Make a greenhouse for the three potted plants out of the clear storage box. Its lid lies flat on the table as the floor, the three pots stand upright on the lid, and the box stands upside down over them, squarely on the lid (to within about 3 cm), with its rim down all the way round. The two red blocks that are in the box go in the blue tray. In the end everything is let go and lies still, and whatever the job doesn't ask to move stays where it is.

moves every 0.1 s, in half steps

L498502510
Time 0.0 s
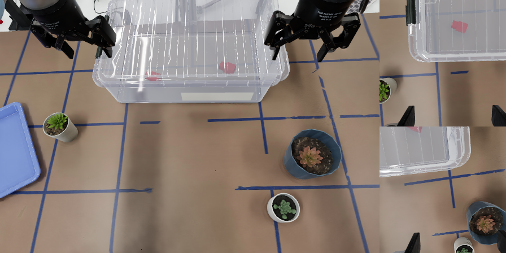C566 R547611332500600499599500489088 L436613341502599510600498495088

L494506542
L485516586496500502500
L475528638494498502500
L464550684492498502500
L452574716490498502500
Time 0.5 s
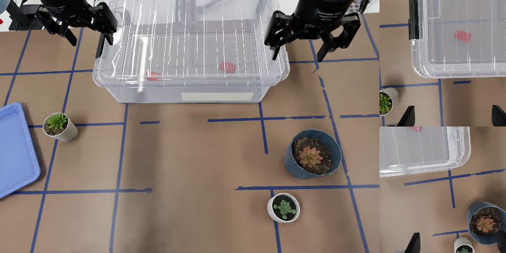C566 R547611332500600499599500489088 L434616356502600508600498496088

L442600735490498502500
L452586684492498502500
L448604680492498502500
L445616668492498502500
L445626662492498502500
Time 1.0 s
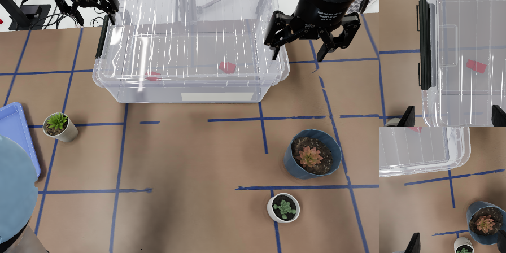C566 R547611332500600499599500489088 L426630385501600503600499497088

L447624642492498502500
L457602610494500502500
L471570572
L480542542
L488522522
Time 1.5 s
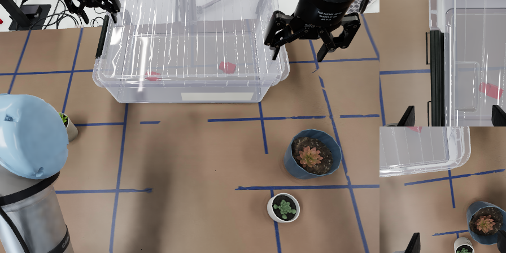C566 R547611332500600499599500489088 L421644401500600500600500497088

L494510510
L496504504
hold
L500498498
L502496496
L502496496
L502496496
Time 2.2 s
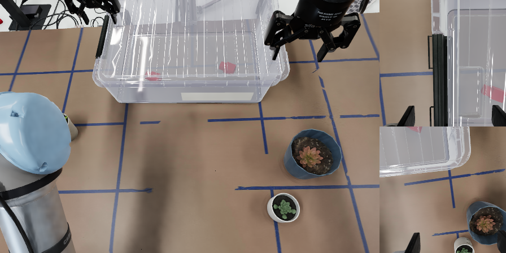C566 R547611332500600499599500489088 L420646402500600499600500497088

L502494496
L502494498
L502496500
hold
hold
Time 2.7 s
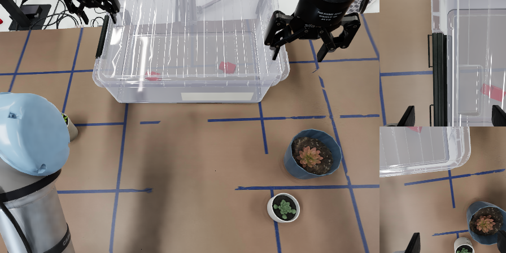C566 R547611332500600499599500489088 L420645401500600500600500497088

R502504516
R509516562
R517536626500496500500
R530566696502494500500
R540604756502492500500 L500504500
R536592714502492500500 L500506500
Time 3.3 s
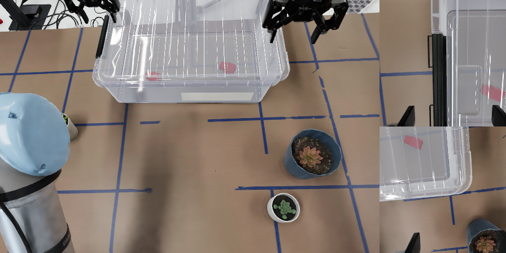C566 R550617352500600499600500492088 L420644402500600500600500497088

R544622732502492500500 L500506500
R550646736502492500500
R542622686502494500500
R546640686502492500500
R545638662500494498500
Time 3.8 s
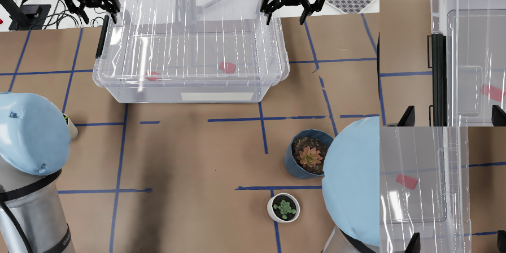C566 R556636384499600500600501495088 L420645402500600500600500497088

R539620634
R529588594
R519556558
R510530532
R506516516
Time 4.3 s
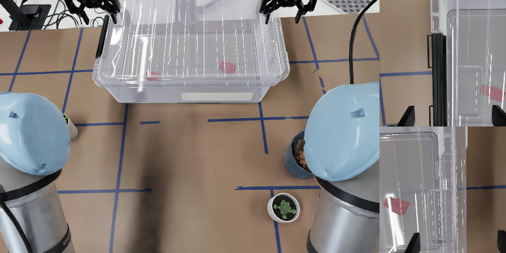C566 R560649398500600499600500497088 L420645402500600500600500497088

R504506506
hold
R500496496
R500494494
R498494494
R498494494
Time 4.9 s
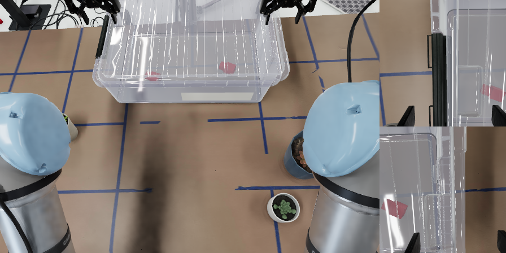C566 R561650399500600499600500497088 L420645402500600500600500497088

R498492496
R498496498
hold
hold
hold
hold
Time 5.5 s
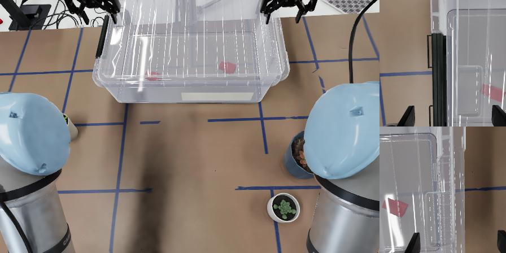C566 R561649398500600499600500497088 L420645402500600500600500497088

R500502502500498502460 L500498500500500500460
R502502504500498502460 L502500500500498500460
R502504506500498502460 L502500502500498500460
R504506504 L502502502
R506508504500500500460 L502506502500500500460
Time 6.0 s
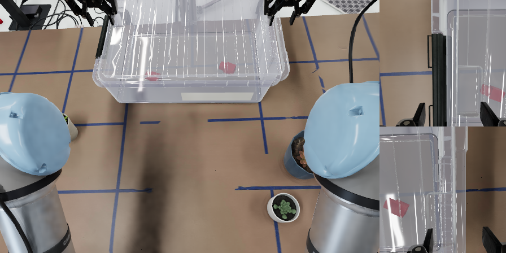C566 R560649398500600500600500498054 L420645402500600500600500498059

R504510502500500500472 L502508500500500500464
R504510502500500500485 L502512500500500500478
R504510502500500500485 L502512500500500500482
R504510500 L500512500500500500486
R504512500 L500510500500500500494
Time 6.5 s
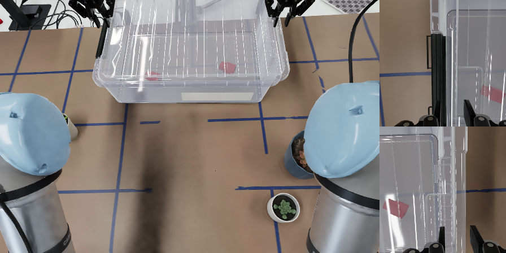C566 R560650399500600500600500498033 L421646402500600500600500498030

R504512500 L500510500
R504512500 L500510500
R504510500 L500508500
R502510500 L500508498
R502510500 L500508498
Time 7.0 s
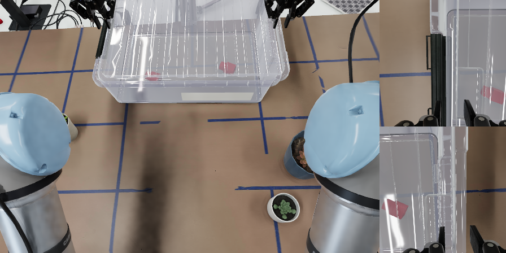C566 R560651398500600500600500498033 L421647402500600500600500498030

R502510500 L500508498
R502512500 L500508500
R502510500 L500506500
R502510502 L500508500
R502510502 L500508500
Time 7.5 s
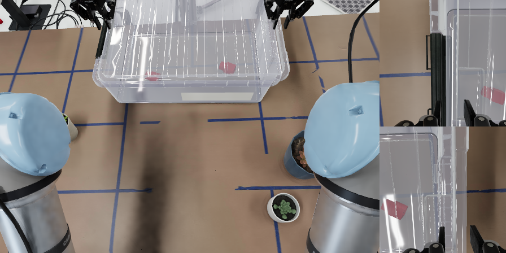C566 R560652398500600500600500498033 L421648402500600500600500498030

R502510502 L500510500
R502512500 L500510500
R502510500 L500510500
R502512500 L500510498
R502512500 L500510498
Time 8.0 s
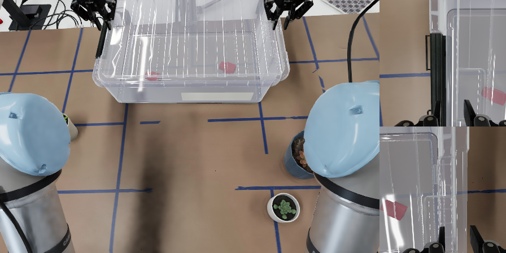C566 R560653399500600500600500498033 L421649402500600500600500498030

R502512500 L500512498
R502512500 L500510500
R502510500 L500508500
R502510500 L500508500
R502512500 L500508500
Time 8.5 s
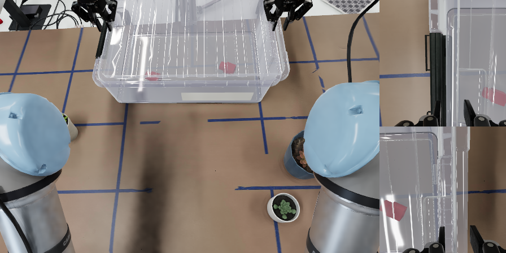C566 R560654399500600500600500498033 L421650402500600500600500498030

R502512500 L500510500
R502512500 L500510500
R502510500 L500510500
R502510500 L500510498
R502510500 L500510498
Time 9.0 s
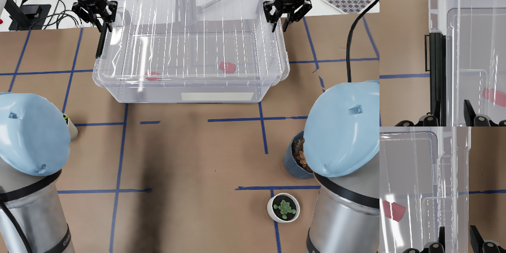C566 R560655398500600500600500498033 L421651402500600500600500498030

R502510500 L500512498
R502510500 L500512500
R502508500 L500508500
R502508500 L500508500
R502508500 L500508500
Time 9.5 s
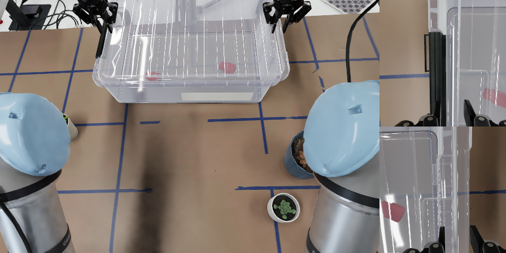C566 R560656398500600500600500498033 L421652402500600500600500498030

R502510500 L500510500
R502510500 L500512498
R502510500 L500510498
R502510500 L500512498
R502510500 L500510500
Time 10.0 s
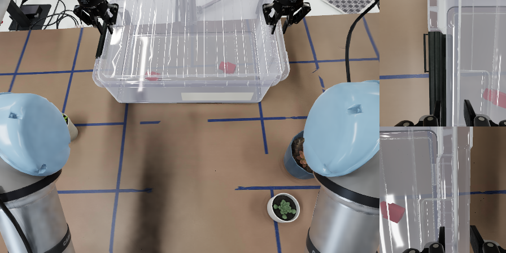C566 R560657398500600500600500498033 L421653402500600500600500498030

R502510500 L500510500
R502510500 L500510500
R502508500 L500510500
R502508500 L500510500
R500500500 L500500500
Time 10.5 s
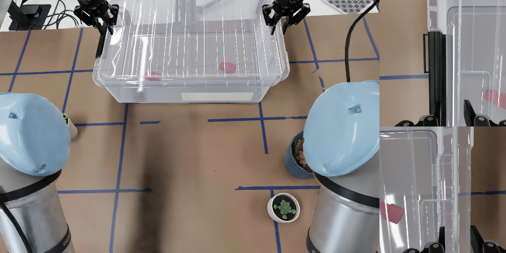C566 R560658399500600500600500498033 L421653402500600500600500498030

hold
R500498500
R500496500
hold
R500498500500500500494
R500500500500500500494
R500502500500500500468 L500504500
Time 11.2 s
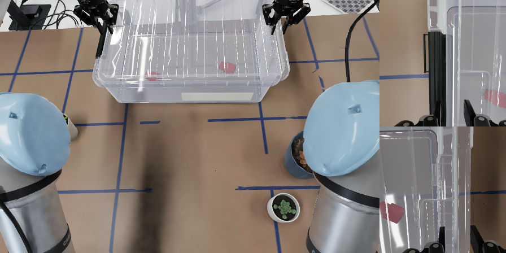C566 R560658398500600500600500498030 L421653402500600500600500498030

R500502500500500500468
R500502500500500500473
R500502500500500500473
R502502500500500500485
R502502498500500500485
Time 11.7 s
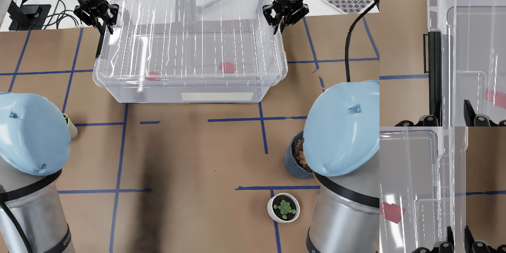C566 R560658399499600500600501498016 L421653402500600500600500498030

R502502498500500500485
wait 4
R506498498 L504494500
R510494498 L508490500
R518496498 L516492500
R526496498 L522492500
R530496500 L526496500
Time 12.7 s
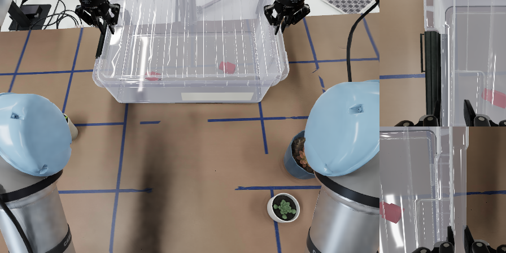C566 R562658398499600500600501498015 L422653402500600500600500498030

R532496500 L528500500
R530496498 L526502500
R528496498 L524502502
R526496498 L522502502
R522496498 L520502502
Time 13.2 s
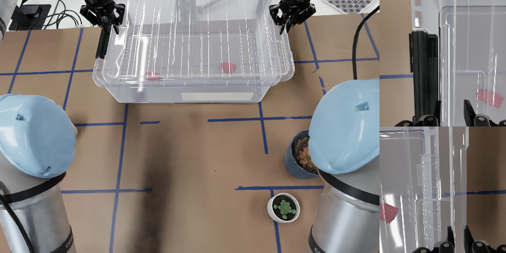C566 R565657398499600500600501498015 L426653402500600500600500498030

R522496500 L518502500
R518496500 L516500500
R514496500 L512502500
R510496500 L508506500
R508496500 L504506502
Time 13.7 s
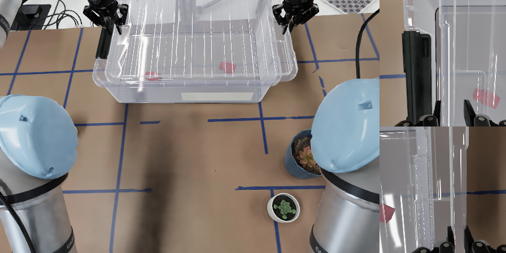C566 R567657398499600500600501498015 L428653402500600500600500498030

R506496500 L502508502
R504496500 L502510500
L500510500
L500510500
L500510500
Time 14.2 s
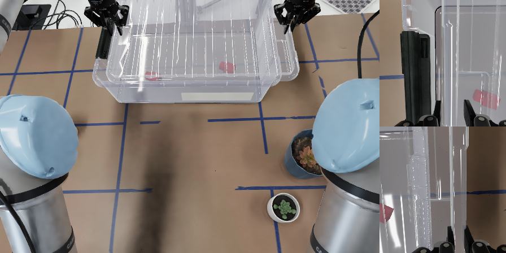C566 R568657398499600500600501498015 L428655402500600500600500498030

L500510500
L500510500
L500508500
L500508500
L500508500
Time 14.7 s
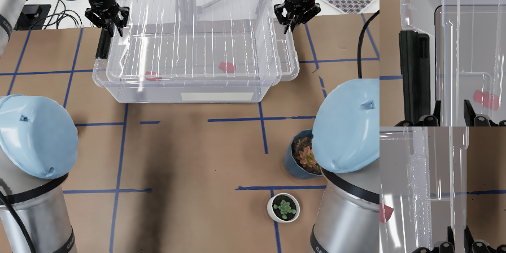C566 R568657398499600500600501498015 L428656402500600500600500498030

L500508500
L500506500
L500506500
L500504500
L500504500500500500470
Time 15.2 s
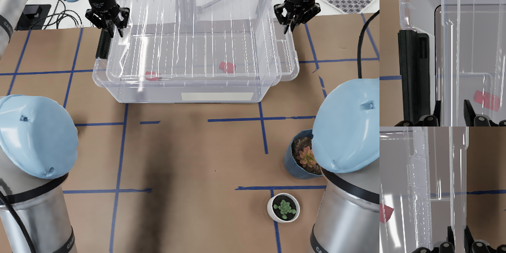C566 R568657398499600500600501498015 L428656402500600500600500498030

L500502500500500500470
L500502500500500500470
hold
L500500500500500500478
L504500500500500500485
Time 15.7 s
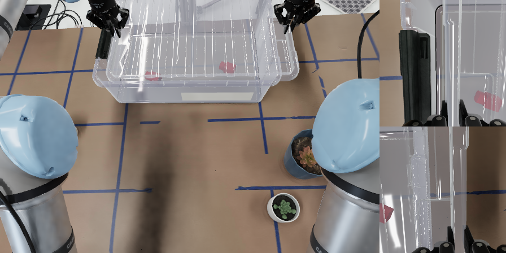C566 R568657398500600500600500498015 L428657402500600500600500498015

L504500500500500500485
L502500500500500500485
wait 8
R498484498 L502482498
R498466494 L500466496
R490446470 L494444470
R484426448 L486424448
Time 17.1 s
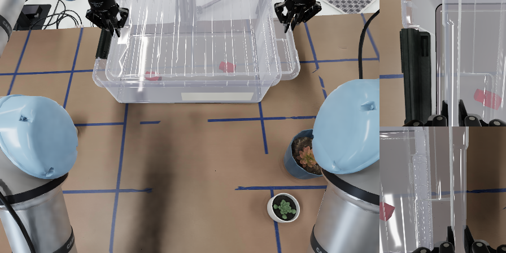C566 R568655398499600500600501498015 L428656401500600500600500498015

R473412416 L475406414
R465406388 L467400386
R459404368 L461396366
R455400356 L459394356
R465424386 L467418386
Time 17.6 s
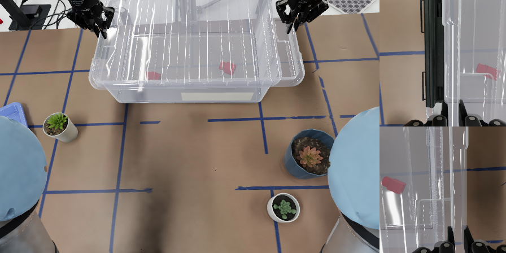C566 R563640382499600500600501498015 L423641385500600500600500498015

R465424384 L467416382
R463422380 L467416380
R467434396 L471426394
R473446410 L475438410
R477460428 L481452428
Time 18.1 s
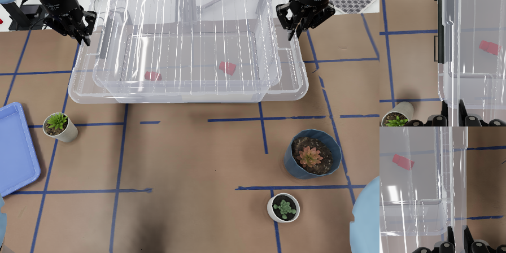C566 R558630366499600500600501498015 L418630368500600500600500498015

R481468442 L485462442
R484474448 L488468448
R486476452 L488470452
R486476454 L488470454
R488480460 L490474458
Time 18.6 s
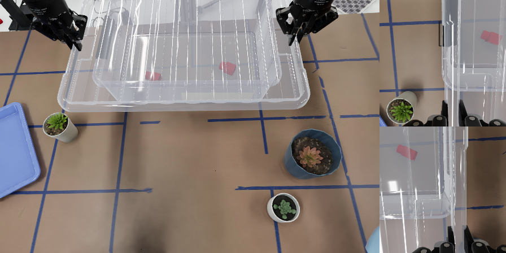C566 R556626358499600500600501498015 L416626361500600500600500498015

R486486458 L490482458
R488494458 L490488456
R486500454 L490494454
R486504454 L488498454
R486506452 L488500452
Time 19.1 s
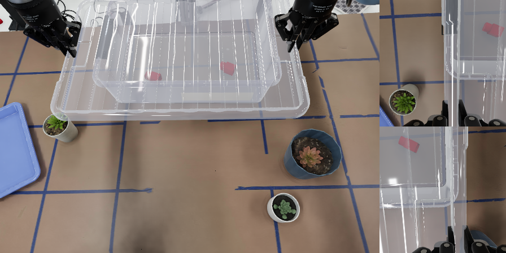C566 R554625352499600500600501498015 L414625354500600500600500498014

R486508452 L488502452
R486508452 L488502452
R488506458 L490502458
R488510458 L490504458
R488512460 L490508458
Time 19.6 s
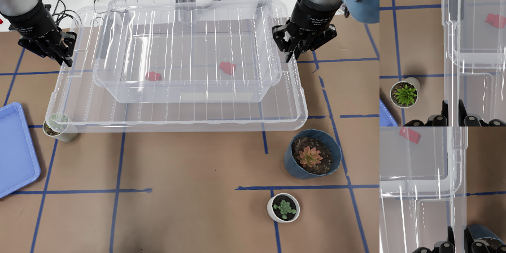C566 R552626345499600500600501498015 L412626348500600500600500498014

R488516458 L490510458
R488518456500498500490 L490512456
R488518456 L490514456
R486520456 L490514456
R486520456 L490514456
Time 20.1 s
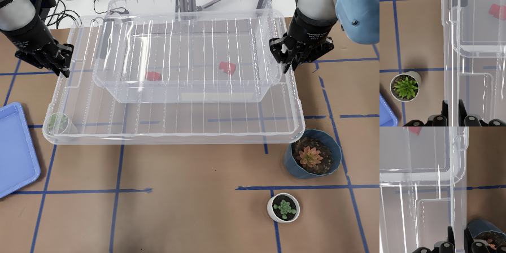C566 R551629339499600500600501498015 L410629341500600500600500498014

R488518460 L490512458
R488518458 L490514458502498500490
R488518458 L490514458
R488518456 L490514458
R488518456 L490514456
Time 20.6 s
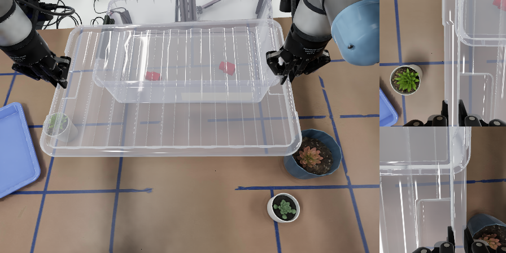C566 R549632333499600500600501499015 L408631335499600500600501499014

R488520456 L490514456
R488520456 L490514456
R488520454 L490516456
R488518458 L490514460
R488518458 L490514460
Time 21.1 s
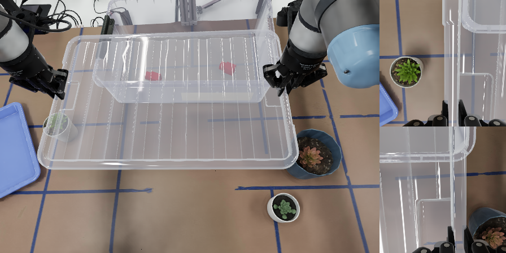C566 R547634327499600500600501499015 L407634329499600500600501499014

R488518458 L490514460
R488518458 L490514458
R488520456 L490514456
R488520456 L490514456
R488520456 L490516456
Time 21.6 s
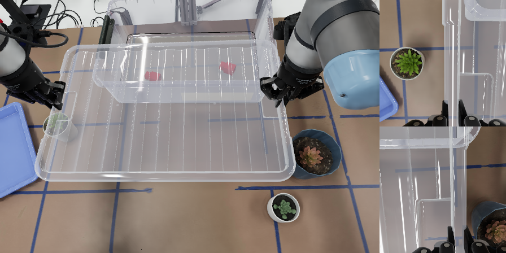C566 R545637321499600500600501499015 L405637322499600500600501499014

R486520454 L490516456
R488518458 L490514460
R488518458 L490514460
R488518458 L490514458
R488520458 L490514458
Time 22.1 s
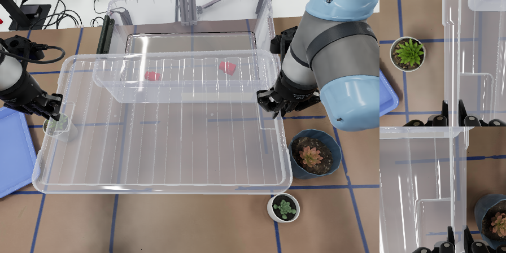C566 R543640314499600500600501499014 L403640316499600500600501499014

R488520456 L490516456
R488520456 L490516456
R488520456 L490516456
R488520456 L490516456
R488518460 L492514460
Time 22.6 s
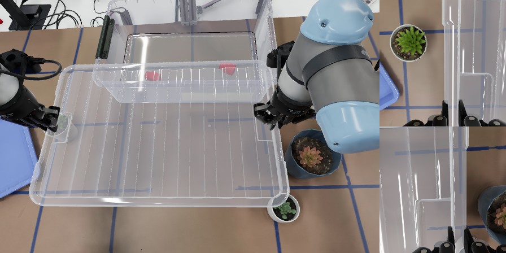C566 R542643308499600500600501499014 L401643310499600500600501499014

R488522462 L492518462
R490526462 L492522464
R490530464 L492526464
R490532464 L492528464
R490534464 L492530464
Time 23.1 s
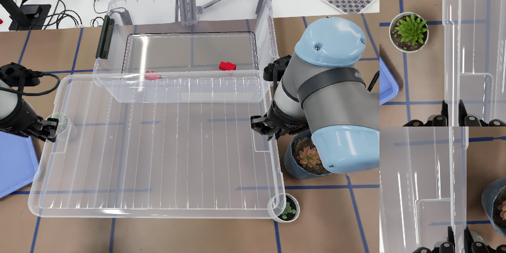C566 R540647303500600500600500499014 L400646304499600500600501499015

R490534464 L492530464
R490534464 L492530464
R490530468 L494526468
R492534474 L496530476
R494538480 L498534482
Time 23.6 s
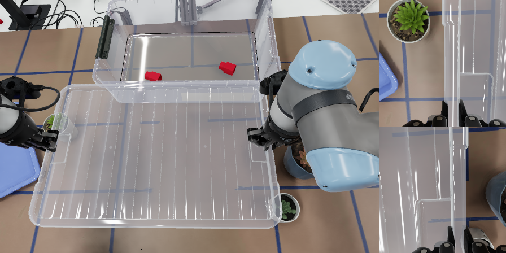C566 R539652298500600500600500499014 L398651299499600500600501499015

R496542484 L498540486
R496546488 L500544488
R496548488 L500546490
R496550490 L500546490
R496550490 L500548492
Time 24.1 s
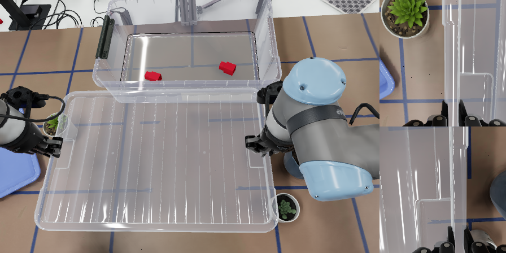C566 R538658296500600500600500499014 L398658298499600501600501499015

R496544492 L500542492
R498544494 L500542494
R498546496 L502542498
R498548498 L502544500
R498550500 L502546502
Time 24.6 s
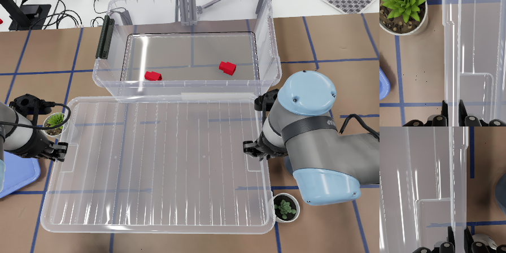C566 R538665296500600500600500499014 L398664297499600501600501499015

R498550500 L502548502
R498550500 L502548502
R500550500 L502548502
R500546500 L502544502
R500546502 L502544502
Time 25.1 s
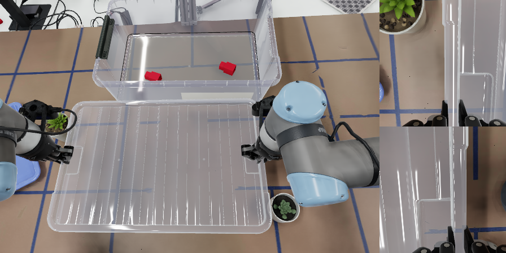C566 R538672296500600500600500499014 L398672297499600501600501499015

R500546502 L502544504
R500548504 L502544506
R500550504 L504546506
R500550504 L504548506
R500552506 L504548506
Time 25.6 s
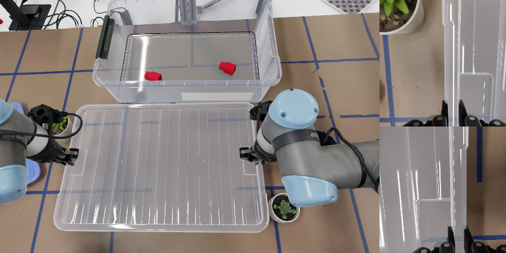C566 R538679296500600500600500499014 L397679298499600501600501499015

R500552506 L504548506
R500546504 L504542506
R500546504 L504542506
R500546504 L504544506
R500546506 L504546506
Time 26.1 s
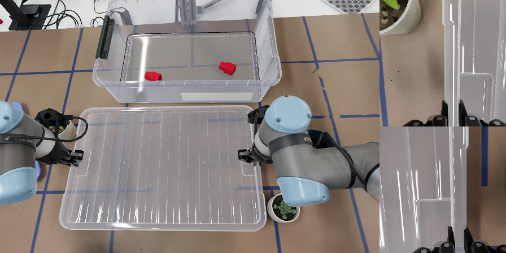C566 R538686297500600500600500499014 L397685299499600501600501499015

R500548506 L504546508
R500550506 L504548508
R500546506 L504544508
R500546506 L504544506
R500548506 L504544506
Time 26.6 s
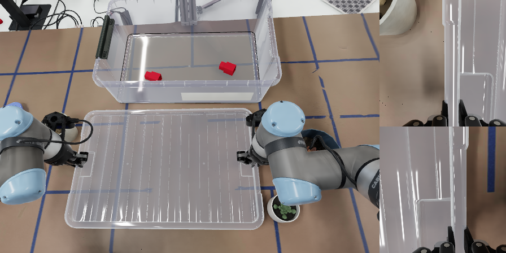C566 R538693298500600500600500499014 L397692300499600501600501499015

R500548506 L504546506
R500538504500498500514 L504536506500500498514
R500526502500498500514 L504524504500500498514
R500516502500498500515 L504514502500500498514
R500508500500500500514 L504506502500500498514
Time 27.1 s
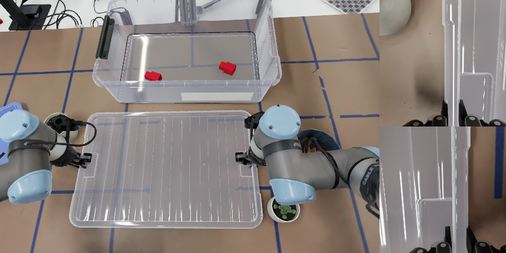C566 R538698299499600500600501499025 L398697301500600501600500499021

R500504500500500500508 L500502502500500500513
hold
hold
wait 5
R502464500 L500464500
R502430500 L500430498
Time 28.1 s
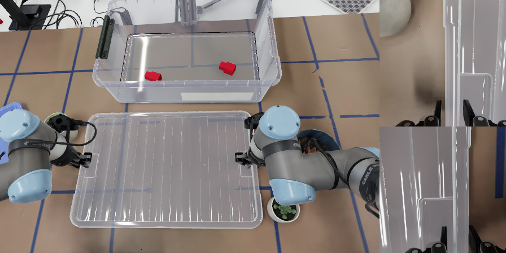C566 R538698299499600500600501499029 L398697301500600500600500499029

R502390500 L502392498
R500362502 L502364498
R514352470500496500540 L502340498508512492540
R527348440500494498540 L502324498514524486540
R527384442500494498540 L502350498516526484540
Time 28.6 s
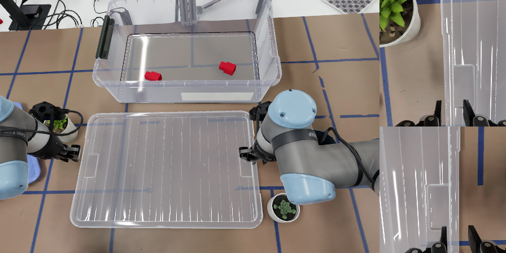C566 R539681297500600500600500500029 L398679301501600502600499497029

R522420454500496500540 L502384498514524486540
R514454472500498500540 L502418498510518490540
R508478486500498500532 L502444500508514492538
R504490492500498500520 L502458500506510494524
R502496496500500500519 L500466500506510494520
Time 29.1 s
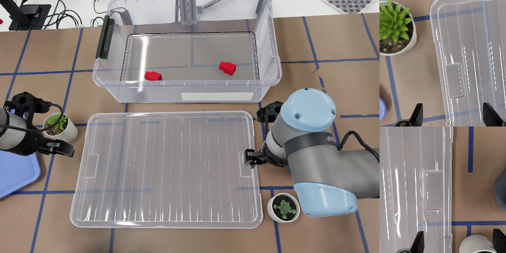C566 R541671292500600500600500502084 L398664301508599508599493486076

R502498498500500500508 L500472500504508496516
L500476500504506496507
L500478500504506496500
L500480500504504496500
L500482500504504496500
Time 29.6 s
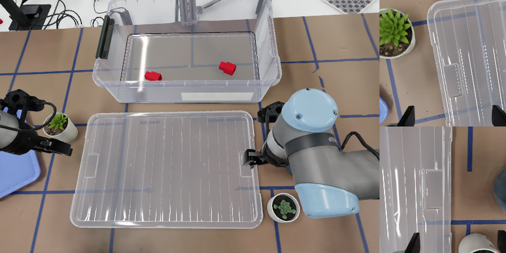C566 R541671291500600500600500502088 L398660301511599509598491482088

L500484500
L500486500502504498500
L500488500
L500488500
L500490500502504498500
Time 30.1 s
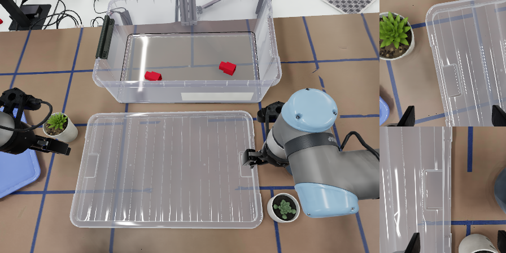C566 R541671291500600500600500502088 L398658301512599510598491480088

L500490500
L500490500
L500490500
L500492500
L500492500502502498500
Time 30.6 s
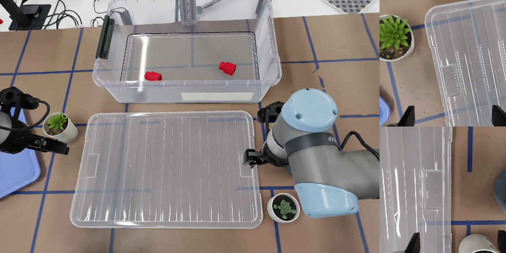C566 R541671292500600500600500502088 L398657301512599511597490479088

L502492500
L502492500
L500492500502504498500
L500492500
L500494500
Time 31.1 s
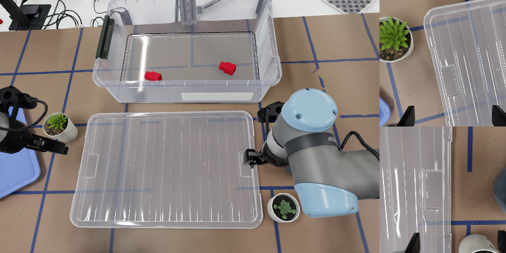C566 R541671291500600500600500502088 L398655301513598511597490478088

L500496500
hold
hold
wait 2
R512502482
R537514436
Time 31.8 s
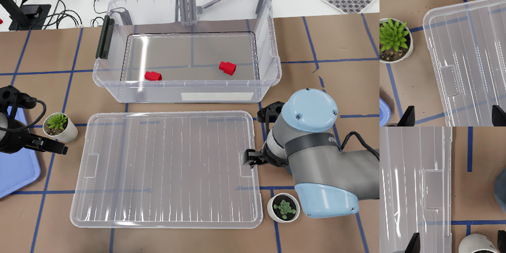C566 R542671291500600500600500502088 L398655301514598512597489477088

R567534377
R586560327
R584578305
R568580327
R545564376
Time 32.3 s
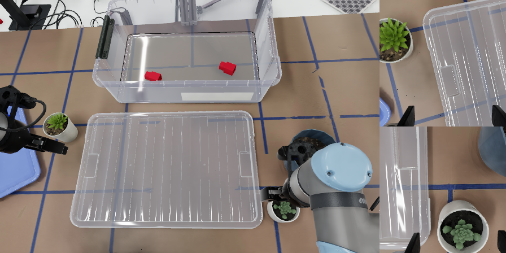C566 R553678268500600500600500502088 L398655301514598512597489477088

R525544424
R512524460
R506512480
R502506492
hold
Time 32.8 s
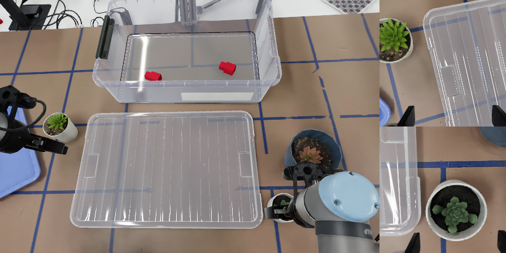C566 R555683260500600500600500502088 L398655301514598512597489477088

R500498506
R498496508
R498494508
R498494508
R498496506
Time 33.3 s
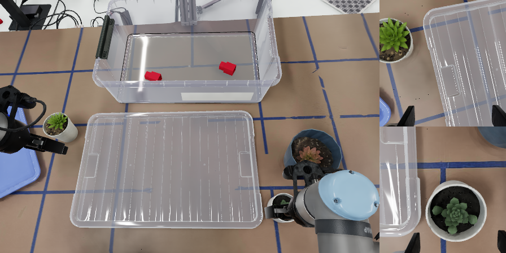C566 R555683261500600500600500502088 L398655301514598512597489477088

hold
hold
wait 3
R502514496
R502526496
R502536496
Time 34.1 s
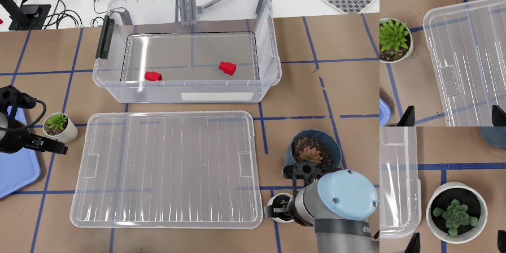C566 R555684261500600500600500502088 L398655301514598512597489477088

R502544496
R500542498
R500540506
R500538514
R500538520
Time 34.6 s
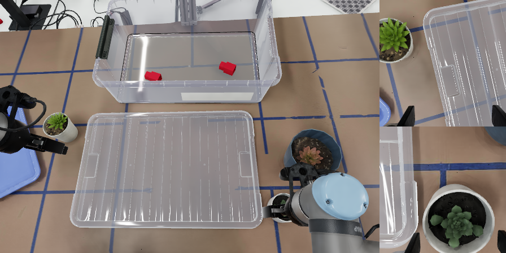C566 R555690262500600500600500502088 L398655301514598512597489477088

R498536524
R498534524
R498528522
R500522518
R500514514
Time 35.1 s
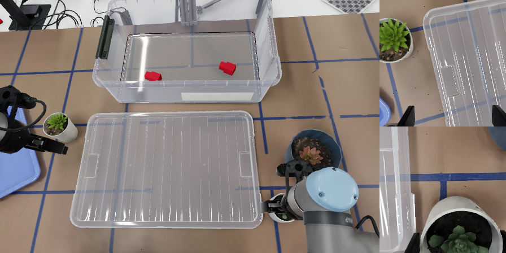C566 R555694265500600500600500502088 L398655301514598512597489477088

R500508508
R500500506
R500494504
R500490502500500500487
R500488500500500500487
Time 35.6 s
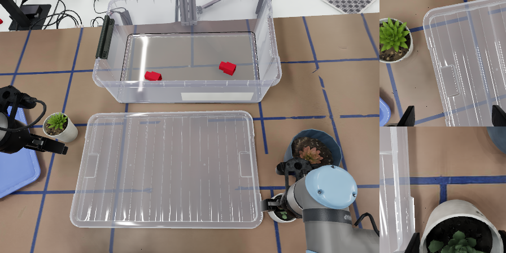C566 R555694266500600500600500502088 L398655301514598512597489477088

R500484500500500500487
R500484500
R500480500500500500460
R500478502500500500460
R500466502500500500460
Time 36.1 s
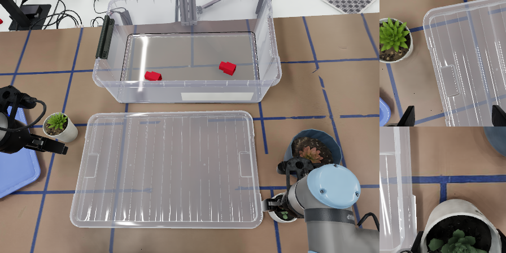C566 R555692266500600500600500502079 L398655301514598512597489477088

R500454502
R500460500
R500468500
R500480500
R500490500
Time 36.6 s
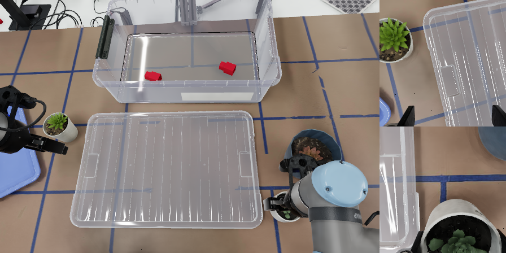C566 R555687266500600500600500502079 L398655301514598512597489477088

R500494500
hold
R492494512
R472482542
R435470585
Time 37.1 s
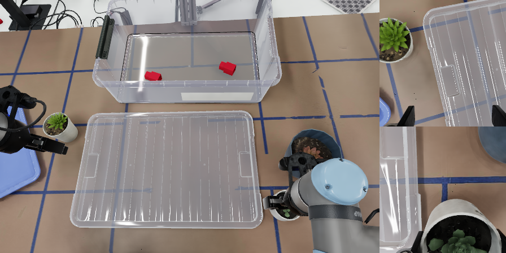C566 R554685268500600500600500502079 L398655301514598512597489477088

R389464629
R335468661
R285482672
R317494634
R299512618
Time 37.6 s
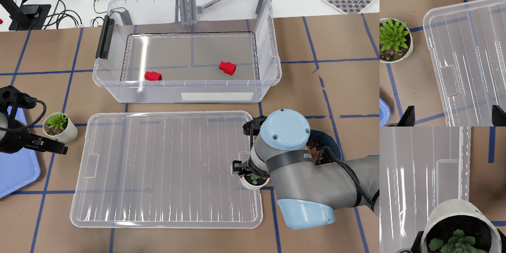C566 R532681289500600500600500502079 L398655301514598512597489477088

R303526592
R329528570
R374524545
R420518525
R456512512
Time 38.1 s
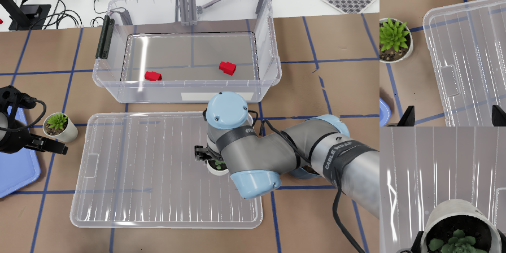C566 R510683299500600500600500502079 L398655301514598512597489477088

R478508506
R488506502
R496504502
R500502500
hold
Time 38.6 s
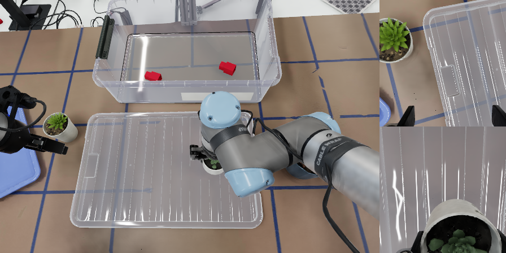C566 R507684300500600500600500502079 L398655301514598512597489477088

hold
hold
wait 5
R500512500
R498524500
R498536500
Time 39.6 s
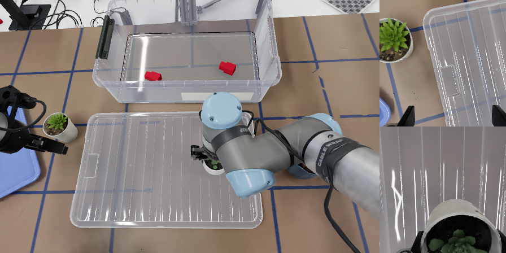C566 R508685300500600500600500502079 L398655301514598512597489477088

R498538500
R498534500
R498530500
R498522500
R500516500
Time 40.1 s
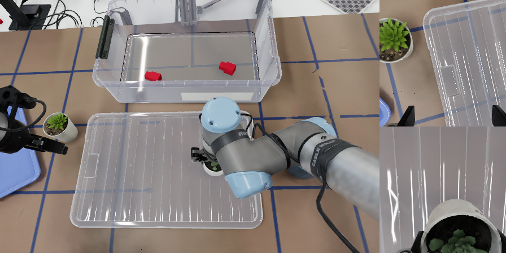C566 R508689300500600500600500502079 L398655301514598512597489477088

R500510500500500500514
R500506500500500500509
R500504500500500500509
R498504500500500500509
R498504500500500500508
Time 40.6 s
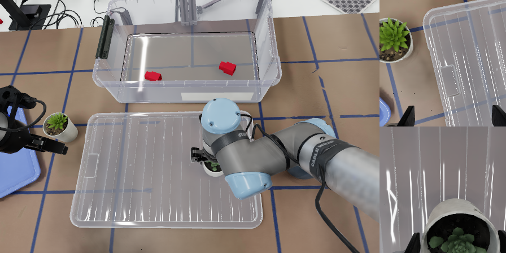C566 R508690300500600500600500502088 L398655301514598512597489477088

hold
hold
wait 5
R502468494
R502438488
R502410484500500500460
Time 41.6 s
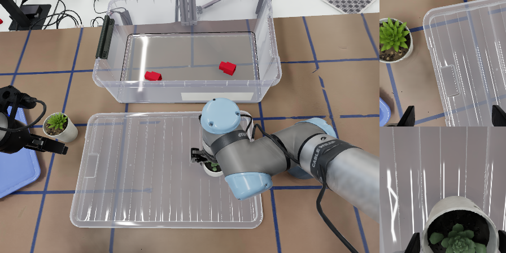C566 R508688299500600500600500502088 L398655301514598512597489477088

R500390484500500500460
R500410488500500500460
R500436492
R500462496500500500460
R500478498502500500474
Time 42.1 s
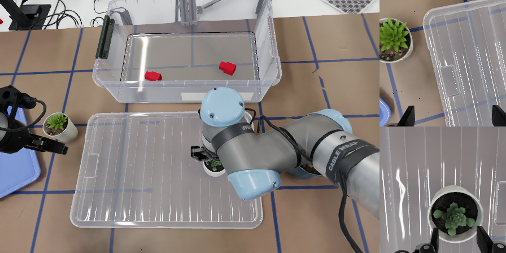C566 R508677297500600499600500502048 L398655301514598512597489477088

R500488500502500500487
R500492502502500500487
R500496502
hold
hold
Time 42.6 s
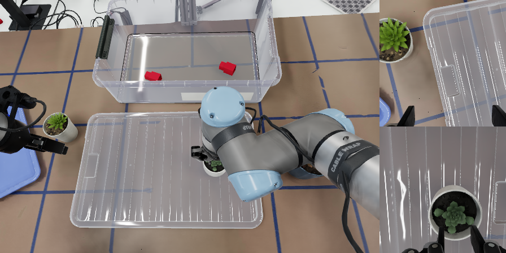C566 R508675297500600500600500502034 L398655301514598512597489477088

hold
R524496508
R582480525500500496500
R664460539502500490500
R742444540502500486500
R712452530502500486500
R738448514500500484500
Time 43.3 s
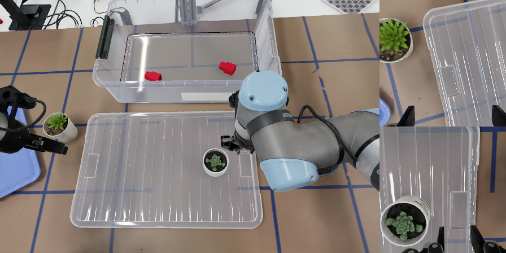C566 R531669303505600502600495502034 L398655301514598512597489477088

R730452496498500486500
R700458486496500488500
R646470485496500490500
R590482487496500494500
R548492490
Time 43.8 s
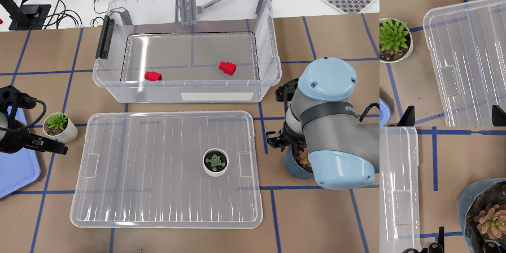C566 R556664302511599501599489502034 L398655301514598512597489477088

R524498494
R512502496
R506502496
R502502498
hold
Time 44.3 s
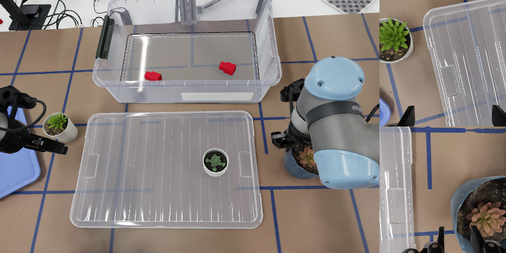C566 R559663301511599500599489502034 L398655301514598512597489477088

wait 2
R500514500
R502524500
R504530500
R506538500
R506542500
R506546500
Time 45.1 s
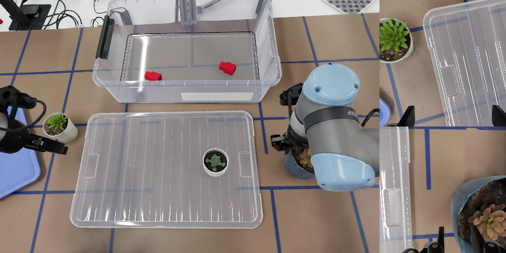C566 R559668301511599500599489502034 L398655301514598512597489477088

R506548500
R506548502
R504544502
R504538502
R502532502
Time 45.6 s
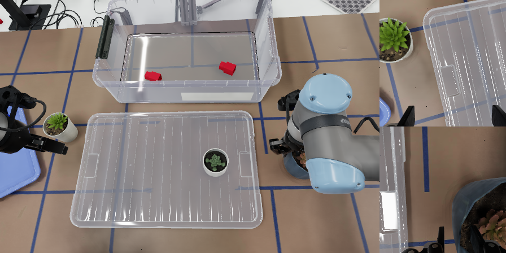C566 R560675301511599500599489502034 L398655301514598512597489477088

R502524500
R502516500
R500510500502500500466
R500506502502500500466
R500502502500500500466
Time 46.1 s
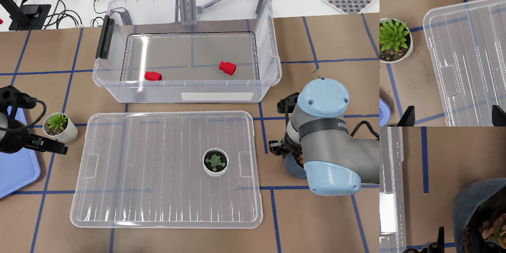C566 R560677301511599500599489502028 L398655301514598512597489477088

hold
R500500502500500500480
R500500502500500500493
R500498500
hold
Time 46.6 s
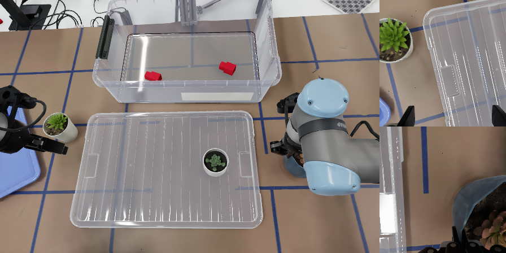C566 R560677301511599500599489502004 L398655301514598512597489477088

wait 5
R500484500
R500470500
R500424502
R500380502
R500392502
R500416500
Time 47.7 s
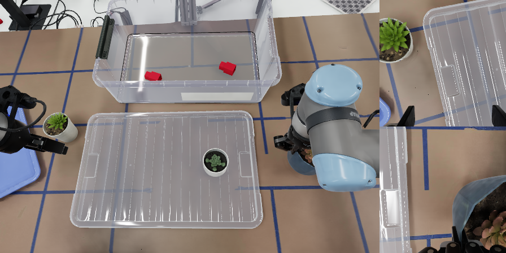C566 R560666301511599500599489502004 L398655301514598512597489477088

R500450500
R500474500
R500488502
R500494502
hold
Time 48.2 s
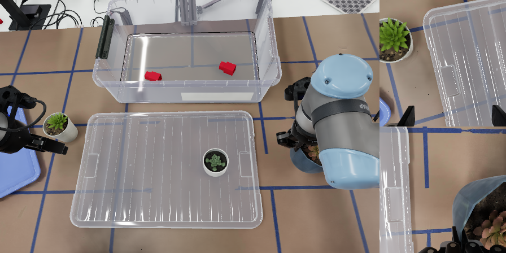C566 R560661301511599500599489502004 L398655301514598512597489477088

hold
hold
R488500508
R452490526
R394480551
R321468574
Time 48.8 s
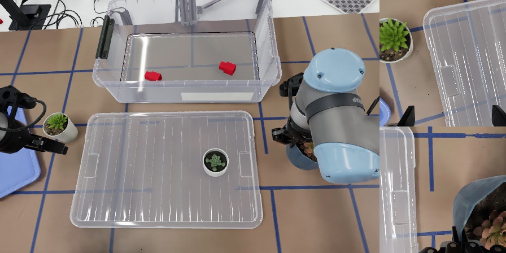C566 R555660304511599500599489502004 L398655301514598512597489477088

R243462584500500502497
R279470566
R222474552
R290484530
R230488510
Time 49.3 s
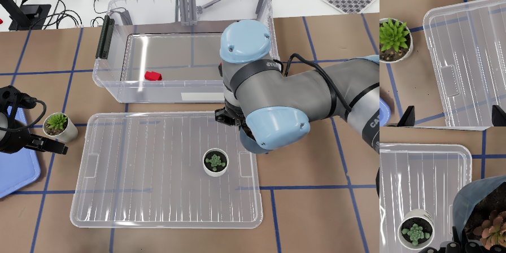C566 R521655314511599500599489502004 L398655301514598512597489477088

R292494500
R234498474
R294502474
R248506446
R231512420
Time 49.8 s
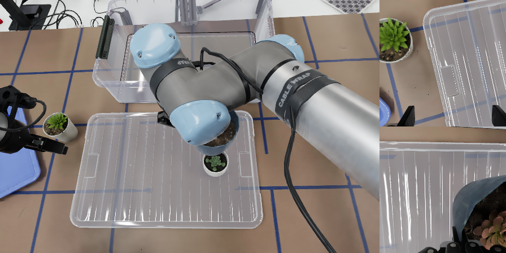C566 R485654312510599500599490502004 L398655301514598512597489477088

R281512428
R291516418
R339514427
R388512445
R430510463
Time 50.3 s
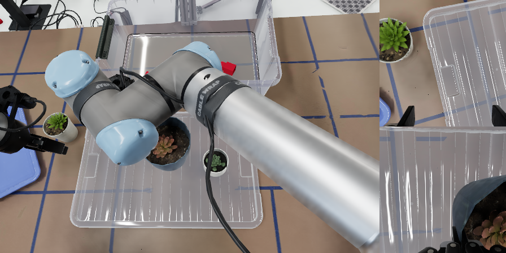C566 R457655302510599500599490502004 L398655301514598512597489477088

R462508478
R480506488
R492504494
hold
R504500502
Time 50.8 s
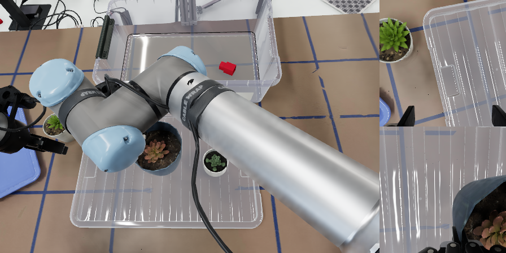C566 R452656299511599500599489502004 L398655301514598512597489477088

R508500504
R508500504
R508500504
R506498504
R502496502
R500496502
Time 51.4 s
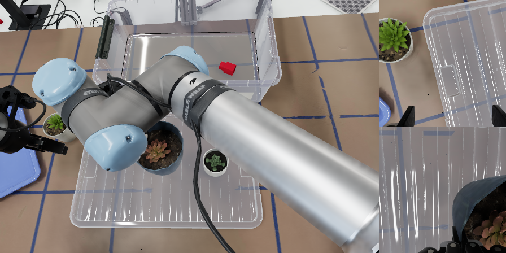C566 R453656300511599500599489502004 L398655301514598512597489477088

hold
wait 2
R498512498
R498524498
R498536498
R500546498
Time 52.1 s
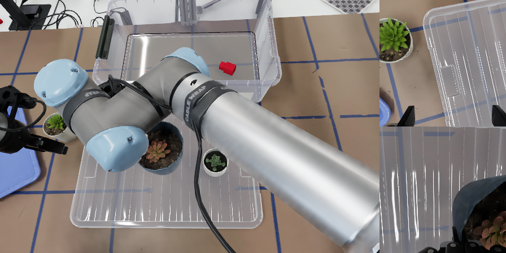C566 R453658300510599501599490502004 L398655301514598512597489477088

R500552498
R500548498
R500548498
R500550498
R500552498
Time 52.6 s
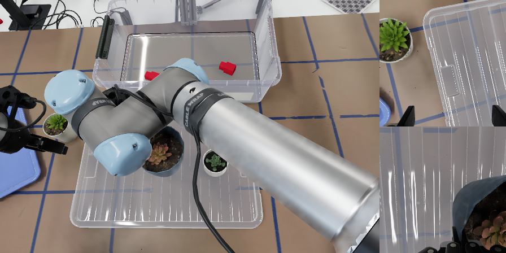C566 R453664300510599501599490502004 L398655301514598512597489477088

R500554498
R500554498
R500548498
R500540498
R502534498
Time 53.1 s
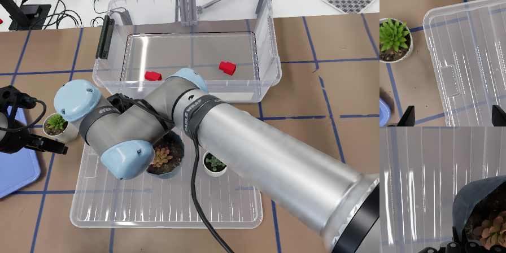C566 R453671300510599501599490502004 L398655301514598512597489477088

R502526498
R502520498
R500514498498500498531
R500510498498500498531
R500506498498500498531
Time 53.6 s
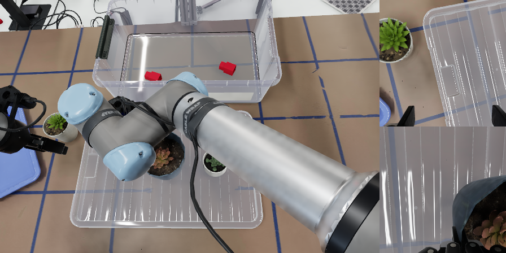C566 R453673300511599500599489502010 L398655301514598512597489477088

R500504500500500498531
R500500500500500498518
hold
hold
hold
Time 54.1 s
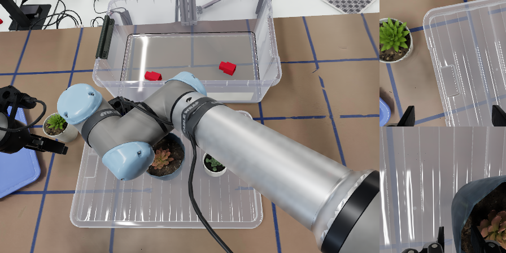C566 R453674300512599500599488502035 L398655301514598512597489477088

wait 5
R498474500
R494450500
R490416500
R486390500
R490406500
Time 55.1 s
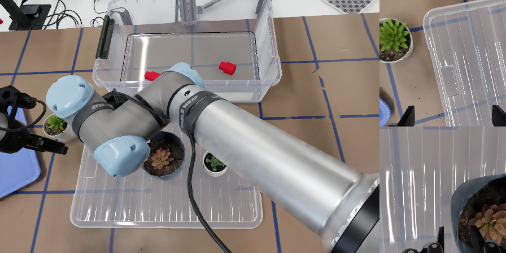C566 R452666300512599500599488502035 L398655301514598512597489477088

R492432498
R496458498
R498478498
R498488500
R498494500
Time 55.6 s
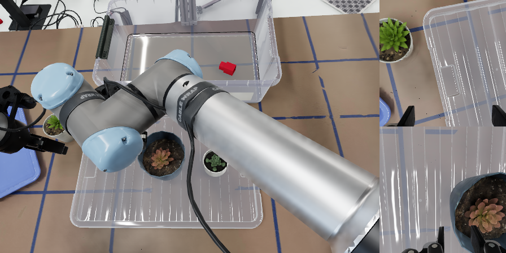C566 R452659300512599500599488502035 L398655301514598512597489477088

hold
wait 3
R506502504
R524504516496500502500
R550506532490500502500
R584510553482498506500
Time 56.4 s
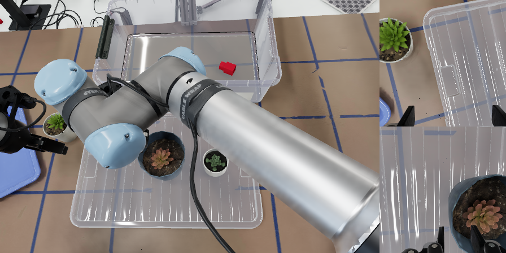C566 R454659301511599499599489502035 L398655301514598512597489477088

R621512571476498508500
R653514585470498514500
R685512594464498520500
R711512596462498526500
R733508594462500534500
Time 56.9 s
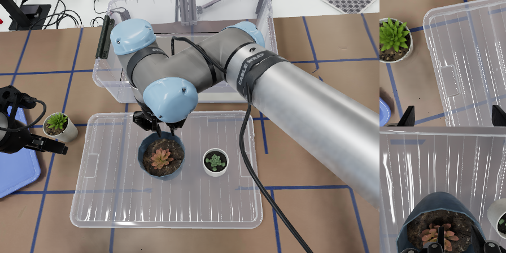C566 R477660314503598483600497504035 L398655301514598512597489477088

R749504588464502542500
R695502564472502536500
R700496556476504542500
R706492548482506548500
R726486544487510558500
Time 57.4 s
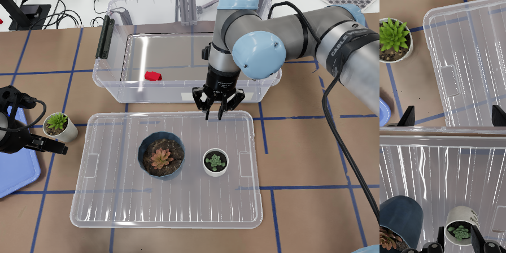C566 R509660325482593468598519502035 L398655301514598512597489477088

R740480540495514566500
R744476532503516570500
R740470524511520570500
R732468516521522568500
R720464510527524562500
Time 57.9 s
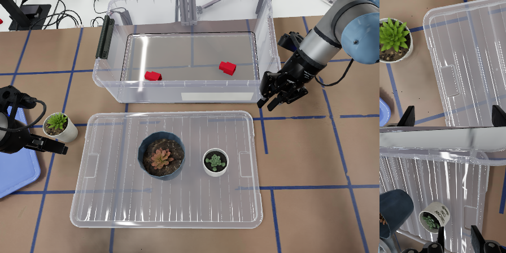C566 R544656330449581472585552495035 L398655301514598512597489477088

R704464504532526556500
R686466500534528550500
R664468499536526542500
R640472497532524534500
R612478495528520526500
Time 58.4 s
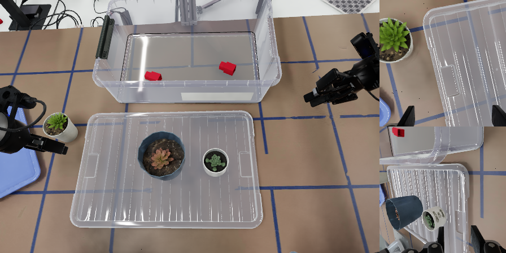C566 R571651330428569493569572495035 L398655301514598512597489477088

R582484495522516518500
R552490496514510510500
R530494496508506506500
R516498498
R508500498
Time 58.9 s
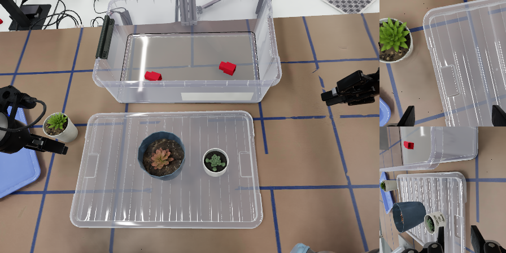C566 R579649330424564502564576498035 L398655301514598512597489477088

R504502498
R504502498
hold
hold
hold
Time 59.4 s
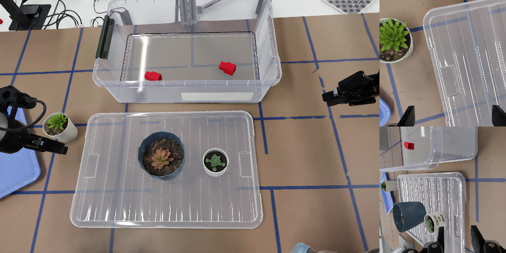C566 R580649330423564503564577498035 L398655301514598512597489477088

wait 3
L500500502
L498500504500504498500
L496502506498510496500
L494502510496516494500
L492504516496524490500
L490506520496530486500
L486508524496536482500
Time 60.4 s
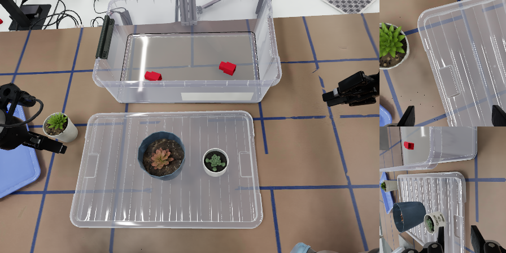C566 R580649330423564503564577497035 L397655302518598508594485468088

L482510528496542480500
L480512530498546476500
L476512534500550472500
L472514536502554468500
L468514540506556466500
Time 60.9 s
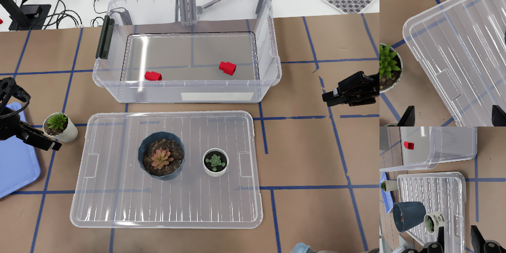C566 R580649330423564503564577497035 L395657306530595502583475450088

L464514542510558462500
L462514544514558460500
L458516546518556458500
L454516548522554456500
L450518548526552454500
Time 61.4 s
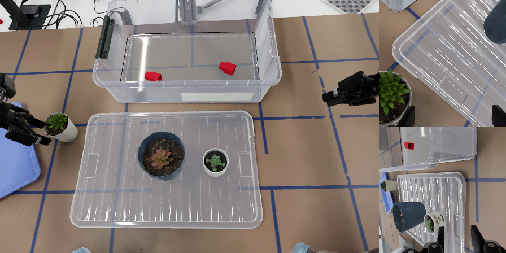C566 R580649330423564503564577497035 L389660314550586495554464424088

L448518550530550454500
L444518548532548454500
L442520549536544454500
L440520547538540454500
L438520547540534456500
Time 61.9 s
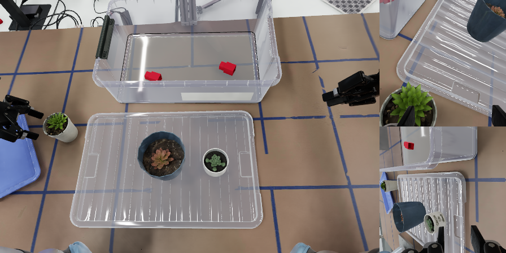C566 R580649330423564503564577497035 L381662321568573493525468409088

L438520545542530460500
L440520541542526462500
L442520539542522466500
L444520534540518470500
L448518530536514472500
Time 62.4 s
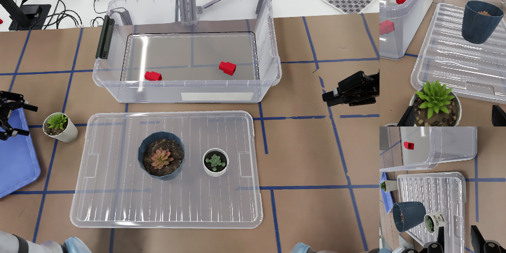C566 R580649330423564503564577497035 L372665327581559497507485401088

L452518526532510476500
L460514522528508480500
L468512518522506484500
L476510512516504490500
L484506508510502494500
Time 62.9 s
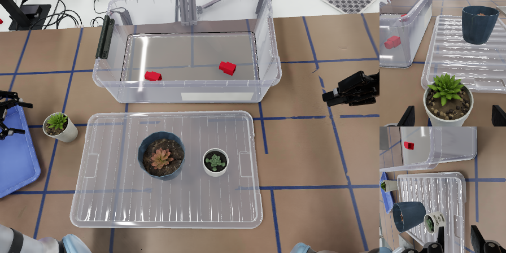C566 R580649330423564503564577497035 L367667330586551501502498400088

L490504504506502496500
L494502502
hold
hold
hold
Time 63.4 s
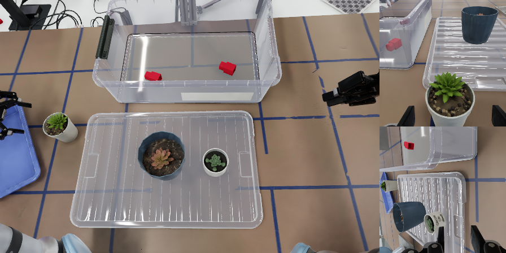C566 R580649330423564503564577497035 L366668330587550501502500400088

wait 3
L506510500
L512522500
L516532500
L522540500
L522544500
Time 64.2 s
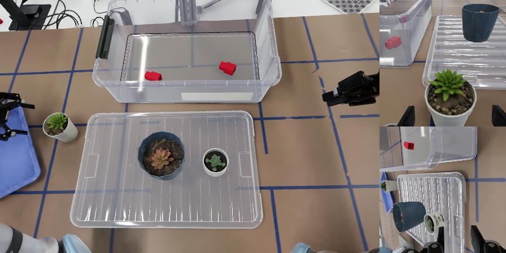C566 R580649330423564503564577497035 L367671330587550502502500400088

L522540500
L522540500
L522542500
L522544500
L522544500
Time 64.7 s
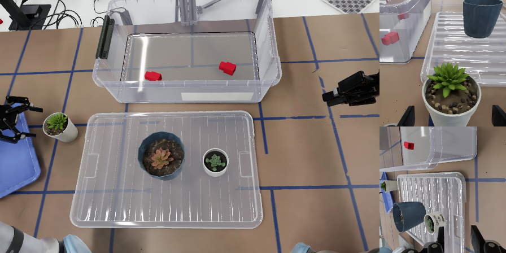C566 R580649330423564503564577497035 L370677331587550502502500400088

L524546500
L522540498
L526538500
L530534500
L534534500
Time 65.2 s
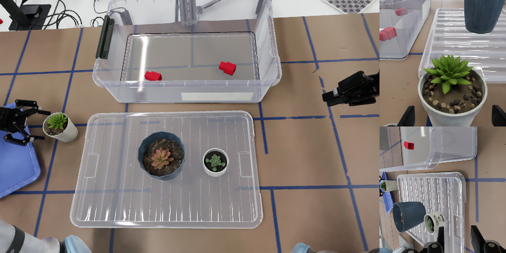C566 R580649330423564503564577497035 L373682331587550502502500400088

L536530500
L538530500
L540528500
L540524500
L534520500
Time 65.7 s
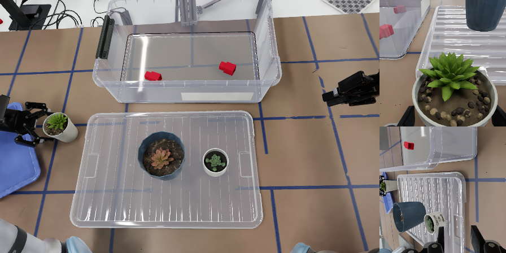C566 R580649330423564503564577497035 L378687331587550502502500400088

L528516500
L520510498
L514508498
L508504498500500500460
L506502498500500500460
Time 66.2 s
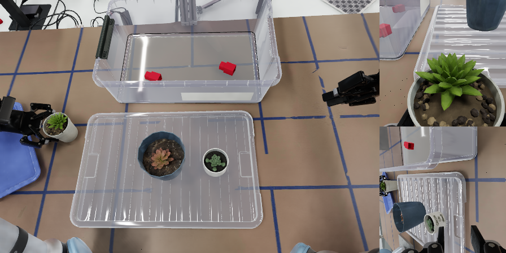C566 R580649330423564503564577497035 L381688331587550501502500400088

L504502500500500500460
hold
L502500500500500500460
L502500500500500500460
L500500498500500500460
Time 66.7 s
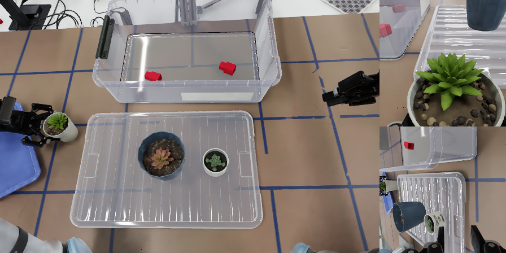C566 R580649330423564503564577497035 L381689331587550502502500400082

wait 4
L500486500
L500470500
L528436482
L556404468
L554414468
L546436474
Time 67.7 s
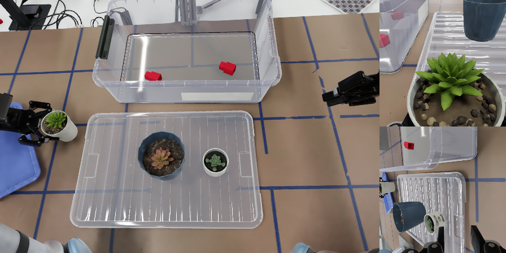C566 R580649330423564503564577497035 L386680328587550502502500400082

L528462484
L514480492
L506490496
L504494498
hold
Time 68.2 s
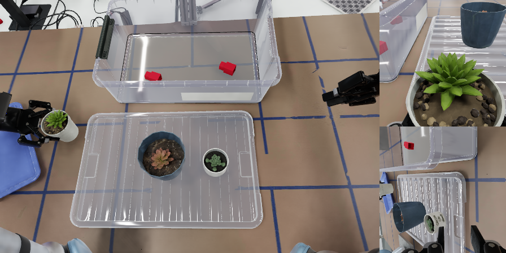C566 R580649330423564503564577497035 L388676326587550502502500400082

hold
hold
L512502496
L544502482
L592506461
L643508433
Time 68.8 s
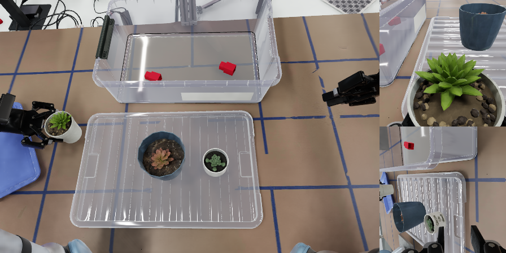C566 R580649330423564503564577497035 L394676324587550502502500400082

L685512406
L709514382
L711516370
L691516370
L649514393
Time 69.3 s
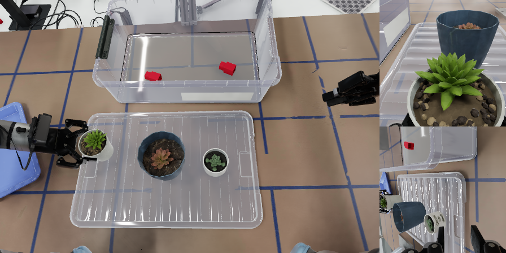C566 R580649330423564503564577497035 L420678310587550502502500400082

L599510425
L558508455
L530504476
L514502490
L506502496
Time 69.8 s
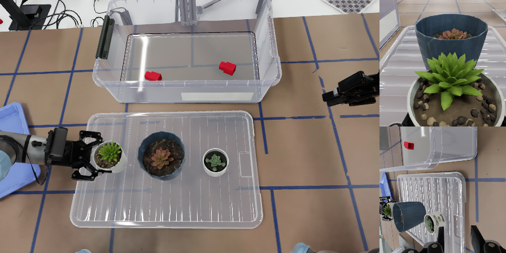C566 R580649330423564503564577497035 L432679301587550502502500400082

hold
hold
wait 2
L500512500
L500524500
L500536500
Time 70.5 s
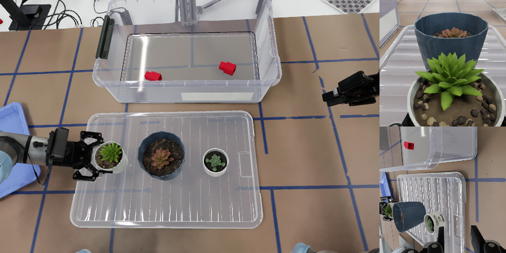C566 R580649330423564503564577497035 L433680300587550502502500400082

L500536500
L500532500
L500526500
L500518500
L500512500
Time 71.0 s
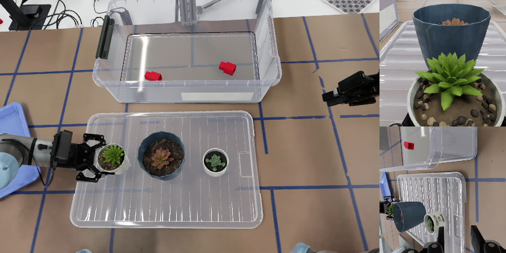C566 R580649330423564503564577497035 L433685300587550502502500400082

L500508500500500500514
L500504500500500500507
L500502500500500500507
L500500500500500500507
L500500500500500500507
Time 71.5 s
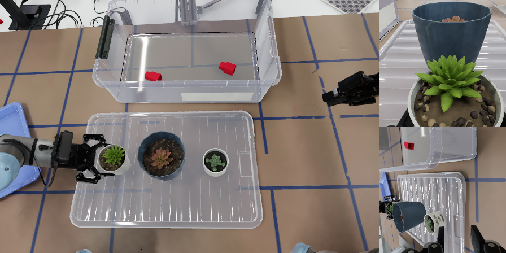C566 R580649330423564503564577497035 L433686301587550502502500400088

hold
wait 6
L490492498
L478486498
L468482498
L460478500
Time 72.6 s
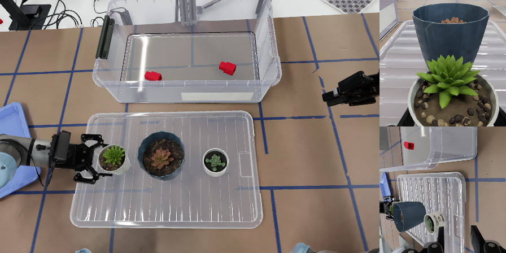C566 R580649330423564503564577497035 L431685300587550501502500400088

L444448500
L432420501
L434382501
L440354501
L456332500504506516470
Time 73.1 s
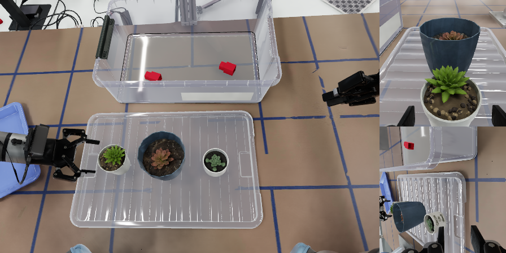C566 R580649330423564503564577497035 L422672300587550501502500400088

L472318500506512530470
L484356498506510530470
L492400498504508524490
L496442498502504514478
L498470500502502508492
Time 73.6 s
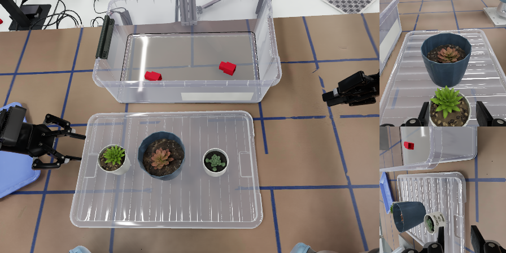C566 R580649330423564503564577497035 L419653300580560499497502400058

L498486500
L500492500
hold
hold
hold
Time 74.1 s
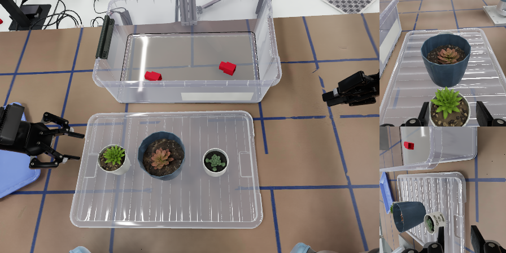C566 R580649330423564503564577497035 L419651300579561499497503400058

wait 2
L498502504498502500500
L492500516498506506500
L486498534496514514500
L481496558494522524500
L477494588492528534500
L477494620492534544500
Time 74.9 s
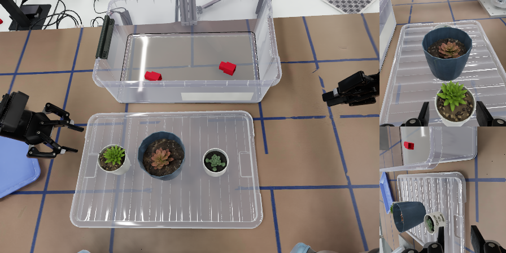C566 R580649330423564503564577497035 L417650306573567491489500401058

L483494654494538554500
L498496686497540562500
L518496714503538568500
L544496736509536570500
L574496749517532572500
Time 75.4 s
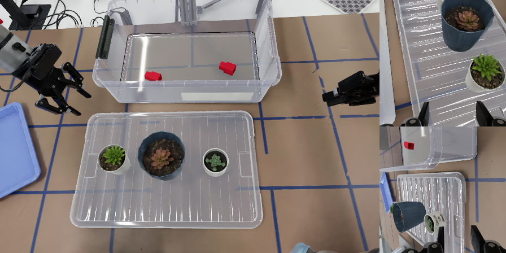C566 R580649330423564503564577497035 L417650334545587478470492405058

L570498693516524554500
L592496693520520552500
L614494687524518548500
L636492689530516548500
L652490683532514544500
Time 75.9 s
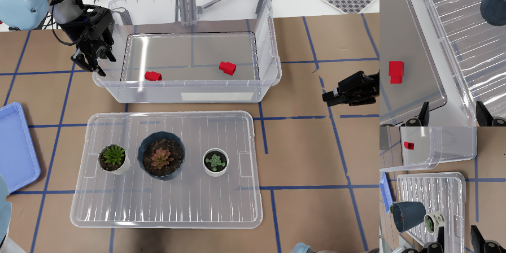C566 R580649330423564503564577497035 L431649364517597485462493408058

L651490661532512540500
L637490631528508532500
L609494593522506522500
L573496559514504514500
L542500534508502508500
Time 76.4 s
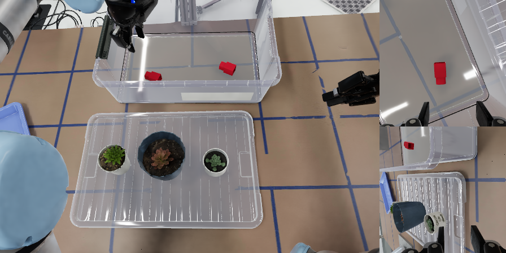C566 R580649330423564503564577497035 L450647382501600498458499409058

L522500518
L510502508
L504502504
hold
hold
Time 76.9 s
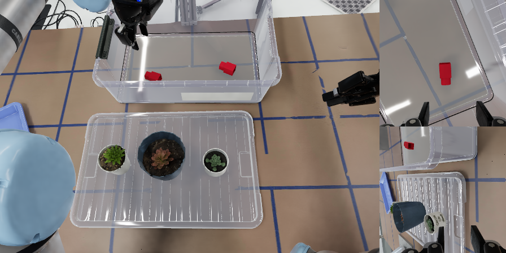C566 R580649330423564503564577497035 L452647384500600500458500409058

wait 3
L502524502
L504584510500496500500
L508660514500494500500
L510728510500492500500
L510754502500490500500
L506704496500492500500
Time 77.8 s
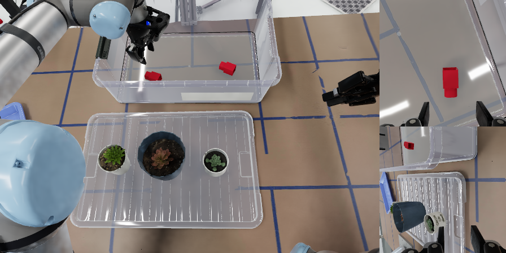C566 R580649330423564503564577497035 L453671386500600500461500408058

L504664490500494500500
L502604490
L500562492
L500534494
L500516496
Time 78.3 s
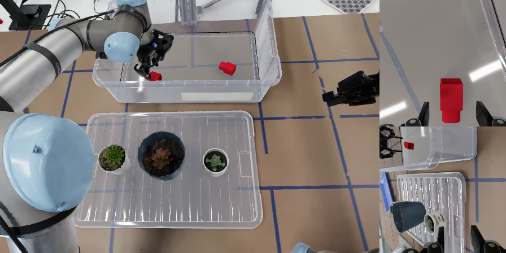C566 R580649330423564503564577497035 L453687385500600500463500407058

L500506498
hold
hold
L500494500
L500494500
L500494500
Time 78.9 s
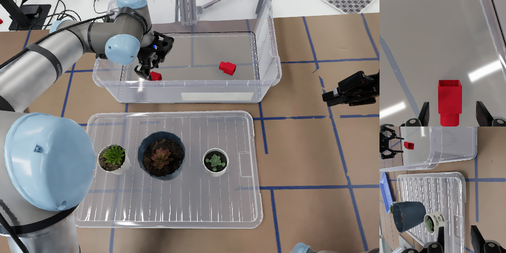C566 R580649330423564503564577497035 L453688384500600499463499407058

L500494502
L500494502
L500496502
L500496502
hold
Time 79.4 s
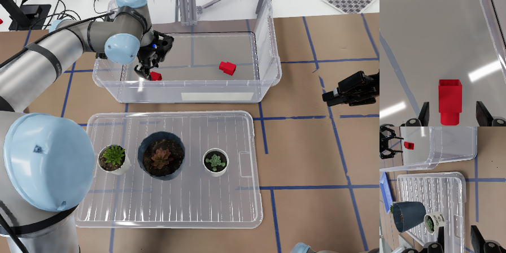C566 R580649330423564503564577497035 L453687385500600500463500407058

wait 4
L500514500
L500526500
L500538498
L500550496
L500556496
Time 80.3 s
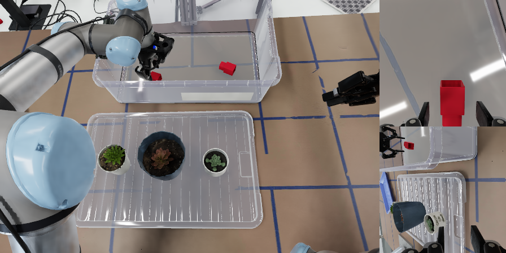C566 R580649330423564503564577497035 L453690385500600501463500407058

L500552496
L500548496
L500542496
L500532496498500500460
L500524496498500500460
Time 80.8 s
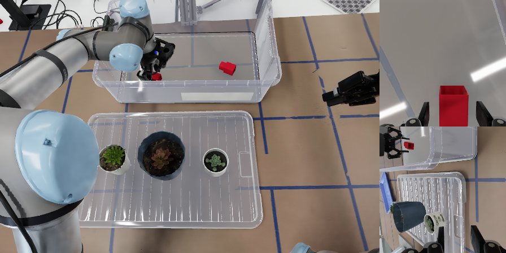C566 R580649330423564503564577497035 L453695385500600501463500407058

L500518496498500500460
L500512496
L500510496498500500460
L500508498498500500464
L500508498498500500469
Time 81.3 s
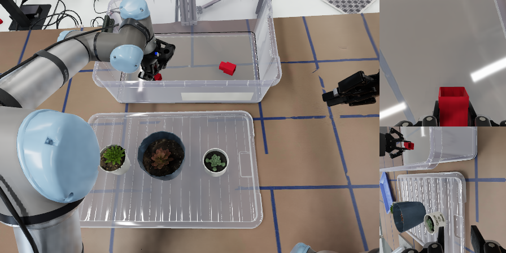C566 R580649330423564503564577497035 L453696385500600500463500407032

L500508498498500500469
L500508496498500500469
L500508496
L500508496
L500508496
L500508496
L500488496
L500468496
L500424496
L500384498
L500348502
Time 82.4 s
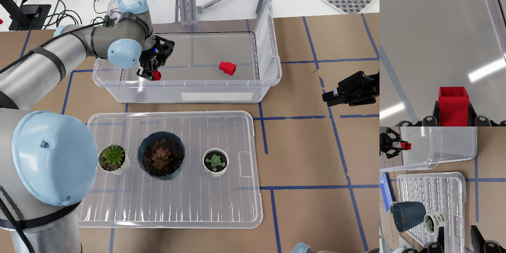C566 R580649330423564503564577497035 L453690384500600499463499407032

L500330502
L500322502
L500318500
L500358500
L500358500
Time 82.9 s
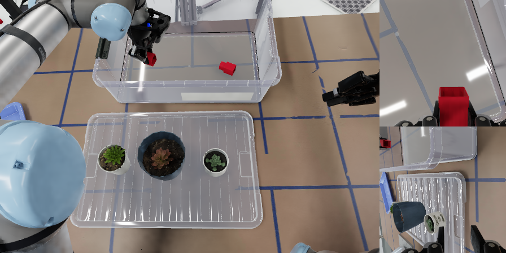C566 R580649330423564503564577497035 L453666385500600499463499407032

L500354500
L470350486
L440344473
L412344459
L422380465
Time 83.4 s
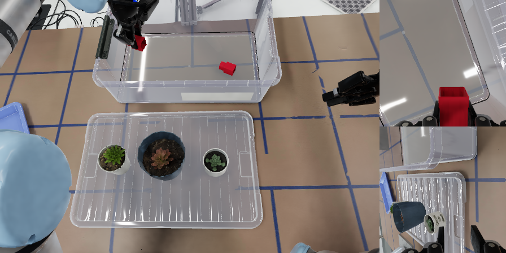C566 R580649330423564503564577497035 L448645382500600499462499407032

L414380459
L438416469
L456442476
L474464486
L486480492
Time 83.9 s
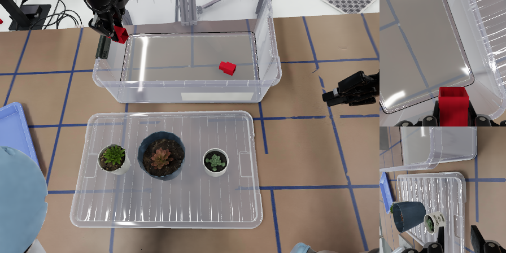C566 R580649330423564503564577497035 L439633378500600499462499407032

L494490496
hold
hold
L504506502
L504506502
L504506502
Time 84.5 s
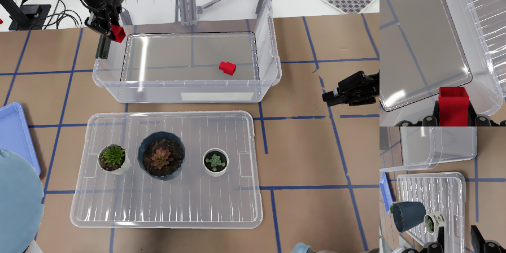C566 R580649330423564503564577497035 L438632378500600500463500407032

L504506502
L504506502
L502504502
hold
hold
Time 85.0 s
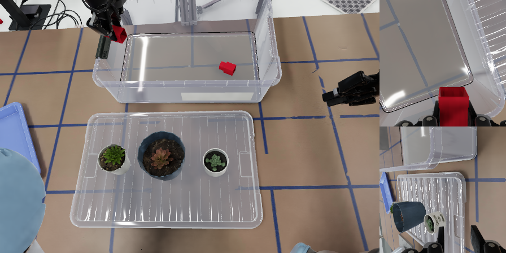C566 R580649330423564503564577497035 L438633378500600499463499407032

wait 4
L478506502502496500490
L422530507502484500490
L338566509502468500490
L242604500500448500490
L270592496500454500490
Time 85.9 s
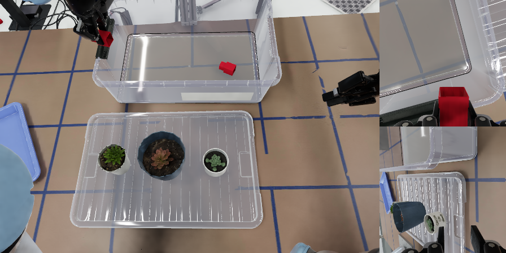C566 R580649330423564503564577497035 L422639379500600500473500404032

L206620471500440500490
L276590468500454500490
L213618433500440500490
L279592440500452500490
L221622394500438500490
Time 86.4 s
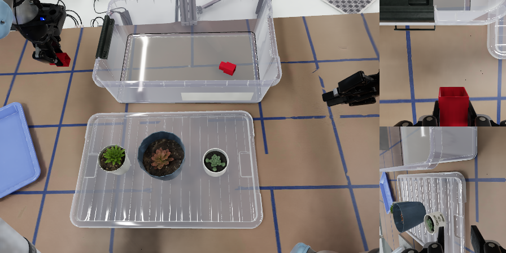C566 R580649330423564503564577497035 L383655374500600499501499400032

L287594410500450500490
L241618360502436500490
L305590386502450500490
L275610338502438500490
L333584369500454500490
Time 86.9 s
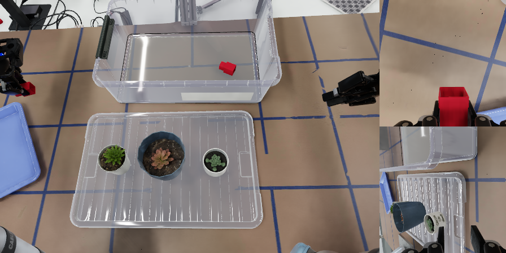C566 R580649330423564503564577497035 L348671356500600500530500404032

L319598332500444500490
L369572367500458500490
L365580343500452500490
L379576341500454500490
L401564359500460500490
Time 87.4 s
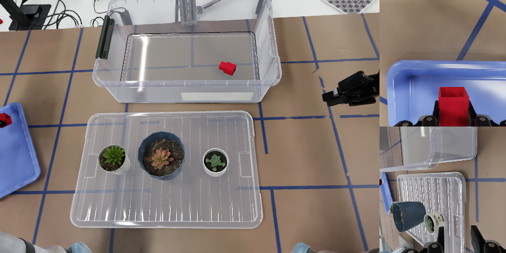C566 R580649330423564503564577497035 L326684334500600500552499415032

L431546397500470500490
L459526434500482500490
L480514464500490500490
L492506482
L496502492
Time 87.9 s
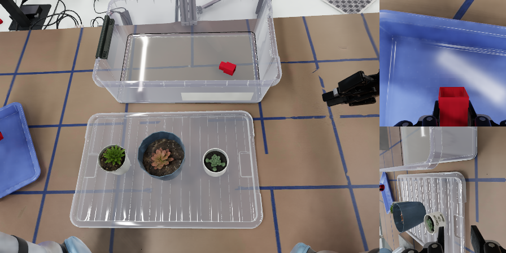C566 R580649330423564503564577497035 L319688324500600499560499420032

L500500496
hold
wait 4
L500512502
L500524502
L500536502
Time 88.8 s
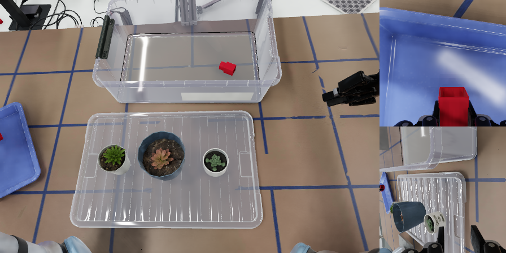C566 R580649330423564503564577497035 L319689323500600500561500421032

L502546500
L502552500
L502546500
L502538500
L500528500
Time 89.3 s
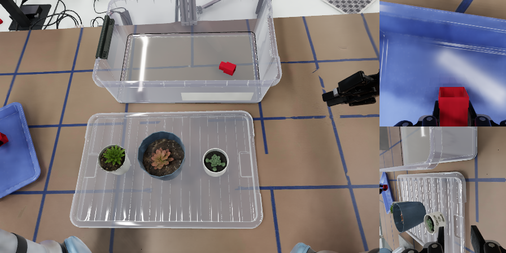C566 R580649330423564503564577497035 L319695323500600500561500421032

L500520500
L500512498500500500519
L502508498500500500519
L502506498500500500519
L502504498500500500519
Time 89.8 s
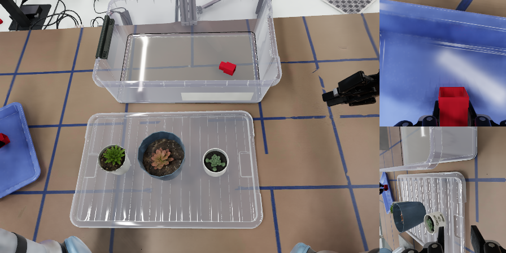C566 R580649330423564503564577497035 L319697323500600500561500421038

L500504500500500500519
L500504500500500500506
hold
hold
hold
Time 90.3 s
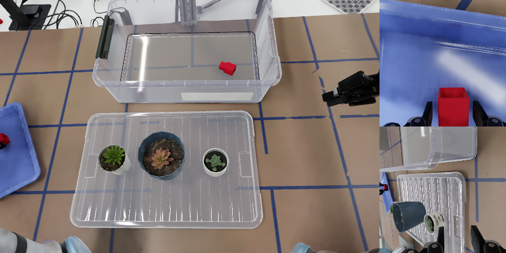C566 R580649330423564503564577497035 L319697323500600500561500421051

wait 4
L500476500
L500454500
L500426500
L498404502
L498372502502516500508
L498346502504532500508
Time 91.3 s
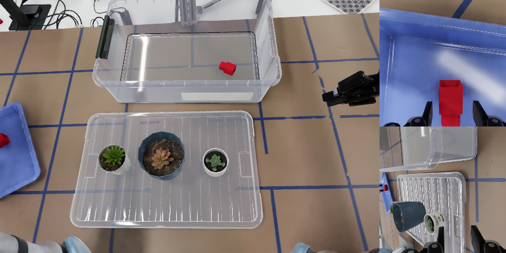C566 R580649330423564503564577497035 L319689323500600500561500420051

L498322502506548500508
L498356500506542500508
L500350500508546502500
L500392500506534502500
L500422500504524502500
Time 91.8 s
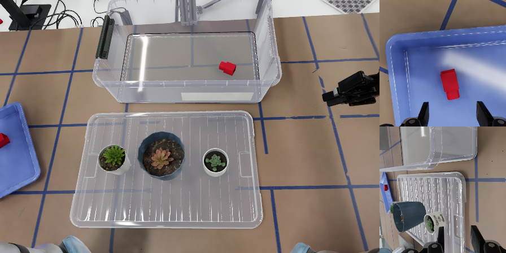C566 R580649330423564503564577497035 L319665323500600503541502409058

L500452500502514500500
L498474500502506500500
L498486500
L498492500
L498494500
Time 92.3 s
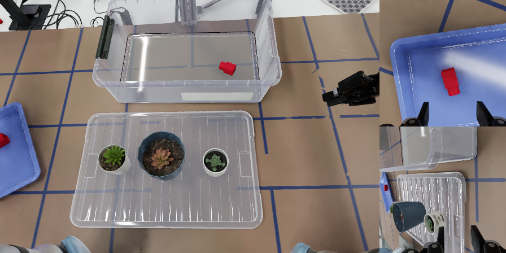C566 R580649330423564503564577497035 L319661323501600504537503407058

hold
hold
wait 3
L506500512500502500500
L520494542500506500500
L547486590500514502500
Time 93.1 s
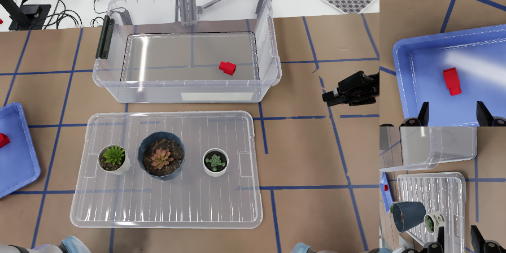C566 R580649330423564503564577497035 L320660325500600504536504407058

L585476645500522502500
L632468701502532502500
L618474671502528502500
L664468705502534502500
L631478651502526502500
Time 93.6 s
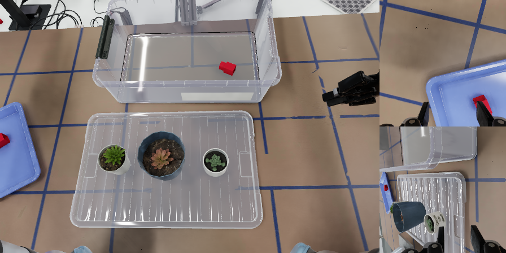C566 R580649330423564503564577497035 L336655350500600505523505403058

L692472686502532502500
L653480643502526502500
L730476678502534502500
L685484636502526502500
L769480664502536502500
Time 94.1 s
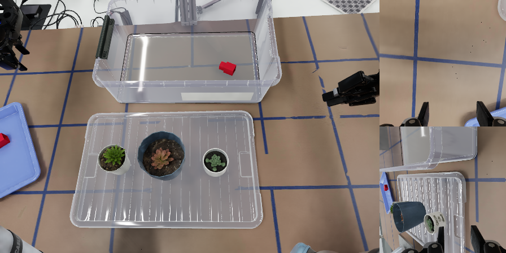C566 R580649330423564503564577497035 L363651375500600507508507401058

L715486622502528500500
L805482637504538500500
L743488600502528500500
L831486603504538500500
L761492574502528500500
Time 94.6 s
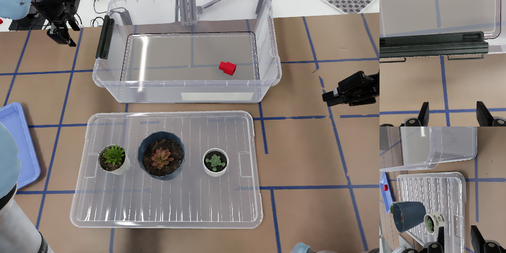C566 R580649330423564503564577497035 L403648394501600509491509401058

L696496548502522500500
L768496542502528500500
L710498528502522500500
L812498519504532500500
L750500510502526500500
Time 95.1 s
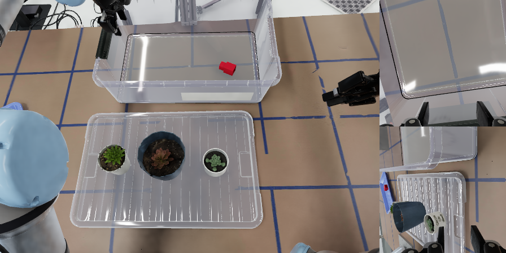C566 R580649330423564503564577497035 L440647400502599510477510403058

L824500487504532500500
L750502484502524500500
L802504459502530498500
L728504462502522498500
L763506442502526498500
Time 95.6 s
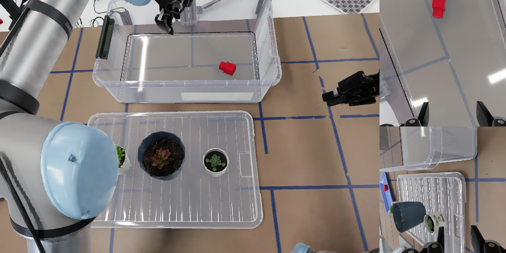C566 R580649330423564503564577497035 L481646398504599512464512408058

L698506450502520498500
L715508436502522498500
L703508430502520500500
L673508436500518500500
L624508451500512500500
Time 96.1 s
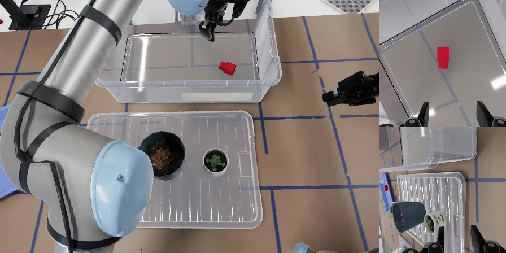C566 R580649330423564503564577497035 L512647389506599512454514412058

L576506467500508500500
L540506482
L520506490
L510506496
L506506498
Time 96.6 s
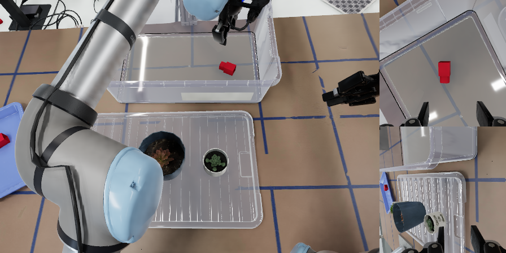C566 R580649330423564503564577497035 L518647386507599512452514413058

L504506498
L502504500
hold
hold
hold
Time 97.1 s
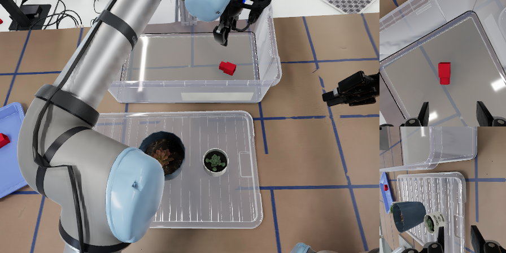C566 R580649330423564503564577497035 L519648386507599512452514413058

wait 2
L506548512
L522658532
L534766546500504500500
L530748538
L528742528
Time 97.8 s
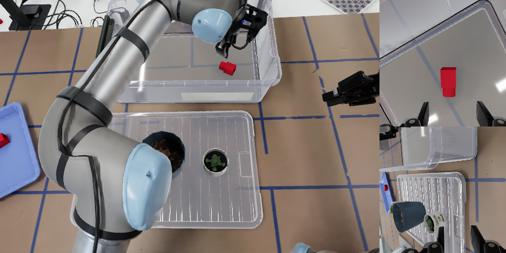C566 R580649330423564503564577497035 L522670390507599512452514414058

L518666516
L512608508
L506560502
L504532500
L502516498
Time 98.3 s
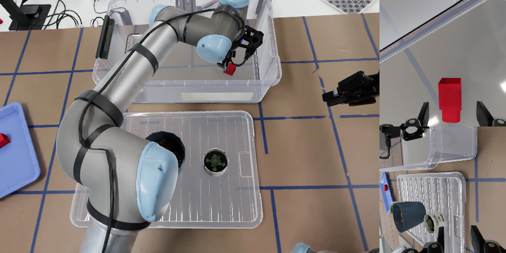C566 R580649330423564503564577497035 L524687392507599512451514414058

L502508498
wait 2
L500496500
L500494500
L500494500
L500494500
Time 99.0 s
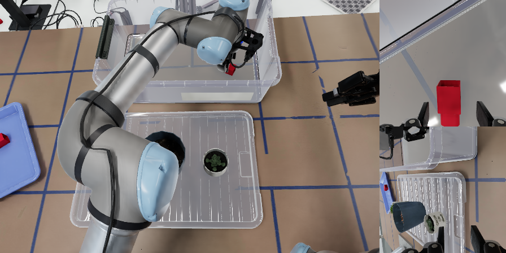C566 R580649330423564503564577497035 L524688392507599512450514414058

L500494502
L500494502
L500496502
hold
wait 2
L500510502
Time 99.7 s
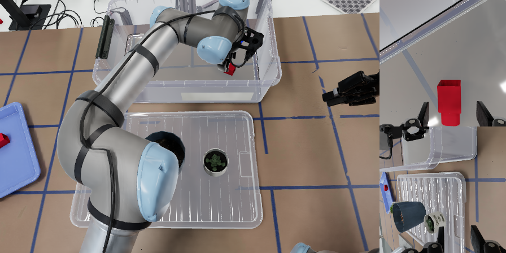C566 R580649330423564503564577497035 L524688392507599512450514414058

L500522504
L502536504
L502548504
L502558502
L500558502
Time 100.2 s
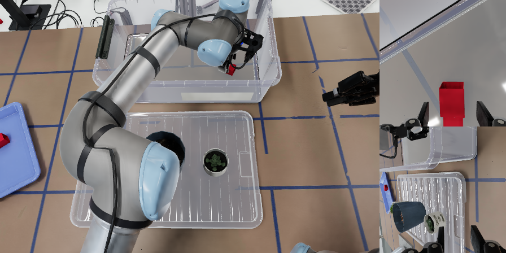C566 R580649330423564503564577497035 L524691393507599513451515414058

L500552502
L500546502
L500536500498500500460
L500528500498500500460
L500520500498500500460
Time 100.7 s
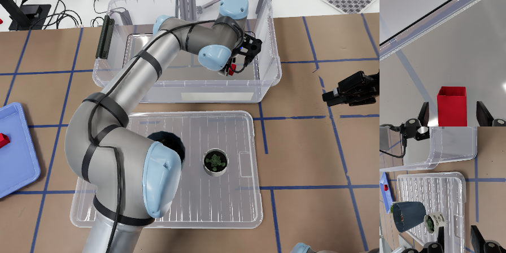C566 R580649330423564503564577497035 L525696393507599512451514414055

L500514498
L498512498498500500460
L498512498498500502464
L498512498498500502467
L498510498498500502467
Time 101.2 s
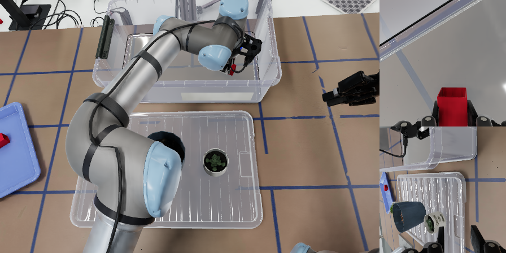C566 R580649330423564503564577497035 L525696393507599512451514414034

L498510498500500502467
L498510496
L498510496
L498510496
L498510496
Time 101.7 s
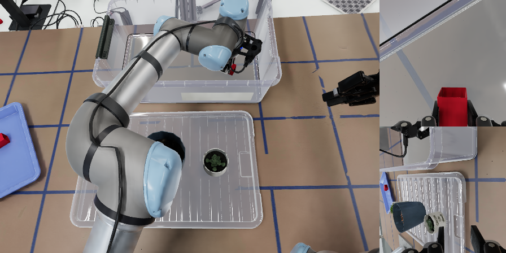C566 R580649330423564503564577497035 L525696394507599513450515414033

L496490492
L494470490
L492428486
L490386482
L490350482
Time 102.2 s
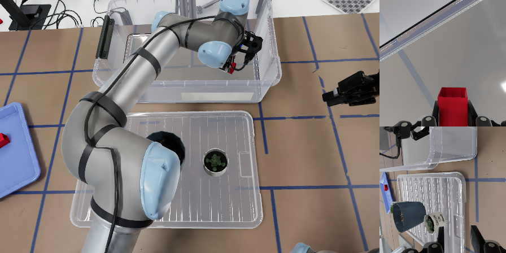C566 R580649330423564503564577497035 L524690392507599512450514414033

L488332480
L488322480
L488318480
L490360484
L490360484
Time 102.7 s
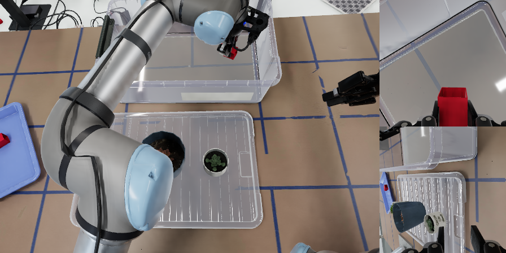C566 R580649330423564503564577497035 L523666389507599512450514414033

L488356482
L460350472
L432346463
L408346455
L420384461
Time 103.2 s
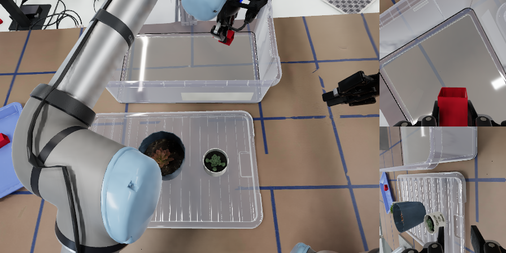C566 R580649330423564503564577497035 L516645385507599512451514414033

L412386457
L406384455
L394374449
L384362445
L410392457
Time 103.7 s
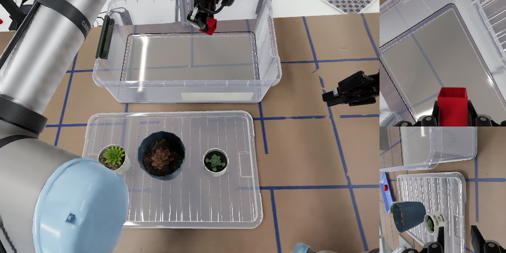C566 R580649330423564503564577497035 L501627379507599512451514414033

L406390455
L434422467
L454444476
L472466484
L486482492
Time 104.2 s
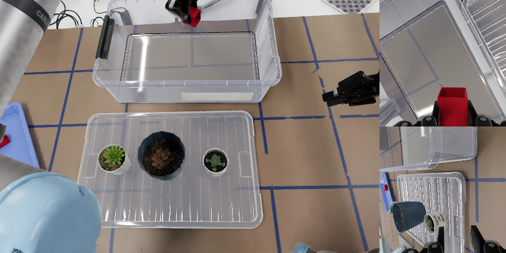C566 R580649330423564503564577497035 L492616374507599512451514414033

L492490494
L496494496
L498496498
hold
hold
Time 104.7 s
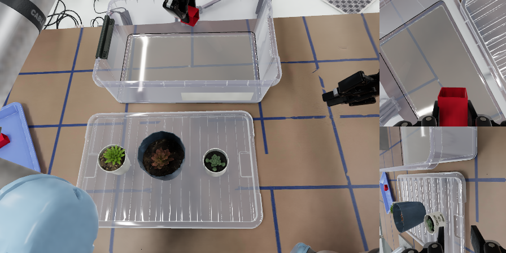C566 R580649330423564503564577497035 L491615374507599512450514414033

hold
L492504504500498500490
L468512514500494500490
L426526531500490500490
L376542545500484500490
L320560558500476500490
L267578562500470500490
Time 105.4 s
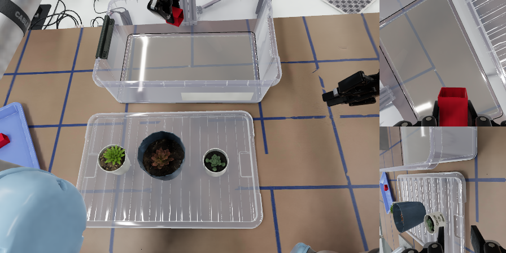C566 R580649330423564503564577497035 L478620379506599512456514411033

L306566548500474500490
L268580540500470500490
L232594526500466500490
L280576516500472500490
L236594498500466498490
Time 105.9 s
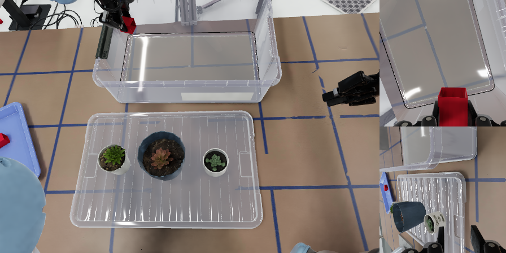C566 R580649330423564503564577497035 L442632385504599513471514405033

L304570492500474498490
L258588470500468500490
L215606442500460500490
L264590446500466500490
L231606412500460500490
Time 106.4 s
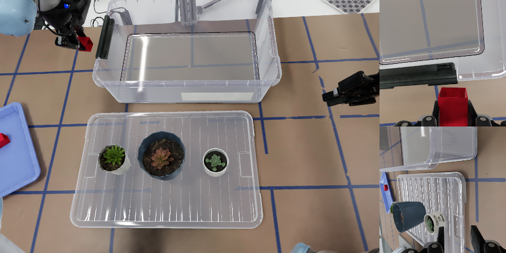C566 R580649330423564503564577497035 L405645380502599513488514402033

L303578428500472500490
L273596394500466500490
L331572413500474500490
L301590376500466500490
L285604338500460500490
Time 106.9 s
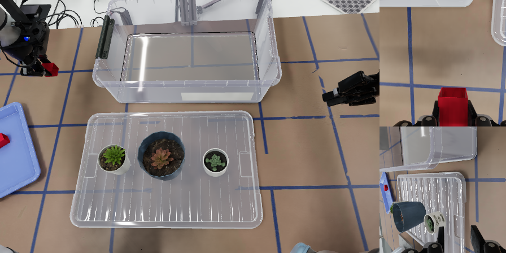C566 R580649330423564503564577497035 L374658366500599514504514401033

L325586362500466500490
L318598328500462500490
L328602305500460500490
L369580341500468500490
L376584321500466500490
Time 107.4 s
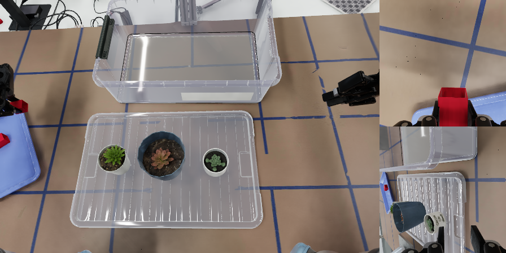C566 R580649330423564503564577497035 L349671343497599513522514403032

L394584313500464500490
L404586303500464500490
L420582303500464500490
L440572321500468500490
L461558352500474500490
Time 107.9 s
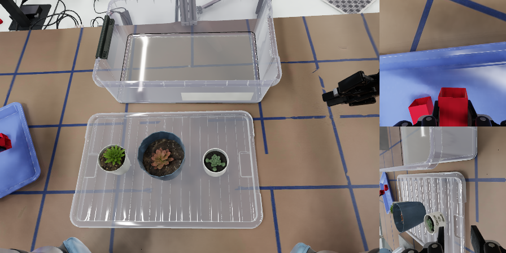C566 R580649330423564503564577497035 L333684313495599512540513409032

L475542392500480500490
L487528430500488500490
L494516460500492500490
L498508480
L498504492
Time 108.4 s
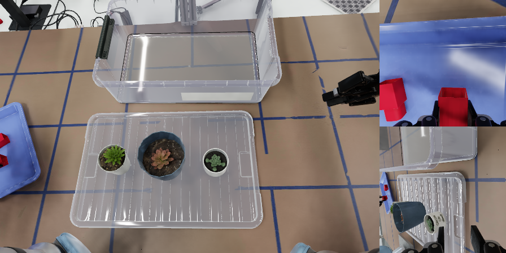C566 R580649330423564503564577497035 L331688302494599512546513412032

L498502496
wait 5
L502512500
L502524500
L502536500
L502544500
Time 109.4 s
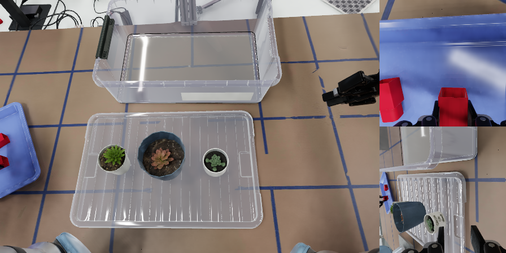C566 R580649330423564503564577497035 L331690302494599512547514413032

L502548500
L502542500
L502536500
L502526502
L502516502
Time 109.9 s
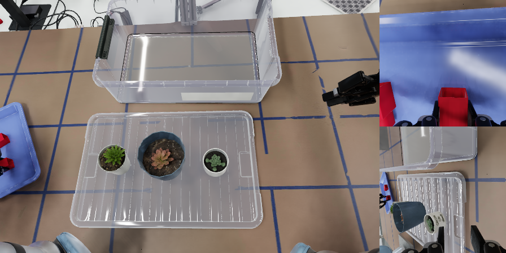C566 R580649330423564503564577497035 L331696302493599512547514413032

L500510502500502500518
L500500500500500500518
L500500500500500500518
L502498500500500500518
L502496498500500500518
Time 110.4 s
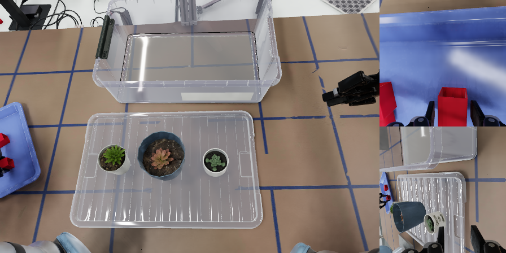C566 R580649330423564503564577497035 L330696302493599512547514413048

L502496498500500500505
L500496500
hold
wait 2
L500476500
L500454500
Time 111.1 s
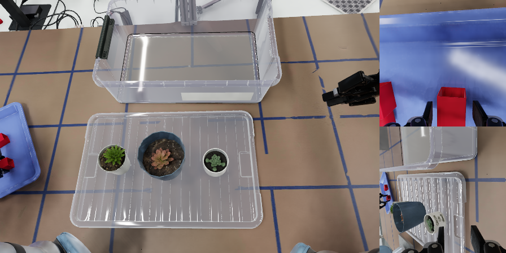C566 R580649330423564503564577497035 L331695302493599512547514413050

L500428500
L500408500
L524390524492494488484
L548376546484490474484
L548400546484490474484
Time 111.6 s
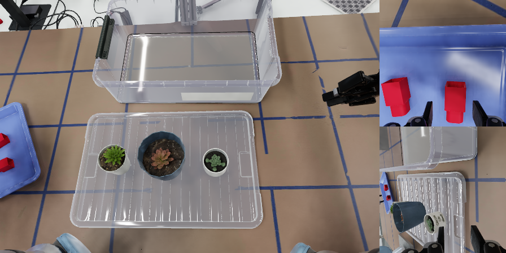C566 R580649330423564503564577497035 L332683303496599511548511413050

L540428536488492480490
L526458522492496488491
L514478510496498494500
L506490506
L502496504
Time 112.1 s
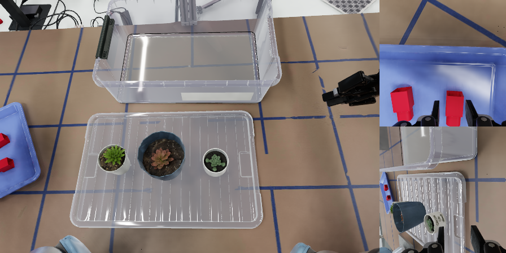C566 R580649330423564503564577497035 L337674307504600505551502414034

hold
hold
hold
hold
hold
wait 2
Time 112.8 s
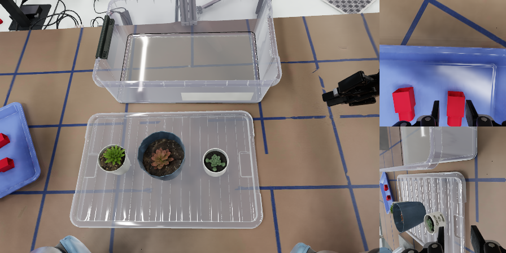C566 R580649330423564503564577497035 L336674308504600505551502414034

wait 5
L502500500
L508502504498500496500
L514504510496502490500
L524508518494502482500
L534512530492504474500
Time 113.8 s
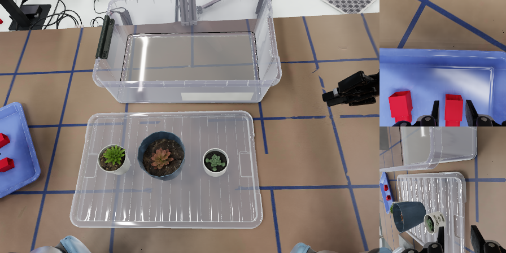C566 R580649330423564503564577497035 L338675308507600504551500414034

L546514536490504466500
L558516543488506460500
L570514547484506452500
L580512551482506446500
L590508555477504440500
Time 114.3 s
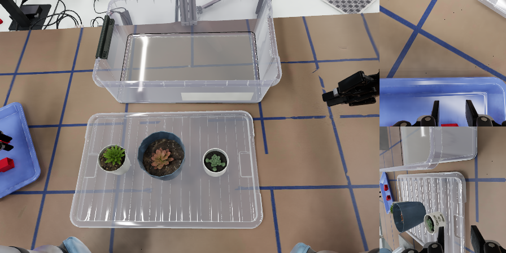C566 R580649330423564503564577497035 L347678314529596496547482413034

L599502559475502436500
L607494561471500432500
L611486565469498430500
L615476567467496428500
L615468571463492426500
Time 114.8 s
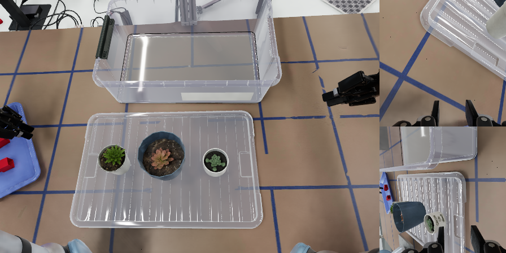C566 R580649330423564503564577497035 L363677323560578483535455418034

L615460575459490426500
L613452579457486428500
L609446585453484428500
L605442589451482432500
L599442595449480434500
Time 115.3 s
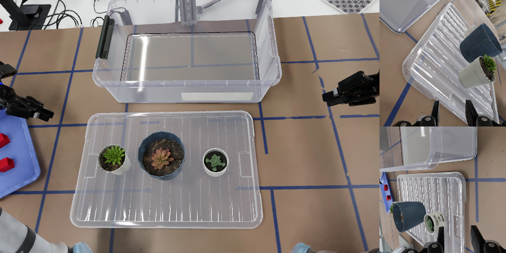C566 R580649330423564503564577497035 L380670335586545474518427434034

L593444599447480438500
L587446603445478442500
L579452605444478446500
L573458607444478450500
L567464607444478454500
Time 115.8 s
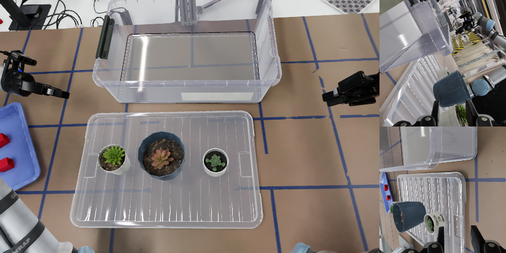C566 R580649330423564503564577497035 L391662348596513476501410456034

L563472605444478460500
L557480602446480464500
L553488596448482470500
L547496588452484474500
L541500580456486478500
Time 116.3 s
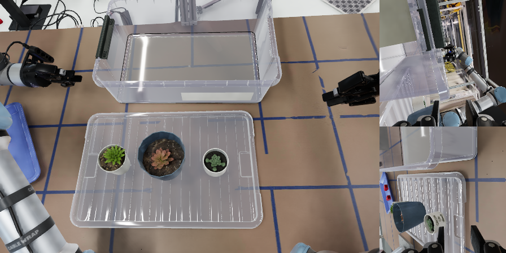C566 R580649330423564503564577497035 L401659364598487488485403484034

L537504570462488482500
L531506558468490486500
L524508546474492490500
L518506534480494494500
L512506522488496496500
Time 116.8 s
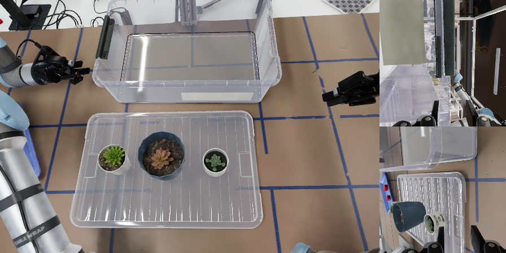C566 R580649330423564503564577497035 L405659372598478495478402499034

L508504512492498498500
L504502506
L504502504
hold
R498500502
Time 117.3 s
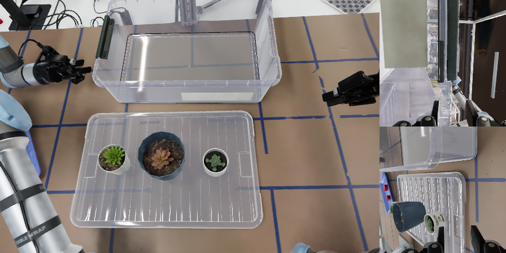C566 R580649330423564503564577497035 L405659374597478497478403501034

R494500504500496506500
R488500510500492514500
R480498518498488524500
R474498526498484534500
R470496536498480542500
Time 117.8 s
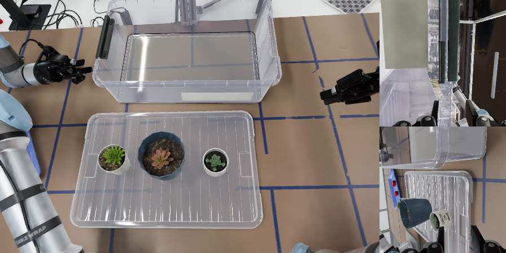C566 R578649331418557499557582500035 L406660374597478497478403501034

R466496544498480550500
R464496554500480556500
R463498564501484562500
R463500574501488566500
R465504582501494568500
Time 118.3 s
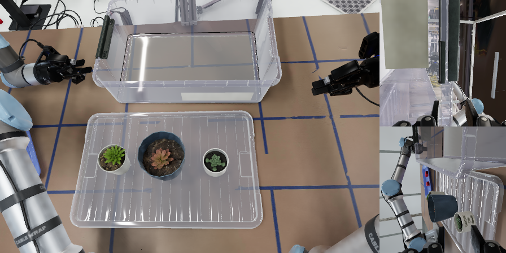C566 R572649339405531490531595504035 L406660374597478497478403501034

R469510590499498566500
R471518594499504564500
R475526598497510560500
R477534598496514556500
R479540596494516550500
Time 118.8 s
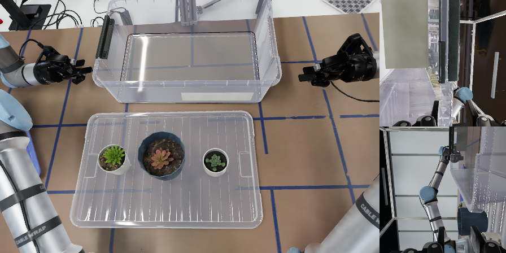C566 R569651352400501491501600503035 L406660374597478497478403501034

R481544592494518542500
R483546582494518536500
R485546572494516528500
R489540558494514522500
R490532542496510514500
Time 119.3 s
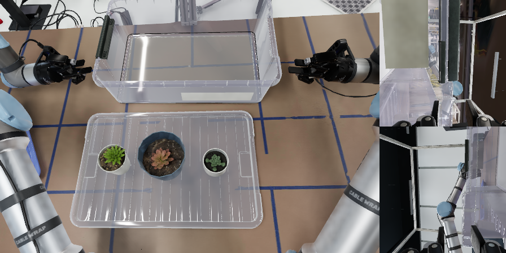C566 R566657365402480501480598501035 L406660374597478497478403501034

R494522528496508510500
R496514516498504506500
R498508508
R498504504
hold
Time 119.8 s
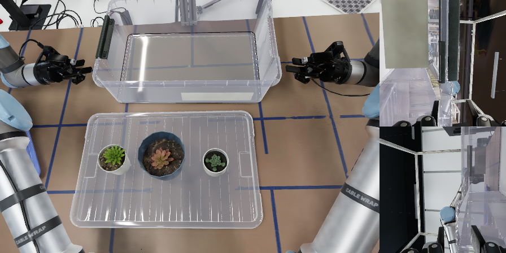C566 R566659368403477503477597501035 L406660374597478497478403501034

hold
hold
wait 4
R494500500 L506500500
R486500500 L512500500
R482500500 L518500498
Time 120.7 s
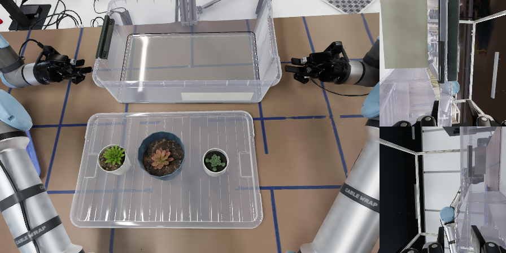C566 R565660368403477503477597501035 L406659374597478497478403501034

R478500500 L522500498
R478498500 L524502498
R480498500 L522502500
R480496500 L522502500
R482496500 L520500500
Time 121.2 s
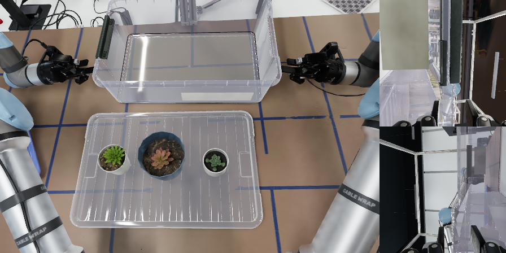C566 R562660368403477503477597500035 L409659373597478497478403501034

R484496500 L518500500
R486496500 L516500500
R488496500 L514500500
R488496500 L514502500
R490496500 L512502500
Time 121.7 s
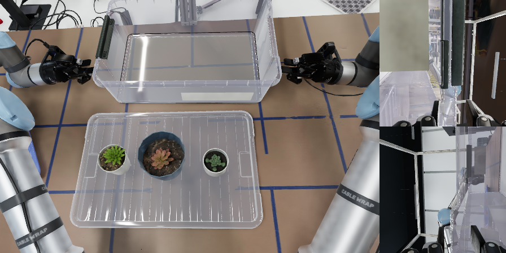C566 R559660368403477503477597500035 L411659373597478497478403501034

R490496500 L512502500
R492496500 L510502500
R492496500 L510500500
R492494500 L508500500
R492494500 L510500500
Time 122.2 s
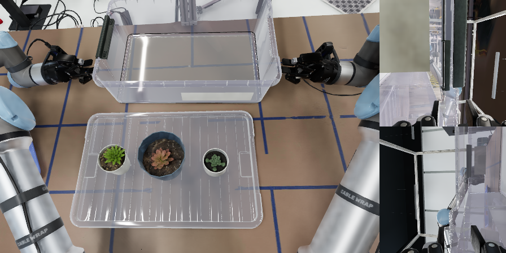C566 R558660368403477503477597500035 L412659373597478497478403501034

R492494500 L510502500
R492496498 L510502500
R494496498 L508502500
R494496498 L508502498
R494496500 L508500498
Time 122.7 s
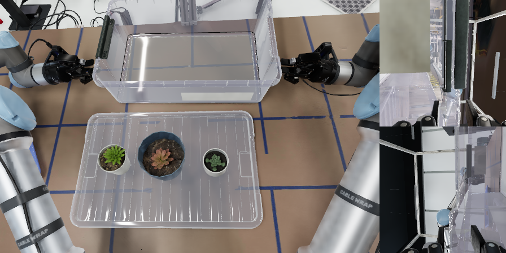C566 R557660368403477503477597500035 L414659373597478497478403501034

R494496500 L508500500
R496496500 L506500500
R496496500
R498496500
R498496500
R498496500
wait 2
R500498498500500500494 L500500500500500500494
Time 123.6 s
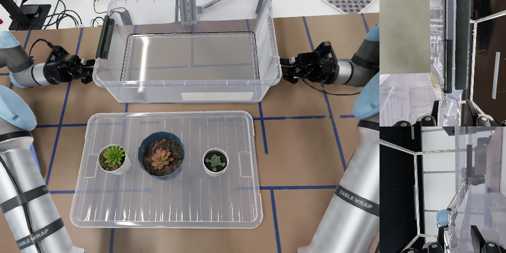C566 R557660368403477503477597501035 L414660373597478497478403501034

R500498498500500500494 L500500500500500500494
R500498498500500500466 L500500500500500500466
R500498500500500498466 L500500500500500500466
R500498500500500498471 L500500500500500500468
R500500500500500498472 L500500498500500500472
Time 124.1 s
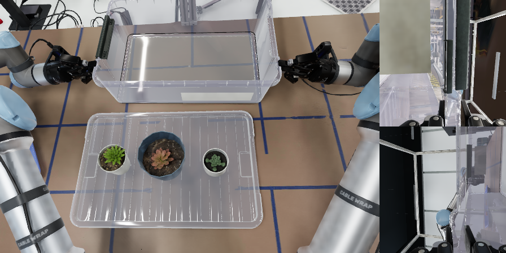C566 R556659368403477503477597501018 L414659373597478497478403501020

R500500500500500500483 L500500498500500500480
R500500500500500500483 L500502500500500500482
R500500500500500500483 L500502500500500500482
L500502500500500500482
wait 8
R500492500502500500490 L502494498504500500490
R500484498506500500490 L502486496506500500490
R498472496516500500490 L500474494516500500490
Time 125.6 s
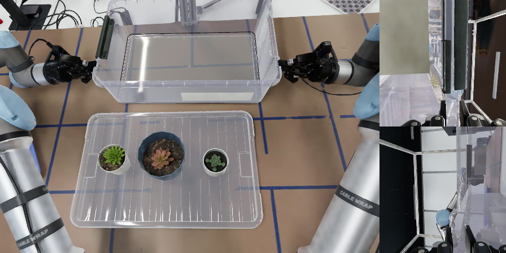C566 R556659368403477503477597501018 L414659373597478497478403500018

R498462492526500500490 L500464490524500498490
R494460484540498500490 L496460482540500498490
R492460476552498498490 L494460474550500498490
R486470470560498497490 L488470468560500497490
R482480464566498497490 L484478462564500497490
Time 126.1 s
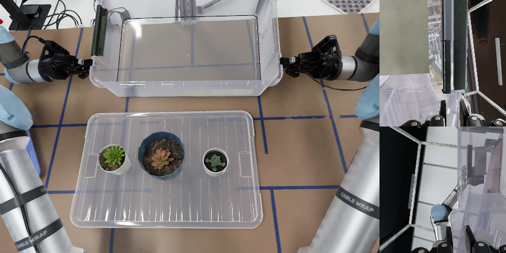C566 R556654366402478498478595521018 L413654371597478493477405480018

R484488470552500498490 L486488468552500498490
R484494466552500500490 L486494466552500500490
R482498464554500500490 L484498464554500500490
R486500472544500500490 L488500470544500500490
R484502468548498498490 L486502466548500500490
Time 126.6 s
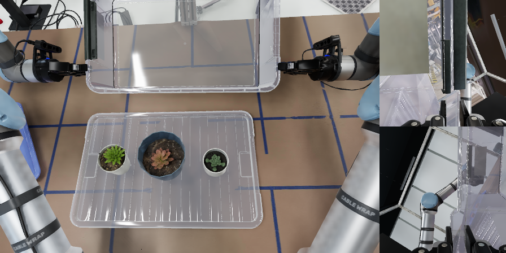C566 R553653361402480493479586547018 L411653365597480487476414455018

R482504466552498498490 L484504464552500498490
R486502472542498498490 L486504470542500498490
R484504470548498498490 L486504468548500498490
R482504466552498500490 L484504466550500500490
R486502472542500500490 L486502472542500500490
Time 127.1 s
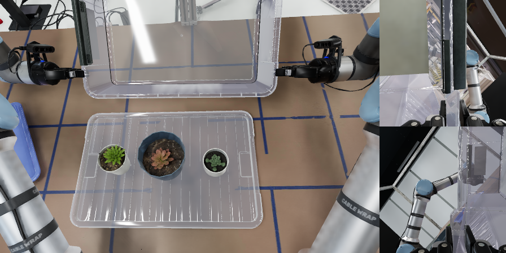C566 R551654357402483488479572566018 L409653361597483483476428435018

R484504468548500500490 L486504468546500500490
R482504466552500500490 L484504466552500500490
R484504472542500498490 L486504472542500500490
R484504470548498498490 L486506468548500500490
R482506468552498498490 L484506466550500498490
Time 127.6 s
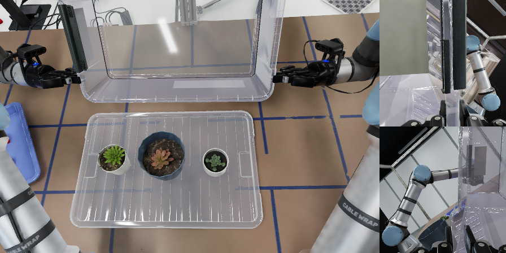C566 R549654352402487484480554581018 L407654356597488479476446420018

R486504474542498498490 L488506472542500498490
R484506470548498500490 L486508468546500498490
R482508468552498500490 L484510466550500500490
R486508474542500500490 L488508472542500500490
R484510470548500500490 L486510468548500500490
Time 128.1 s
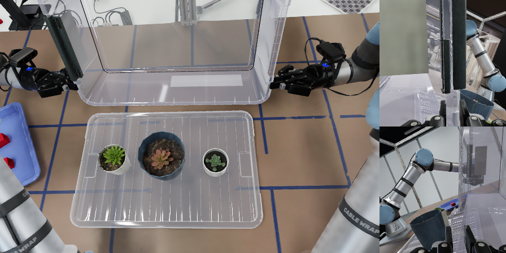C566 R547656348402492481480533592018 L404655351597492477476467409018

R482512468552500498490 L486512466552500500490
R486510474542500498490 L488510472542500500490
R484512472546500498490 L486512470548500500490
R482514470550498500490 L486514468550500500490
R486512476542498500490 L488512474542500500490
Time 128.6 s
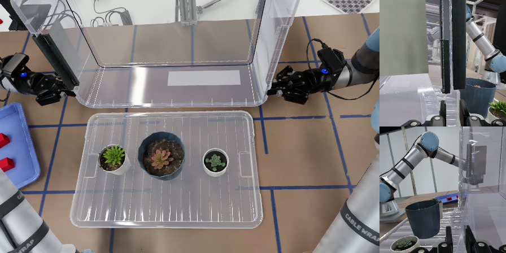C566 R545657344402498480480510597018 L402657347597498476476490403018

R484514474548498500490 L486514472548500498490
R484516472552498500490 L486516468552500498490
R486512476542500500490 L488514474542500498490
R484516474548500498490 L488516472546500500490
R484518472552500498490 L486518470550500500490
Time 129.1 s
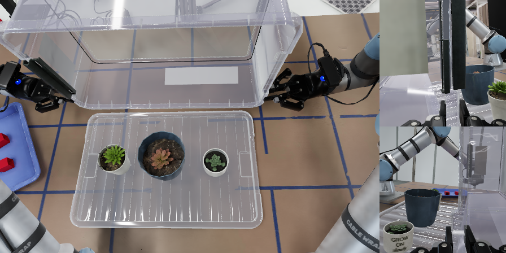C566 R542660340402503480480486597018 L400659343597503476476514404018

R486514478542500498490 L490516476542500500490
R486516476548500500490 L488518472546500500490
R484518474550500500490 L488520470550500500490
R488516478542500500490 L490516476542500500490
R486518476546500500490 L488520474546500500490
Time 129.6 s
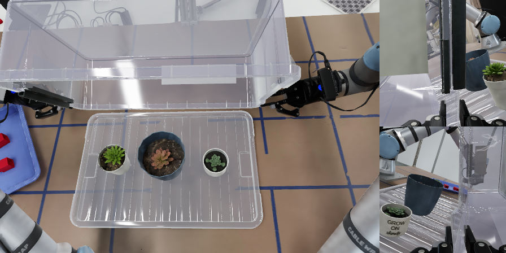C566 R541662337402508481479465591018 L398662339597508478476535409018

R486522476550500500490 L488522472550500498490
R488518480542500500490 L492518478542500498490
R488522478548500500490 L490522476546500498490
R488524478552500500490 L490526474550500500490
R490520482542500498490 L494522480542500500490
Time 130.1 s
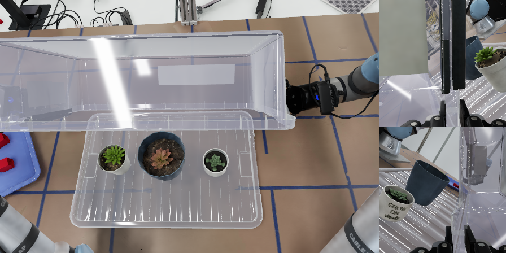C566 R539665333402512483479444580018 L396665336597513480477556420018

R490526482546500498490 L494526480546500500490
R490528482550500498490 L494530480550500500490
R492524486542500500490 L496524484542500500490
R492528486548500500490 L496530484546500500490
R494532488550500500490 L496532484550500500490
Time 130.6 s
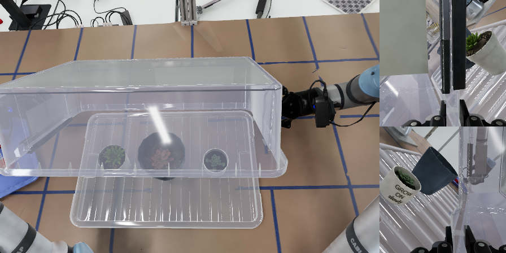C566 R537669331402517487479425563018 L395669333597518484476575438018

R494526490542500500490 L498528488542500498490
R496530492544500500490 L498530488544500498490
R496530494544500500490 L498532490544500498490
R496528494542500500490 L500530492542500500490
R498528496542500500490 L500530494542500500490
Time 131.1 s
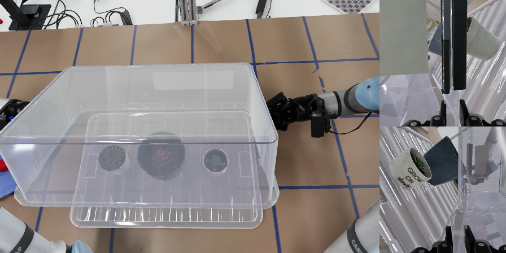C566 R537674330402520492478413544018 L394674331597520489477587457018

R498528496542500500490 L502530494540500500490
R498528498540500500490 L502528496538500500490
R500524498534500500490 L502524496534500498490
R500522498532500500490 L502522498532500498490
R500522498530500500490 L502522498528500498490
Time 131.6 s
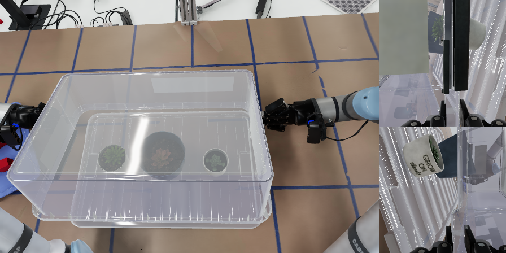C566 R537678329402522496478406525018 L394678331597522493477594475018

R500522498528500500490 L502520498526500500490
R500520498526500500490 L502520498524500500490
R500520498522500500490 L502520498522500500490
R500516500520500500490 L502516498520500498490
R500516500516500500490 L502516498518500498490
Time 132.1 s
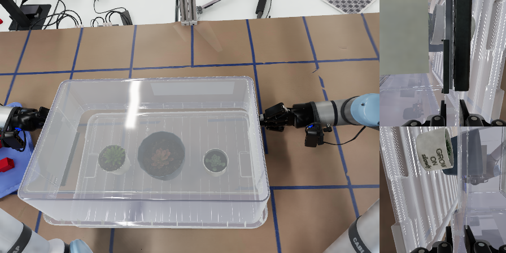C566 R537680329403522499478403512018 L394680330597523496477597488018

R500514500514500500490 L502514498514500498490
R500514498512500500490 L502514498512500498490
R500512498510500500490 L502514498510500500490
R500512498508500500490 L502512498508500500490
R500512498508500500490 L502512498508500500490
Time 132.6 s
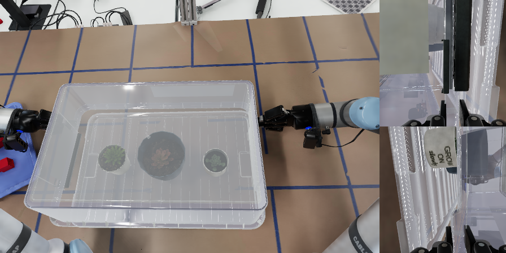C566 R537682329403523500477403506018 L394682330597523497477597495018

R500512498506500500490 L502512498506500498490
R500510498506500500490 L502512498506500498490
R500510498506500500490 L502510498
R500510500 L502510498504498498490
R500510500506500500490 L502510498504498498490
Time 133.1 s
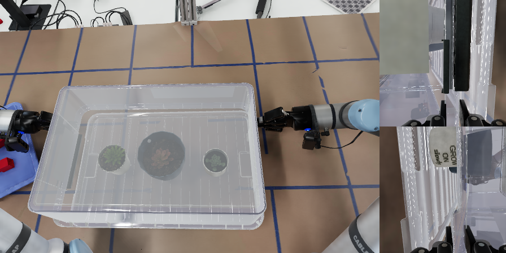C566 R536683329403523501477403502018 L394683330597523498477597498018

R500510500 L502510498504498500490
R500510498 L502512498504500500490
R500510498504500500490 L502512498504500500490
R500508498 L502508498
R500506498 L502508498
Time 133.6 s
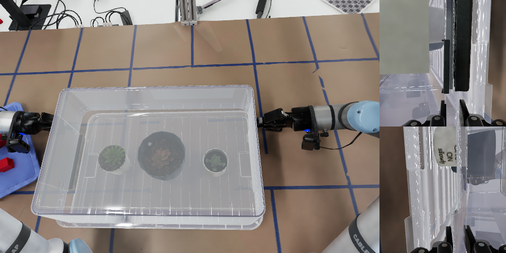C566 R536684329403523501477403500018 L394684330597523499477597501018

R500504498 L502506498
L502504498
L502504498
L502504498
L502502498
L502502498
R500508500500500498490 L502508498498500502490
R502512500500500494490 L500512498498500506490
R504516500500500490490 L500518498498500510490
R504520498498500486490 L498520498500500514490
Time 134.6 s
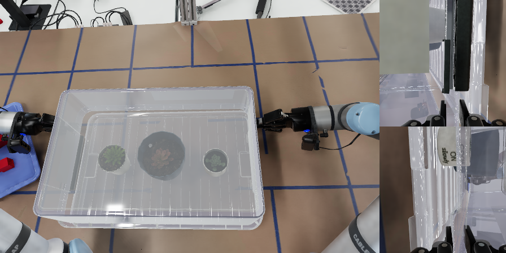C566 R537686329403525501475403499018 L394686330597525499475597501018

R504516498500500488514 L498514500500500512514
R502510498500500492508 L498510500500500508508
R502506500500500494509 L498506500500500504508
R502504500500500498509 L498504500500500502508
L500502498498500500508
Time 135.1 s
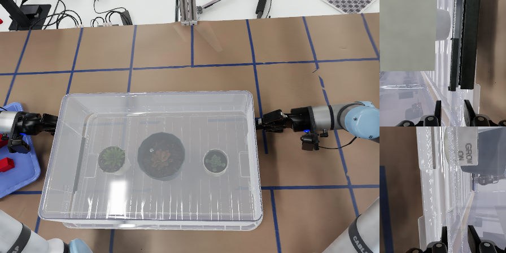C566 R537687329404529501471404499027 L394687330596529499471596501028

hold
hold
hold
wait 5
R510506500500500488500 L490506500500500512500
R518512500500500474500 L482514500502500524500
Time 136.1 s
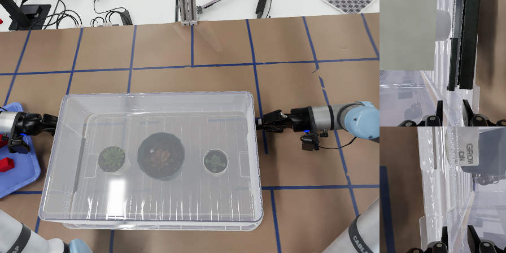C566 R537687329404529501471404499027 L394687330596529499471596500026

R528518500500500464500 L472520502502500536500
R534522500500500456500 L464522502502500544500
R534518500500500460500 L462518502502500540500
R534512500500500466500 L462512502500500534500
R548484500500500474514 L450484502500500528514
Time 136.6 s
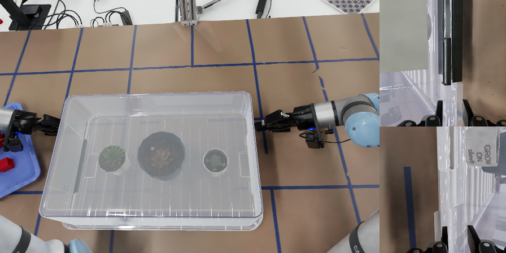C566 R542690329412548501452412500027 L389691330588547499453588501026

R560456499500500478514 L436456503500500522514
R578416499500502486540 L420416503502500516540
R590382501500502490540 L406382505502500510540
R586356499500500494540 L412356505502500506540
R576340499502500496540 L420338503502500504540
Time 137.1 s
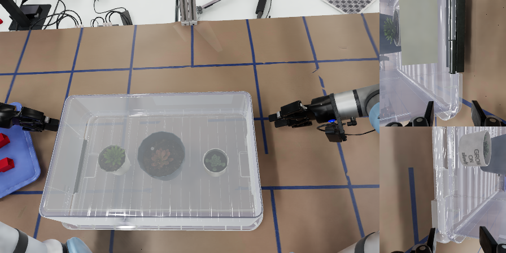C566 R552680329416554501446416500054 L379681330585553499447585501047

R554372500502500498534 L444370502502500502540
R534410498502500500522 L464408500502500502526
R518448498500500500511 L480446500502500502519
R510472498500500500508 L488470500502500502512
R504486500 L494484502502500502505
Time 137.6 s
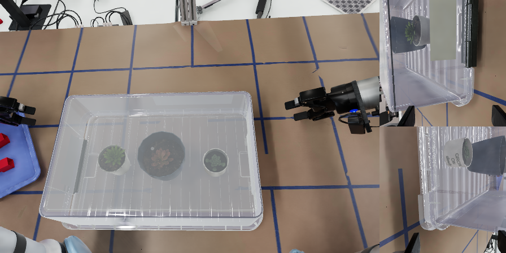C566 R559665329416554501446416500088 L373666330584554499446584501087

R502492500 L496490502
R500496500 L496494502
hold
hold
hold
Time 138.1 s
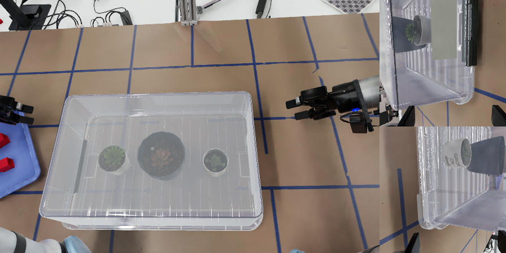C566 R559664329416554501446416500088 L372664330584555500446584502087

hold
hold
hold
hold
hold
hold
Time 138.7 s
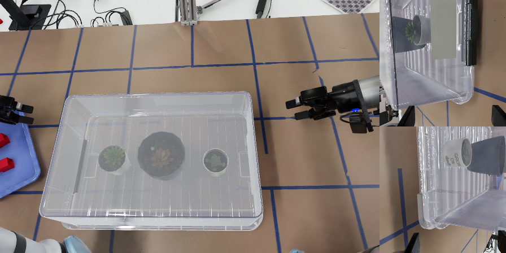C566 R559664329416555501445416500088 L372664330584555500445584502087

hold
hold
hold
hold
hold
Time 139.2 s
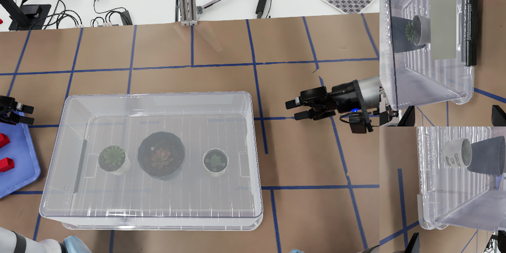C566 R559665329416554501446416500088 L372665330584554500446584502087

hold
hold
hold
hold
hold
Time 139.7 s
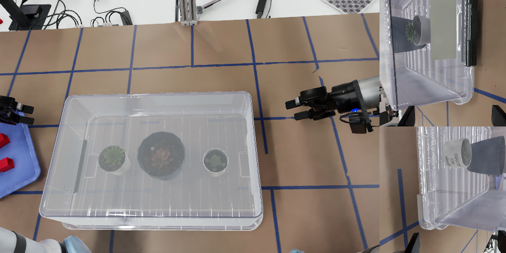C566 R559665329416554501446416500088 L372665330584554499446584502087

done
